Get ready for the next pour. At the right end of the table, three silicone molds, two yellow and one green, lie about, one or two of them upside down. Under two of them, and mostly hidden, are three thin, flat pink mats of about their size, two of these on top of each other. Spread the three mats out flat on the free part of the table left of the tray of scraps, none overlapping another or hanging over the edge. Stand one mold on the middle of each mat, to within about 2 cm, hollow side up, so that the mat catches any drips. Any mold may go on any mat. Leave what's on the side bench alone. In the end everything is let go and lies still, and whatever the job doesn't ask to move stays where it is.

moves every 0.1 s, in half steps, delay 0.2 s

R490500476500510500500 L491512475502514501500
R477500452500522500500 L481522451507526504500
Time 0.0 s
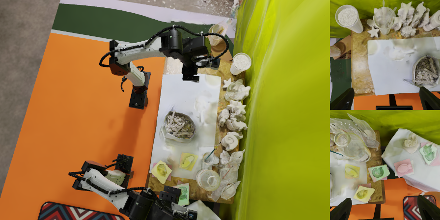C578 R512746213550586489481499402094 L538749349545589491481500402094

R471500437500528500500 L471532431510538506500
R469500438500528500500 L467528424511544501500
R478500456500520500500 L474514449511532495500
R488500476500510500500 L475512451511532495500
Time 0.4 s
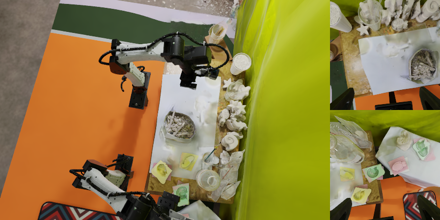C578 R509746204548586483468499405094 L535756338538592486465500406094

R496500493 L476514446513536494500
L478514456511532495500
L477518452511534495500
L476518448511536495500
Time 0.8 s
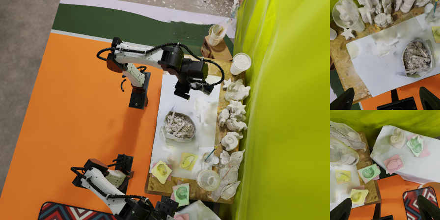C578 R507746202547586481465499406094 L531760328533593482447503415094

L478512456511530495500
L477516450511534495500
L478522448511536495500
L482520455510532497500
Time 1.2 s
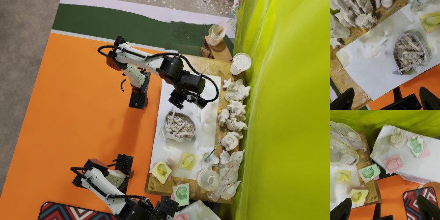C578 R507746202547586481464499407094 L527763320530594481435505424094

L483522451510534497500
L483528444512536497500
L485528452512532499500
L482532447514534498500
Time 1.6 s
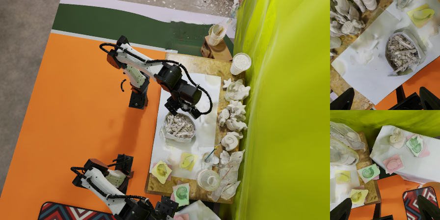C578 R507746202547586481464499407094 L523766312527594479423508437094

L483532444514536498500
L485528452512532497500
L484532448512534499500
L481534445514538498500
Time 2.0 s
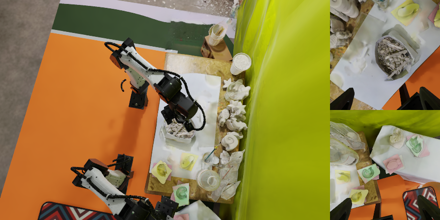C578 R507746202547586481464499407094 L518771300521595479411510456094

L485528452512532497500
L482530447512536497500
L483528442511538495500
L485524452510534497500
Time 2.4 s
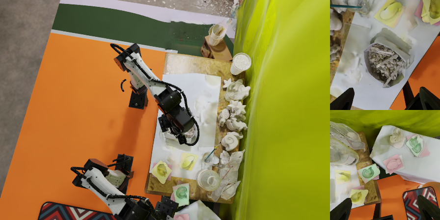C578 R507746202547586481464499407094 L515776292517596480405511472094

L483526444510536497500
L484522438509540496500
L488514445507534494500
L483516436507538494500
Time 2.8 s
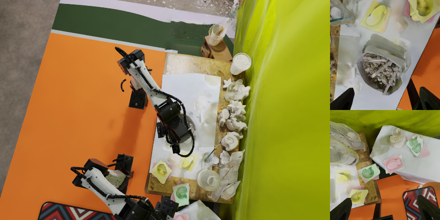C578 R507746202547586481464499407094 L511782284512598483401511490094

L485516434507540494500
L489510443505534495500
L484516440507538494500
L482520439509542496500
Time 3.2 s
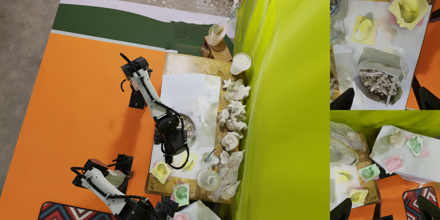C578 R507746202547586481464499407094 L507787274510598484401511509094

L485514444507536496500
L480520441509540496500
L480522439509542496500
L482516449507536496500
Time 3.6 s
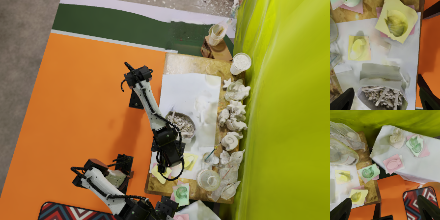C578 R507746202547586481464499407094 L505791266508599486404511527094

L477524446509540496500
L478524448511542495500
L483518453509536496500
L484524463512532497500
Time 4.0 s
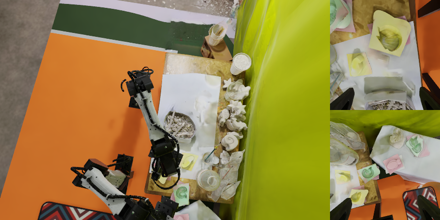C578 R507746202547586481464499407094 L501794256506599487411512544094

L487524473512528497500
L488524472510526497500
L488518487510520497500
L493520496508514498500
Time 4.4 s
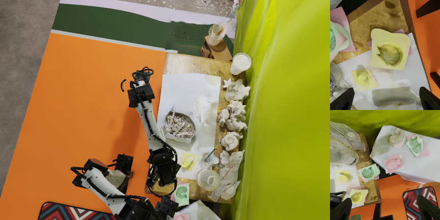C578 R507746202547586481464499407094 L499798249506599488417512555094

L498520499506508498500
L499524498506506498500
L498530501508506498500
L497536503510504499500
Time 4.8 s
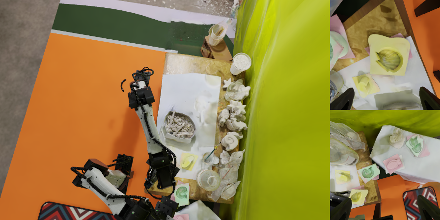C578 R507746202547586481464499407094 L499800248505599488421512560094

L495538505510504499500
L495538505510504499500
L494534508510504499500
L494526508508504500500
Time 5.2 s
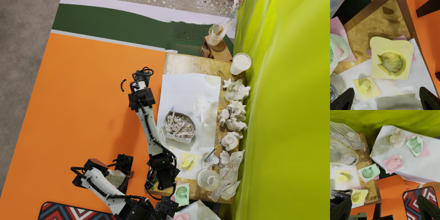C578 R507746202547586481464499407094 L499802246506599488421512560094

L494522510510504499500
L495520512510504499500
L495520512510504499500
L495518512510504499500
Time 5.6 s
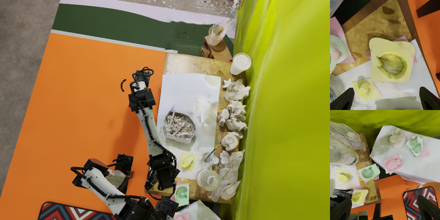C578 R507746202547586481464499407094 L499803246506599488421512560094

L495520512510504499500
L495518512510504499500
L495518512510504499500
L495518512510504499500
L495520512510504499500
L495518512510504499500
L495518512508504500500
L495514512508502500500
L495512512508502500500
L496510509506502500500
L494510510506502500500
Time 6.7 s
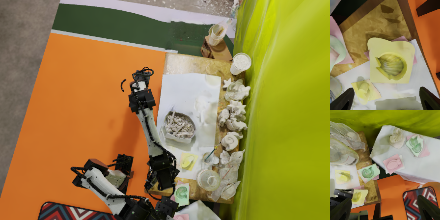C578 R507746202547586481464499407094 L499804246506599489421512561094

L494510510506502500500
L494510510506502500500
L494510510506502500500
L494510510506502500500
L496510509506502500500
L498508507
L499506504
L499506504
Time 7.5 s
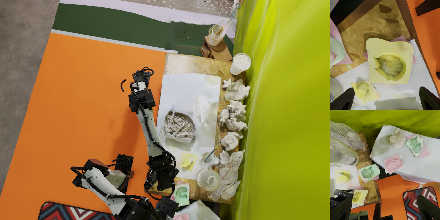C578 R507746202547586481464499407094 L498805246506599489422511561094

L499504504
L499504504
L496518501
L494528500504504501500
L493534498
L497528495
L498520492
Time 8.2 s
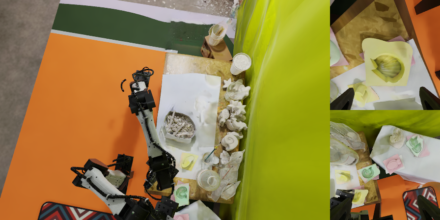C578 R507746202547586481464499407094 L497808247505600492422509562094

L498516492498502499500
L498518492
L496520493499504498500
L497520490
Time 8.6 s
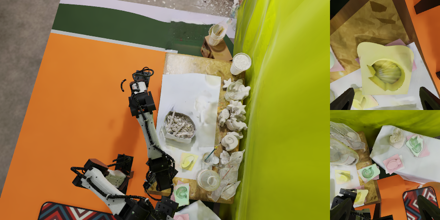C578 R507746202547586481464499407094 L497811246505600492423509563094

L498520492
L499514496
L501508498
L503504497
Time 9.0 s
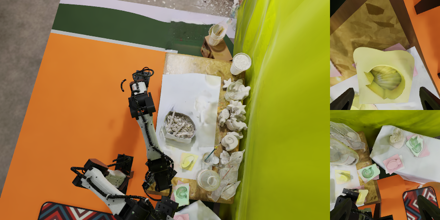C578 R507746202547586481464499407094 L496813246506599492424510564094

L501504498
hold
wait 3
L501510498
L503516495
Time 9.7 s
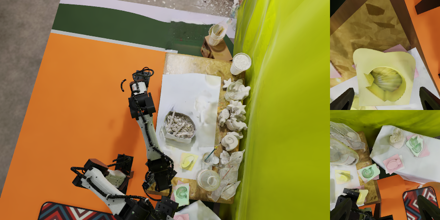C578 R507746202547586481464499407094 L496814245506599491424510564094

L503522495500498500500
L503526495
L503526495
L504524493500496500500
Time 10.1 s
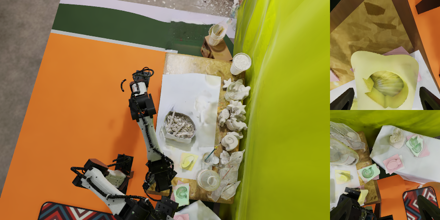C578 R507746202547586481464499407094 L496817245506600492424510564094

L504514493
L503506495
L503502495
L503502497
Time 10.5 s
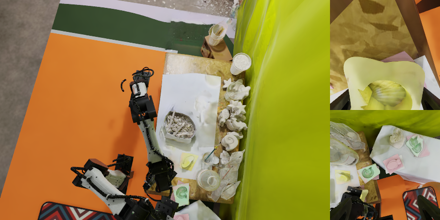C578 R507746202547586481464499407094 L497820245506600493424509564094

L503500495
L503502495
L503502495498496501495
L503502495498496501495
L503502495498496501491
L503500495498496501491
L503500497498496501491
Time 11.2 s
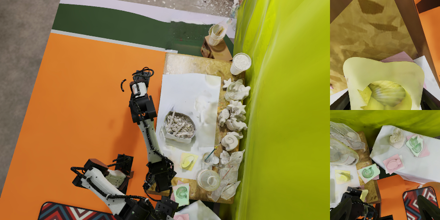C578 R507746202547586481464499407094 L496820245506600493424509564087

L503500497498496501491
L503500497498496501495
L503500497498496501495
L503476497498496501495
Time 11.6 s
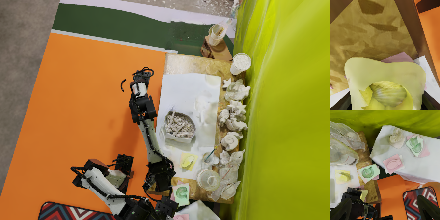C578 R507746202547586481464499407094 L496820245506600493424509564083

L504452499498496501506
L506422507
L508396514
L508376531
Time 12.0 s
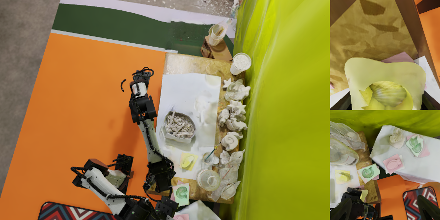C578 R507746202547586481464499407094 L497818244506600492424510564083

L511354543
L514348546
L514354546
L506394540
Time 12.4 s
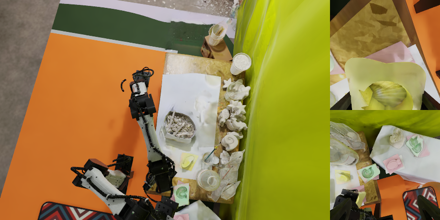C578 R507746202547586481464499407094 L498808245506600493423509563083

L499428535
L497450528
L497452521
L498452517
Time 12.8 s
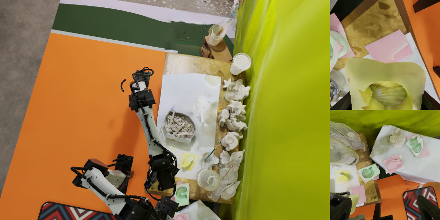C578 R507746202547586481464499407094 L499799248506600493422509562083

L500452515
L500452515
L500452515
L500452515
L500452515
L499452513
L501454510494502500500
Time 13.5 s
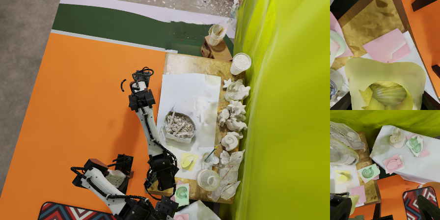C578 R507746202547586481464499407094 L499798249505600494422508563083

L502462506
L503476503
L503482503
L502482501
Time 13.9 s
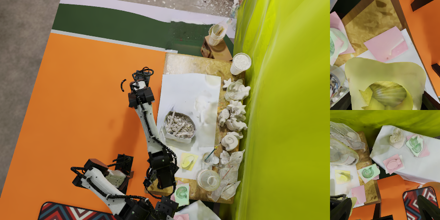C578 R507746202547586481464499407094 L499795250506600493423509563083

L502482501
L502482501
L502482501
L502482501
L502482501
L502482501
L502482501
L502482499
L500484500
L498490499
hold
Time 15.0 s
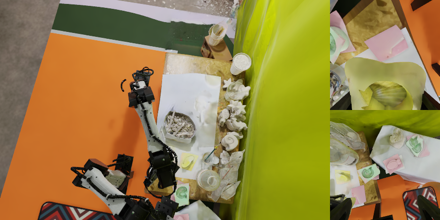C578 R507746202547586481464499407094 L499793251506599492423510563083

hold
hold
L515498525500490500500
L530496550499480502500
L527498549501480502500
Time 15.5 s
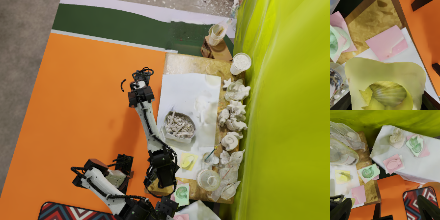C578 R507746202547586481464499407094 L499792251506599492423510563083

R497514511503498503500 L533500555499474502500
R493530522505498505500 L531508556499472504500
R492542533508496506500 L535514571500466508500
R493526529 L529512548497472505500
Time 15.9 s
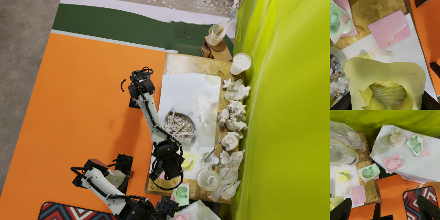C578 R507748202546587482464499407094 L505789259507599492417510555083

R495524536504496501500 L526508545495472505500
R495534543504496501500 L523510550496472507500
R491552554508496506500 L527512563496468507500
R494536539505500505500 L523512550496472507500
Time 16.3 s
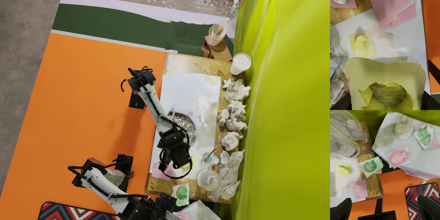C578 R505757207541590488468502405094 L511789271507600494410509542083

R495534536503500503500 L519510549493472506500
R495538536503502503500 L516512552494472508500
R489554546504500507500 L517514566494468508500
R492538533502502506500 L517510549494472508500
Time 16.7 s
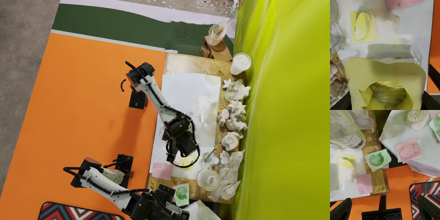C578 R504765215536593494471505404094 L516788282507600494405508529083

R494538531500502506500 L513510548493474506500
R492542533498502507500 L510514553494474508500
R487556545499500511500 L511516572494468510500
R490540532500502506500 L510514553494474508500
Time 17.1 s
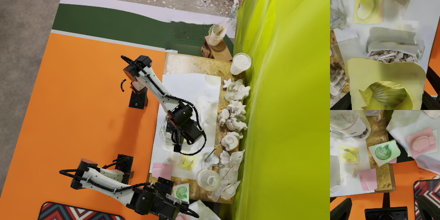C578 R502774222531595498474507404094 L520786293507599493401508515083

R491538529497504505500 L506512552494476508500
R494542531495504505500 L501514558494476510500
R488556542496500509500 L503516574494470510500
R491542529496504507500 L500514556496476509500
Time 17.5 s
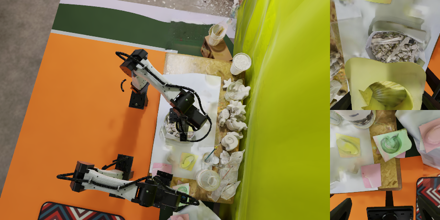C578 R500782229525597500477506403094 L524785304508599492400508500083

R493540527496506507500 L494514555494480510500
R494544531494504508500 L491516560494478510500
R488560540492502510500 L489518577495474512500
R491548527494504510500 L488514557494482510500
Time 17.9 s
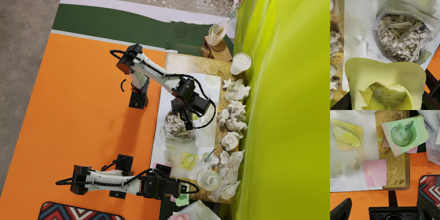C578 R499790235519598501479505402094 L526784316510599491402508484083

R495546520492506508500 L485514554494484510500
R500548516491506506500 L484518558493482512500
R496558524492502508500 L483518575493476512500
R496546516492504508500 L483518554495484512500
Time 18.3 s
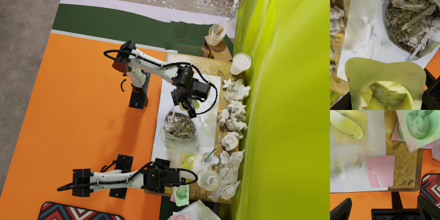C578 R497797240515599501481503402094 L527783326511599491404508472083

R502538506493506504500 L480516551492486510500
R505536497494506500500 L479516555490484511500
R503544495494504502500 L478516572490476511500
R503536495494504502500 L478516549492484510500
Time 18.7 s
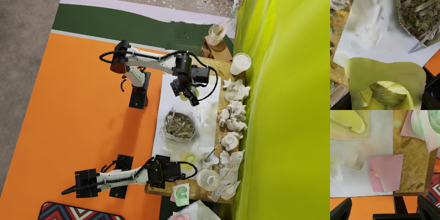C578 R497804244512599500481502402094 L527782339512599491409508459083

R503520495494504502500 L474516544490486509500
R503508495494504500500 L474518550488484509500
R498504494494502502500 L472516567487476507500
R494504493494502502500 L477516545489484507500
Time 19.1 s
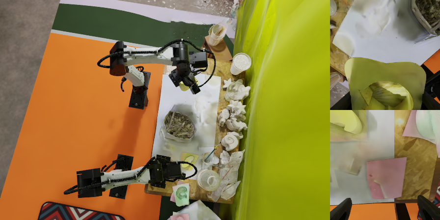C578 R498808244512599500481502402094 L525782352514599491417507445083

R492504494493502504500 L475516540489486507500
R492506494493502504500 L473514546487484506500
R492504494493502504500 L469514562485478506500
R492504494493502504500 L476512543486484504500
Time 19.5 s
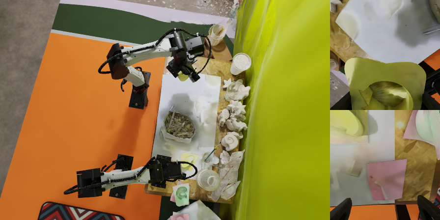C578 R498808244513599500480502402094 L522781363515599492424506436083

R492504494495502503500 L479510539486486504500
R492504494495502503500 L479508545486484502500
R492504494495502503500 L475506562485476500500
R490506494493502504500 L488508542486486502500
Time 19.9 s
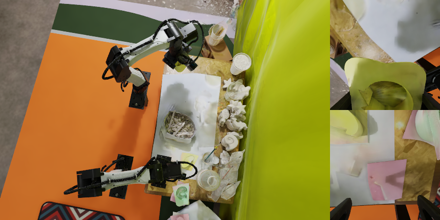C578 R498808244513599500480502402094 L516781375515599493435505424083

R490504494495502503500 L490510540485486500500
R490504494495502503500 L485510545485484500500
R493504496495502503500 L475508560485474498500
R493504496495502503500 L472506567485472498500
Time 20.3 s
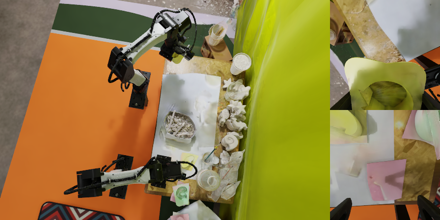C578 R498809244513599499480502402094 L512780385517598494446504416083

R493504496495502503500 L472508565484474496500
R493504496495502503500 L473508561484476494500
R493504496495502503500 L470508560484474494500
R493504496 L470508558483472492500
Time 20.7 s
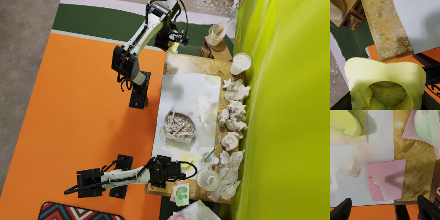C578 R498809244513599498480501402094 L505779398520598497463504407083

R493504496 L473510553485474491500
R493504496 L469510554485472491500
R493504498 L467510556487470491500
R493502498 L473510553487472489500
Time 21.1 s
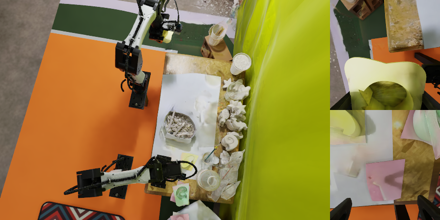C578 R498809243513599497479500402094 L497777409522598499480504402083

R494502500 L472512549487472489500
R494502500 L476512543487474489500
R494502500 L478514541487474489500
R495502497 L484514535487478489500
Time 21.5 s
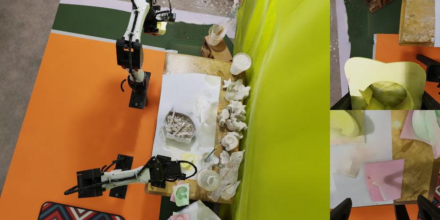C578 R498809243513599497479500402094 L489776418524597503495505400083

R495502497 L491516527487480489500
R496502499 L495518522487482489500
R496502499 L499518519487484489500
L501518518487486489500
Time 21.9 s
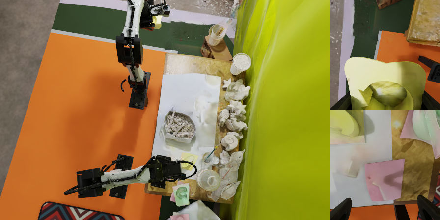C578 R498809243513599497479500402094 L485775423525597506505505400083

L503518518487488489500
L502520516487488491500
L502520516487488491500
L506520513487488491500
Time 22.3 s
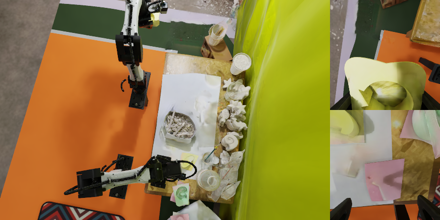C578 R498809243512599497479499402094 L483775426526596507510505401083

L507520511487490491500
L510520506487492491500
L512520505487494491500
L514522505487496491500
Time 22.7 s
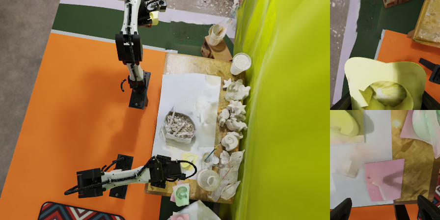C578 R498809243512599497479499402094 L482775427526596508513505401083

L514522505487496491500
L514522505487496491500
L514522505487496491500
L513522503487496491500
L513522503487496491500
L513522503487496491500
L513522503487496491500
L513522503487496491500
L511518503488496493500
L506510500493496496500
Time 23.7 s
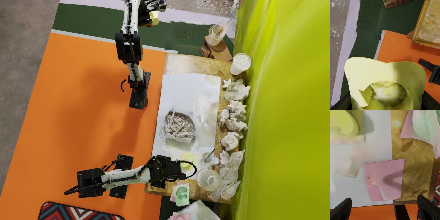C578 R498809243512599497479499402094 L482776427527596506513503401083

L504502499
hold
hold
R498514501
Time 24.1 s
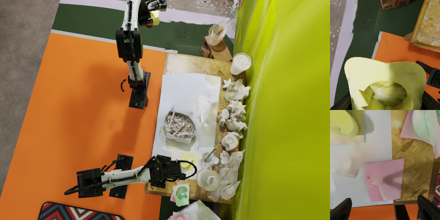C578 R498809243512599497479499402094 L483778428529596503515499401083

R496534501
R501546502
R513548503
R526532504501502489500
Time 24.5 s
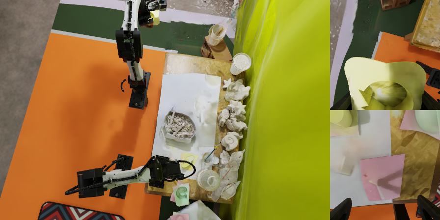C578 R494814243506600496479497402094 L483778428529596503515498401083

R532526504503502487500
R532522504503500487500
R530524503503500487500
R528524503501500489500
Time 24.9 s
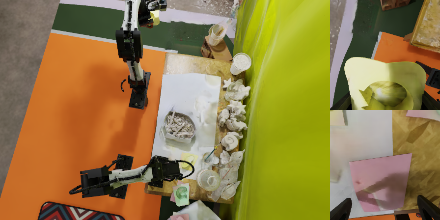C578 R494819243506600496479497402094 L483778427529596503515498401083

R527526501501500489500
R527528501501500489500
R528526503501500489500
R530520503503500487500
R530514503503500487500
R528510503503500487500
R525508502501500489500
R525506502501500489500
R525502502501500489500
R523500502501500489500
R523498502501500489500
R523496502501500489495
R523496502501500489495
R523496502501500489492
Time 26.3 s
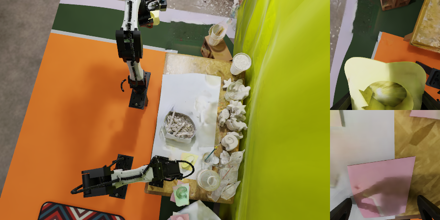C578 R494821243507600496479497402092 L483777427529596503515498401083

R519496501502500491492
R519496501502500491492
R517496502502500491492
R517496502502500491492
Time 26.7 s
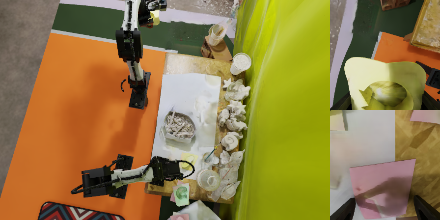C578 R495821243508600496479498402081 L483777427529596503515498401083

R517496502502500491492
R517496502502500491492
R517496502500500492492
R516496500500500494492
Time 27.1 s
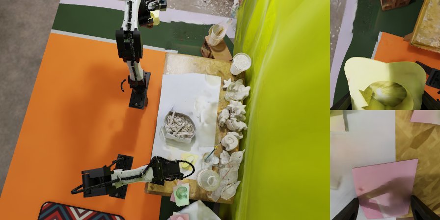C578 R495820243508600496479498402071 L483777427529596503515498401083

R516496498500502494492
R516496498500502494492
R514498498500502494495
R515498496500502494500
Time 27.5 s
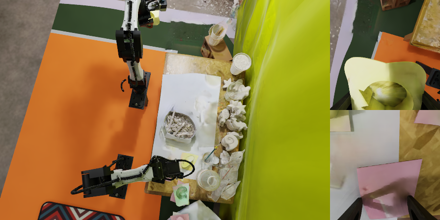C578 R495820244509600497480498402063 L483777427529596503515498401083

R515498496500502494500
R514498496500502494500
R514498496498502494500
R513498494498502494500
R513500494498502494500
R515504494498502494500
R515508494498502494500
R500500500500500500500
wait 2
R503500497
R503500497
R504500499
R504500499
R504500499
R504500499
R504500499
R504500499
R503500497
R505494497499502498505
R505486497499502498505
R509484494501502496518
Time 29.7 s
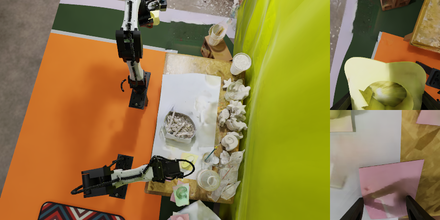C578 R495820244509600497480499402061 L483777427529596503515498401083

R511480489501502496515
R517478485500502494522
R523476484501500489515
R526476489501498487508
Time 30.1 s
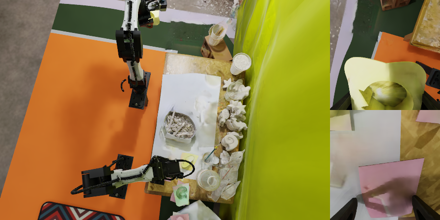C578 R495820243507600497479499402085 L483777427529596503515498401083

R525476493501496487500
R524476498501496489500
R524478498501498489500
R524478498501498489500
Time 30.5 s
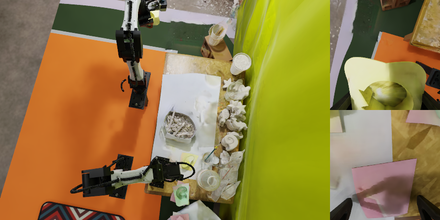C578 R495820242508600497478499402093 L483777427529596503515498401083

R524478498501498489500
R524478498501498489500
R524478498501498489500
R524478498501498489500
R521480501501498489500
R515486500502498493500
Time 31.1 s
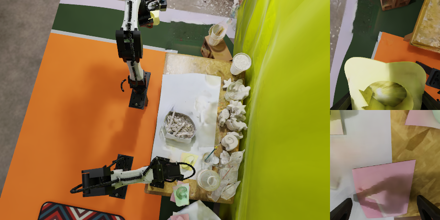C578 R496819242509600497478499402093 L483777427529596503515498401083

R506494500
R504498501
R503498503
R503498503
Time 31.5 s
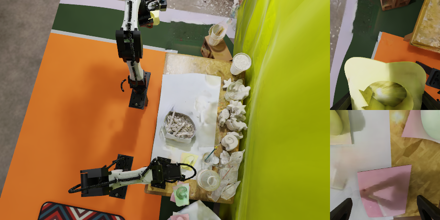C578 R498818242512599497479500402093 L483777427529596503515498401083

R503498503
R503498503
R503498503
R503498503
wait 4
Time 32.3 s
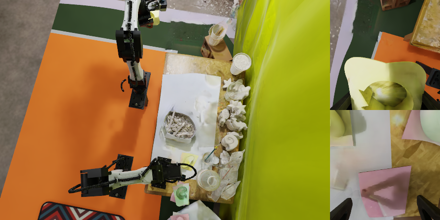C578 R498817242513599498479500402093 L483777427529596503515498401083

R500506500
R500516500
R500520500
R502530499
R499538498
R498540499
R496536499
R498532501
R496530501
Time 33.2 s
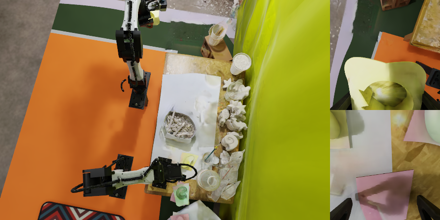C578 R499820242512599497479500402093 L483777427529596503515498401083

R494530500
R494528500
R494526500
R494526500
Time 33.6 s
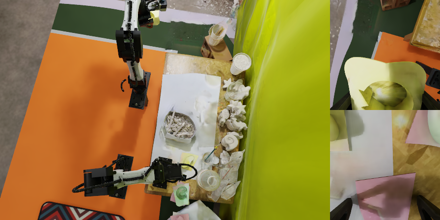C578 R499821242513599497479500402093 L483777427529596503515498401083

R492524500
R492522500
R492520500
R500500500500500500500
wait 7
R502504499
R500506500498500501500
R500508500
R500510500
R500510500
R499510502
R498510501
R498510501
R498510501
R496510501
R496510501
R496512501
R496512501
R496510501
R496510501
R496510501
R496512501
R496512501
R496512501
R496510501
R496510501
R496510501
R496510499
R496510499
R496510499
R496510501
R496510501
R496512499497502503500
R496514499495502503500
R495514497495502503500
R495514497
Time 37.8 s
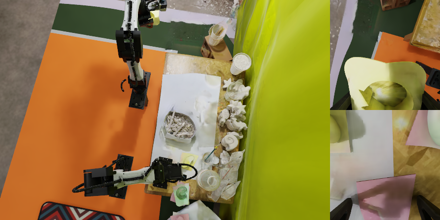C578 R500821242513599497479500402093 L483777427529596503515498401083

R495514497
R495514497
R495514497
R495514497
R495514497
R495514497
R495514497497502503495
R495514497497502503495
R495514497497502503492
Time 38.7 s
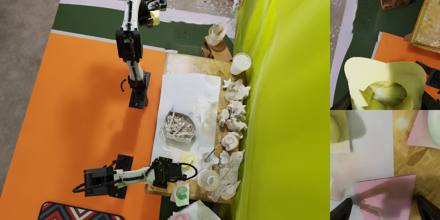C578 R500821242513599497479500402092 L483777427529596503515498401083

R493514498497502503492
R491514498497502503492
R491514496497502505492
R489514497497502505492
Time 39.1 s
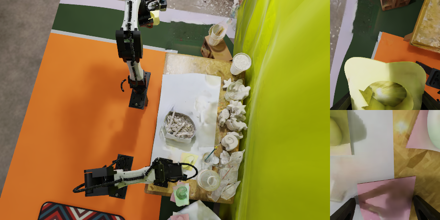C578 R501821242514599497479500402082 L483777427529596503515498401083

R487514497497502505492
R487514497497502505492
R487514497497502505495
R487514497497502505495
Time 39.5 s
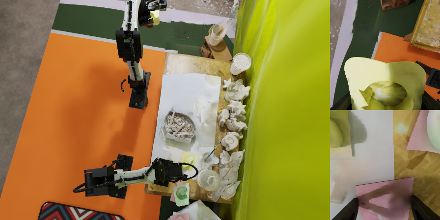C578 R501821242515599496479500402074 L483777427529596503515498401083

R487514497497502505506
R487514497497502505500
R487514497497502505500
R487514497497502505500
R487514497497502505500
R487514497497502505500
R487514497497502505500
R487514497497502505500
R487484497497502505500
R487454497497502505500
R487416497
R493382498
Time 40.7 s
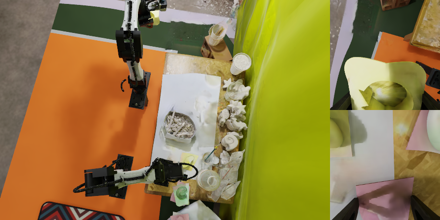C578 R501821242514599496479499402074 L483777427529596503515498401083

R492370510
R480376520498498507500
R474416544497488511500
R475448560495480512500
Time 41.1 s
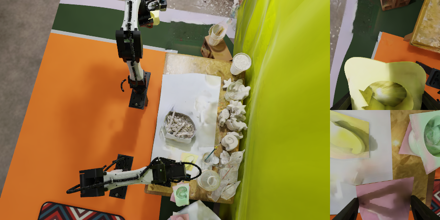C578 R505802244518598497481501402074 L483777427529596503515498401083

R477474568495476512500
R487488570494476510500
R500490570495478505500
R505490575497476503500
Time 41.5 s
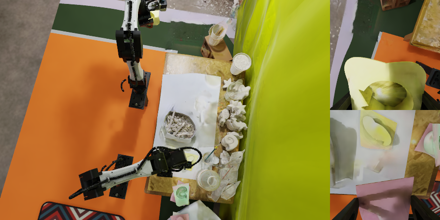C578 R504796256515599500496500400074 L483777427529596503515498401083

R506490552496484501500
R508490554498486499500
R510492561498482499500
R515492581499476498500
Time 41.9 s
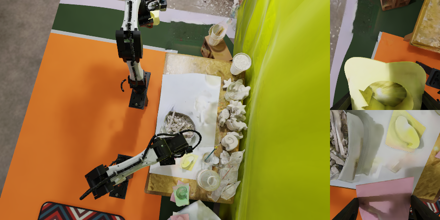C578 R505796267513599501510499400074 L483777427529596503515498401083

R514492560499482498500
R514492560499482496500
R515492566499480496500
R519492586501472496500
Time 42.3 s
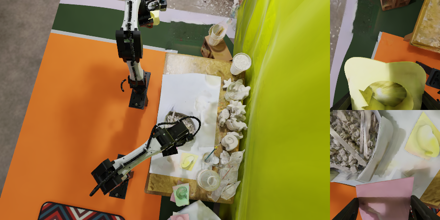C578 R506796277512599501521499402074 L483777427529596503515498401083

R515494564499478496500
R515494564501478496500
R516494570501474496500
R519496586501470498500
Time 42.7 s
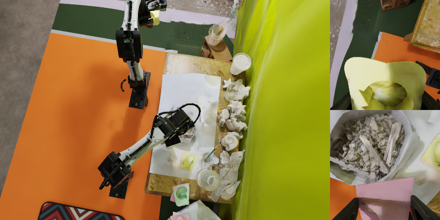C578 R508797289512599503533499405074 L483777427529596503515498401083

R513498567499474498500
R511498565499474498500
R510498570500472500500
R512498586502468499500
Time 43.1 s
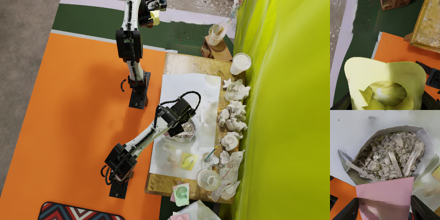C578 R511797300513599505544499410074 L483777427529596503515498401083

R505502565500474500500
R502504562499474502500
R503504567499472502500
R507504583499466502500
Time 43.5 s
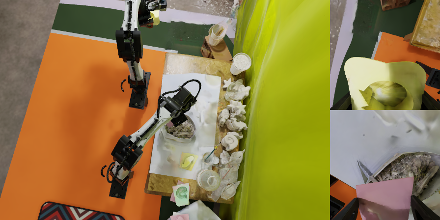C578 R514798312514599508554499416074 L483777427529596503515498401083

R497506561497472505500
R492510558495472505500
R493508560495470505500
R500510577497466505500
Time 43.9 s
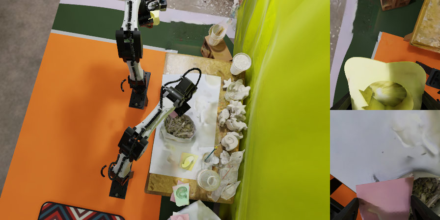C578 R518799325514598510566499425074 L483777427529596503515498401083

R492512556495472505500
R489524551494470508500
R488532549492466508500
R491528544496470507500
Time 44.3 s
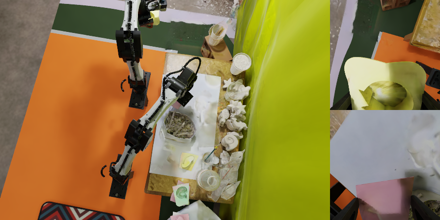C578 R520801337514598513575498434074 L483777427529596503515498401083

R484538527494478508500
R480540509492488508500
R486542510495492505500
R489548511497494505500
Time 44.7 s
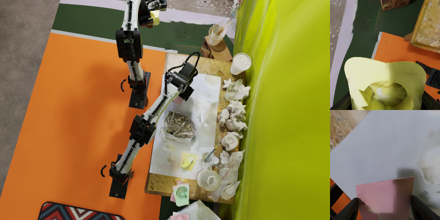C578 R521805343512598514581498442074 L483777427529596503515498401083

R487554507497494505500
R489562505499496504500
R489550507
R492542508
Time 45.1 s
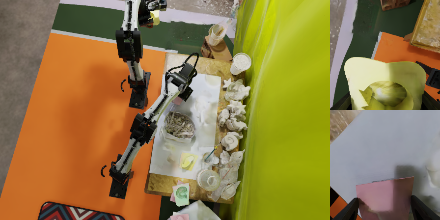C578 R520812343510599511582498443074 L483777427529596503515498401083

R496530516
R492536510
R492528508
R492526508
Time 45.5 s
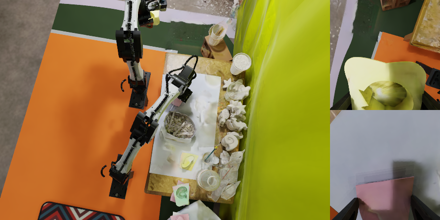C578 R520816343510599511582498443074 L483777427529596503515498401083

R492522508
R489528507
R488530503
R488532503
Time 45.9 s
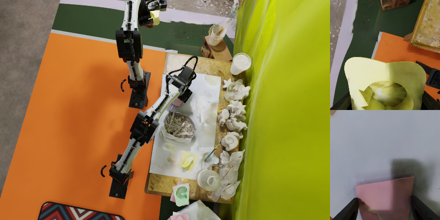C578 R521819343510599512582498443074 L483777427529596503515498401083

R489526505
R489522505
R489522505
R489522505
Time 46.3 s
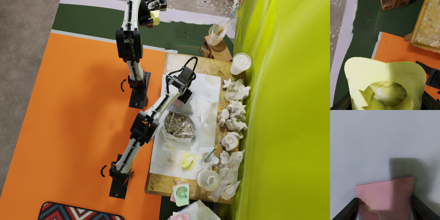C578 R520820343510599512582498443074 L483777427529596503515498401083

R488522503
R488522503
R488522503
R488522503
R488522503
R488510503499496504514
R488496503
R488494503499496504515
R488494503499496504507
R489492505
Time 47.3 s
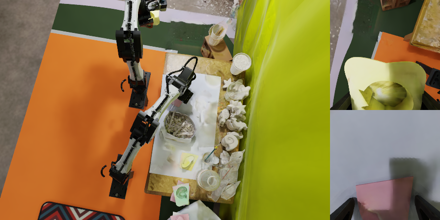C578 R521820343511599512582498443088 L483777427529596503515498401083

R488492503
R485464498
R481436492497496505500
R477412467497494505500
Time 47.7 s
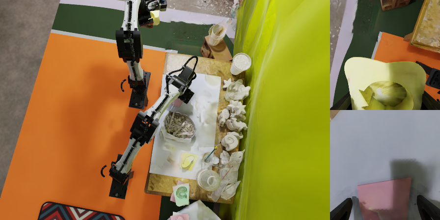C578 R521819344511598513582498443093 L483777427529596503515498401083

R473398443495492505500
R467410416493488506500
R469416405495484503500
R477434396495484503500
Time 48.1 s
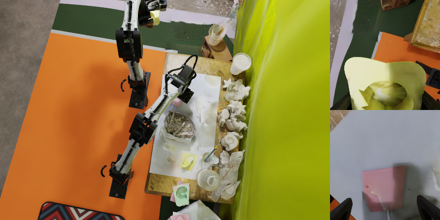C578 R519811341510599511583498445093 L483777427529596503515498401083

R488454423497488503500
R491464426499488502500
R486466423499486504500
R482462410501484504500
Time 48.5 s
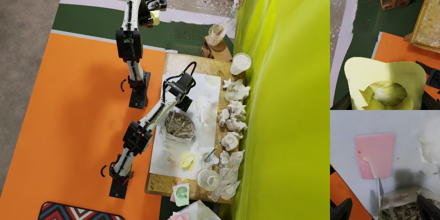C578 R516804327508599508587497450093 L483777427529596503515498401083

R493456434504486501500
R493456434506486498500
R490462430504484501500
R483468413503484503500
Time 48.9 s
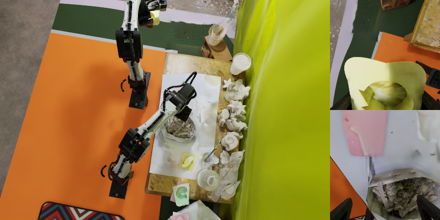C578 R515802315505600505589498454093 L483777427529596503515498401083

R490466432505486503500
R490466432505486503500
R486468429505484503500
R481474412503482505500
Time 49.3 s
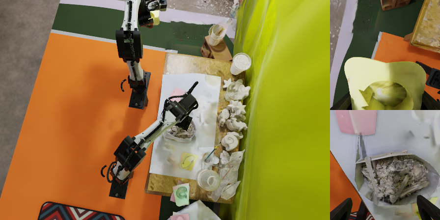C578 R515799303504600506591498459093 L483777427529596503515498401083

R484472430503484503500
R484472430505484503500
R480476425503482505500
R476480409503482510500
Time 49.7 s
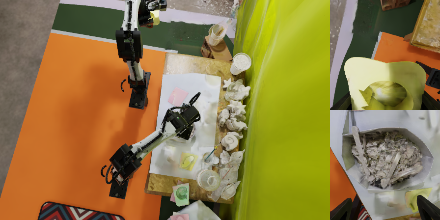C578 R515797292503600506593499464093 L483777427529596503515498401083

R481478427504486507500
R477480428504482507500
R472482425504480509500
R472482410504480509500
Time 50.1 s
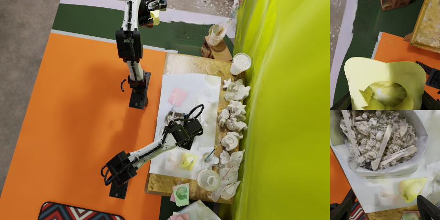C578 R516796280502600507595500468093 L483777427529596503515498401083

R473482429504484509500
R471484431506482509500
R471486429506480509500
R471488415507480511500
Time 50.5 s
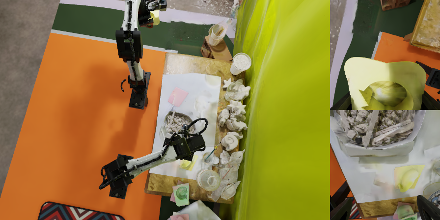C578 R517795267500600507596502473093 L483777427529596503515498401083

R472486433506482509500
R471486437508480508500
R471488435510478508500
R469488423510478508500
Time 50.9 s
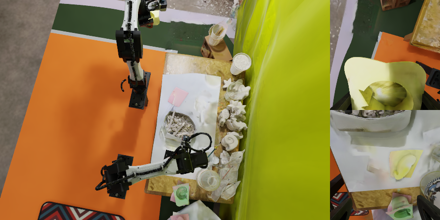C578 R518795255499600508597503478093 L483777427529596503515498401083

R469488438508484508500
R469490444510480508500
R472490441512480507500
R475490428512480507500
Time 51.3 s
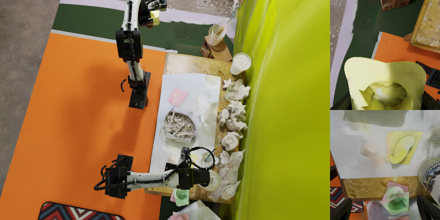C578 R518795243498599510598504482093 L483777427529596503515498401083

R477492444510484508500
R483492451512480507500
R488496447514478507500
R491498434516478506500
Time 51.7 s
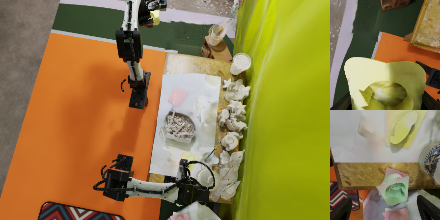C578 R518794230497599512599504488093 L483777427529596503515498401083

R488496447514484507500
R495504464514482507500
R500508477514484507500
R503512481514486507500
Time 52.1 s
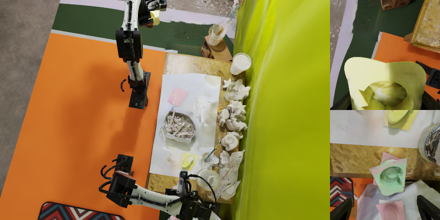C578 R519795219497599514600504492093 L483777427529596503515498401083

R499510482512490507500
R500510494512494505500
R503508505510496506500
R504510509509498504500
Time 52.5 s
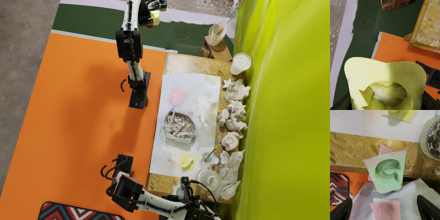C578 R522799214495599516600505499093 L483777427529596503515498401083

R509508510509498502500
R509508510509498502500
R511508510509498502500
R511510510509498502500
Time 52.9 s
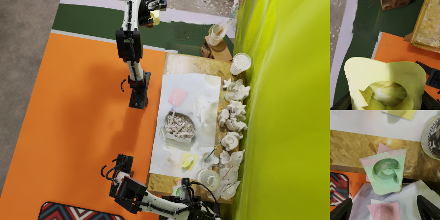C578 R523801213494598517600507499093 L483777427529596503515498401083

R509506510508498500500
R505500511506498500500
R501496512506500500500
R499496513507500502500
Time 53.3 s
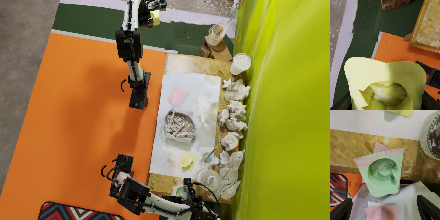C578 R524803213494598517600506499093 L483777427529596503515498401083

R497496511507500502500
R497496511507500502500
R497496511507500502500
R497496511507500502500
R497496511507500502500
R497496511507500502500
R494496510507500504500
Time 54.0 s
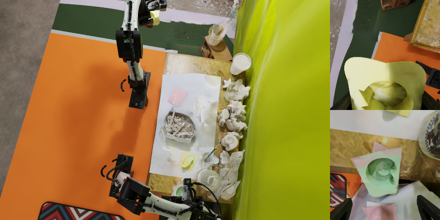C578 R525803213495598518600506499093 L483777427529596503515498401083

R492498508505500505500
R490500509505498505500
R487500507503498505500
R487500507503498505500
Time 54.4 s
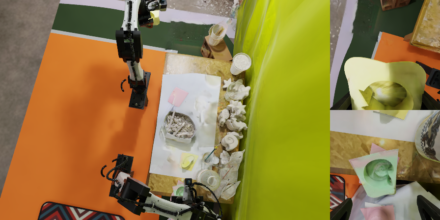C578 R526802213496598519600505499093 L483777427529596503515498401083

R487500507503498505500
R487500507503498505500
R487500507503498505500
R487500507503498505500
R487500507503498505500
R487500506503500505500
R489500505503500505500
R493500504
R494500502
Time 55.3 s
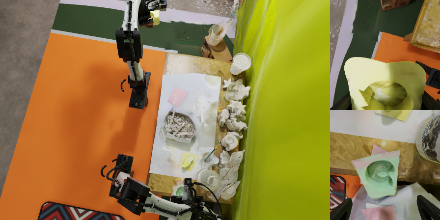C578 R525802214494598520600506499093 L483777427529596503515498401083

R496500501
hold
hold
hold
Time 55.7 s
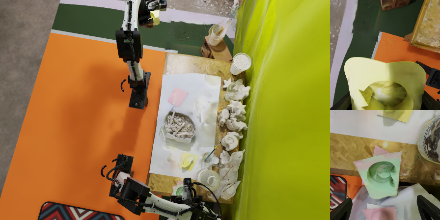C578 R524802214493598521600507499093 L483777427529596503515498401083

R495518503
R494534508500500500500
R493550512
R497558513499498496500
R506550509496498493500
R512544505496500491500
R513540503496502491500
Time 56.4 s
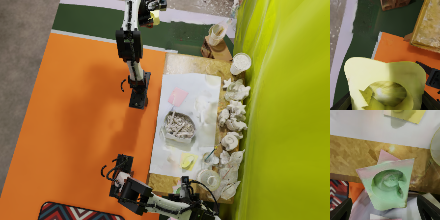C578 R521809217490597522600510501093 L483777427529596503515498401083

R511542503496502493500
R509532504498502494500
R509522502
R509514502
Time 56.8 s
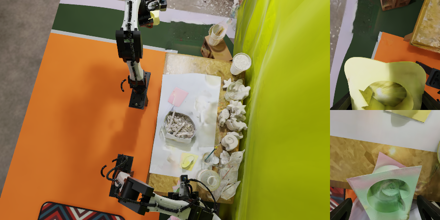C578 R522813217492597521600508501093 L483777427529596503515498401083

R506512500
R504512501
R502512501
R502512501497502497495
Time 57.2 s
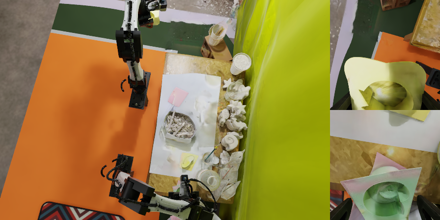C578 R522814217493597521600507501093 L483777427529596503515498401083

R502512501498502499495
R502512501498502499491
R502510501498502499491
R502510501498502499491
R502510501498502499491
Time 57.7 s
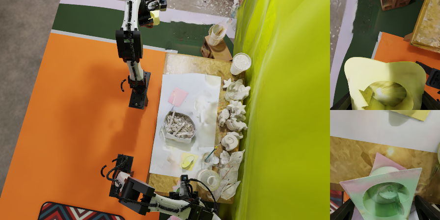C578 R522814217493598521600507502082 L483777427529596503515498401083

R502510501498502499491
R502510501498502499491
R502510501498502499491
R502510501498502499495
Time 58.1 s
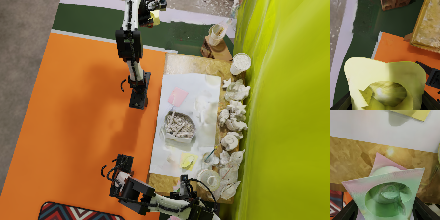C578 R522814217493598521600507502074 L483777427529596503515498401083

R502508501498502499495
R498488501499502498495
R494468500499502498506
R489454505
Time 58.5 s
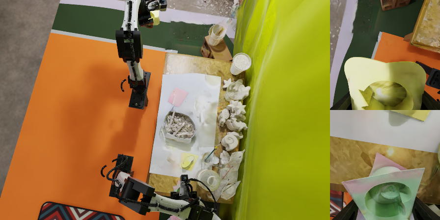C578 R522815217493598521600507501074 L483777427529596503515498401083

R482438509
R483412505
R487390499
R496382491499502498500
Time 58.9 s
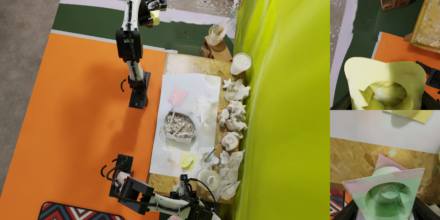C578 R521812218492597521600508502074 L483777427529596503515498401083

R491384490
R482414494
R475444500
R473464501
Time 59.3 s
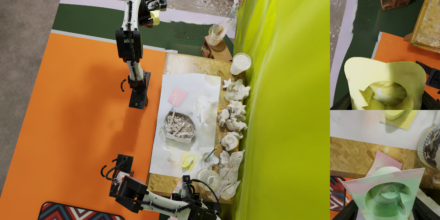C578 R524800217495598520600505501074 L483777427529596503515498401083

R481468499
R486470495
R488470495
R490470494
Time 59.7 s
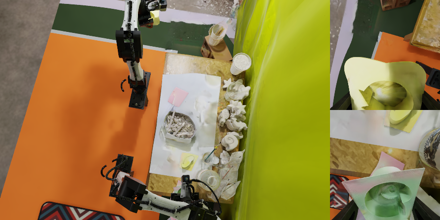C578 R522798218491597521600508502074 L483777427529596503515498401083

R490470494
R490470494
R490470494
R490470494
R492472494
R495476495
R498484499
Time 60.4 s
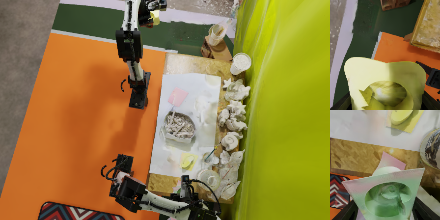C578 R521796217491597522600509501074 L483777427529596503515498401083

R498492499
R499494498
R499496498
R501496498
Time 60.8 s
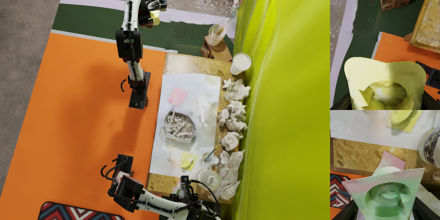C578 R521795217492597521600508500074 L483777427529596503515498401083

R501494498
R501494498
R501496498
R501496498
R501496498
R501496498
R501496498
R477486508
R453478519
R446478547498502499500
R453488572497504503500
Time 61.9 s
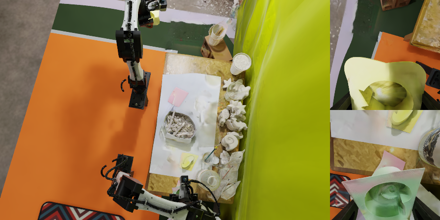C578 R519792218494598521600506501074 L483777427529596503515498401083

R468498583498506507500
R479508592498508509500
R482510589498512509500
R485508591498514507500
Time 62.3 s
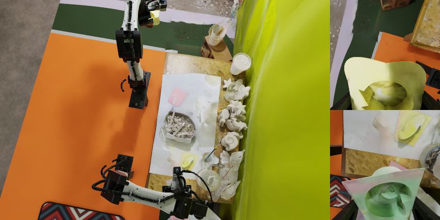C578 R513788229496598519600504503074 L483777427529596503515498401083

R491506593497516505500
R493508593497518503500
R495510592497518503500
R499510591496518501500
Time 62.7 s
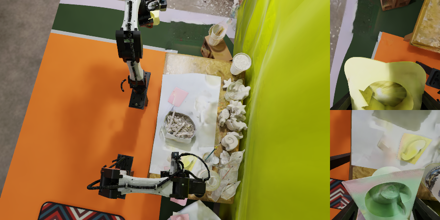C578 R511787242494598517600506502074 L483777427529596503515498401083

R505510590498518499500
R509510591497520497500
R514510592499520496500
R519510594498520494500
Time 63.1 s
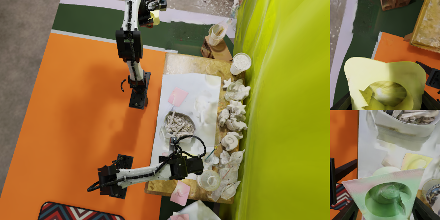C578 R509787258492598515600508499074 L483777427529596503515498401083

R525510597498518494500
R530516600498518494500
R533522601499518496500
R533524601499518496500
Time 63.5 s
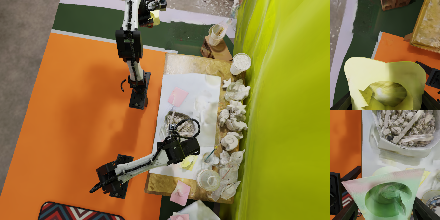C578 R508786273494599515600507496074 L483777427529596503515498401083

R535524600500518494500
R533524603500516494500
R533526603500516494500
R536528606500516494500
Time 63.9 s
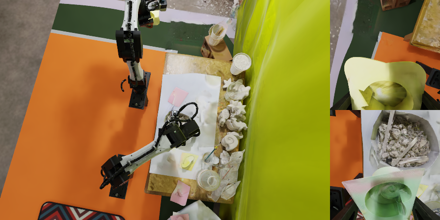C578 R509787287494599515599507492074 L483777427529596503515498401083

R536532606500516494500
R536534606500516494500
R534536607501514496500
R534536607503514495500
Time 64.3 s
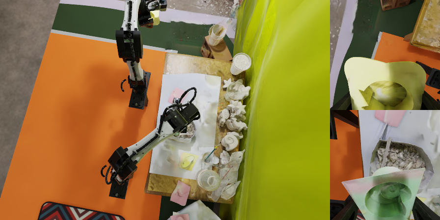C578 R511788301495599516599507489074 L483777427529596503515498401083

R532538607503514495500
R530540606503514495500
R529542608503512497500
R528544606501512498500
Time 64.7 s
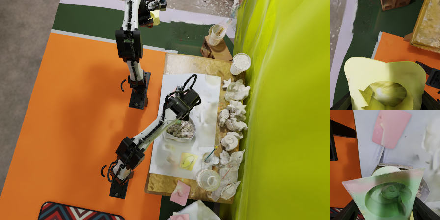C578 R514790314496598517599507486074 L483777427529596503515498401083

R522540575500510500500
R514546562498510501500
R508550554497510503500
R510552561499508502500
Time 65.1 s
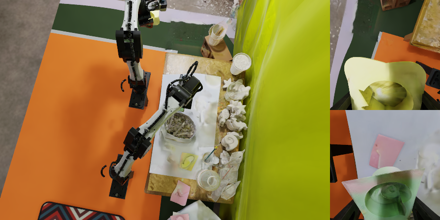C578 R517792328498598521598506483074 L483777427529596503515498401083

R507556558497506503500
R503550543497506503500
R502550531497506503500
R500552525
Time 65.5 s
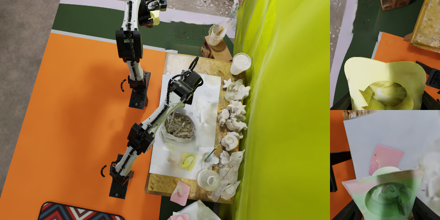C578 R519794334498598521598506481074 L483777427529596503515498401083

R500554525
R501560527
R501566527
R501572527
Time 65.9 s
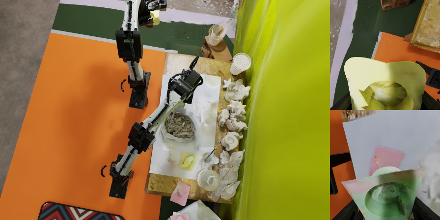C578 R518795335498598521598507480074 L483777427529596503515498401083

R501574529
R503568528
R503560528
R505554526
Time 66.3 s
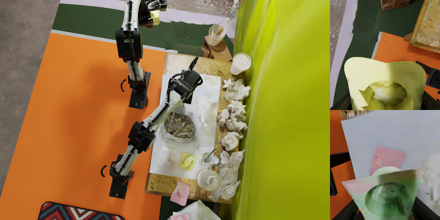C578 R518798335497598520598507480074 L483777427529596503515498401083

R502552524
R502552522
R502552522
R502550522
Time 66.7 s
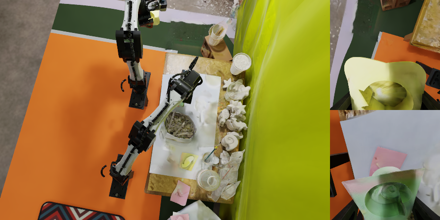C578 R518798335497598520598507480074 L483777427529596503515498401083

R502550524
R502550524
R502550524
R502550524
R502550524
R503546520
R504530514
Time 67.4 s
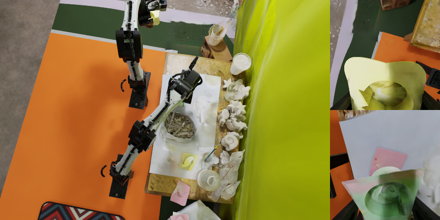C578 R518801336497598520598508479074 L483777427529596503515498401083

R508510506
R509496504
R507496502
R506496500
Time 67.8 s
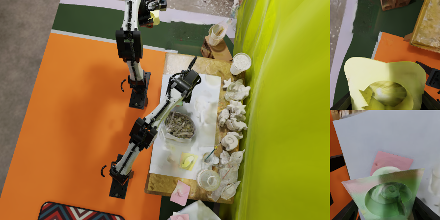C578 R517805338495598519597508479074 L483777427529596503515498401083

R506496500
R506496500
R506496500
R506494500
R506496500
R506496500
R506494500
R507500502
R505506505
R505510505
R503514505
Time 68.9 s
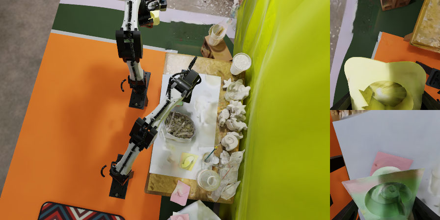C578 R518805338496598519597508479074 L483777427529596503515498401083

R504516507
R504514507
R504518507
R504522507
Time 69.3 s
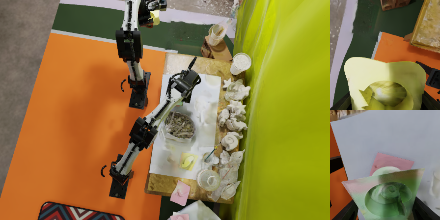C578 R518807339496598519597508479074 L483777427529596503515498401083

R506520507
R506520507
R504520507
R504518507
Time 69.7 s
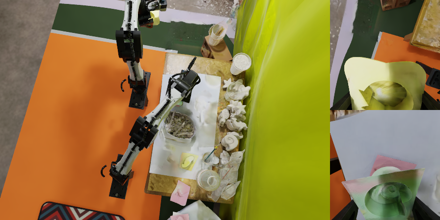C578 R517809339496598519597508479074 L483777427529596503515498401083

R504520507
R504522507
R505520505
R505520503
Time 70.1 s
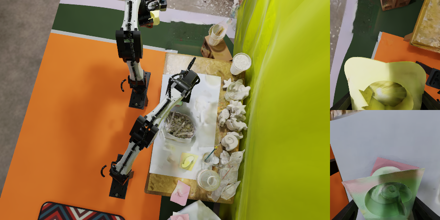C578 R517812340496598519597508479074 L483777427529596503515498401083

R507520502
R505516503
R507516502
R500500500500500500500
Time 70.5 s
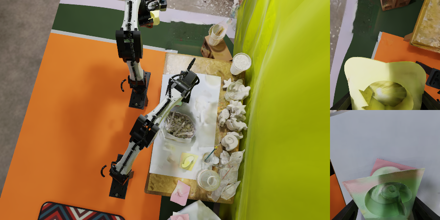C578 R517814340496598519597508479074 L483777427529596503515498401083

hold
R500498500
R499496498
R499494498
R499494498
R499492496
R499490496
R499488496
R497486495
R499484496
R499482496
R499480496
R499478496
R499478496502500499520
R499478496502500499520
R499478496502500499512
R499478496
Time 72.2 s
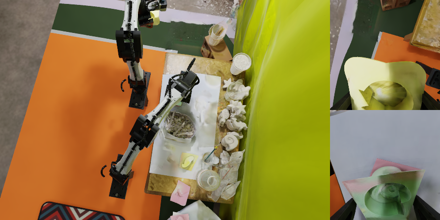C578 R517814340496598519597508479087 L483777427529596503515498401083

R499478496
R499478496
R499480496
R499480498
R502450493
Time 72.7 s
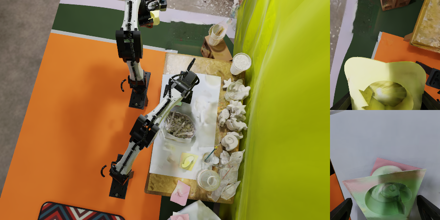C578 R517814340495598518597509479093 L483777427529596503515498401083

R505418486
R500396454
R496384429507502494500
R489408404505502495500
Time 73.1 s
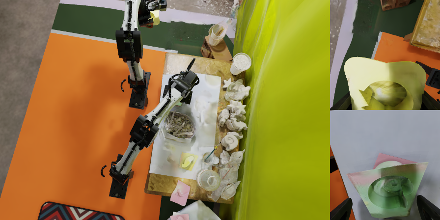C578 R516810338494598517597509479093 L483777427529596503515498401083

R491440397503502495500
R492474405
R500492438501498496500
R504492445504498493500
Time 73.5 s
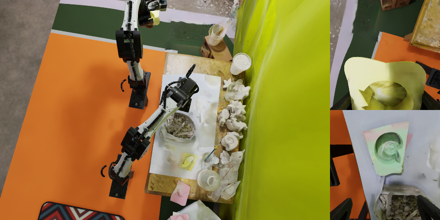C578 R512797321495598517596509475093 L483777427529596503515498401083

R507484440508500490500
R505480424508500490500
R512476443510500489500
R514478445508498490500
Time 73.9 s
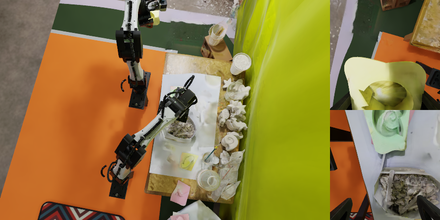C578 R509797309494599516596510473093 L483777427529596503515498401083

R511486439508498490500
R504492422504498493500
R507488440506498492500
R509486442506496490500
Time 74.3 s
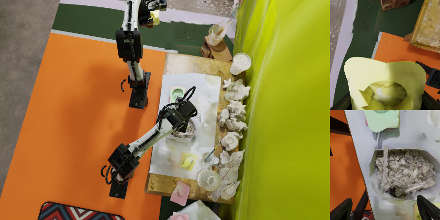C578 R509795298496599517595508471093 L483777427529596503515498401083

R508492436506496492500
R506496420505498495500
R509494440504496493500
R509494440506494492500
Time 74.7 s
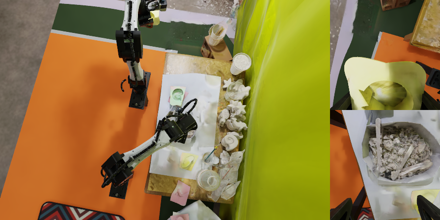C578 R509794286499598518595507469093 L483777427529596503515498401083

R505498434505494495500
R507500417505496495500
R508496436505496495500
R505498439503494495500
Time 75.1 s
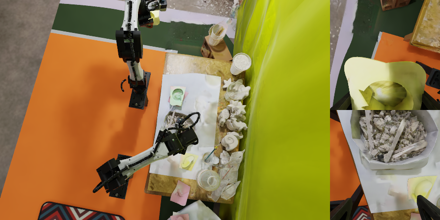C578 R510793274501598519594506467093 L483777427529596503515498401083

R504502435503492497500
R503506417503494497500
R501504434502494499500
R500504438501492498500
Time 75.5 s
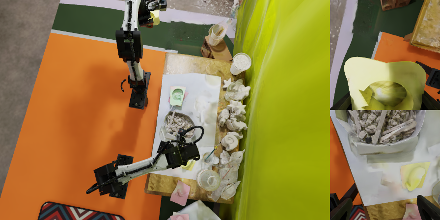C578 R512793265503598520594504466093 L483777427529596503515498401083

R502506435504492499500
R502508421504494499500
R501506434504494499500
R501510440502490499500
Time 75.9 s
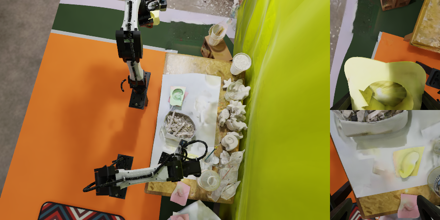C578 R514794251505598520593503463093 L483777427529596503515498401083

R502512437504490499500
R505516424504492501500
R504518437503494503500
R508522442503492503500
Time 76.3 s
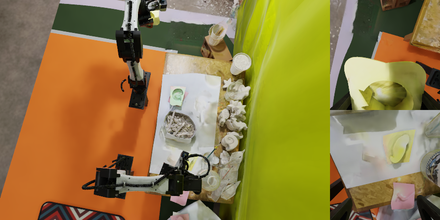C578 R515794239508598520592500462093 L483777427529596503515498401083

R514520436504492501500
R520516420504494499500
R522510434503494497500
R525514444503492497500
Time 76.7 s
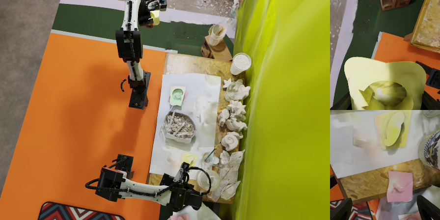C578 R515797230507598521592502461093 L483777427529596503515498401083

R522518451503492497500
R524520448503494497500
R524520450503496495500
R524514465502494493500
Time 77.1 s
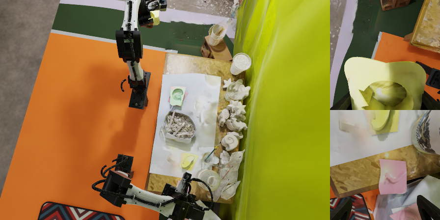C578 R517799219506597521592503461093 L483777427529596503515498401083

R523518477502494493500
R522522488503494495500
R521526492503496495500
R517530493
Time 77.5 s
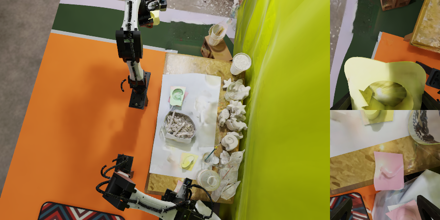C578 R519801215507597521592501462093 L483777427529596503515498401083

R514532496
R508536498
R506538498
R506532498
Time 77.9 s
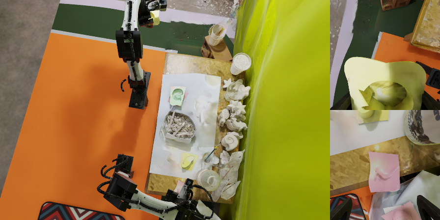C578 R520802215510597521592499462093 L483777427529596503515498401083

R504526501
R504522501
R502522501
R502520501
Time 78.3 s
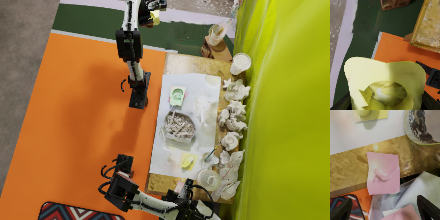C578 R521804215510597521592499462093 L483777427529596503515498401083

R501520502
R501520502505498503500
R501520502505498503500
R501520502505498503500
R501520502505498503500
R501520502505498503500
R501518502
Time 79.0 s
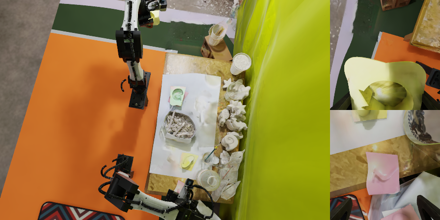C578 R521805215510597521592499462093 L483777427529596503515498401083

R500510500
hold
hold
hold
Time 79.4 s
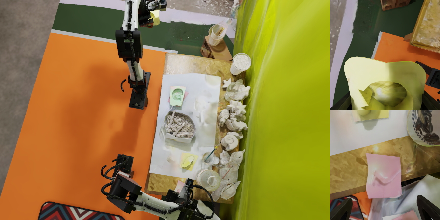C578 R521807215509597523593500463093 L483777427529596503515498401083

hold
R501514502
R502532506
R503548510
R507554511
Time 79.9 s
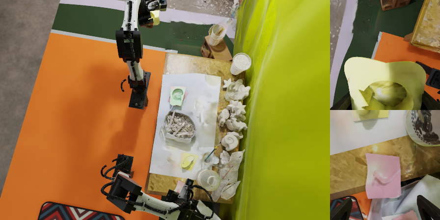C578 R521808215509597523593501463093 L483777427529596503515498401083

R513550511
R517544510
R517532510
R517528510
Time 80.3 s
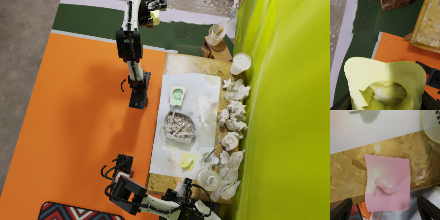C578 R520817216507597524593502463093 L483777427529596503515498401083

R515526509
R511528511
R509528512
R506532515
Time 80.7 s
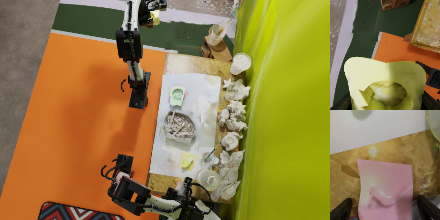C578 R521821216509597523593500463093 L483777427529596503515498401083

R502536516
R502534516
R502530516
R500528515
R500524515
R500522515
R501518512
R499516513
R499516513
R501514512
R499512513499504504495
R499512513499504504495
R501512510499502504492
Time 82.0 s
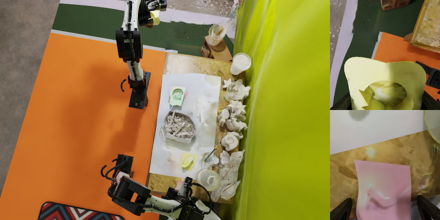C578 R522821216509597523593500463091 L483777427529596503515498401083

R501512510499502502492
R503512510499502502492
R502512508499500502492
R500512508499500502492
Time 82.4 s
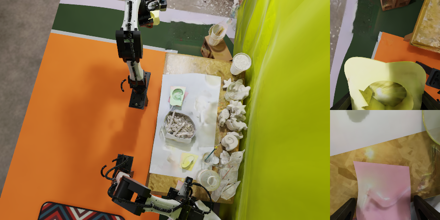C578 R522821216510597523592500462081 L483777427529596503515498401083

R500512508499500502492
R500512508499500502492
R502512508499500502495
R502512508499500502495
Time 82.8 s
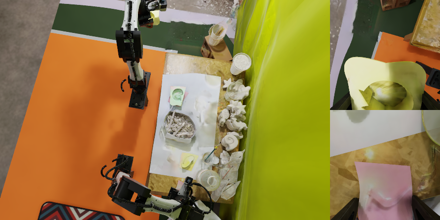C578 R522821217510597523592500462076 L483777427529596503515498401083

R502512508499500502506
R502512508
R502514508
R502514508
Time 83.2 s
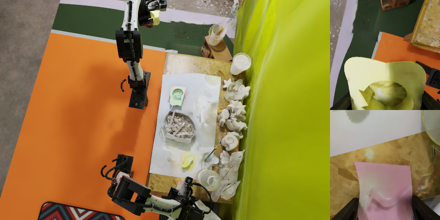C578 R522821217510597523592500462076 L483777427529596503515498401083

R500500500500500500500
hold
R500498500
R501498504
R501498504
R501498504
R501498504
R501498504
hold
R501468502
R500438500
R500400500
R504368499
R498350507
R489348513
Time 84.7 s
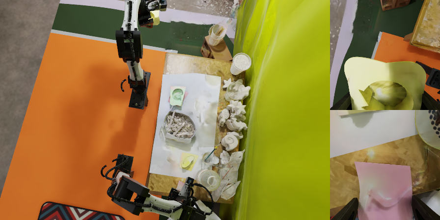C578 R523813216509597523592500462076 L483777427529596503515498401083

R479370553
R476388589502498506500
R475418610502498506500
R480436605
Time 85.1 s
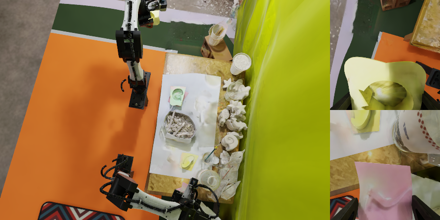C578 R525794221511597523593498464076 L483777427529596503515498401083

R484450589498508501500
R491460558498510499500
R494460557497510497500
R498462563497510495500
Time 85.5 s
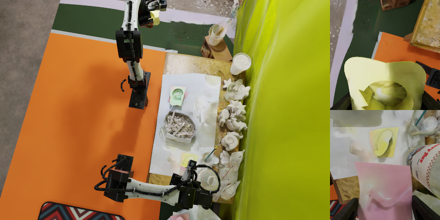C578 R524789238507597524595501469076 L483777427529596503515498401083

R501458576496508493500
R504458561496508491500
R508458556497510490500
R513460559497510488500
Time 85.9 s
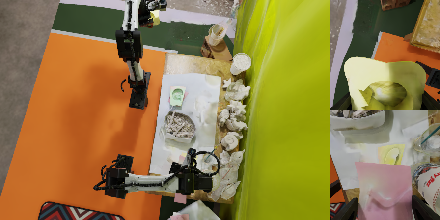C578 R523788248505597525595503470076 L483777427529596503515498401083

R514460571497510488500
R515466558497508488500
R521472556497510488500
R528478561497510488500
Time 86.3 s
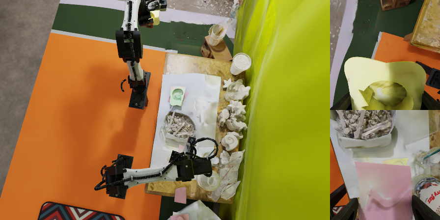C578 R523785260505597525596503471076 L483777427529596503515498401083

R534482574497508488500
R531486562497508490500
R536492559499510488500
R540492564499510488500
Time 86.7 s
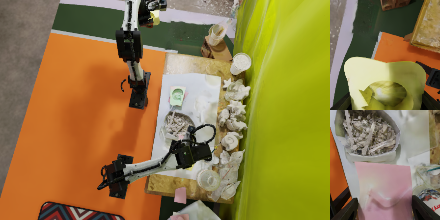C578 R523784273505597525596503472076 L483777427529596503515498401083

R546492579500508485500
R540490566501506487500
R542494564501508487500
R546496566501508487500
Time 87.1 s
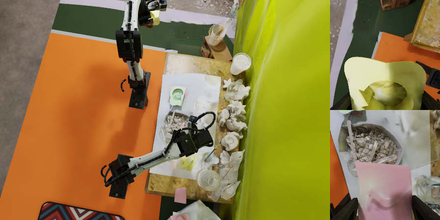C578 R525785284505597525596502473076 L483777427529596503515498401083

R551500582502508485500
R543498569503506487500
R543500567503506487500
R549500570505508486500
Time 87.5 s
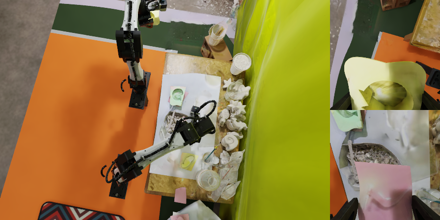C578 R528788294505597526596502473076 L483777427529596503515498401083

R555504583505506486500
R545502569505506486500
R545504569505506488500
R547506568505506488500
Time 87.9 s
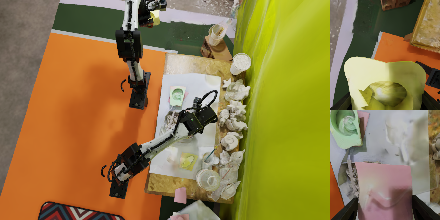C578 R532790303505596527596502473076 L483777427529596503515498401083

R555508583507506488500
R541508568505504488500
R541512570506504490500
R544510573506504490500
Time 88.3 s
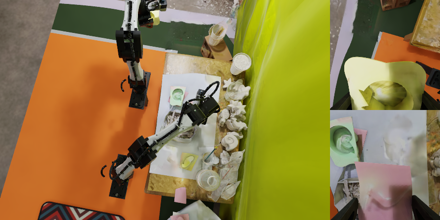C578 R536794314506596529596502473076 L483777427529596503515498401083

R552512586508504490500
R533514564505504495500
R525526555
R524534554504504499500
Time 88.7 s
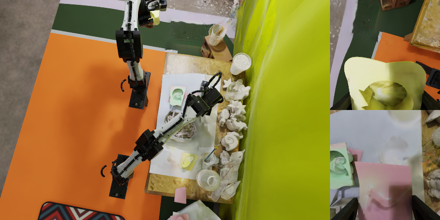C578 R543797325509594532597499475076 L483777427529596503515498401083

R522526546505504497500
R515532535
R512528530
R516532529505504495500
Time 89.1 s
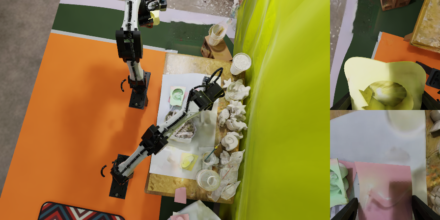C578 R545803331508594532597501475076 L483777427529596503515498401083

R518542528505504495500
R514552523505504495500
R513558519503504497500
R513540517505504495500
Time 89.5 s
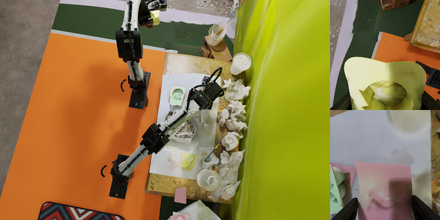C578 R545809333507595532597501475076 L483777427529596503515498401083

R516528523506504492500
R516524521506504492500
R514524521506502492500
R513518519506502492500
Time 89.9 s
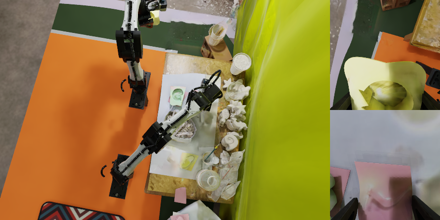C578 R545816333506595531597502474076 L483777427529596503515498401083

R511518518507502494500
R511516518507502494500
R511516518505502495500
R513516517504502493500
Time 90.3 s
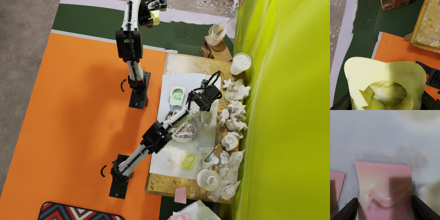C578 R545819333507595532597502474076 L483777427529596503515498401083

R512520515504502493500
R510520514505504495500
R510516514503502495500
R510512514503502495500
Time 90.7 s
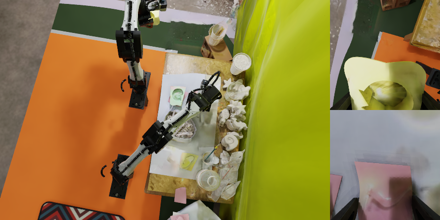C578 R546820334507594532597501474076 L483777427529596503515498401083

R510512514503502495500
R510512514503502495500
R508512514503502495500
R509512512503502495500
R507510511
R507510511
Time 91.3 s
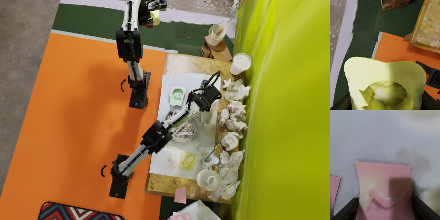C578 R546820334508594533596501474076 L483777427529596503515498401083

R507502511503502495514
R507496511
R504492509501502498513
R503492503499502498505
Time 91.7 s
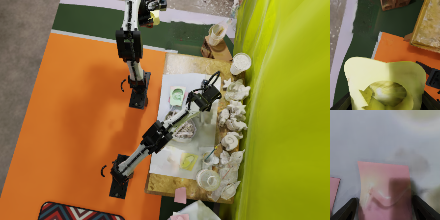C578 R546820335509594534597500474089 L483777427529596503515498401083

R504490501
R505488503
R500460492
R497432482
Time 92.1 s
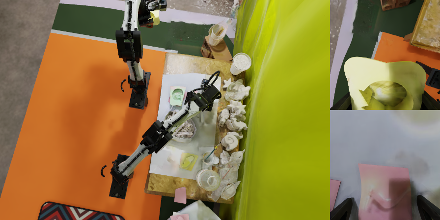C578 R546820335509594534597500474093 L483777427529596503515498401083

R489404457
R483376436
R472372418498500494500
R476380407497500490500
R476404403496500491500
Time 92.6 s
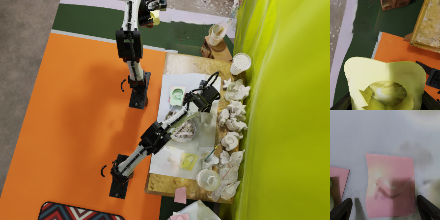C578 R542814329506595531596502474093 L483777427529596503515498401083

R484436425496498493500
R482448424494498491500
R481450418494498491500
R477442405493498489500
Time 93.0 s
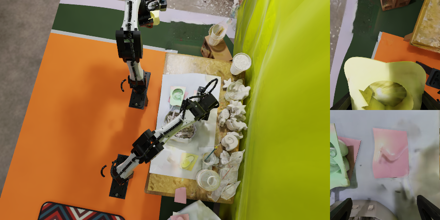C578 R538807318506595530596502474093 L483777427529596503515498401083

R496434429498498484500
R497434426498498484496
R490442422496496486500
R479448406495498489500
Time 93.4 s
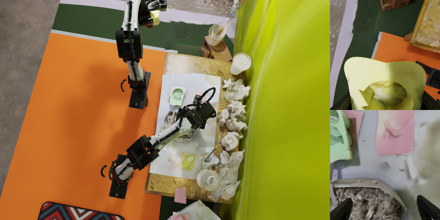C578 R534804308506596527597502474092 L483777427529596503515498401083

R488450424496498486500
R488448423496498486500
R485452419495496489500
R478456402494496491500
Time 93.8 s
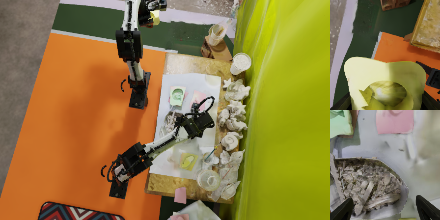C578 R530802297506596526597501475090 L483777427529596503515498401083

R485458421494496491500
R482460422494496491495
R474464418494494493495
R467468399493496496495
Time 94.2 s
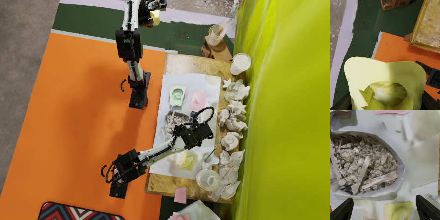C578 R529799287508596525597498475088 L483777427529596503515498401083

R474464418493496496500
R473466420495494495500
R468472417495492497500
R460476403494492500500
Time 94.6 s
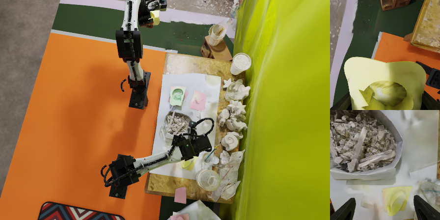C578 R527798275509597523597497475083 L483777427529596503515498401083

R469472421496496499500
R469474428498492499500
R466478424498492501500
R460480409497492503500
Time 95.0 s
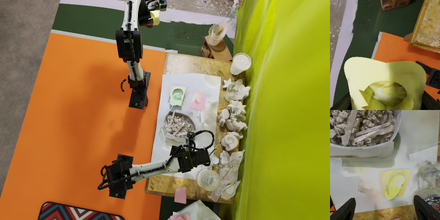C578 R525798263509597522597497475083 L483777427529596503515498401083

R465478429498494501500
R462478434498490501500
R459482430500490500500
R457484414501490502500
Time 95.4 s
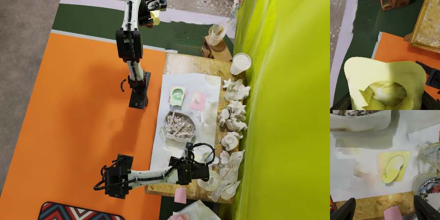C578 R523798251508598520597498476083 L483777427529596503515498401083

R462482434501492502500
R463484439501490502500
R463486437501488502500
R459490424503490503500
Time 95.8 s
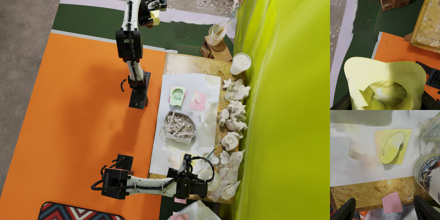C578 R521799238507598520597498476083 L483777427529596503515498401083

R461490438501492504500
R462496444503490505500
R466502441504488507500
R465506431506490509500
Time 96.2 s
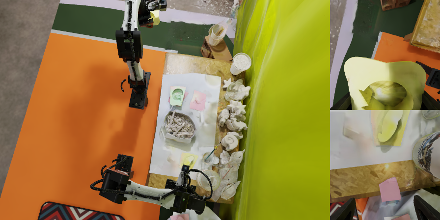C578 R519799227509598520597496477083 L483777427529596503515498401083

R469502446504492509500
R489504466503490505500
R501506481503490503500
R507512480503492503500
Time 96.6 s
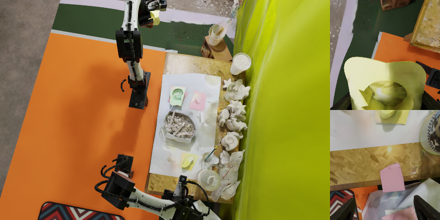C578 R517803217506597522597499477083 L483777427529596503515498401083

R508508481
R512502484
R516498490
R514498492
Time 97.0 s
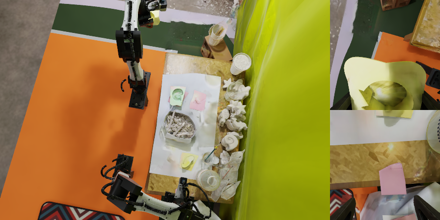C578 R518808215502597524598503481083 L483777427529596503515498401083

R515498494
R515496496
R516496498
R514496496
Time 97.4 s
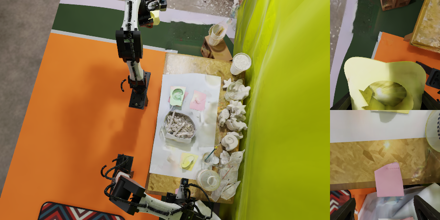C578 R520810214502597523598502481083 L483777427529596503515498401083

R512492497
R508488498
R506484500
R504482501
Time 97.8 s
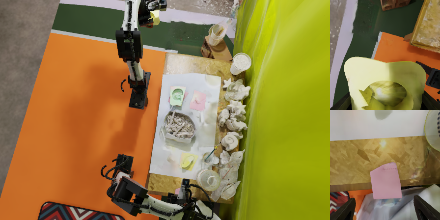C578 R521812214503597523598502481083 L483777427529596503515498401083

R502482501
R502484501
R502484501
R502484501
R501484502
R501484502
R499484502
R499486502
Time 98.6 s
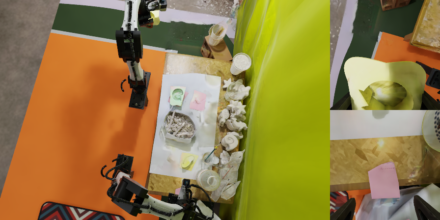C578 R522811213504597523598501481083 L483777427529596503515498401083

R499486502
R497486503
R497488503
R497488505
R495488505
R495488503
R495488505
R495488505
R495488503
R495488503
R497488505
R495488503
R495488505
R495488503
R497500513
R497512521
R496524526502502501500
R492534525503504505500
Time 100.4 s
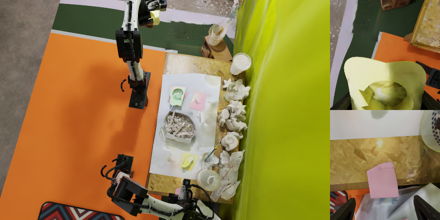C578 R523811214505597522598499482083 L483777427529596503515498401083

R490524517503506505500
R494522510503506503500
R492520508
R490524509
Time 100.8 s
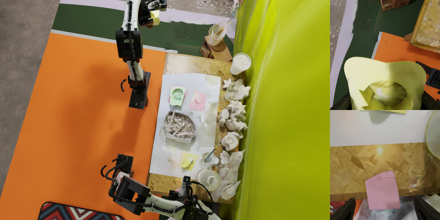C578 R523815216504597523598500481083 L483777427529596503515498401083

R490524509
R490520509
R491518506
R489518507
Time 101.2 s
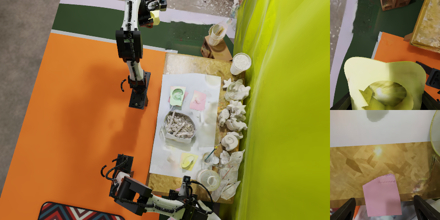C578 R523819216505597523598500481083 L483777427529596503515498401083

R487518507
R487514507
R487508507
R487506507
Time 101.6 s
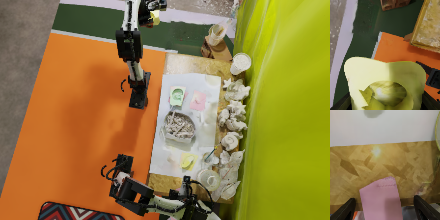C578 R523821216505597523598500480083 L483777427529596503515498401083

R487508507
R487508507
R487508507
R487506507
R487506507
R487508507502500508500
R487508507503500512500
R487506507503500512500
R487506507503500512500
R484506508503500510500
R484506508503500510500
R484508508503500510500
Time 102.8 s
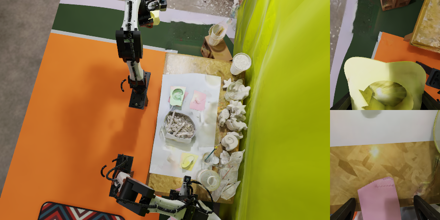C578 R524821216505597523598500481083 L483777427529596503515498401083

R482508509503500510500
R484508508503500510500
R484508508503500510500
R484510508503500510495
R484514508502502508495
R482512509502502508492
R482512509502502508492
R482512509502500508492
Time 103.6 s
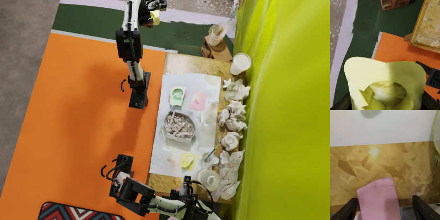C578 R524821216505597523598500481078 L483777427529596503515498401083

R481512507502500508492
R481512507502500508492
R481512507502500508492
R481512507502500508492
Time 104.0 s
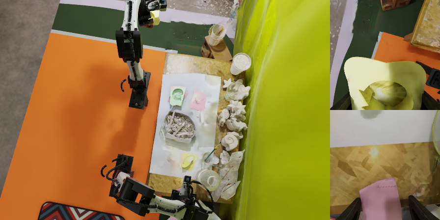C578 R524821217505597523598500480065 L483777427529596503515498401083

R481512507502500508492
R481512507500500508492
R481512507500500508492
R481512505500500508492
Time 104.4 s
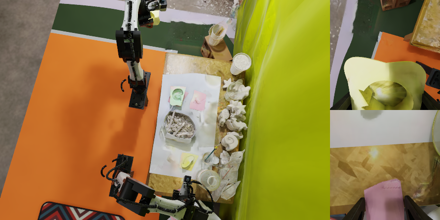C578 R524821217505597523598500480054 L483777427529596503515498401083

R481512505500500508492
R481512505500500508495
R481512505500500508506
R481512505500500508500
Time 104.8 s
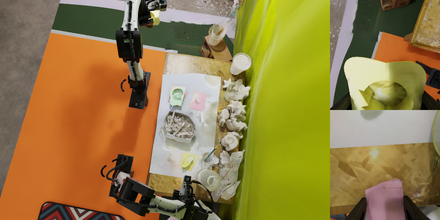C578 R524821217505597523598500480052 L483777427529596503515498401083

R481512505500500508500
R481512505500500508500
R481512505500500508500
R481512505500500508500
R481512505500500508500
R481512505500500508500
R481512505500500508500
R481482505500500508500
R481454505500500508500
R481414505500500508500
R485378504500500506500
R488350503
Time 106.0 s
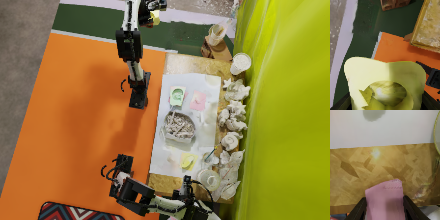C578 R523819217502597525598503481053 L483777427529596503515498401083

R481340507
R466350536
R457364563500504506500
R449396588498504507500
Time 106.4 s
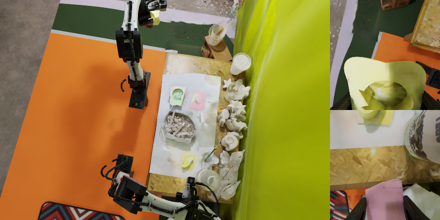C578 R527800217506597523598499481053 L483777427529596503515498401083

R452420593497508505500
R457440590497510503500
R462458560497512503500
R463468557497514503500
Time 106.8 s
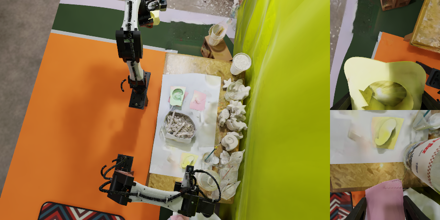C578 R524789232505597523599499484053 L483777427529596503515498401083

R464470561494514502500
R466466575493512498500
R472468557495510495500
R476468552494514493500
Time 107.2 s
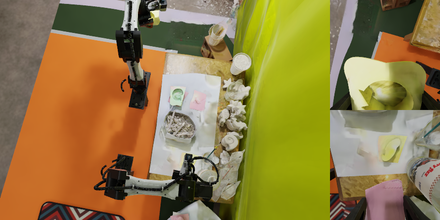C578 R521787244504597522598500483053 L483777427529596503515498401083

R481470555496514493500
R485470568495514489500
R487470553497512488500
R492470550496514486500
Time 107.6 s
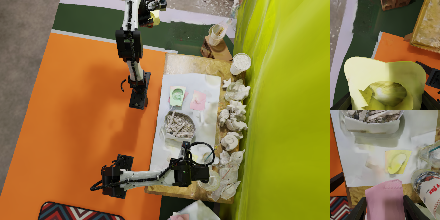C578 R519785256504598521598500482053 L483777427529596503515498401083

R495470553496516486500
R497470567498514484500
R498468554498512486500
R506468552502514483500
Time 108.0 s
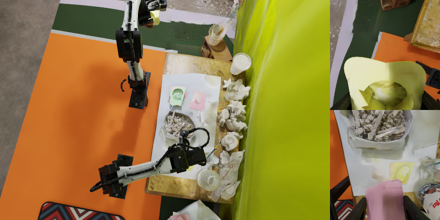C578 R516785268504598520598500481053 L483777427529596503515498401083

R511466557502516483500
R515464573503516481500
R516466560504512482500
R522474560504514484500
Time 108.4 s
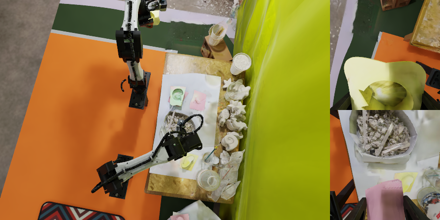C578 R514783278507598520598497479053 L483777427529596503515498401083

R523480564504514484500
R525478578506514482500
R521476565506512482500
R525474564508514483500
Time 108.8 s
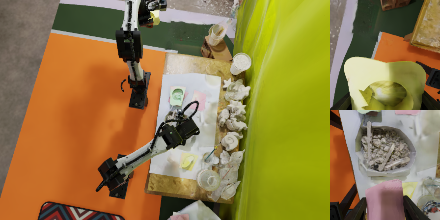C578 R514784290509597520597495478053 L483777427529596503515498401083

R529476569510514483500
R530478583510512483500
R525478570510510485500
R529480569510512485500
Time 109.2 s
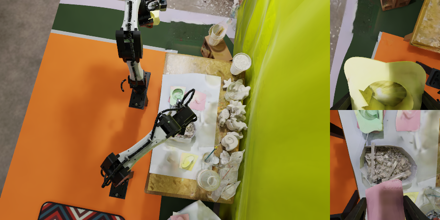C578 R514784299512597522597494475053 L483777427529596503515498401083

R531478572512512484500
R534480588514512482500
R528480573512510484500
R530480573512510484500
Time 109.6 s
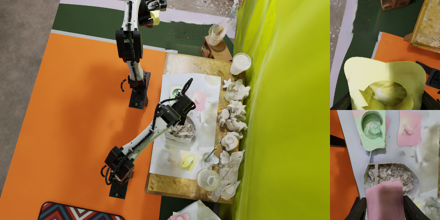C578 R515786312514596525596493474053 L483777427529596503515498401083

R534480576515512486500
R537482592519510485500
R530482573515510486500
R530484575515510488500
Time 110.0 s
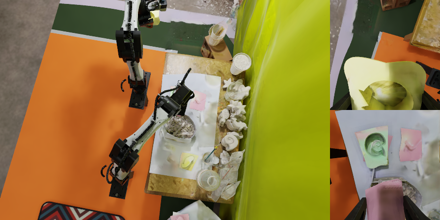C578 R516788323516595528596493472053 L483777427529596503515498401083

R534482580517510487500
R537484594521510486500
R530484575517508487500
R530484575518508489500
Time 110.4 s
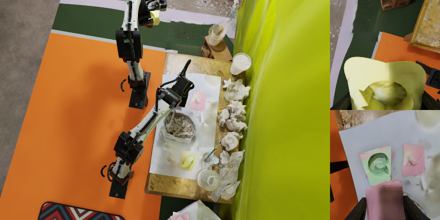C578 R518791335517593532595493470053 L483777427529596503515498401083

R534482582520508489500
R536484598522508490500
R529484579518508491500
R525488578519506493500
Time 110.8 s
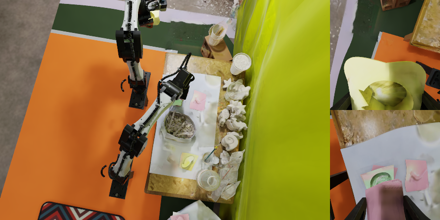C578 R519793344518592535595494469053 L483777427529596503515498401083

R526486582521506494500
R529486596524506496500
R525486578520506497500
R517500572520504499500
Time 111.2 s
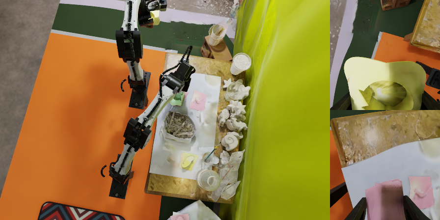C578 R523797357519589540594495467053 L483777427529596503515498401083

R516510568519504501500
R515504558518504499500
R516506552515504496500
R512506538514504496500
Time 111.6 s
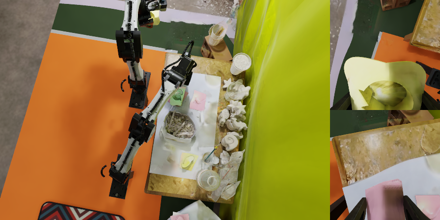C578 R524803366517588545594499466053 L483777427529596503515498401083

R516504537515504494500
R517510535514502492500
R516516529513502493500
R512530522511502493500
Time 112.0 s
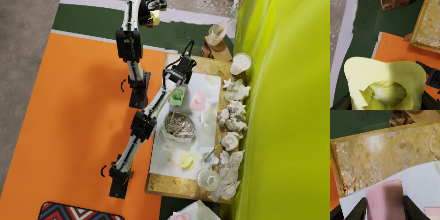C578 R524807369517587546594500466053 L483777427529596503515498401083

R511520518509502494500
R511514518511502493500
R514500523513502493500
R514502521513502493500
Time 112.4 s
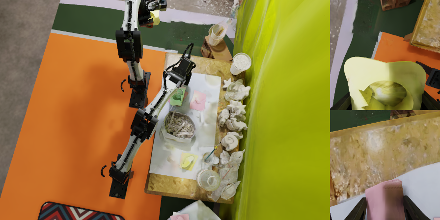C578 R524815369516588545594500466053 L483777427529596503515498401083

R514492521513502493500
R513494519511502493500
R511494518511502493500
R511498518511502493500
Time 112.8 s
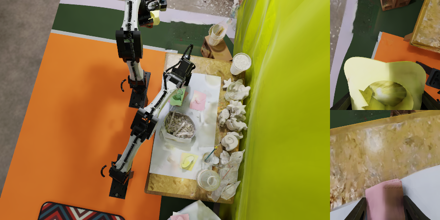C578 R524817369517587546594500466053 L483777427529596503515498401083

R513504517511502493500
R510506516509502494500
R510504516509502496500
R510500514509502496500
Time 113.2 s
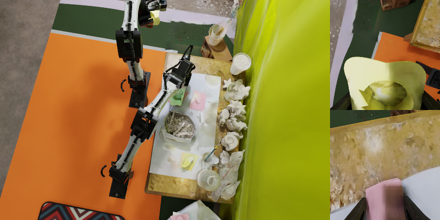C578 R525819370517587547594500466053 L483777427529596503515498401083

R510498514507502496500
R510496514507502496500
R510496514507502496500
R509496512507502496500
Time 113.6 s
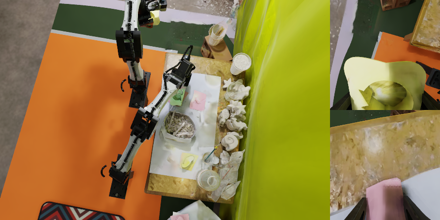C578 R525819370518586547594500466053 L483777427529596503515498401083

R510496514507502496500
R510494514507502496500
R510494514507502496500
R510494514507502496500
R510494514507502496500
R510496514507502496500
R509496512507502496500
R507496513507502496500
R506498507
R505496505
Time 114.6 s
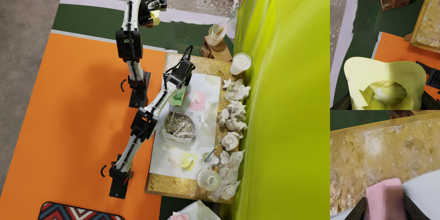C578 R525819371518586548594499465053 L483777427529596503515498401083

R505492505503502497514
R505486505
R503484505503502497513
R503482503501502498505
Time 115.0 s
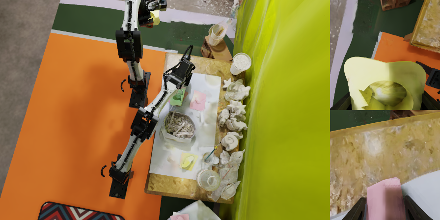C578 R525819371519585549594499465065 L483777427529596503515498401083

R503482503
R503478503
R499456488 L517510477493494504500
R493432475 L533520454488488509500
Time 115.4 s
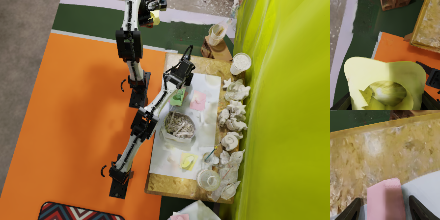C578 R525819371519585549594499465069 L483777427529596503515498401083

R493430473 L531518453488486509500
R494408460 L532514448491482513500
R497394451507502494500 L530512449494476516500
R496384439507504494500 L535522437491472521500
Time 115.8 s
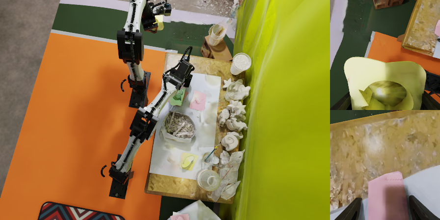C578 R523820368517587547594500465069 L489781421527596496518491402083

R501388458511502493500 L527516454494476518500
R511398447513504493500 L524516458499472519500
R517418429511508493500 L526520456501470520500
R515428407509510494500 L535524443500468523500
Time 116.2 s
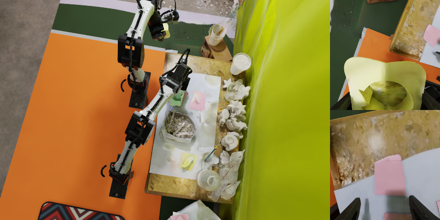C578 R520812361517587547594501465069 L495784411520598492527486405083

R521424437512508491500 L527516460503474518500
R519426437512508491500 L524518465507470517500
R518430435514508490500 L527522460509468518500
R513434416513508493500 L535526445509466520500
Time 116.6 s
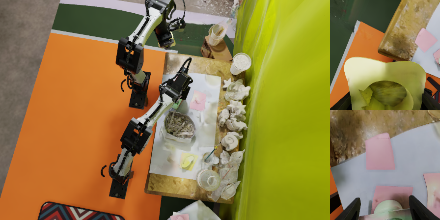C578 R520810349518587545592502460069 L502787402513599490537486408083

R515436432511506493500 L526516464510472514500
R516436434512506491495 L525516469514468513500
R514438434513504488495 L528520466516464514500
R509440417512506491500 L539526451519466516500
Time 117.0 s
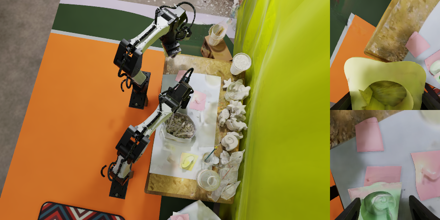C578 R520808338519587545590503456069 L508791392506599490544488411083

R515436440511504489500 L531518467517470510500
R520434441513504486500 L528518472521466509500
R514440434513504486500 L534520470524464506500
R509448415511506489500 L542526456525466508500
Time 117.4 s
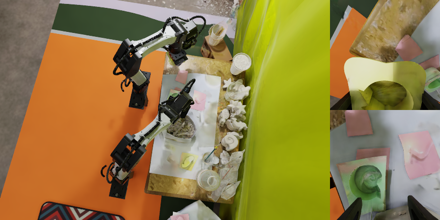C578 R520806326521587545588504452065 L514794383500600494555495417083

R512446435511504487500 L532520471522470505500
R513446439513504486495 L530524480522466505500
R509450433513502486495 L530534480524466504500
R509456415513504486500 L536544472526468505500
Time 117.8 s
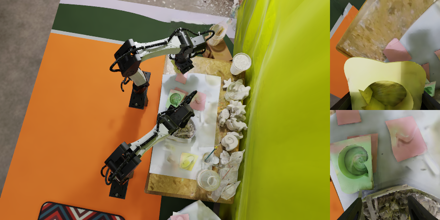C578 R520805314523586546585505448063 L520796374498600501563502422083

R512454435511504487500 L526536483521474503500
R511454439510502485500 L518538506519478501500
R508458436510502485500 L507542519515484500500
R505464416510504485500 L504552522513490501500
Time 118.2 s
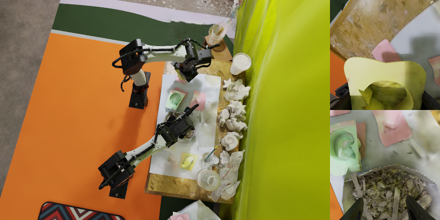C578 R520804303525585547583506444061 L524801367495600505568507427083

R507462434509502485500 L503542520513494501500
R506462438510500483500 L505526519512496499500
R504466435510500483500 L508514521512496499500
R500470415509504485500 L503510520513496501500
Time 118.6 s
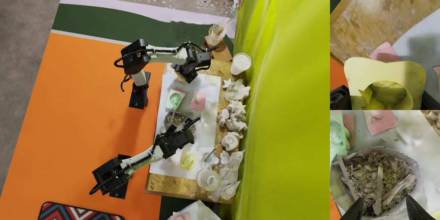C578 R521804291528583547580506441061 L524807367494600506572508431083

R504468437509502485500 L501510518511496501500
R503468441508500483500 L498510517511498503500
R497474435507500486500 L498510517511498503500
R498478416506502484500 L496510518511498503500
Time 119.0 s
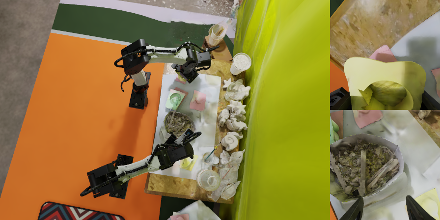C578 R521804279533581549578506437061 L525807368496600507572507431083

R500474438506500484500 L496510518511498503500
R495478441504498484500 L496510518509498504500
R491480436505498486500 L496510516509498504500
R491482420506502484500 L496510516509498504500
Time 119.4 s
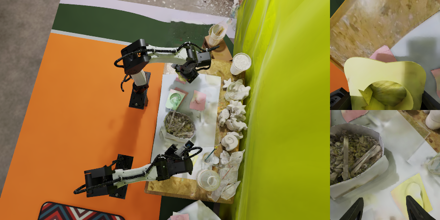C578 R522804267538579549574506433061 L525807368496600507572508431083

R492480438505500486500 L496510516509498504500
R489486449503498487500 L496510516509498504500
R490488455503496487500 L496510516509498504500
R490492453503498489500 L498508515509498504500
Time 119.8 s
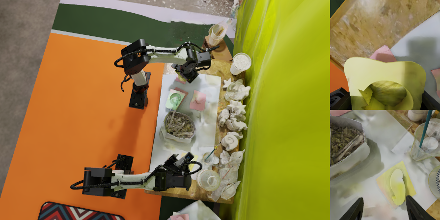C578 R522804256543576548571504430061 L525807368496600507572508431083

R493490456503500489500 L499506511507498502500
R493490473503496489500 L500502508
R495498489502494491500 L499500504
R500502500502494493500
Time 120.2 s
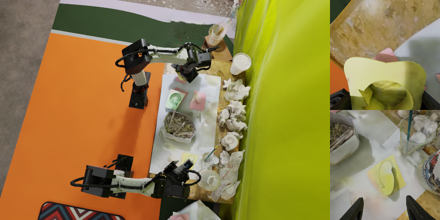C578 R522805249547574548569503428061 L525808369495599510572511432083

R505506505500496494500
R508506506500496494500
R510502506500498494500
R510502506500498494500
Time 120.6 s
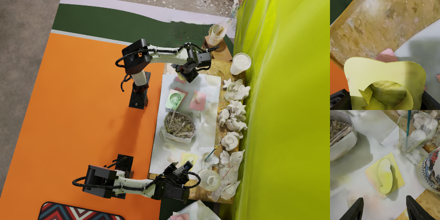C578 R523808248547574549569503428061 L525808370495599511572511432083

R508502508
R506498507
R503494503
R501492502
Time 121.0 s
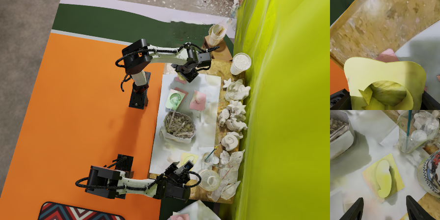C578 R524809248547573549570503429061 L525808370494599511573512432083

R501492502
R498492501
R496492501
R496492501
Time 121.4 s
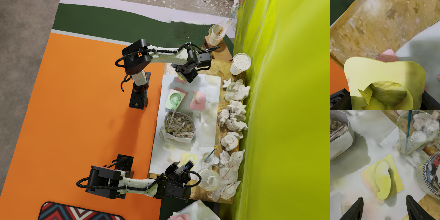C578 R525809248548573549570502429061 L525808370494599511573512432083

R496492501
R496492501
R496492501
R496492501
R496492501
R498492501
R498492501
R498494501
R499496502
R498496501
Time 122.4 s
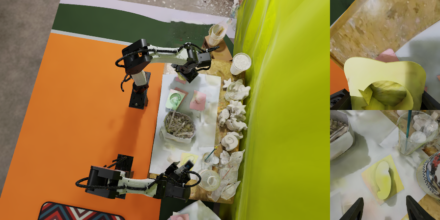C578 R524809248548572549570501429061 L525808370494599511573512432083

R498496501
R498496501
R499496502
R499494502
R500494500
R500494500
R501494502
R501494502
R500494500 L500506500
R500494500 L502512499
R500494500 L502516499
R500494500 L502518499
R501494502 L504520499
R500494500 L504518499
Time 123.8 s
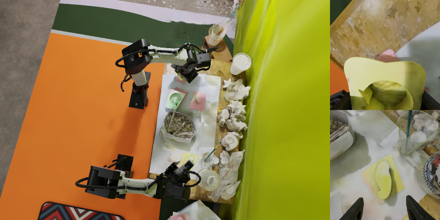C578 R524809248548573549570502429061 L525809370495599511573512432083

R500496500 L504518499
L504520499
L504518499
L504520499501502502500
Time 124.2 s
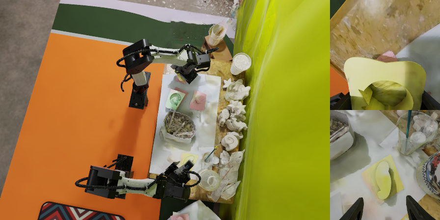C578 R524809248549572549570501429061 L524812370495599511573512432083

L506520498
L504518499
L502518499
L502520499
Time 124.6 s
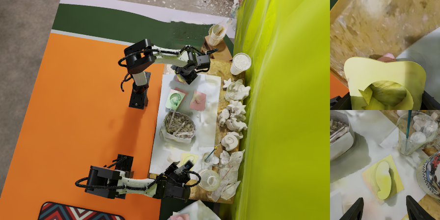C578 R524809248549572549570501429061 L525815370494599511572512432083

L502518499
L504520499
L504518501
L504516499
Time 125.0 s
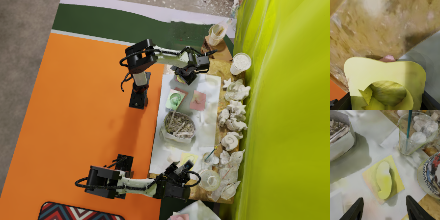C578 R524809249548572549570502429061 L524817370494599511572512432083

L502518499
L504518499
L502518499
L502518499
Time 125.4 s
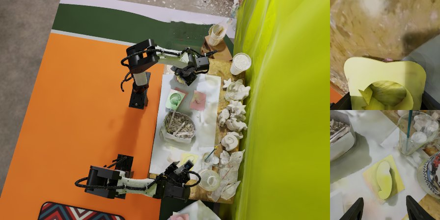C578 R524809249548572550570502429061 L524819370494599511573512432083

L500500500
L500500500500500500500
L500498500
L502496499
L504494499
L502492499
L504490499
L504488499
L504490499
L504490501500500500514
L504488501500500500511
L504490499500502500507
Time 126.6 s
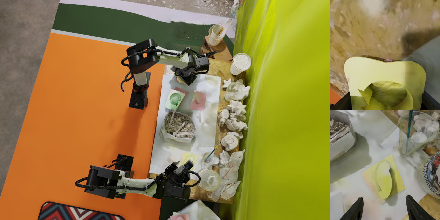C578 R524809249548572550570502429061 L524820370494599511573512432085

L504490499
L504490499
L504488499
L504490499
L504490499
L504462499
L505436497
L506404492
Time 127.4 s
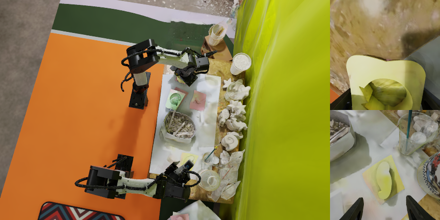C578 R524809249548572549570502429061 L524819370494599511572512432093

L501384487
L483398461499492498500
L466422434498484499500
L457450433497482503500
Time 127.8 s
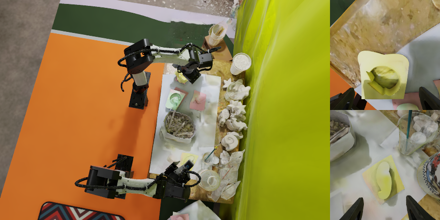C578 R524809249548572549570502429061 L528805369498599512573510432093

L458468428494476502500
L459480424494470500500
L462484417493470496500
L457494414491468496500
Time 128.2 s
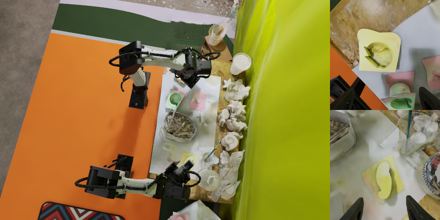C578 R524809249548572549570502429061 L524800358498599512577510437093

L455502423489466499500
L459506430490468501500
L464506441490470503500
L469502454490476503500
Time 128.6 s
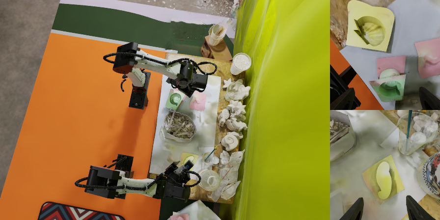C578 R524809249548572549570502429061 L520800347500599511584506446093

L471502462490480503500
L475502467492484502500
L475502469492488502500
L478502471492490502500
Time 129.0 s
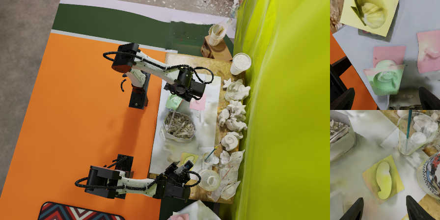C578 R524809249548572549570502429061 L518801342500599511588505453093

L478500473492490502500
L480500472490490503500
L482502472490492503500
L483500475492494502500
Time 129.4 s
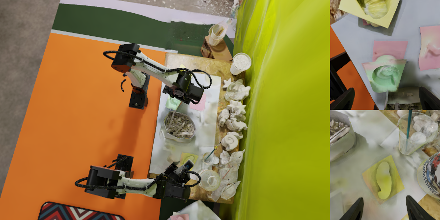C578 R524809249548572549570502429061 L517802338500599511590505457093

L485500481492496502500
L486500485492496502500
L487500489492498502500
L489500489492498502500
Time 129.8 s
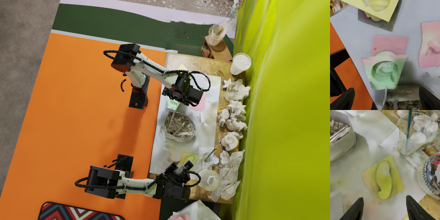C578 R524809249548572549570502429061 L516802337500599510591505460093

L489498489492500502500
L491498488492500502500
L488498487492500502500
L488498487492500502500
L489498489492500502500
L491498488492500502500
L489498489492500502500
L491498488492500502500
L489498489492500502500
L489498489492500502500
L489498489492500502500
L489498489492500502500
L491498488492500502500
L491498490492500502500
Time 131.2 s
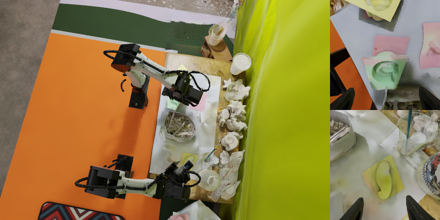C578 R524809249548572549570502429061 L516802337499599510592505460093

L492498492
L492500494
L493500496
L495500495
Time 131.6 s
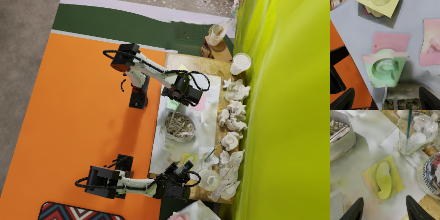C578 R524809249548572549570502429061 L515802336499600508592504460093

L495498497
L495498497
L495498497
L495514495
L492528494498502501500
L492540492
L497544488497504497500
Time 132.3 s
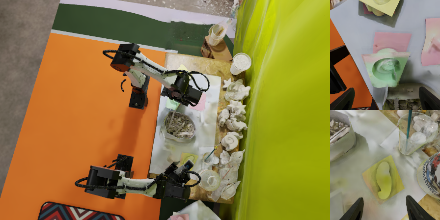C578 R524809249548572549570502429061 L514804336498600508592505460093

L503540487497504495500
L507538488497502495500
L510534489497500495500
L510532491
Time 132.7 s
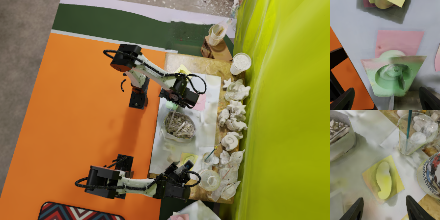C578 R524809249548572549570502429061 L512810336497600508591506458093

L509534494
L507534496
L505528497
L505518497
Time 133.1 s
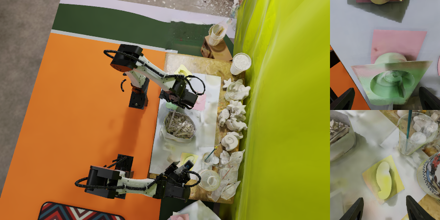C578 R524809249548572549570502429061 L512814335500600507591503459093

L507512496
L503510497
L501510498
L499510498
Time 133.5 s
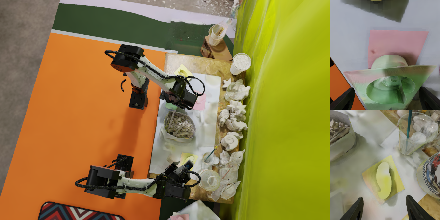C578 R524809249548572549570502429061 L513815335501600507591502459093

L499510498501502504495
L499510498501502504495
L499510498501502504491
L499508498501502504491
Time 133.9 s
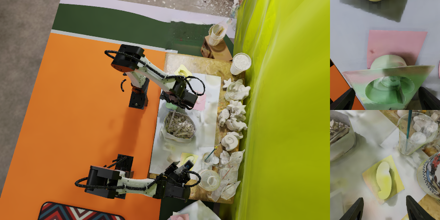C578 R524809249548572549570502429061 L513816335501600506591502459090

L499508498501500504491
L499506498501500504491
L499504498499502502491
L499504498499502502491
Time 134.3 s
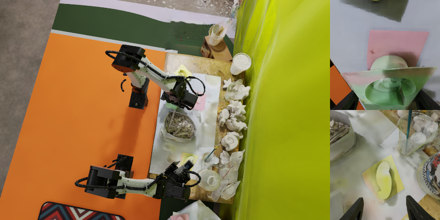C578 R524809249548572549570502429061 L513816335500600507591503459075

L499504498499502502491
L499504498499500502495
L499504498499500502495
L501496502501500502495
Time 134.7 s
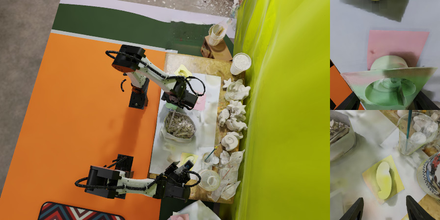C578 R524809249548572549570502429061 L513816335500600507591503459073

L502488506501500502506
L504480509
L506472515
L512468522
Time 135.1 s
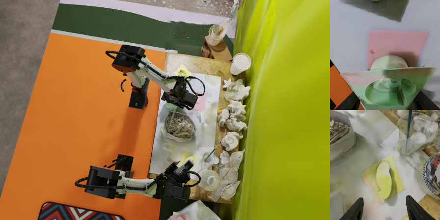C578 R524809249548572549570502429061 L513816335500600507591503459074

L515466525
L512470524
L509476520
L509480518501506502500
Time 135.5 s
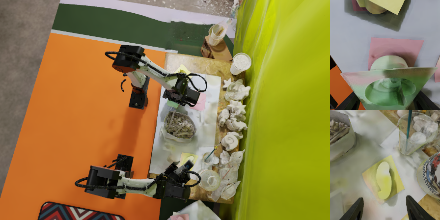C578 R524809249548572549570502429061 L515814338499600507592503460074

L510480516
L509482512
L506484507
L502486506
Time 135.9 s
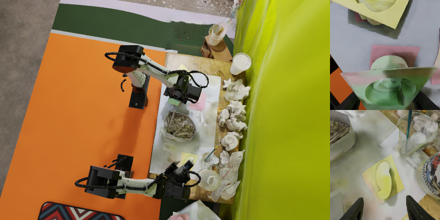C578 R524809249548572549570502429061 L516813340499600506591503460074

L501486504
L503486503
L503486505
L503486503
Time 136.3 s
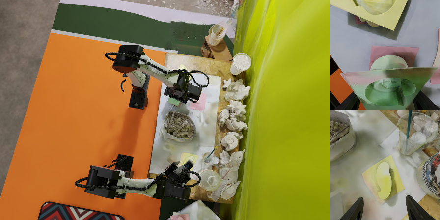C578 R524809249548572549570502429061 L516813340499600507591503459074

L503486503
L503486503
L503486503
L503486503
L503488503
L499494504
L497498505
hold
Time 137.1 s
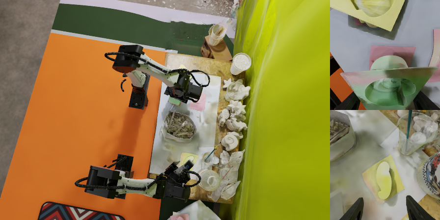C578 R524809249548572549570502429061 L517811340499600506591503458074

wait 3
L503504503
L503510505
L503510505
L505516505
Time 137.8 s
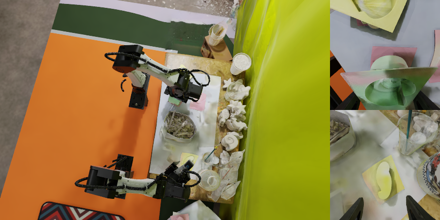C578 R524809249548572549570502429061 L516811341498600507591504458074

L505522503
L505524503
L504528501
L502532501
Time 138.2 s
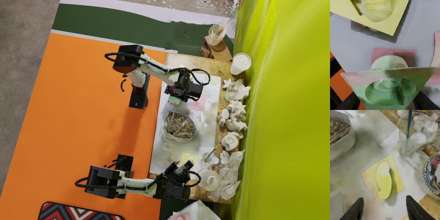C578 R524809249548572549570502429061 L517812342499600507591504458074

L502528501
L502530501
L502530499
L502530499
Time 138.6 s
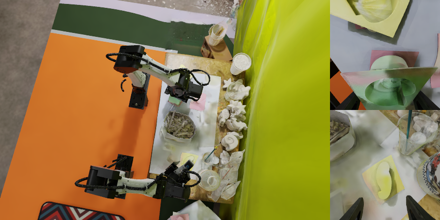C578 R524809249548572549570502429061 L517813342498600507591504458074

L502530499
L504532499
L502528499
L500530500
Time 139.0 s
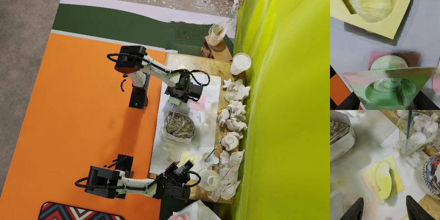C578 R524809249548572549570502429061 L517816342498600507591504458074

L500500500
hold
L500498500
hold
R504514507 L500500500500500500520
R509528512 L500500500500500500520
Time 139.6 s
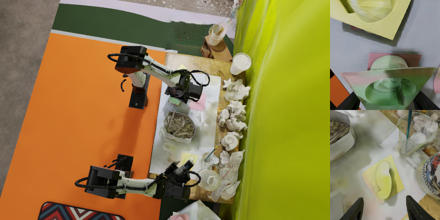C578 R524809249548572549570502429061 L517816342498600507591504458074

R515542517499502502500 L500500500500500500513
R513560519499504504500
R508566516498506507500 L499470498
R509562512498506507500 L501440496
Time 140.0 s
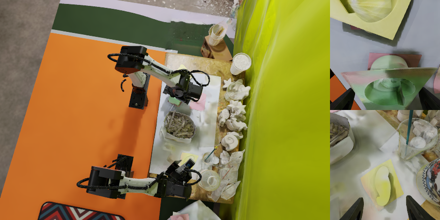C578 R527811251549571550571500430061 L517816342498600507591504458093

R510544506497506505500 L501444496
R510540506497506503500 L496434493498500499500
R506538507499506502500 L483430492496498501500
R502538506499504504500 L485440491
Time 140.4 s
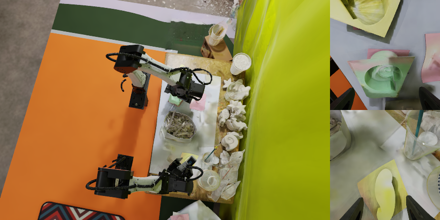C578 R529816253549572550571501429061 L519808341500600506591503458093

R500542506498504507500 L482448486484494494500
R502544508498504507500 L475462482471490491500
R500540508498504507500 L473464474459488486500
R497534503498504507500 L476470471454488481500
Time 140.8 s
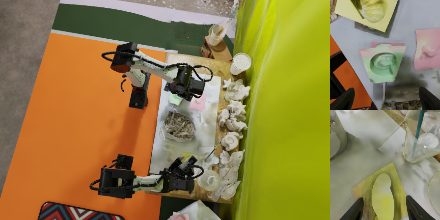C578 R530818255549572550571500429061 L518799340503600501591498459093

R496524499499506504500 L472480466452492482500
R495524497499504504500 L475484461451496480500
R491524498497504505500 L482480457450498474500
R489526499498504507500 L491476457451500470500
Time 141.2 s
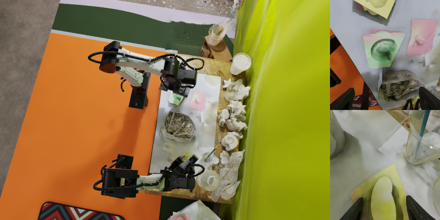C578 R531819255550571549570500429061 L514794338514597481593480469093

R489526499498504507500 L497474455452502465500
R489526499498504507500 L500472454451504461500
R489526499498504507495 L502468454452508459500
R487526499498502507495 L504464453453510456500
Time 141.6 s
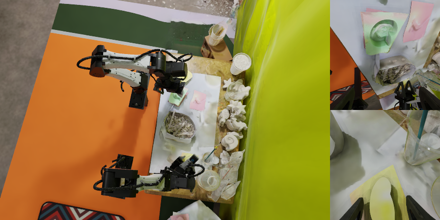C578 R532819255550571549570500429061 L509790334528588462590462479093

R487526499498502507491 L504460453455512454500
R487526499498502507491 L502460454456514452500
R487526499498502507491 L503456456458516449500
R487526499498502507491 L501454456459520447500
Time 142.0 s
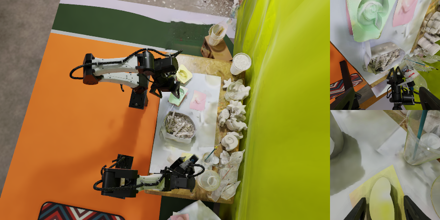C578 R532819255550572549570500429050 L507787330542573446582444488093

R489524499500502506491 L501448456462522444500
R492518500499502504491 L499448457466524443500
R493516498499502504491 L495444458470526440500
R493516498497502505491 L494444460471528437500
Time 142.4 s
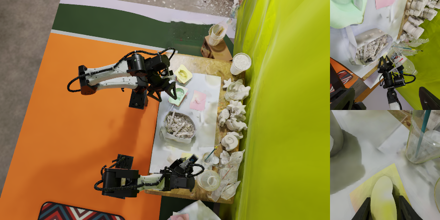C578 R531820255549572549570500429039 L505783326552555435569428495093

R489496499498504507491 L492444463475528436500
R486474502498504507491 L490442461477530436500
R474462511498504507495 L492450471483524451500
R465450517497502505495 L499460482489518466500
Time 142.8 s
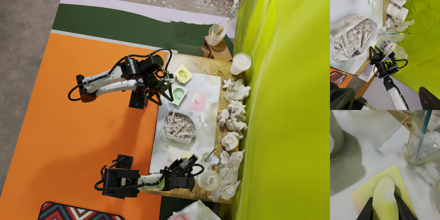C578 R531820256549572549570500429032 L503777321558530424547412500093

R464438505501502502495 L503470489492514479500
R461442492501502504506 L504478491495512483500
R460450482502502506500 L502484493496510485500
R467464484502500506500 L502486493496508486500
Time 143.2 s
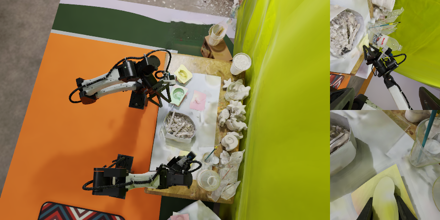C578 R527813258550572548570499429032 L502774319557522421539408502093

R475464484 L502488493497508488500
R482462488 L505488495497508488500
R487456489503494497500 L505488495498508486500
R494452491505494495500 L505488495498508486500
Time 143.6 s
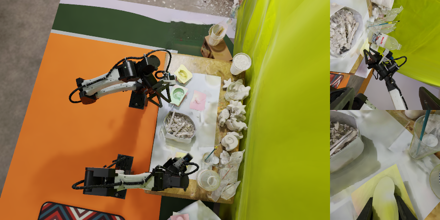C578 R522810255547575547569502427032 L502774319556522420539408502093

R494454493505494495500 L505488495498508486500
R495454495505494495500 L505490495499506488500
R495454495504494493500 L505490495499506488500
R495454495504494493500 L505490495499506488500
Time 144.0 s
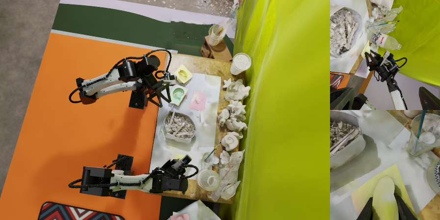C578 R520807254546575548569503428032 L503773319556521420538408502093

R498460499502494493500 L505490497498506486500
R500464500502496493500 L506492498500506485500
R502468501502496493500 L505492497500506485500
R502468501504496493500 L503492495500506485500
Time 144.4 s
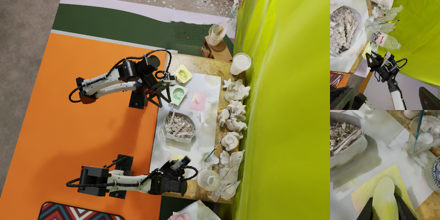C578 R520805253546575548570503428032 L502773319556521420539408503093

R504468501504496493500 L503492495499506488500
R504468501504496493500 L505492497499506488500
R504468501504496493500 L505492497499506488500
R504468501502496491500 L505492497499506488500
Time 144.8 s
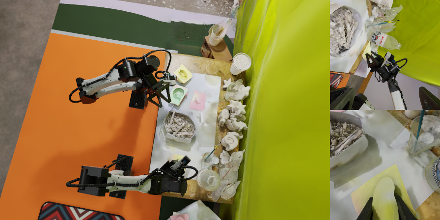C578 R519805253546575548570504428032 L502773319556521420538408503093

R506468500502496491500 L505492497499506488500
R506468500502496491500 L505492497499506488500
R506468500502498491500 L505492497499506488500
R506468500502498493500 L505492497499508488500
R506468500504498493500 L505492497499508488500
R506468500504498493500 L503490497501506487500
R506468500502498493500 L505490497501506487500
R506468500502498493500 L506490498501504487500
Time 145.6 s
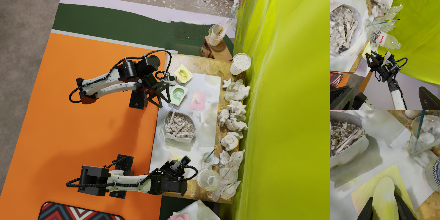C578 R519805253546575548570503429032 L502773318555520419538408503093

R506468500504498493500 L506490498501504487500
R506470500504498493500 L506492498501504487500
R504470501502498493500 L506492498501504487500
R506470500502498493500 L506492498501504489500
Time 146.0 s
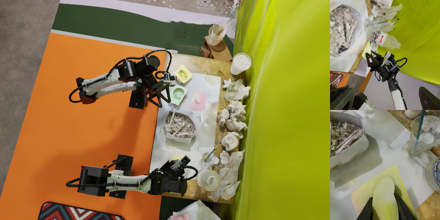C578 R519805253546575548570503429032 L502773318555520419538408503093

R506470500502498493500 L506490498501504487500
R506470500504498493500 L503490497501504487500
R506470500504498493500 L506490498501504487500
R504470501502498493500 L504490499501504489500
R506470500502498493500 L506490498501504489500
R506460513514506498500 L511492487506506490495
R506452523526514504500 L518496475509508494495
R507444533537522507500 L528498472511504493491
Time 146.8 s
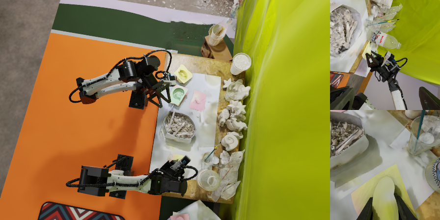C578 R519805253546575548570504428032 L502773318555520419538407502091

R508440539544526509500 L545496482510490491491
R510438545546526511500 L559494487505480488491
R512440546547526512500 L562492486501478487491
R510440547548526516500 L568492474492480486491
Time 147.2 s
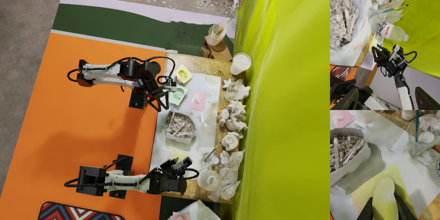C578 R519802256547571552560518422032 L501775312545525414539408494080

R510440545548526516500 L573486464483478484491
R512438544548524516500 L564478475483480484491
R511436543548524516500 L551462489485480481491
R509438543548522518500 L540448504486482477491
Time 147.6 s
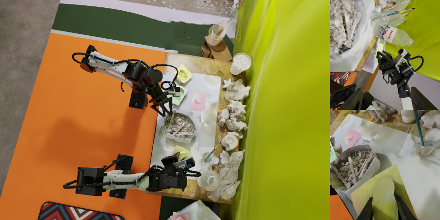C578 R520798263547565560544542420032 L506781305545528415542410493065

R510436545548520518500 L530456503488486478491
R510436545549518520500 L523464502489490482491
R508436545547518521500 L519468501492492484491
R507436544547516523500 L516470500492494486493
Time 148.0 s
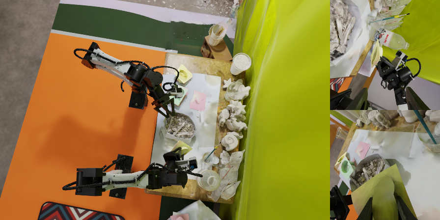C578 R520795268546559567527562426032 L509778306551524417539408498052

R507436544545514523500 L515472500492494486500
R509436543546512525500 L516472500492494486500
R509436543546510525500 L516472500492494486500
R511434543544510528500 L515472500492494486500
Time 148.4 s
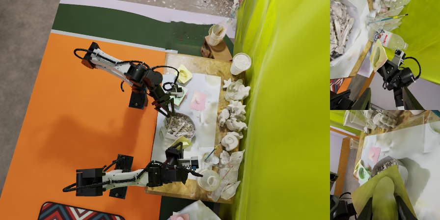C578 R520791274544552573509578438032 L509778306551524417539408498046

R511436543543508528500 L515472500492494486500
R514436544543506530500 L515472500492494486500
R514434544543506530500 L515472500492494486500
R514434544541504531500 L515472500492494486500
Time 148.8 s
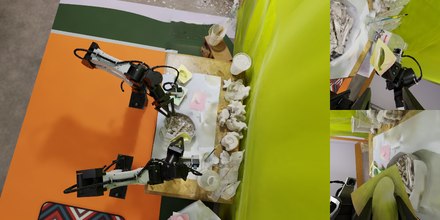C578 R520787280540546579490588454032 L509778306551524417539408498046

R511432543539504531500 L514474498493494487500
R513440532530502519500 L510478499495496489500
R512442528527500518500 L506482498496498491500
R511446526525498518500 L503484497496500493500
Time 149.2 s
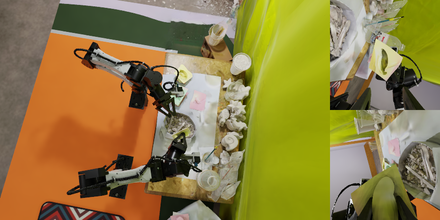C578 R520783285536541584473591468032 L510777306554521418537407500046

R510446528525496516500 L501486498496500493500
R508452523519496509500 L501486498496502493500
R508454521519496508500 L501488498497502495500
R508454521519496508500 L501488498497502495500
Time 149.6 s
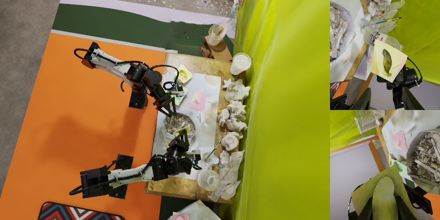C578 R520781288533537587460589477032 L511776306555520419536407501046

R508452523519496508500 L499488496498502494500
R508452523519496508500 L499488496498502494500
R508452521518496506500 L499488496498502494500
R508456514513496501500 L501488498497502495500
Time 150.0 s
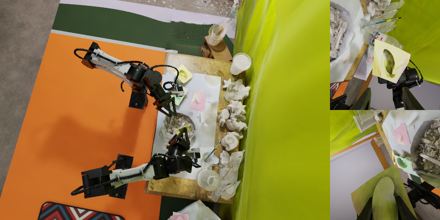C578 R520779291530534589451586484032 L511776306555520419536407501046

R507460511509496496500 L501488498498502494500
R506462509508496492500 L501488498498502494500
R506466507506496492500 L499490496498502494500
R506466507506496490500 L499488496498502494500
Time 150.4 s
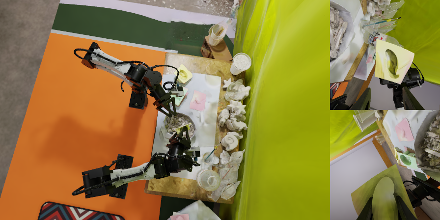C578 R521778292529532590448584487032 L511776306555520419536407501046

R506468507506496490500 L499490496498502494500
R506468507506496490500 L501490498498502494500
R506468507506496490500 L501490498498502494500
R504470507506494490500 L501490498498502494500
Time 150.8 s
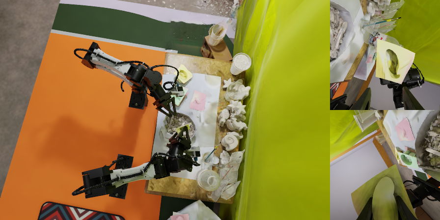C578 R521777292529532590447584488032 L511776306555520419536407501046

R504470507506494490500 L499488496498502494500
R504470507504494491500 L499490496498502494500
R505470505504496491500 L499490496
R505470505504496491500 L501490498
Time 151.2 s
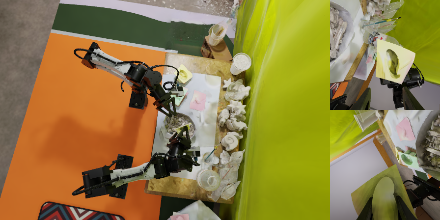C578 R521777292529531590447584488032 L511776306555520419535406501046

R505470505504496491500 L501490498
R503470505504496491500 L501490498
R503470505504496491500 L501490498
R503474505504496491500 L501492498
R502478506504496491500 L499492498
R502478506504496493500 L499492498
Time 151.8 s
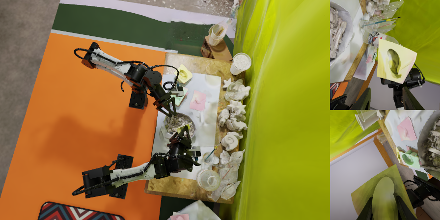C578 R521776292529531591448585488032 L511776306555519419535406501046

R502478506504496493500 L499492498
R503478503504496493500 L499492498
R503478503502496493500 L499492498
R503480503502496493500 L501492498
R503480503502496493500 L502492499
R501482504502496493500 L502494499
R501482504502496493500
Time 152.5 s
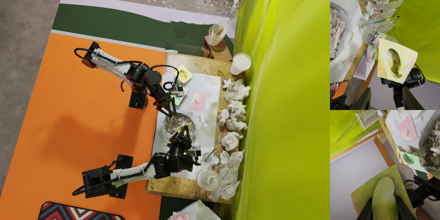C578 R521776292529530591449585488032 L511775306555518418534406502046

R501482504502498493500
R503482503502498493500
R503482503502498493500 L509504485496500501500
R503482503502498493500 L516512473495500503500
R502482501502498493500 L516514475495500505500
R502482501502498493500 L521514478496496507500
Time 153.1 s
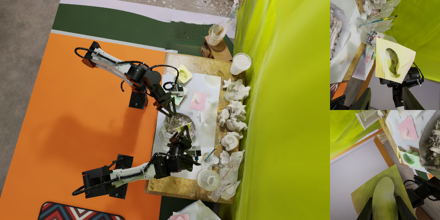C578 R521776293529530591449585488032 L511775304553517417533406502046

R503484503502498493500 L522504482495494503500
R503484503502498493500 L519504478493496504500
R502484501502498493500 L518506483495496503500
R502484501502498493500 L517502485494496502500
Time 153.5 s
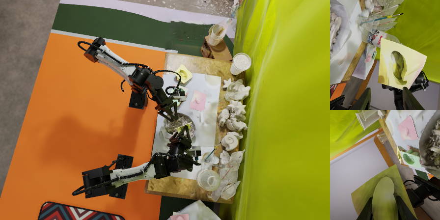C578 R521776293529530591449585488032 L513777301553518417536407503046

R501484502502498493500 L515498486
R502484501502498493500 L512500484
R502484501502498493500 L512502484498498501500
R501484502502498493500 L510502489
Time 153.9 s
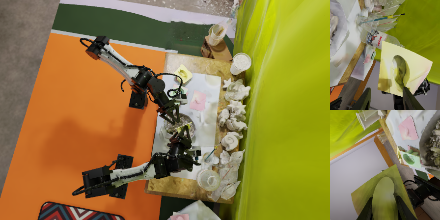C578 R521776293529530591449585488032 L515778298553517417537407504046

R501484502502498493500 L509500494
R501484502502498493500 L506498498
R501484502502498493500
R501484502503498495500
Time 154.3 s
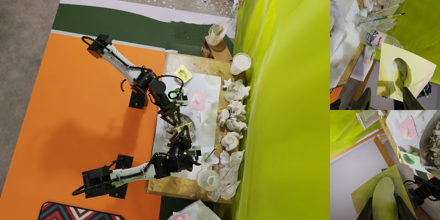C578 R521776293529530591449585488032 L516778296554517417536407505046

R501486502503498495500 L502504499
R501486502 L502504499
R501488502 L502506499
R502488501 L502504499
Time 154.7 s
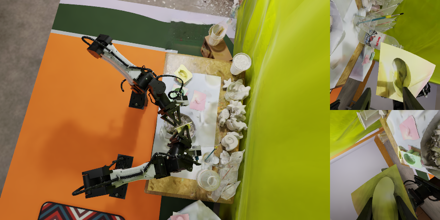C578 R521775293529529591450586488032 L516778296554516417536407505046

R501490502 L502504499
R501490502 L502506499
R501490502 L502504499
R501490502 L502504499
R500490500 L500504500
R500490500 L500504500
R500492500 L500504500
R500494500 L500504500
R500494500 L500504500
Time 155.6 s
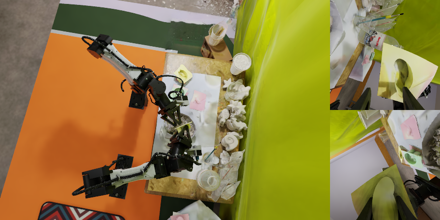C578 R521774293529529591450586489032 L516778296554516417536407505046

R500494500 L500504500
R500494500 L500504500
R500494500 L500504500
R500494500 L500504500
R500496500 L500504500
L500504500
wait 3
L505498495
L508496490501500498500
L508492490
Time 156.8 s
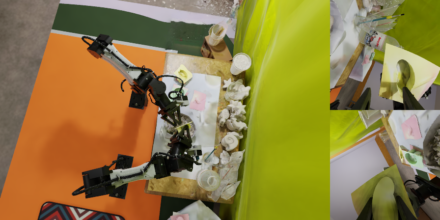C578 R522774293529528591451586489032 L517778296554517418537407505046

L510478489496500491500
L513466488494500487500
L513466486494500487500
L512462484494500485500
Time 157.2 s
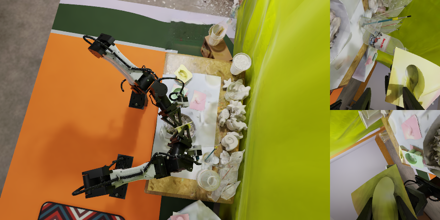C578 R522774293529528591451586489032 L517781295553520418539408503046

R495498503 L512460482494500485500
R491498504 L512458482494500485500
R489496507502494501500 L509456485494502485500
R486496510502492501500 L505456488492502486500
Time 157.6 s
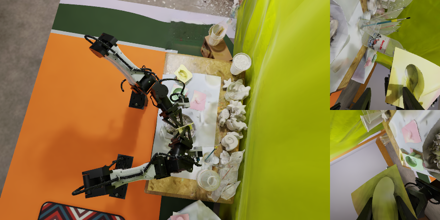C578 R523774292532529590451587489032 L519781294555520419538408503046

R484496510502490501500 L503456489493504487500
R484496510502490501500 L503456489493504487500
R484498510502490501500 L503458489493504487495
R482498511502490501500 L501458489494504487495
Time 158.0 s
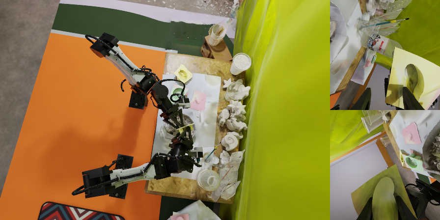C578 R524774291533529590451587490032 L519781294556519419538407504046

R482498511502490501500 L501460489495504489491
R482498511502490501500 L499462490495504489491
R482498511502490501500 L499464488496506491491
R482498511502490501500 L497468488496506491491
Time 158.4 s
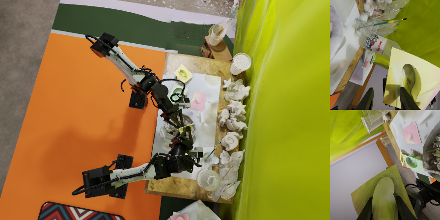C578 R524774291533529590451587490032 L520780294557518419536407505034

R484498510502490501500 L497472488496506493491
R484498510502492501500 L497474488498506492491
R484498510502492501500 L495476489498506494491
R484498510502492501500 L495478489498506494491
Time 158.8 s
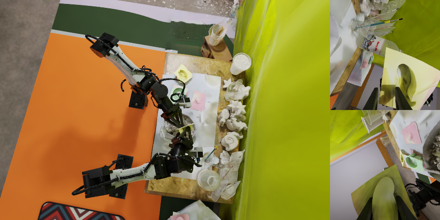C578 R524774291533529590451587489032 L520779294558516420535406506022

R484500510502490501500 L495478489498508494491
R484500510503490503500 L495476489498508494493
R484502510501492504500 L495474489498508492500
R486502510501492504500 L495474489498508492500
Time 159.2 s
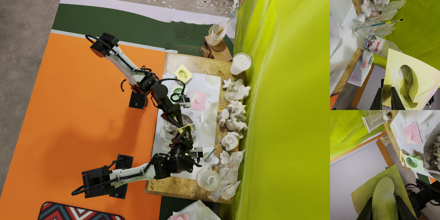C578 R524774291533529590452587489032 L520779294558517420535407506010

R486502510501492504500 L495474489498508492500
R486502510501492504500 L495474489498508492500
R486502510501492504500 L495474489498508492500
R486502510502492506500 L495474489498508494500
R486502510502492506500 L495476489497508495500
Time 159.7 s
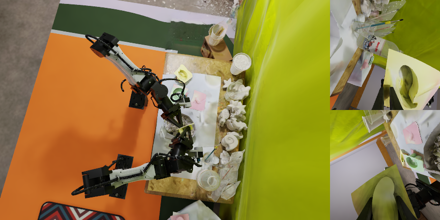C578 R524773292533529590453587489032 L520779294558517420535406506009

R484504510502492506500 L495476489497508495500
R484504510502492506500 L493478489497508495500
R484504510502492506500 L493478489497508495500
R484504510502492506500 L495476489497508495500
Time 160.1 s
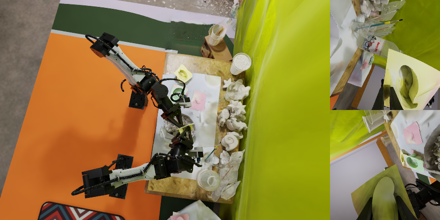C578 R524773292533529590453588489032 L521779294558517420535406505009

R484504510502492506500 L493476489497508495500
R484504510502492506500 L493476489497508495500
R484504510502492506500 L490476494497508495500
R484504510502492506500 L487476499497508495500
R484504510502492506500 L488478501497508495500
R484504510502492506500 L488482501499510496519
R487506507502494506500 L490484501499514496519
R487508507502494506500 L492480502497514495528
R487512506500496506500 L496474501496514491518
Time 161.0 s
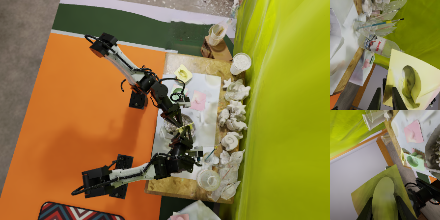C578 R523772292532528591453588489032 L520780294556518419536407504021

R489512505500496506500 L498470501495510489509
R488516503500496508500 L499466498493506487500
R490516503500498508500 L501466498493504487500
R490516503500498508500 L501466498493504489500
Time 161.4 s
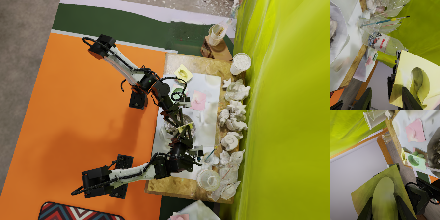C578 R523772292531527591454588489032 L519781295552520417538407501044

R490516503500498508500 L501466498493504489500
R490516503500498508500 L501466498493504489500
R490516503500498508500 L501466498493502489500
R490516503500498508500 L501466498493502487500
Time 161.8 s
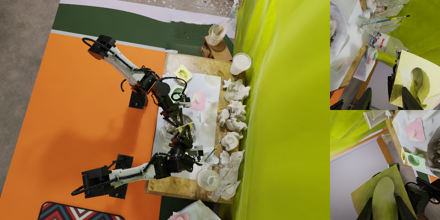C578 R523772292531527591454588489032 L519781295551520417538407501044

R492516502498498507500 L501468498493502489500
R492516502500498506500 L499466502493502489500
R492516502500498506500 L496466507493502489500
R492516502500498508500 L492466510493502489500
R494516500498500507500 L490470509493498489500
R497518497498502507500 L489478505493494489500
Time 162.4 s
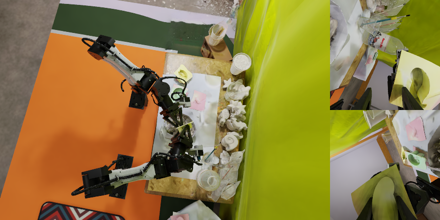C578 R522771293529527592454588489032 L518780296551520416538407501044

R502520493496504507500 L491486504494494491500
R506522492496506507500 L495490503494494493500
R508524492496508507500 L499492502495496495500
R510524491493508506500 L499492502495498497500
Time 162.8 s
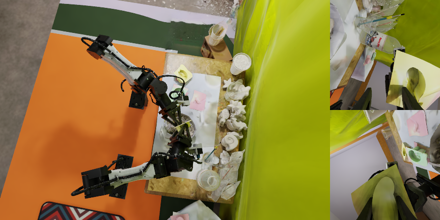C578 R521771294526525593454588489032 L517779296553517417535406503044

R510524491493508506500 L499492502495498497500
R510524491494508508500 L499492502495498497500
R510524491494508508500 L499492502495498497500
R510524491495508505500 L499492502495498497500
R510524491495508505500 L499492502495498497500
R510524491493508506500 L498492501
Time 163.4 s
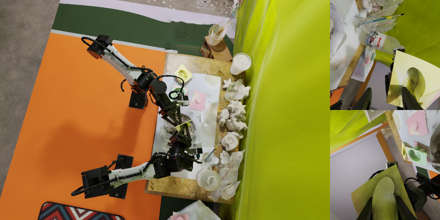C578 R521771294526525593454588489032 L517779296553517417535406503044

R511524489493510506500 L500492500
R513524488493510506500 L502494499
R513524488493510506500 L502492499
R513524488493510506500 L502494499
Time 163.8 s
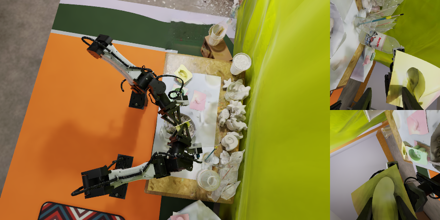C578 R520771294525525593454588489032 L516778297554516417535406504044

R513524488493510506500 L502494499
R513524488493510506500 L502492499
R511524489493510506500 L502492499
R511522489495510505500 L502492499
R514516490496508501500 L502496501
R516514490496508499500
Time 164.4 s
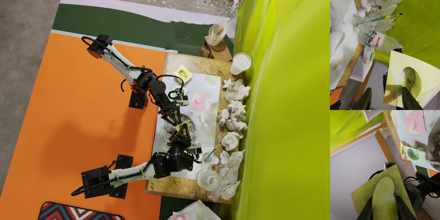C578 R520772294525527593452587488032 L516777296554515417533406505044

R516512490496508499500
R516512492498508499500
R518508491497508497500 L501504502
R518508491497508497500
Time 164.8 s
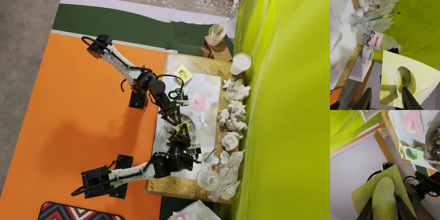C578 R519772294525527593450586488032 L517777296554514417533406505044

R518508491497508497500
R518508491497508497500 L501504502
R518508491497508497500 L503502497
R518508491497508497500 L506500490
R516508492497508497500 L506500490
R514506492499506496500 L507494488
R509502496499504496500 L513492488
R507502496 L514490490
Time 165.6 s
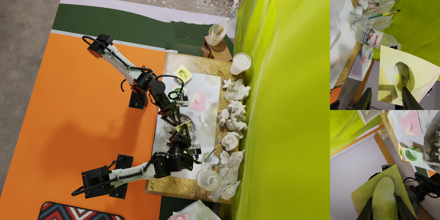C578 R520773294526529592450586488032 L516777295553514416533406505044

R508500498 L513486494
R507500496 L510480497497496497500
R506500498 L510480497497496497500
R506500498 L510482497
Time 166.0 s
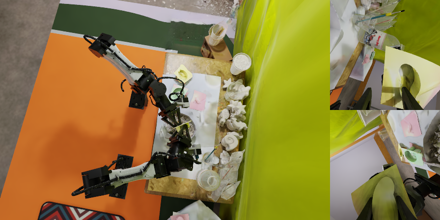C578 R520773294527529592450586488032 L517778294553515416534406505044

R506500498 L508482498499496496495
R507500496 L508484498499496496495
R507500496 L508484498499498496491
R506500498 L510486499499498498491
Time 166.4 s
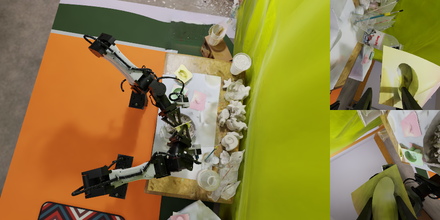C578 R521773294527529592450586488032 L517778294553514417534406505041

R504500499 L508486500499498498491
R504498499 L506488498499498498491
R506496498 L506490498500498500491
R506498498 L506490498500498500491
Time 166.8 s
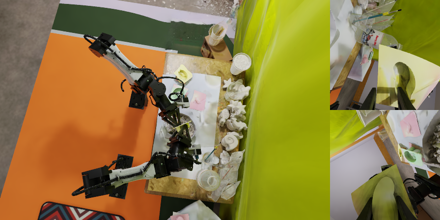C578 R521774294527529592450585487032 L517777294553513416533406506030

R506496498 L508490500500498500495
R506496498 L508490500500498500495
R506496498 L508490500500498500495
R506496498 L506490498500498500506
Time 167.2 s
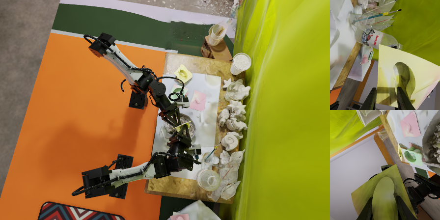C578 R521774294527529592450585487032 L517777294553513416533406506030

R506498498 L506490498
R504498499 L506490498
R504498499 L506490498
R504498499 L506490498
R504498499 L506490500
R504498499 L506490500
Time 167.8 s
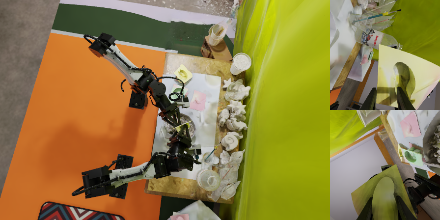C578 R521774294527529592450586488032 L517777294554513417533406506030

L506492500
L506492498
L504492499
L504492499
L506492500
L506492500
L504492499
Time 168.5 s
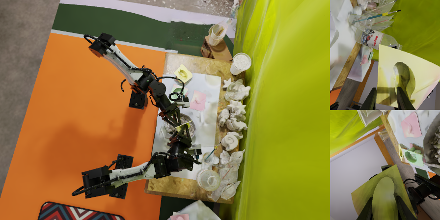C578 R521773294527529592450586488032 L517777294554513417533406506030

L502492499
L504492499
L504494499
L504494499
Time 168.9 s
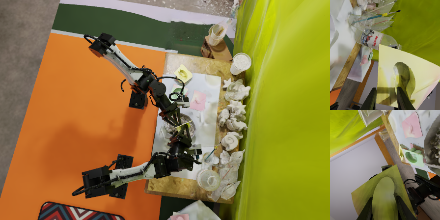C578 R521773294527528592451586488032 L517777294554513417533406506030

L504492499
L504492499
L504492499
L504492499
L504494499
L504492499
R500502500500500500524 L504494499
R500502500500500500524 L504494499
R498502499501500502514 L502494499
R498502499 L502494499
R496502499 L502494499
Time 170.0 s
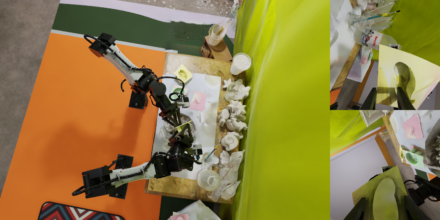C578 R522773294528528592453587488054 L517776294554513417533406506030

R496502501 L504496499
R496502501 L504496499
R496502501 L502496499
R487494474
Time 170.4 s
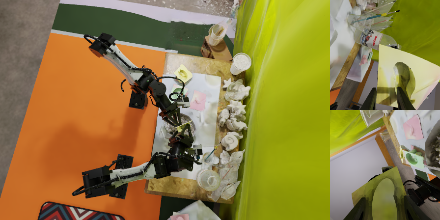C578 R522773293529528592453588488054 L517776294554513417533406507030

R480488449
R469480428502498506500 L492498519
R451468424502492506500 L483496538
R444464444503488505500 L478500543
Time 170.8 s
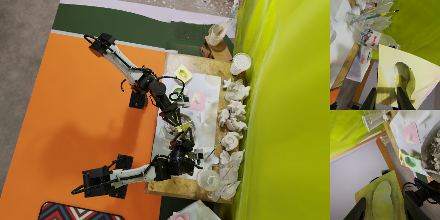C578 R523774288532529590453588489054 L517776294554513417533406506030

R443458447505486505526 L483510538512502499500
R440456445508484506526 L486534526528504503500
R442454443508486506513 L491542521535504505500
R441456447510486508514 L499538529543502499500
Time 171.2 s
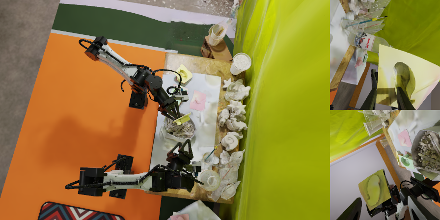C578 R520771273534531589453588488079 L517773301559512420529405508030

R436466455512484513514 L507538535548500495500
R442476476514486515508 L513540540556502493500
R447474502516488514500 L513546542561504494500
R453470519516490512500 L514556544564506498500
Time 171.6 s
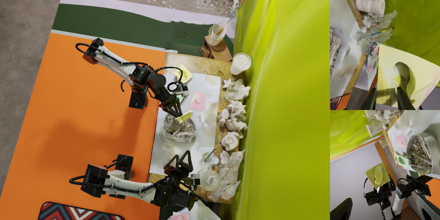C578 R519768262534532588456588485093 L519774306562523425528404493030

R466466519515492510500 L512558544564508500500
R474466517515494510500 L512554546563512502500
R479466516515496510500 L513550548563514504500
R483466515517498510500 L514548552562516506500
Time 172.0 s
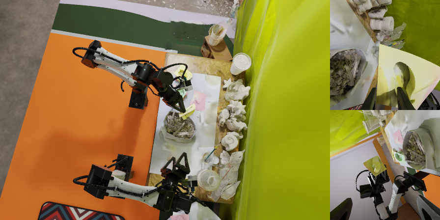C578 R515769261531533589456588483093 L523778313564542435526409467030

R483466515517498510500 L511550551562518508500
R483468515517498510500 L512550555561522511500
R483468515515498510500 L511550557559524513500
R483468515515498510500 L512548561558526516500
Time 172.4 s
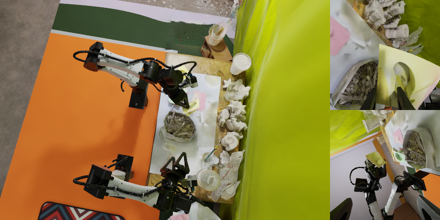C578 R515769261530533590456588483093 L528782320560560447526422443030

R483468515515498510500 L508548560557528518500
R483468515515498510500 L506546561553534519500
R483468515515498510500 L506546561550536524500
R485470512513498511500 L504548561549538528500
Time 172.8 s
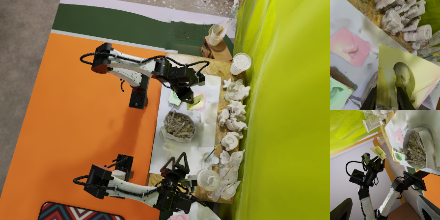C578 R514768261530532590456588483093 L534788327551576459525442423030

R486476510511500510500 L501548560546540531500
R487486507508500508500 L497546561540544535500
R489492507506500509500 L494548562535546538500
R489494507504500507500 L480538542523536531500
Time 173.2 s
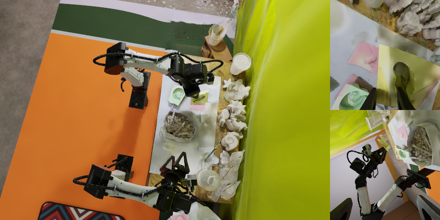C578 R514765262530529591455588487093 L541792337536589472515465408030

R489494507504500507500 L474542534519534532500
R489494505504500507500 L470540527517532533500
R489496507503498505500 L476538525514526531500
R489496507503498505500 L472542518509518527500
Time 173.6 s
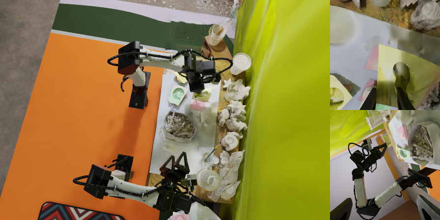C578 R514765262530528591454588488093 L544796342524594477503476403030

R489496505502498506500 L466538511506510521500
R489496505 L464538505503506518500
R491496504 L466540505501504518500
R493496504 L466546503501504518500
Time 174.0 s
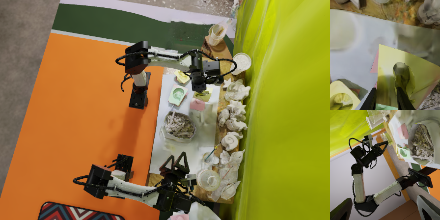C578 R514765262529528591454588488093 L546799344520596480498480402030

R493496504 L466550503501504518500
R493498504 L467552500501504518500
R493498504 L467544500500502516500
R493498504 L468538502500502516500
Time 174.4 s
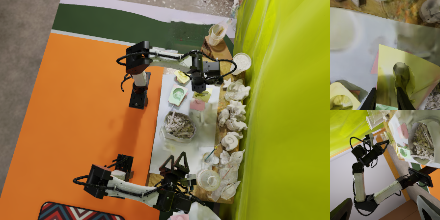C578 R514765262529528591453588488093 L545801344519596480498480402030

R493498504 L467534500500502516500
R493498504 L465532501500502516500
R493498504 L465532501500502516500
R493498504 L463532501501502518500
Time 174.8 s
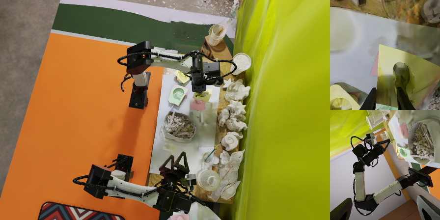C578 R513765262529528591453587488093 L546802344519596480498480402030

R495500503 L463532501501502518500
R497500503 L463532501501502518500
L463532501501502518500
L463532501501502518500
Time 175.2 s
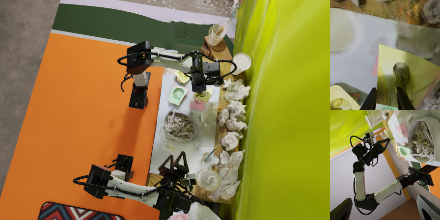C578 R513765263529528592452587488093 L546802344519596480498480402030

L463532501501502518500
L465528501500502516500
L473516501499502513500
L484506500500502508500
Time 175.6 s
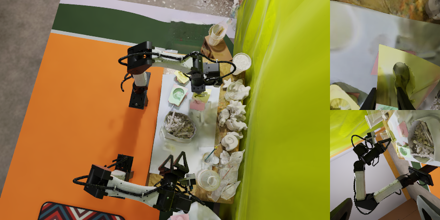C578 R513765263528528592452587488093 L544805344516597480498480402030

L485504500500502506500
L485502500500502506500
L485502500500502506500
L485502500500502506500
L485502500500500506500
L485502500500500506500
L485502500500500506500
L485502500500500506500
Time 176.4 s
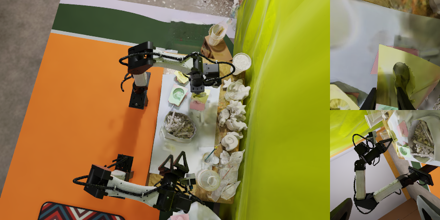C578 R513765263528528592452587488093 L543806344514597480498480402030

L485502500500500506500
L487502499
L490502501
L494500500
L496500501
hold
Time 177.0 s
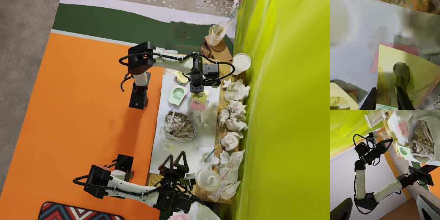C578 R513765263528528592452587488093 L542806344513597480498480402030

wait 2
L499506498
L501512496
L501514496
L502518493
L509518494
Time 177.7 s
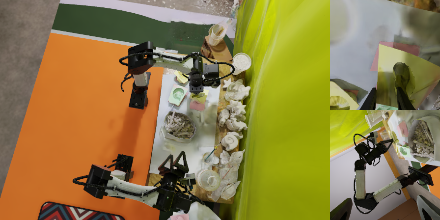C578 R513764263528528592452587488093 L541807344511597480499480402030

L511516493
L516516492
L518516489500498494500
L518516489500498494500
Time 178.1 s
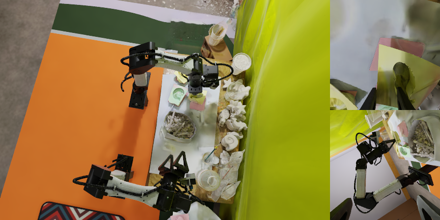C578 R513764263528528592452587488093 L540810344509598480499480402030

L518516489498498494500
L518516491498498494500
L518514491498498494500
L516516490498496494500
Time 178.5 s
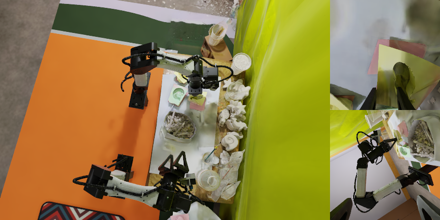C578 R513764263528528592452587488093 L541812343509598480498480402030

L515518488498496494500
L516516490498496494500
L516516492500498494500
L516516492500498492500
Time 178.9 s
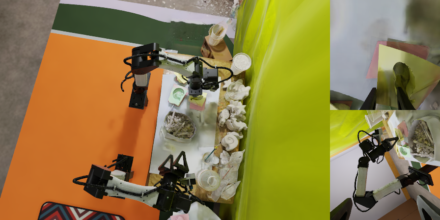C578 R513764263528528592452587488093 L541815342508598480498480402030

L514514492500498494500
L515516494498496494500
L517516495498496494500
L515514496498496494500
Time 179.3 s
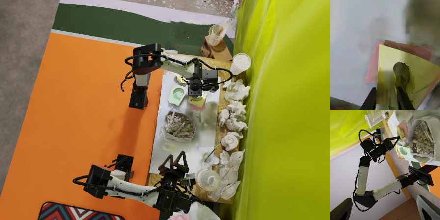C578 R513764263528528592452587488093 L541817342509598480498480402030

L500500500500500500500
hold
L500498500
hold
L502498499499500498514
L501498498499500498513
L501498498499500498508
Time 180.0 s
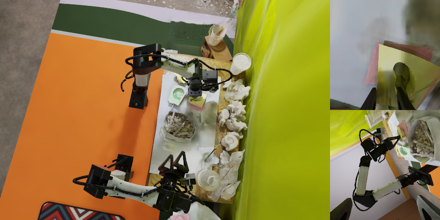C578 R513764263528528592452587488093 L541817342509598480498480402034

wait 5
L501474504
L498450509
L497418513
L500390516
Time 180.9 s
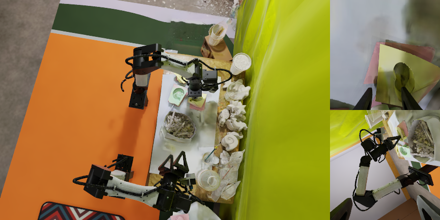C578 R513764263528528592452587488093 L540817342507598480498480402042

L499372521500500494522
L489372520499502498522
L478374520501502504531
L474376519500502506520
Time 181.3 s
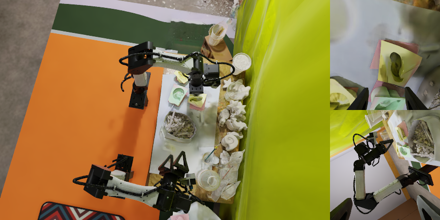C578 R513764263528528592452587488093 L542801344511597481498481402063

L471392516500502506520
L471408514499502504511
L471442508499502504506
L476462504
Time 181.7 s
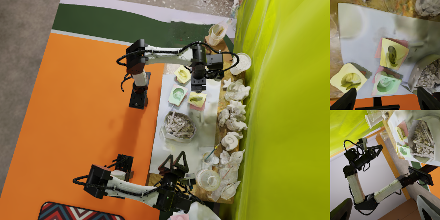C578 R513764263528528592452587488093 L541786347511598481498481402090

L484474502
L492476502
L497476503
L499476502
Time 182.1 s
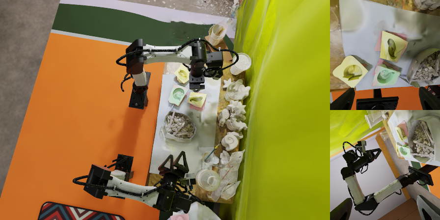C578 R513764263528528592452587488093 L538784347507598481499481402093

L501476502
L501476502
L501476502
L501476502
L501476502
L501478502
L500484500
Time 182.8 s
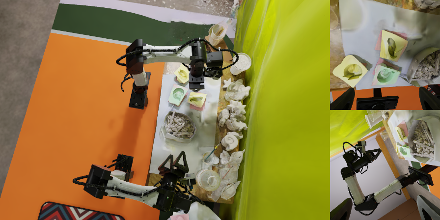C578 R513764263528528592452587488093 L538783347507598481498481402093

L500492500
hold
hold
hold
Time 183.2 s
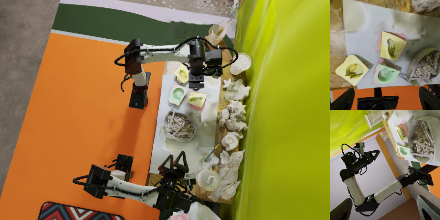C578 R513764263528528592452587488093 L538780348509598481498481402093

hold
hold
hold
hold
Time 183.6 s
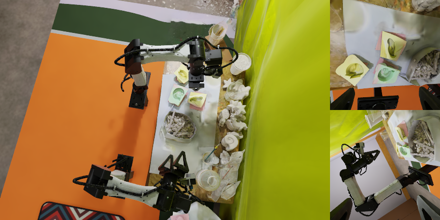C578 R513764263528528592452587488093 L538780348509598481498481402093

hold
hold
hold
hold
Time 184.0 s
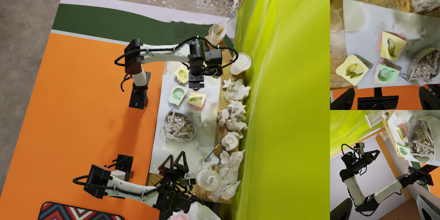C578 R513764263528528592452587488093 L538780348509598481498481402093

hold
hold
hold
hold
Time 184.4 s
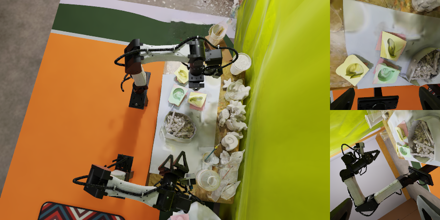C578 R513764263528528592452587488093 L538780348509598481498481402093

done
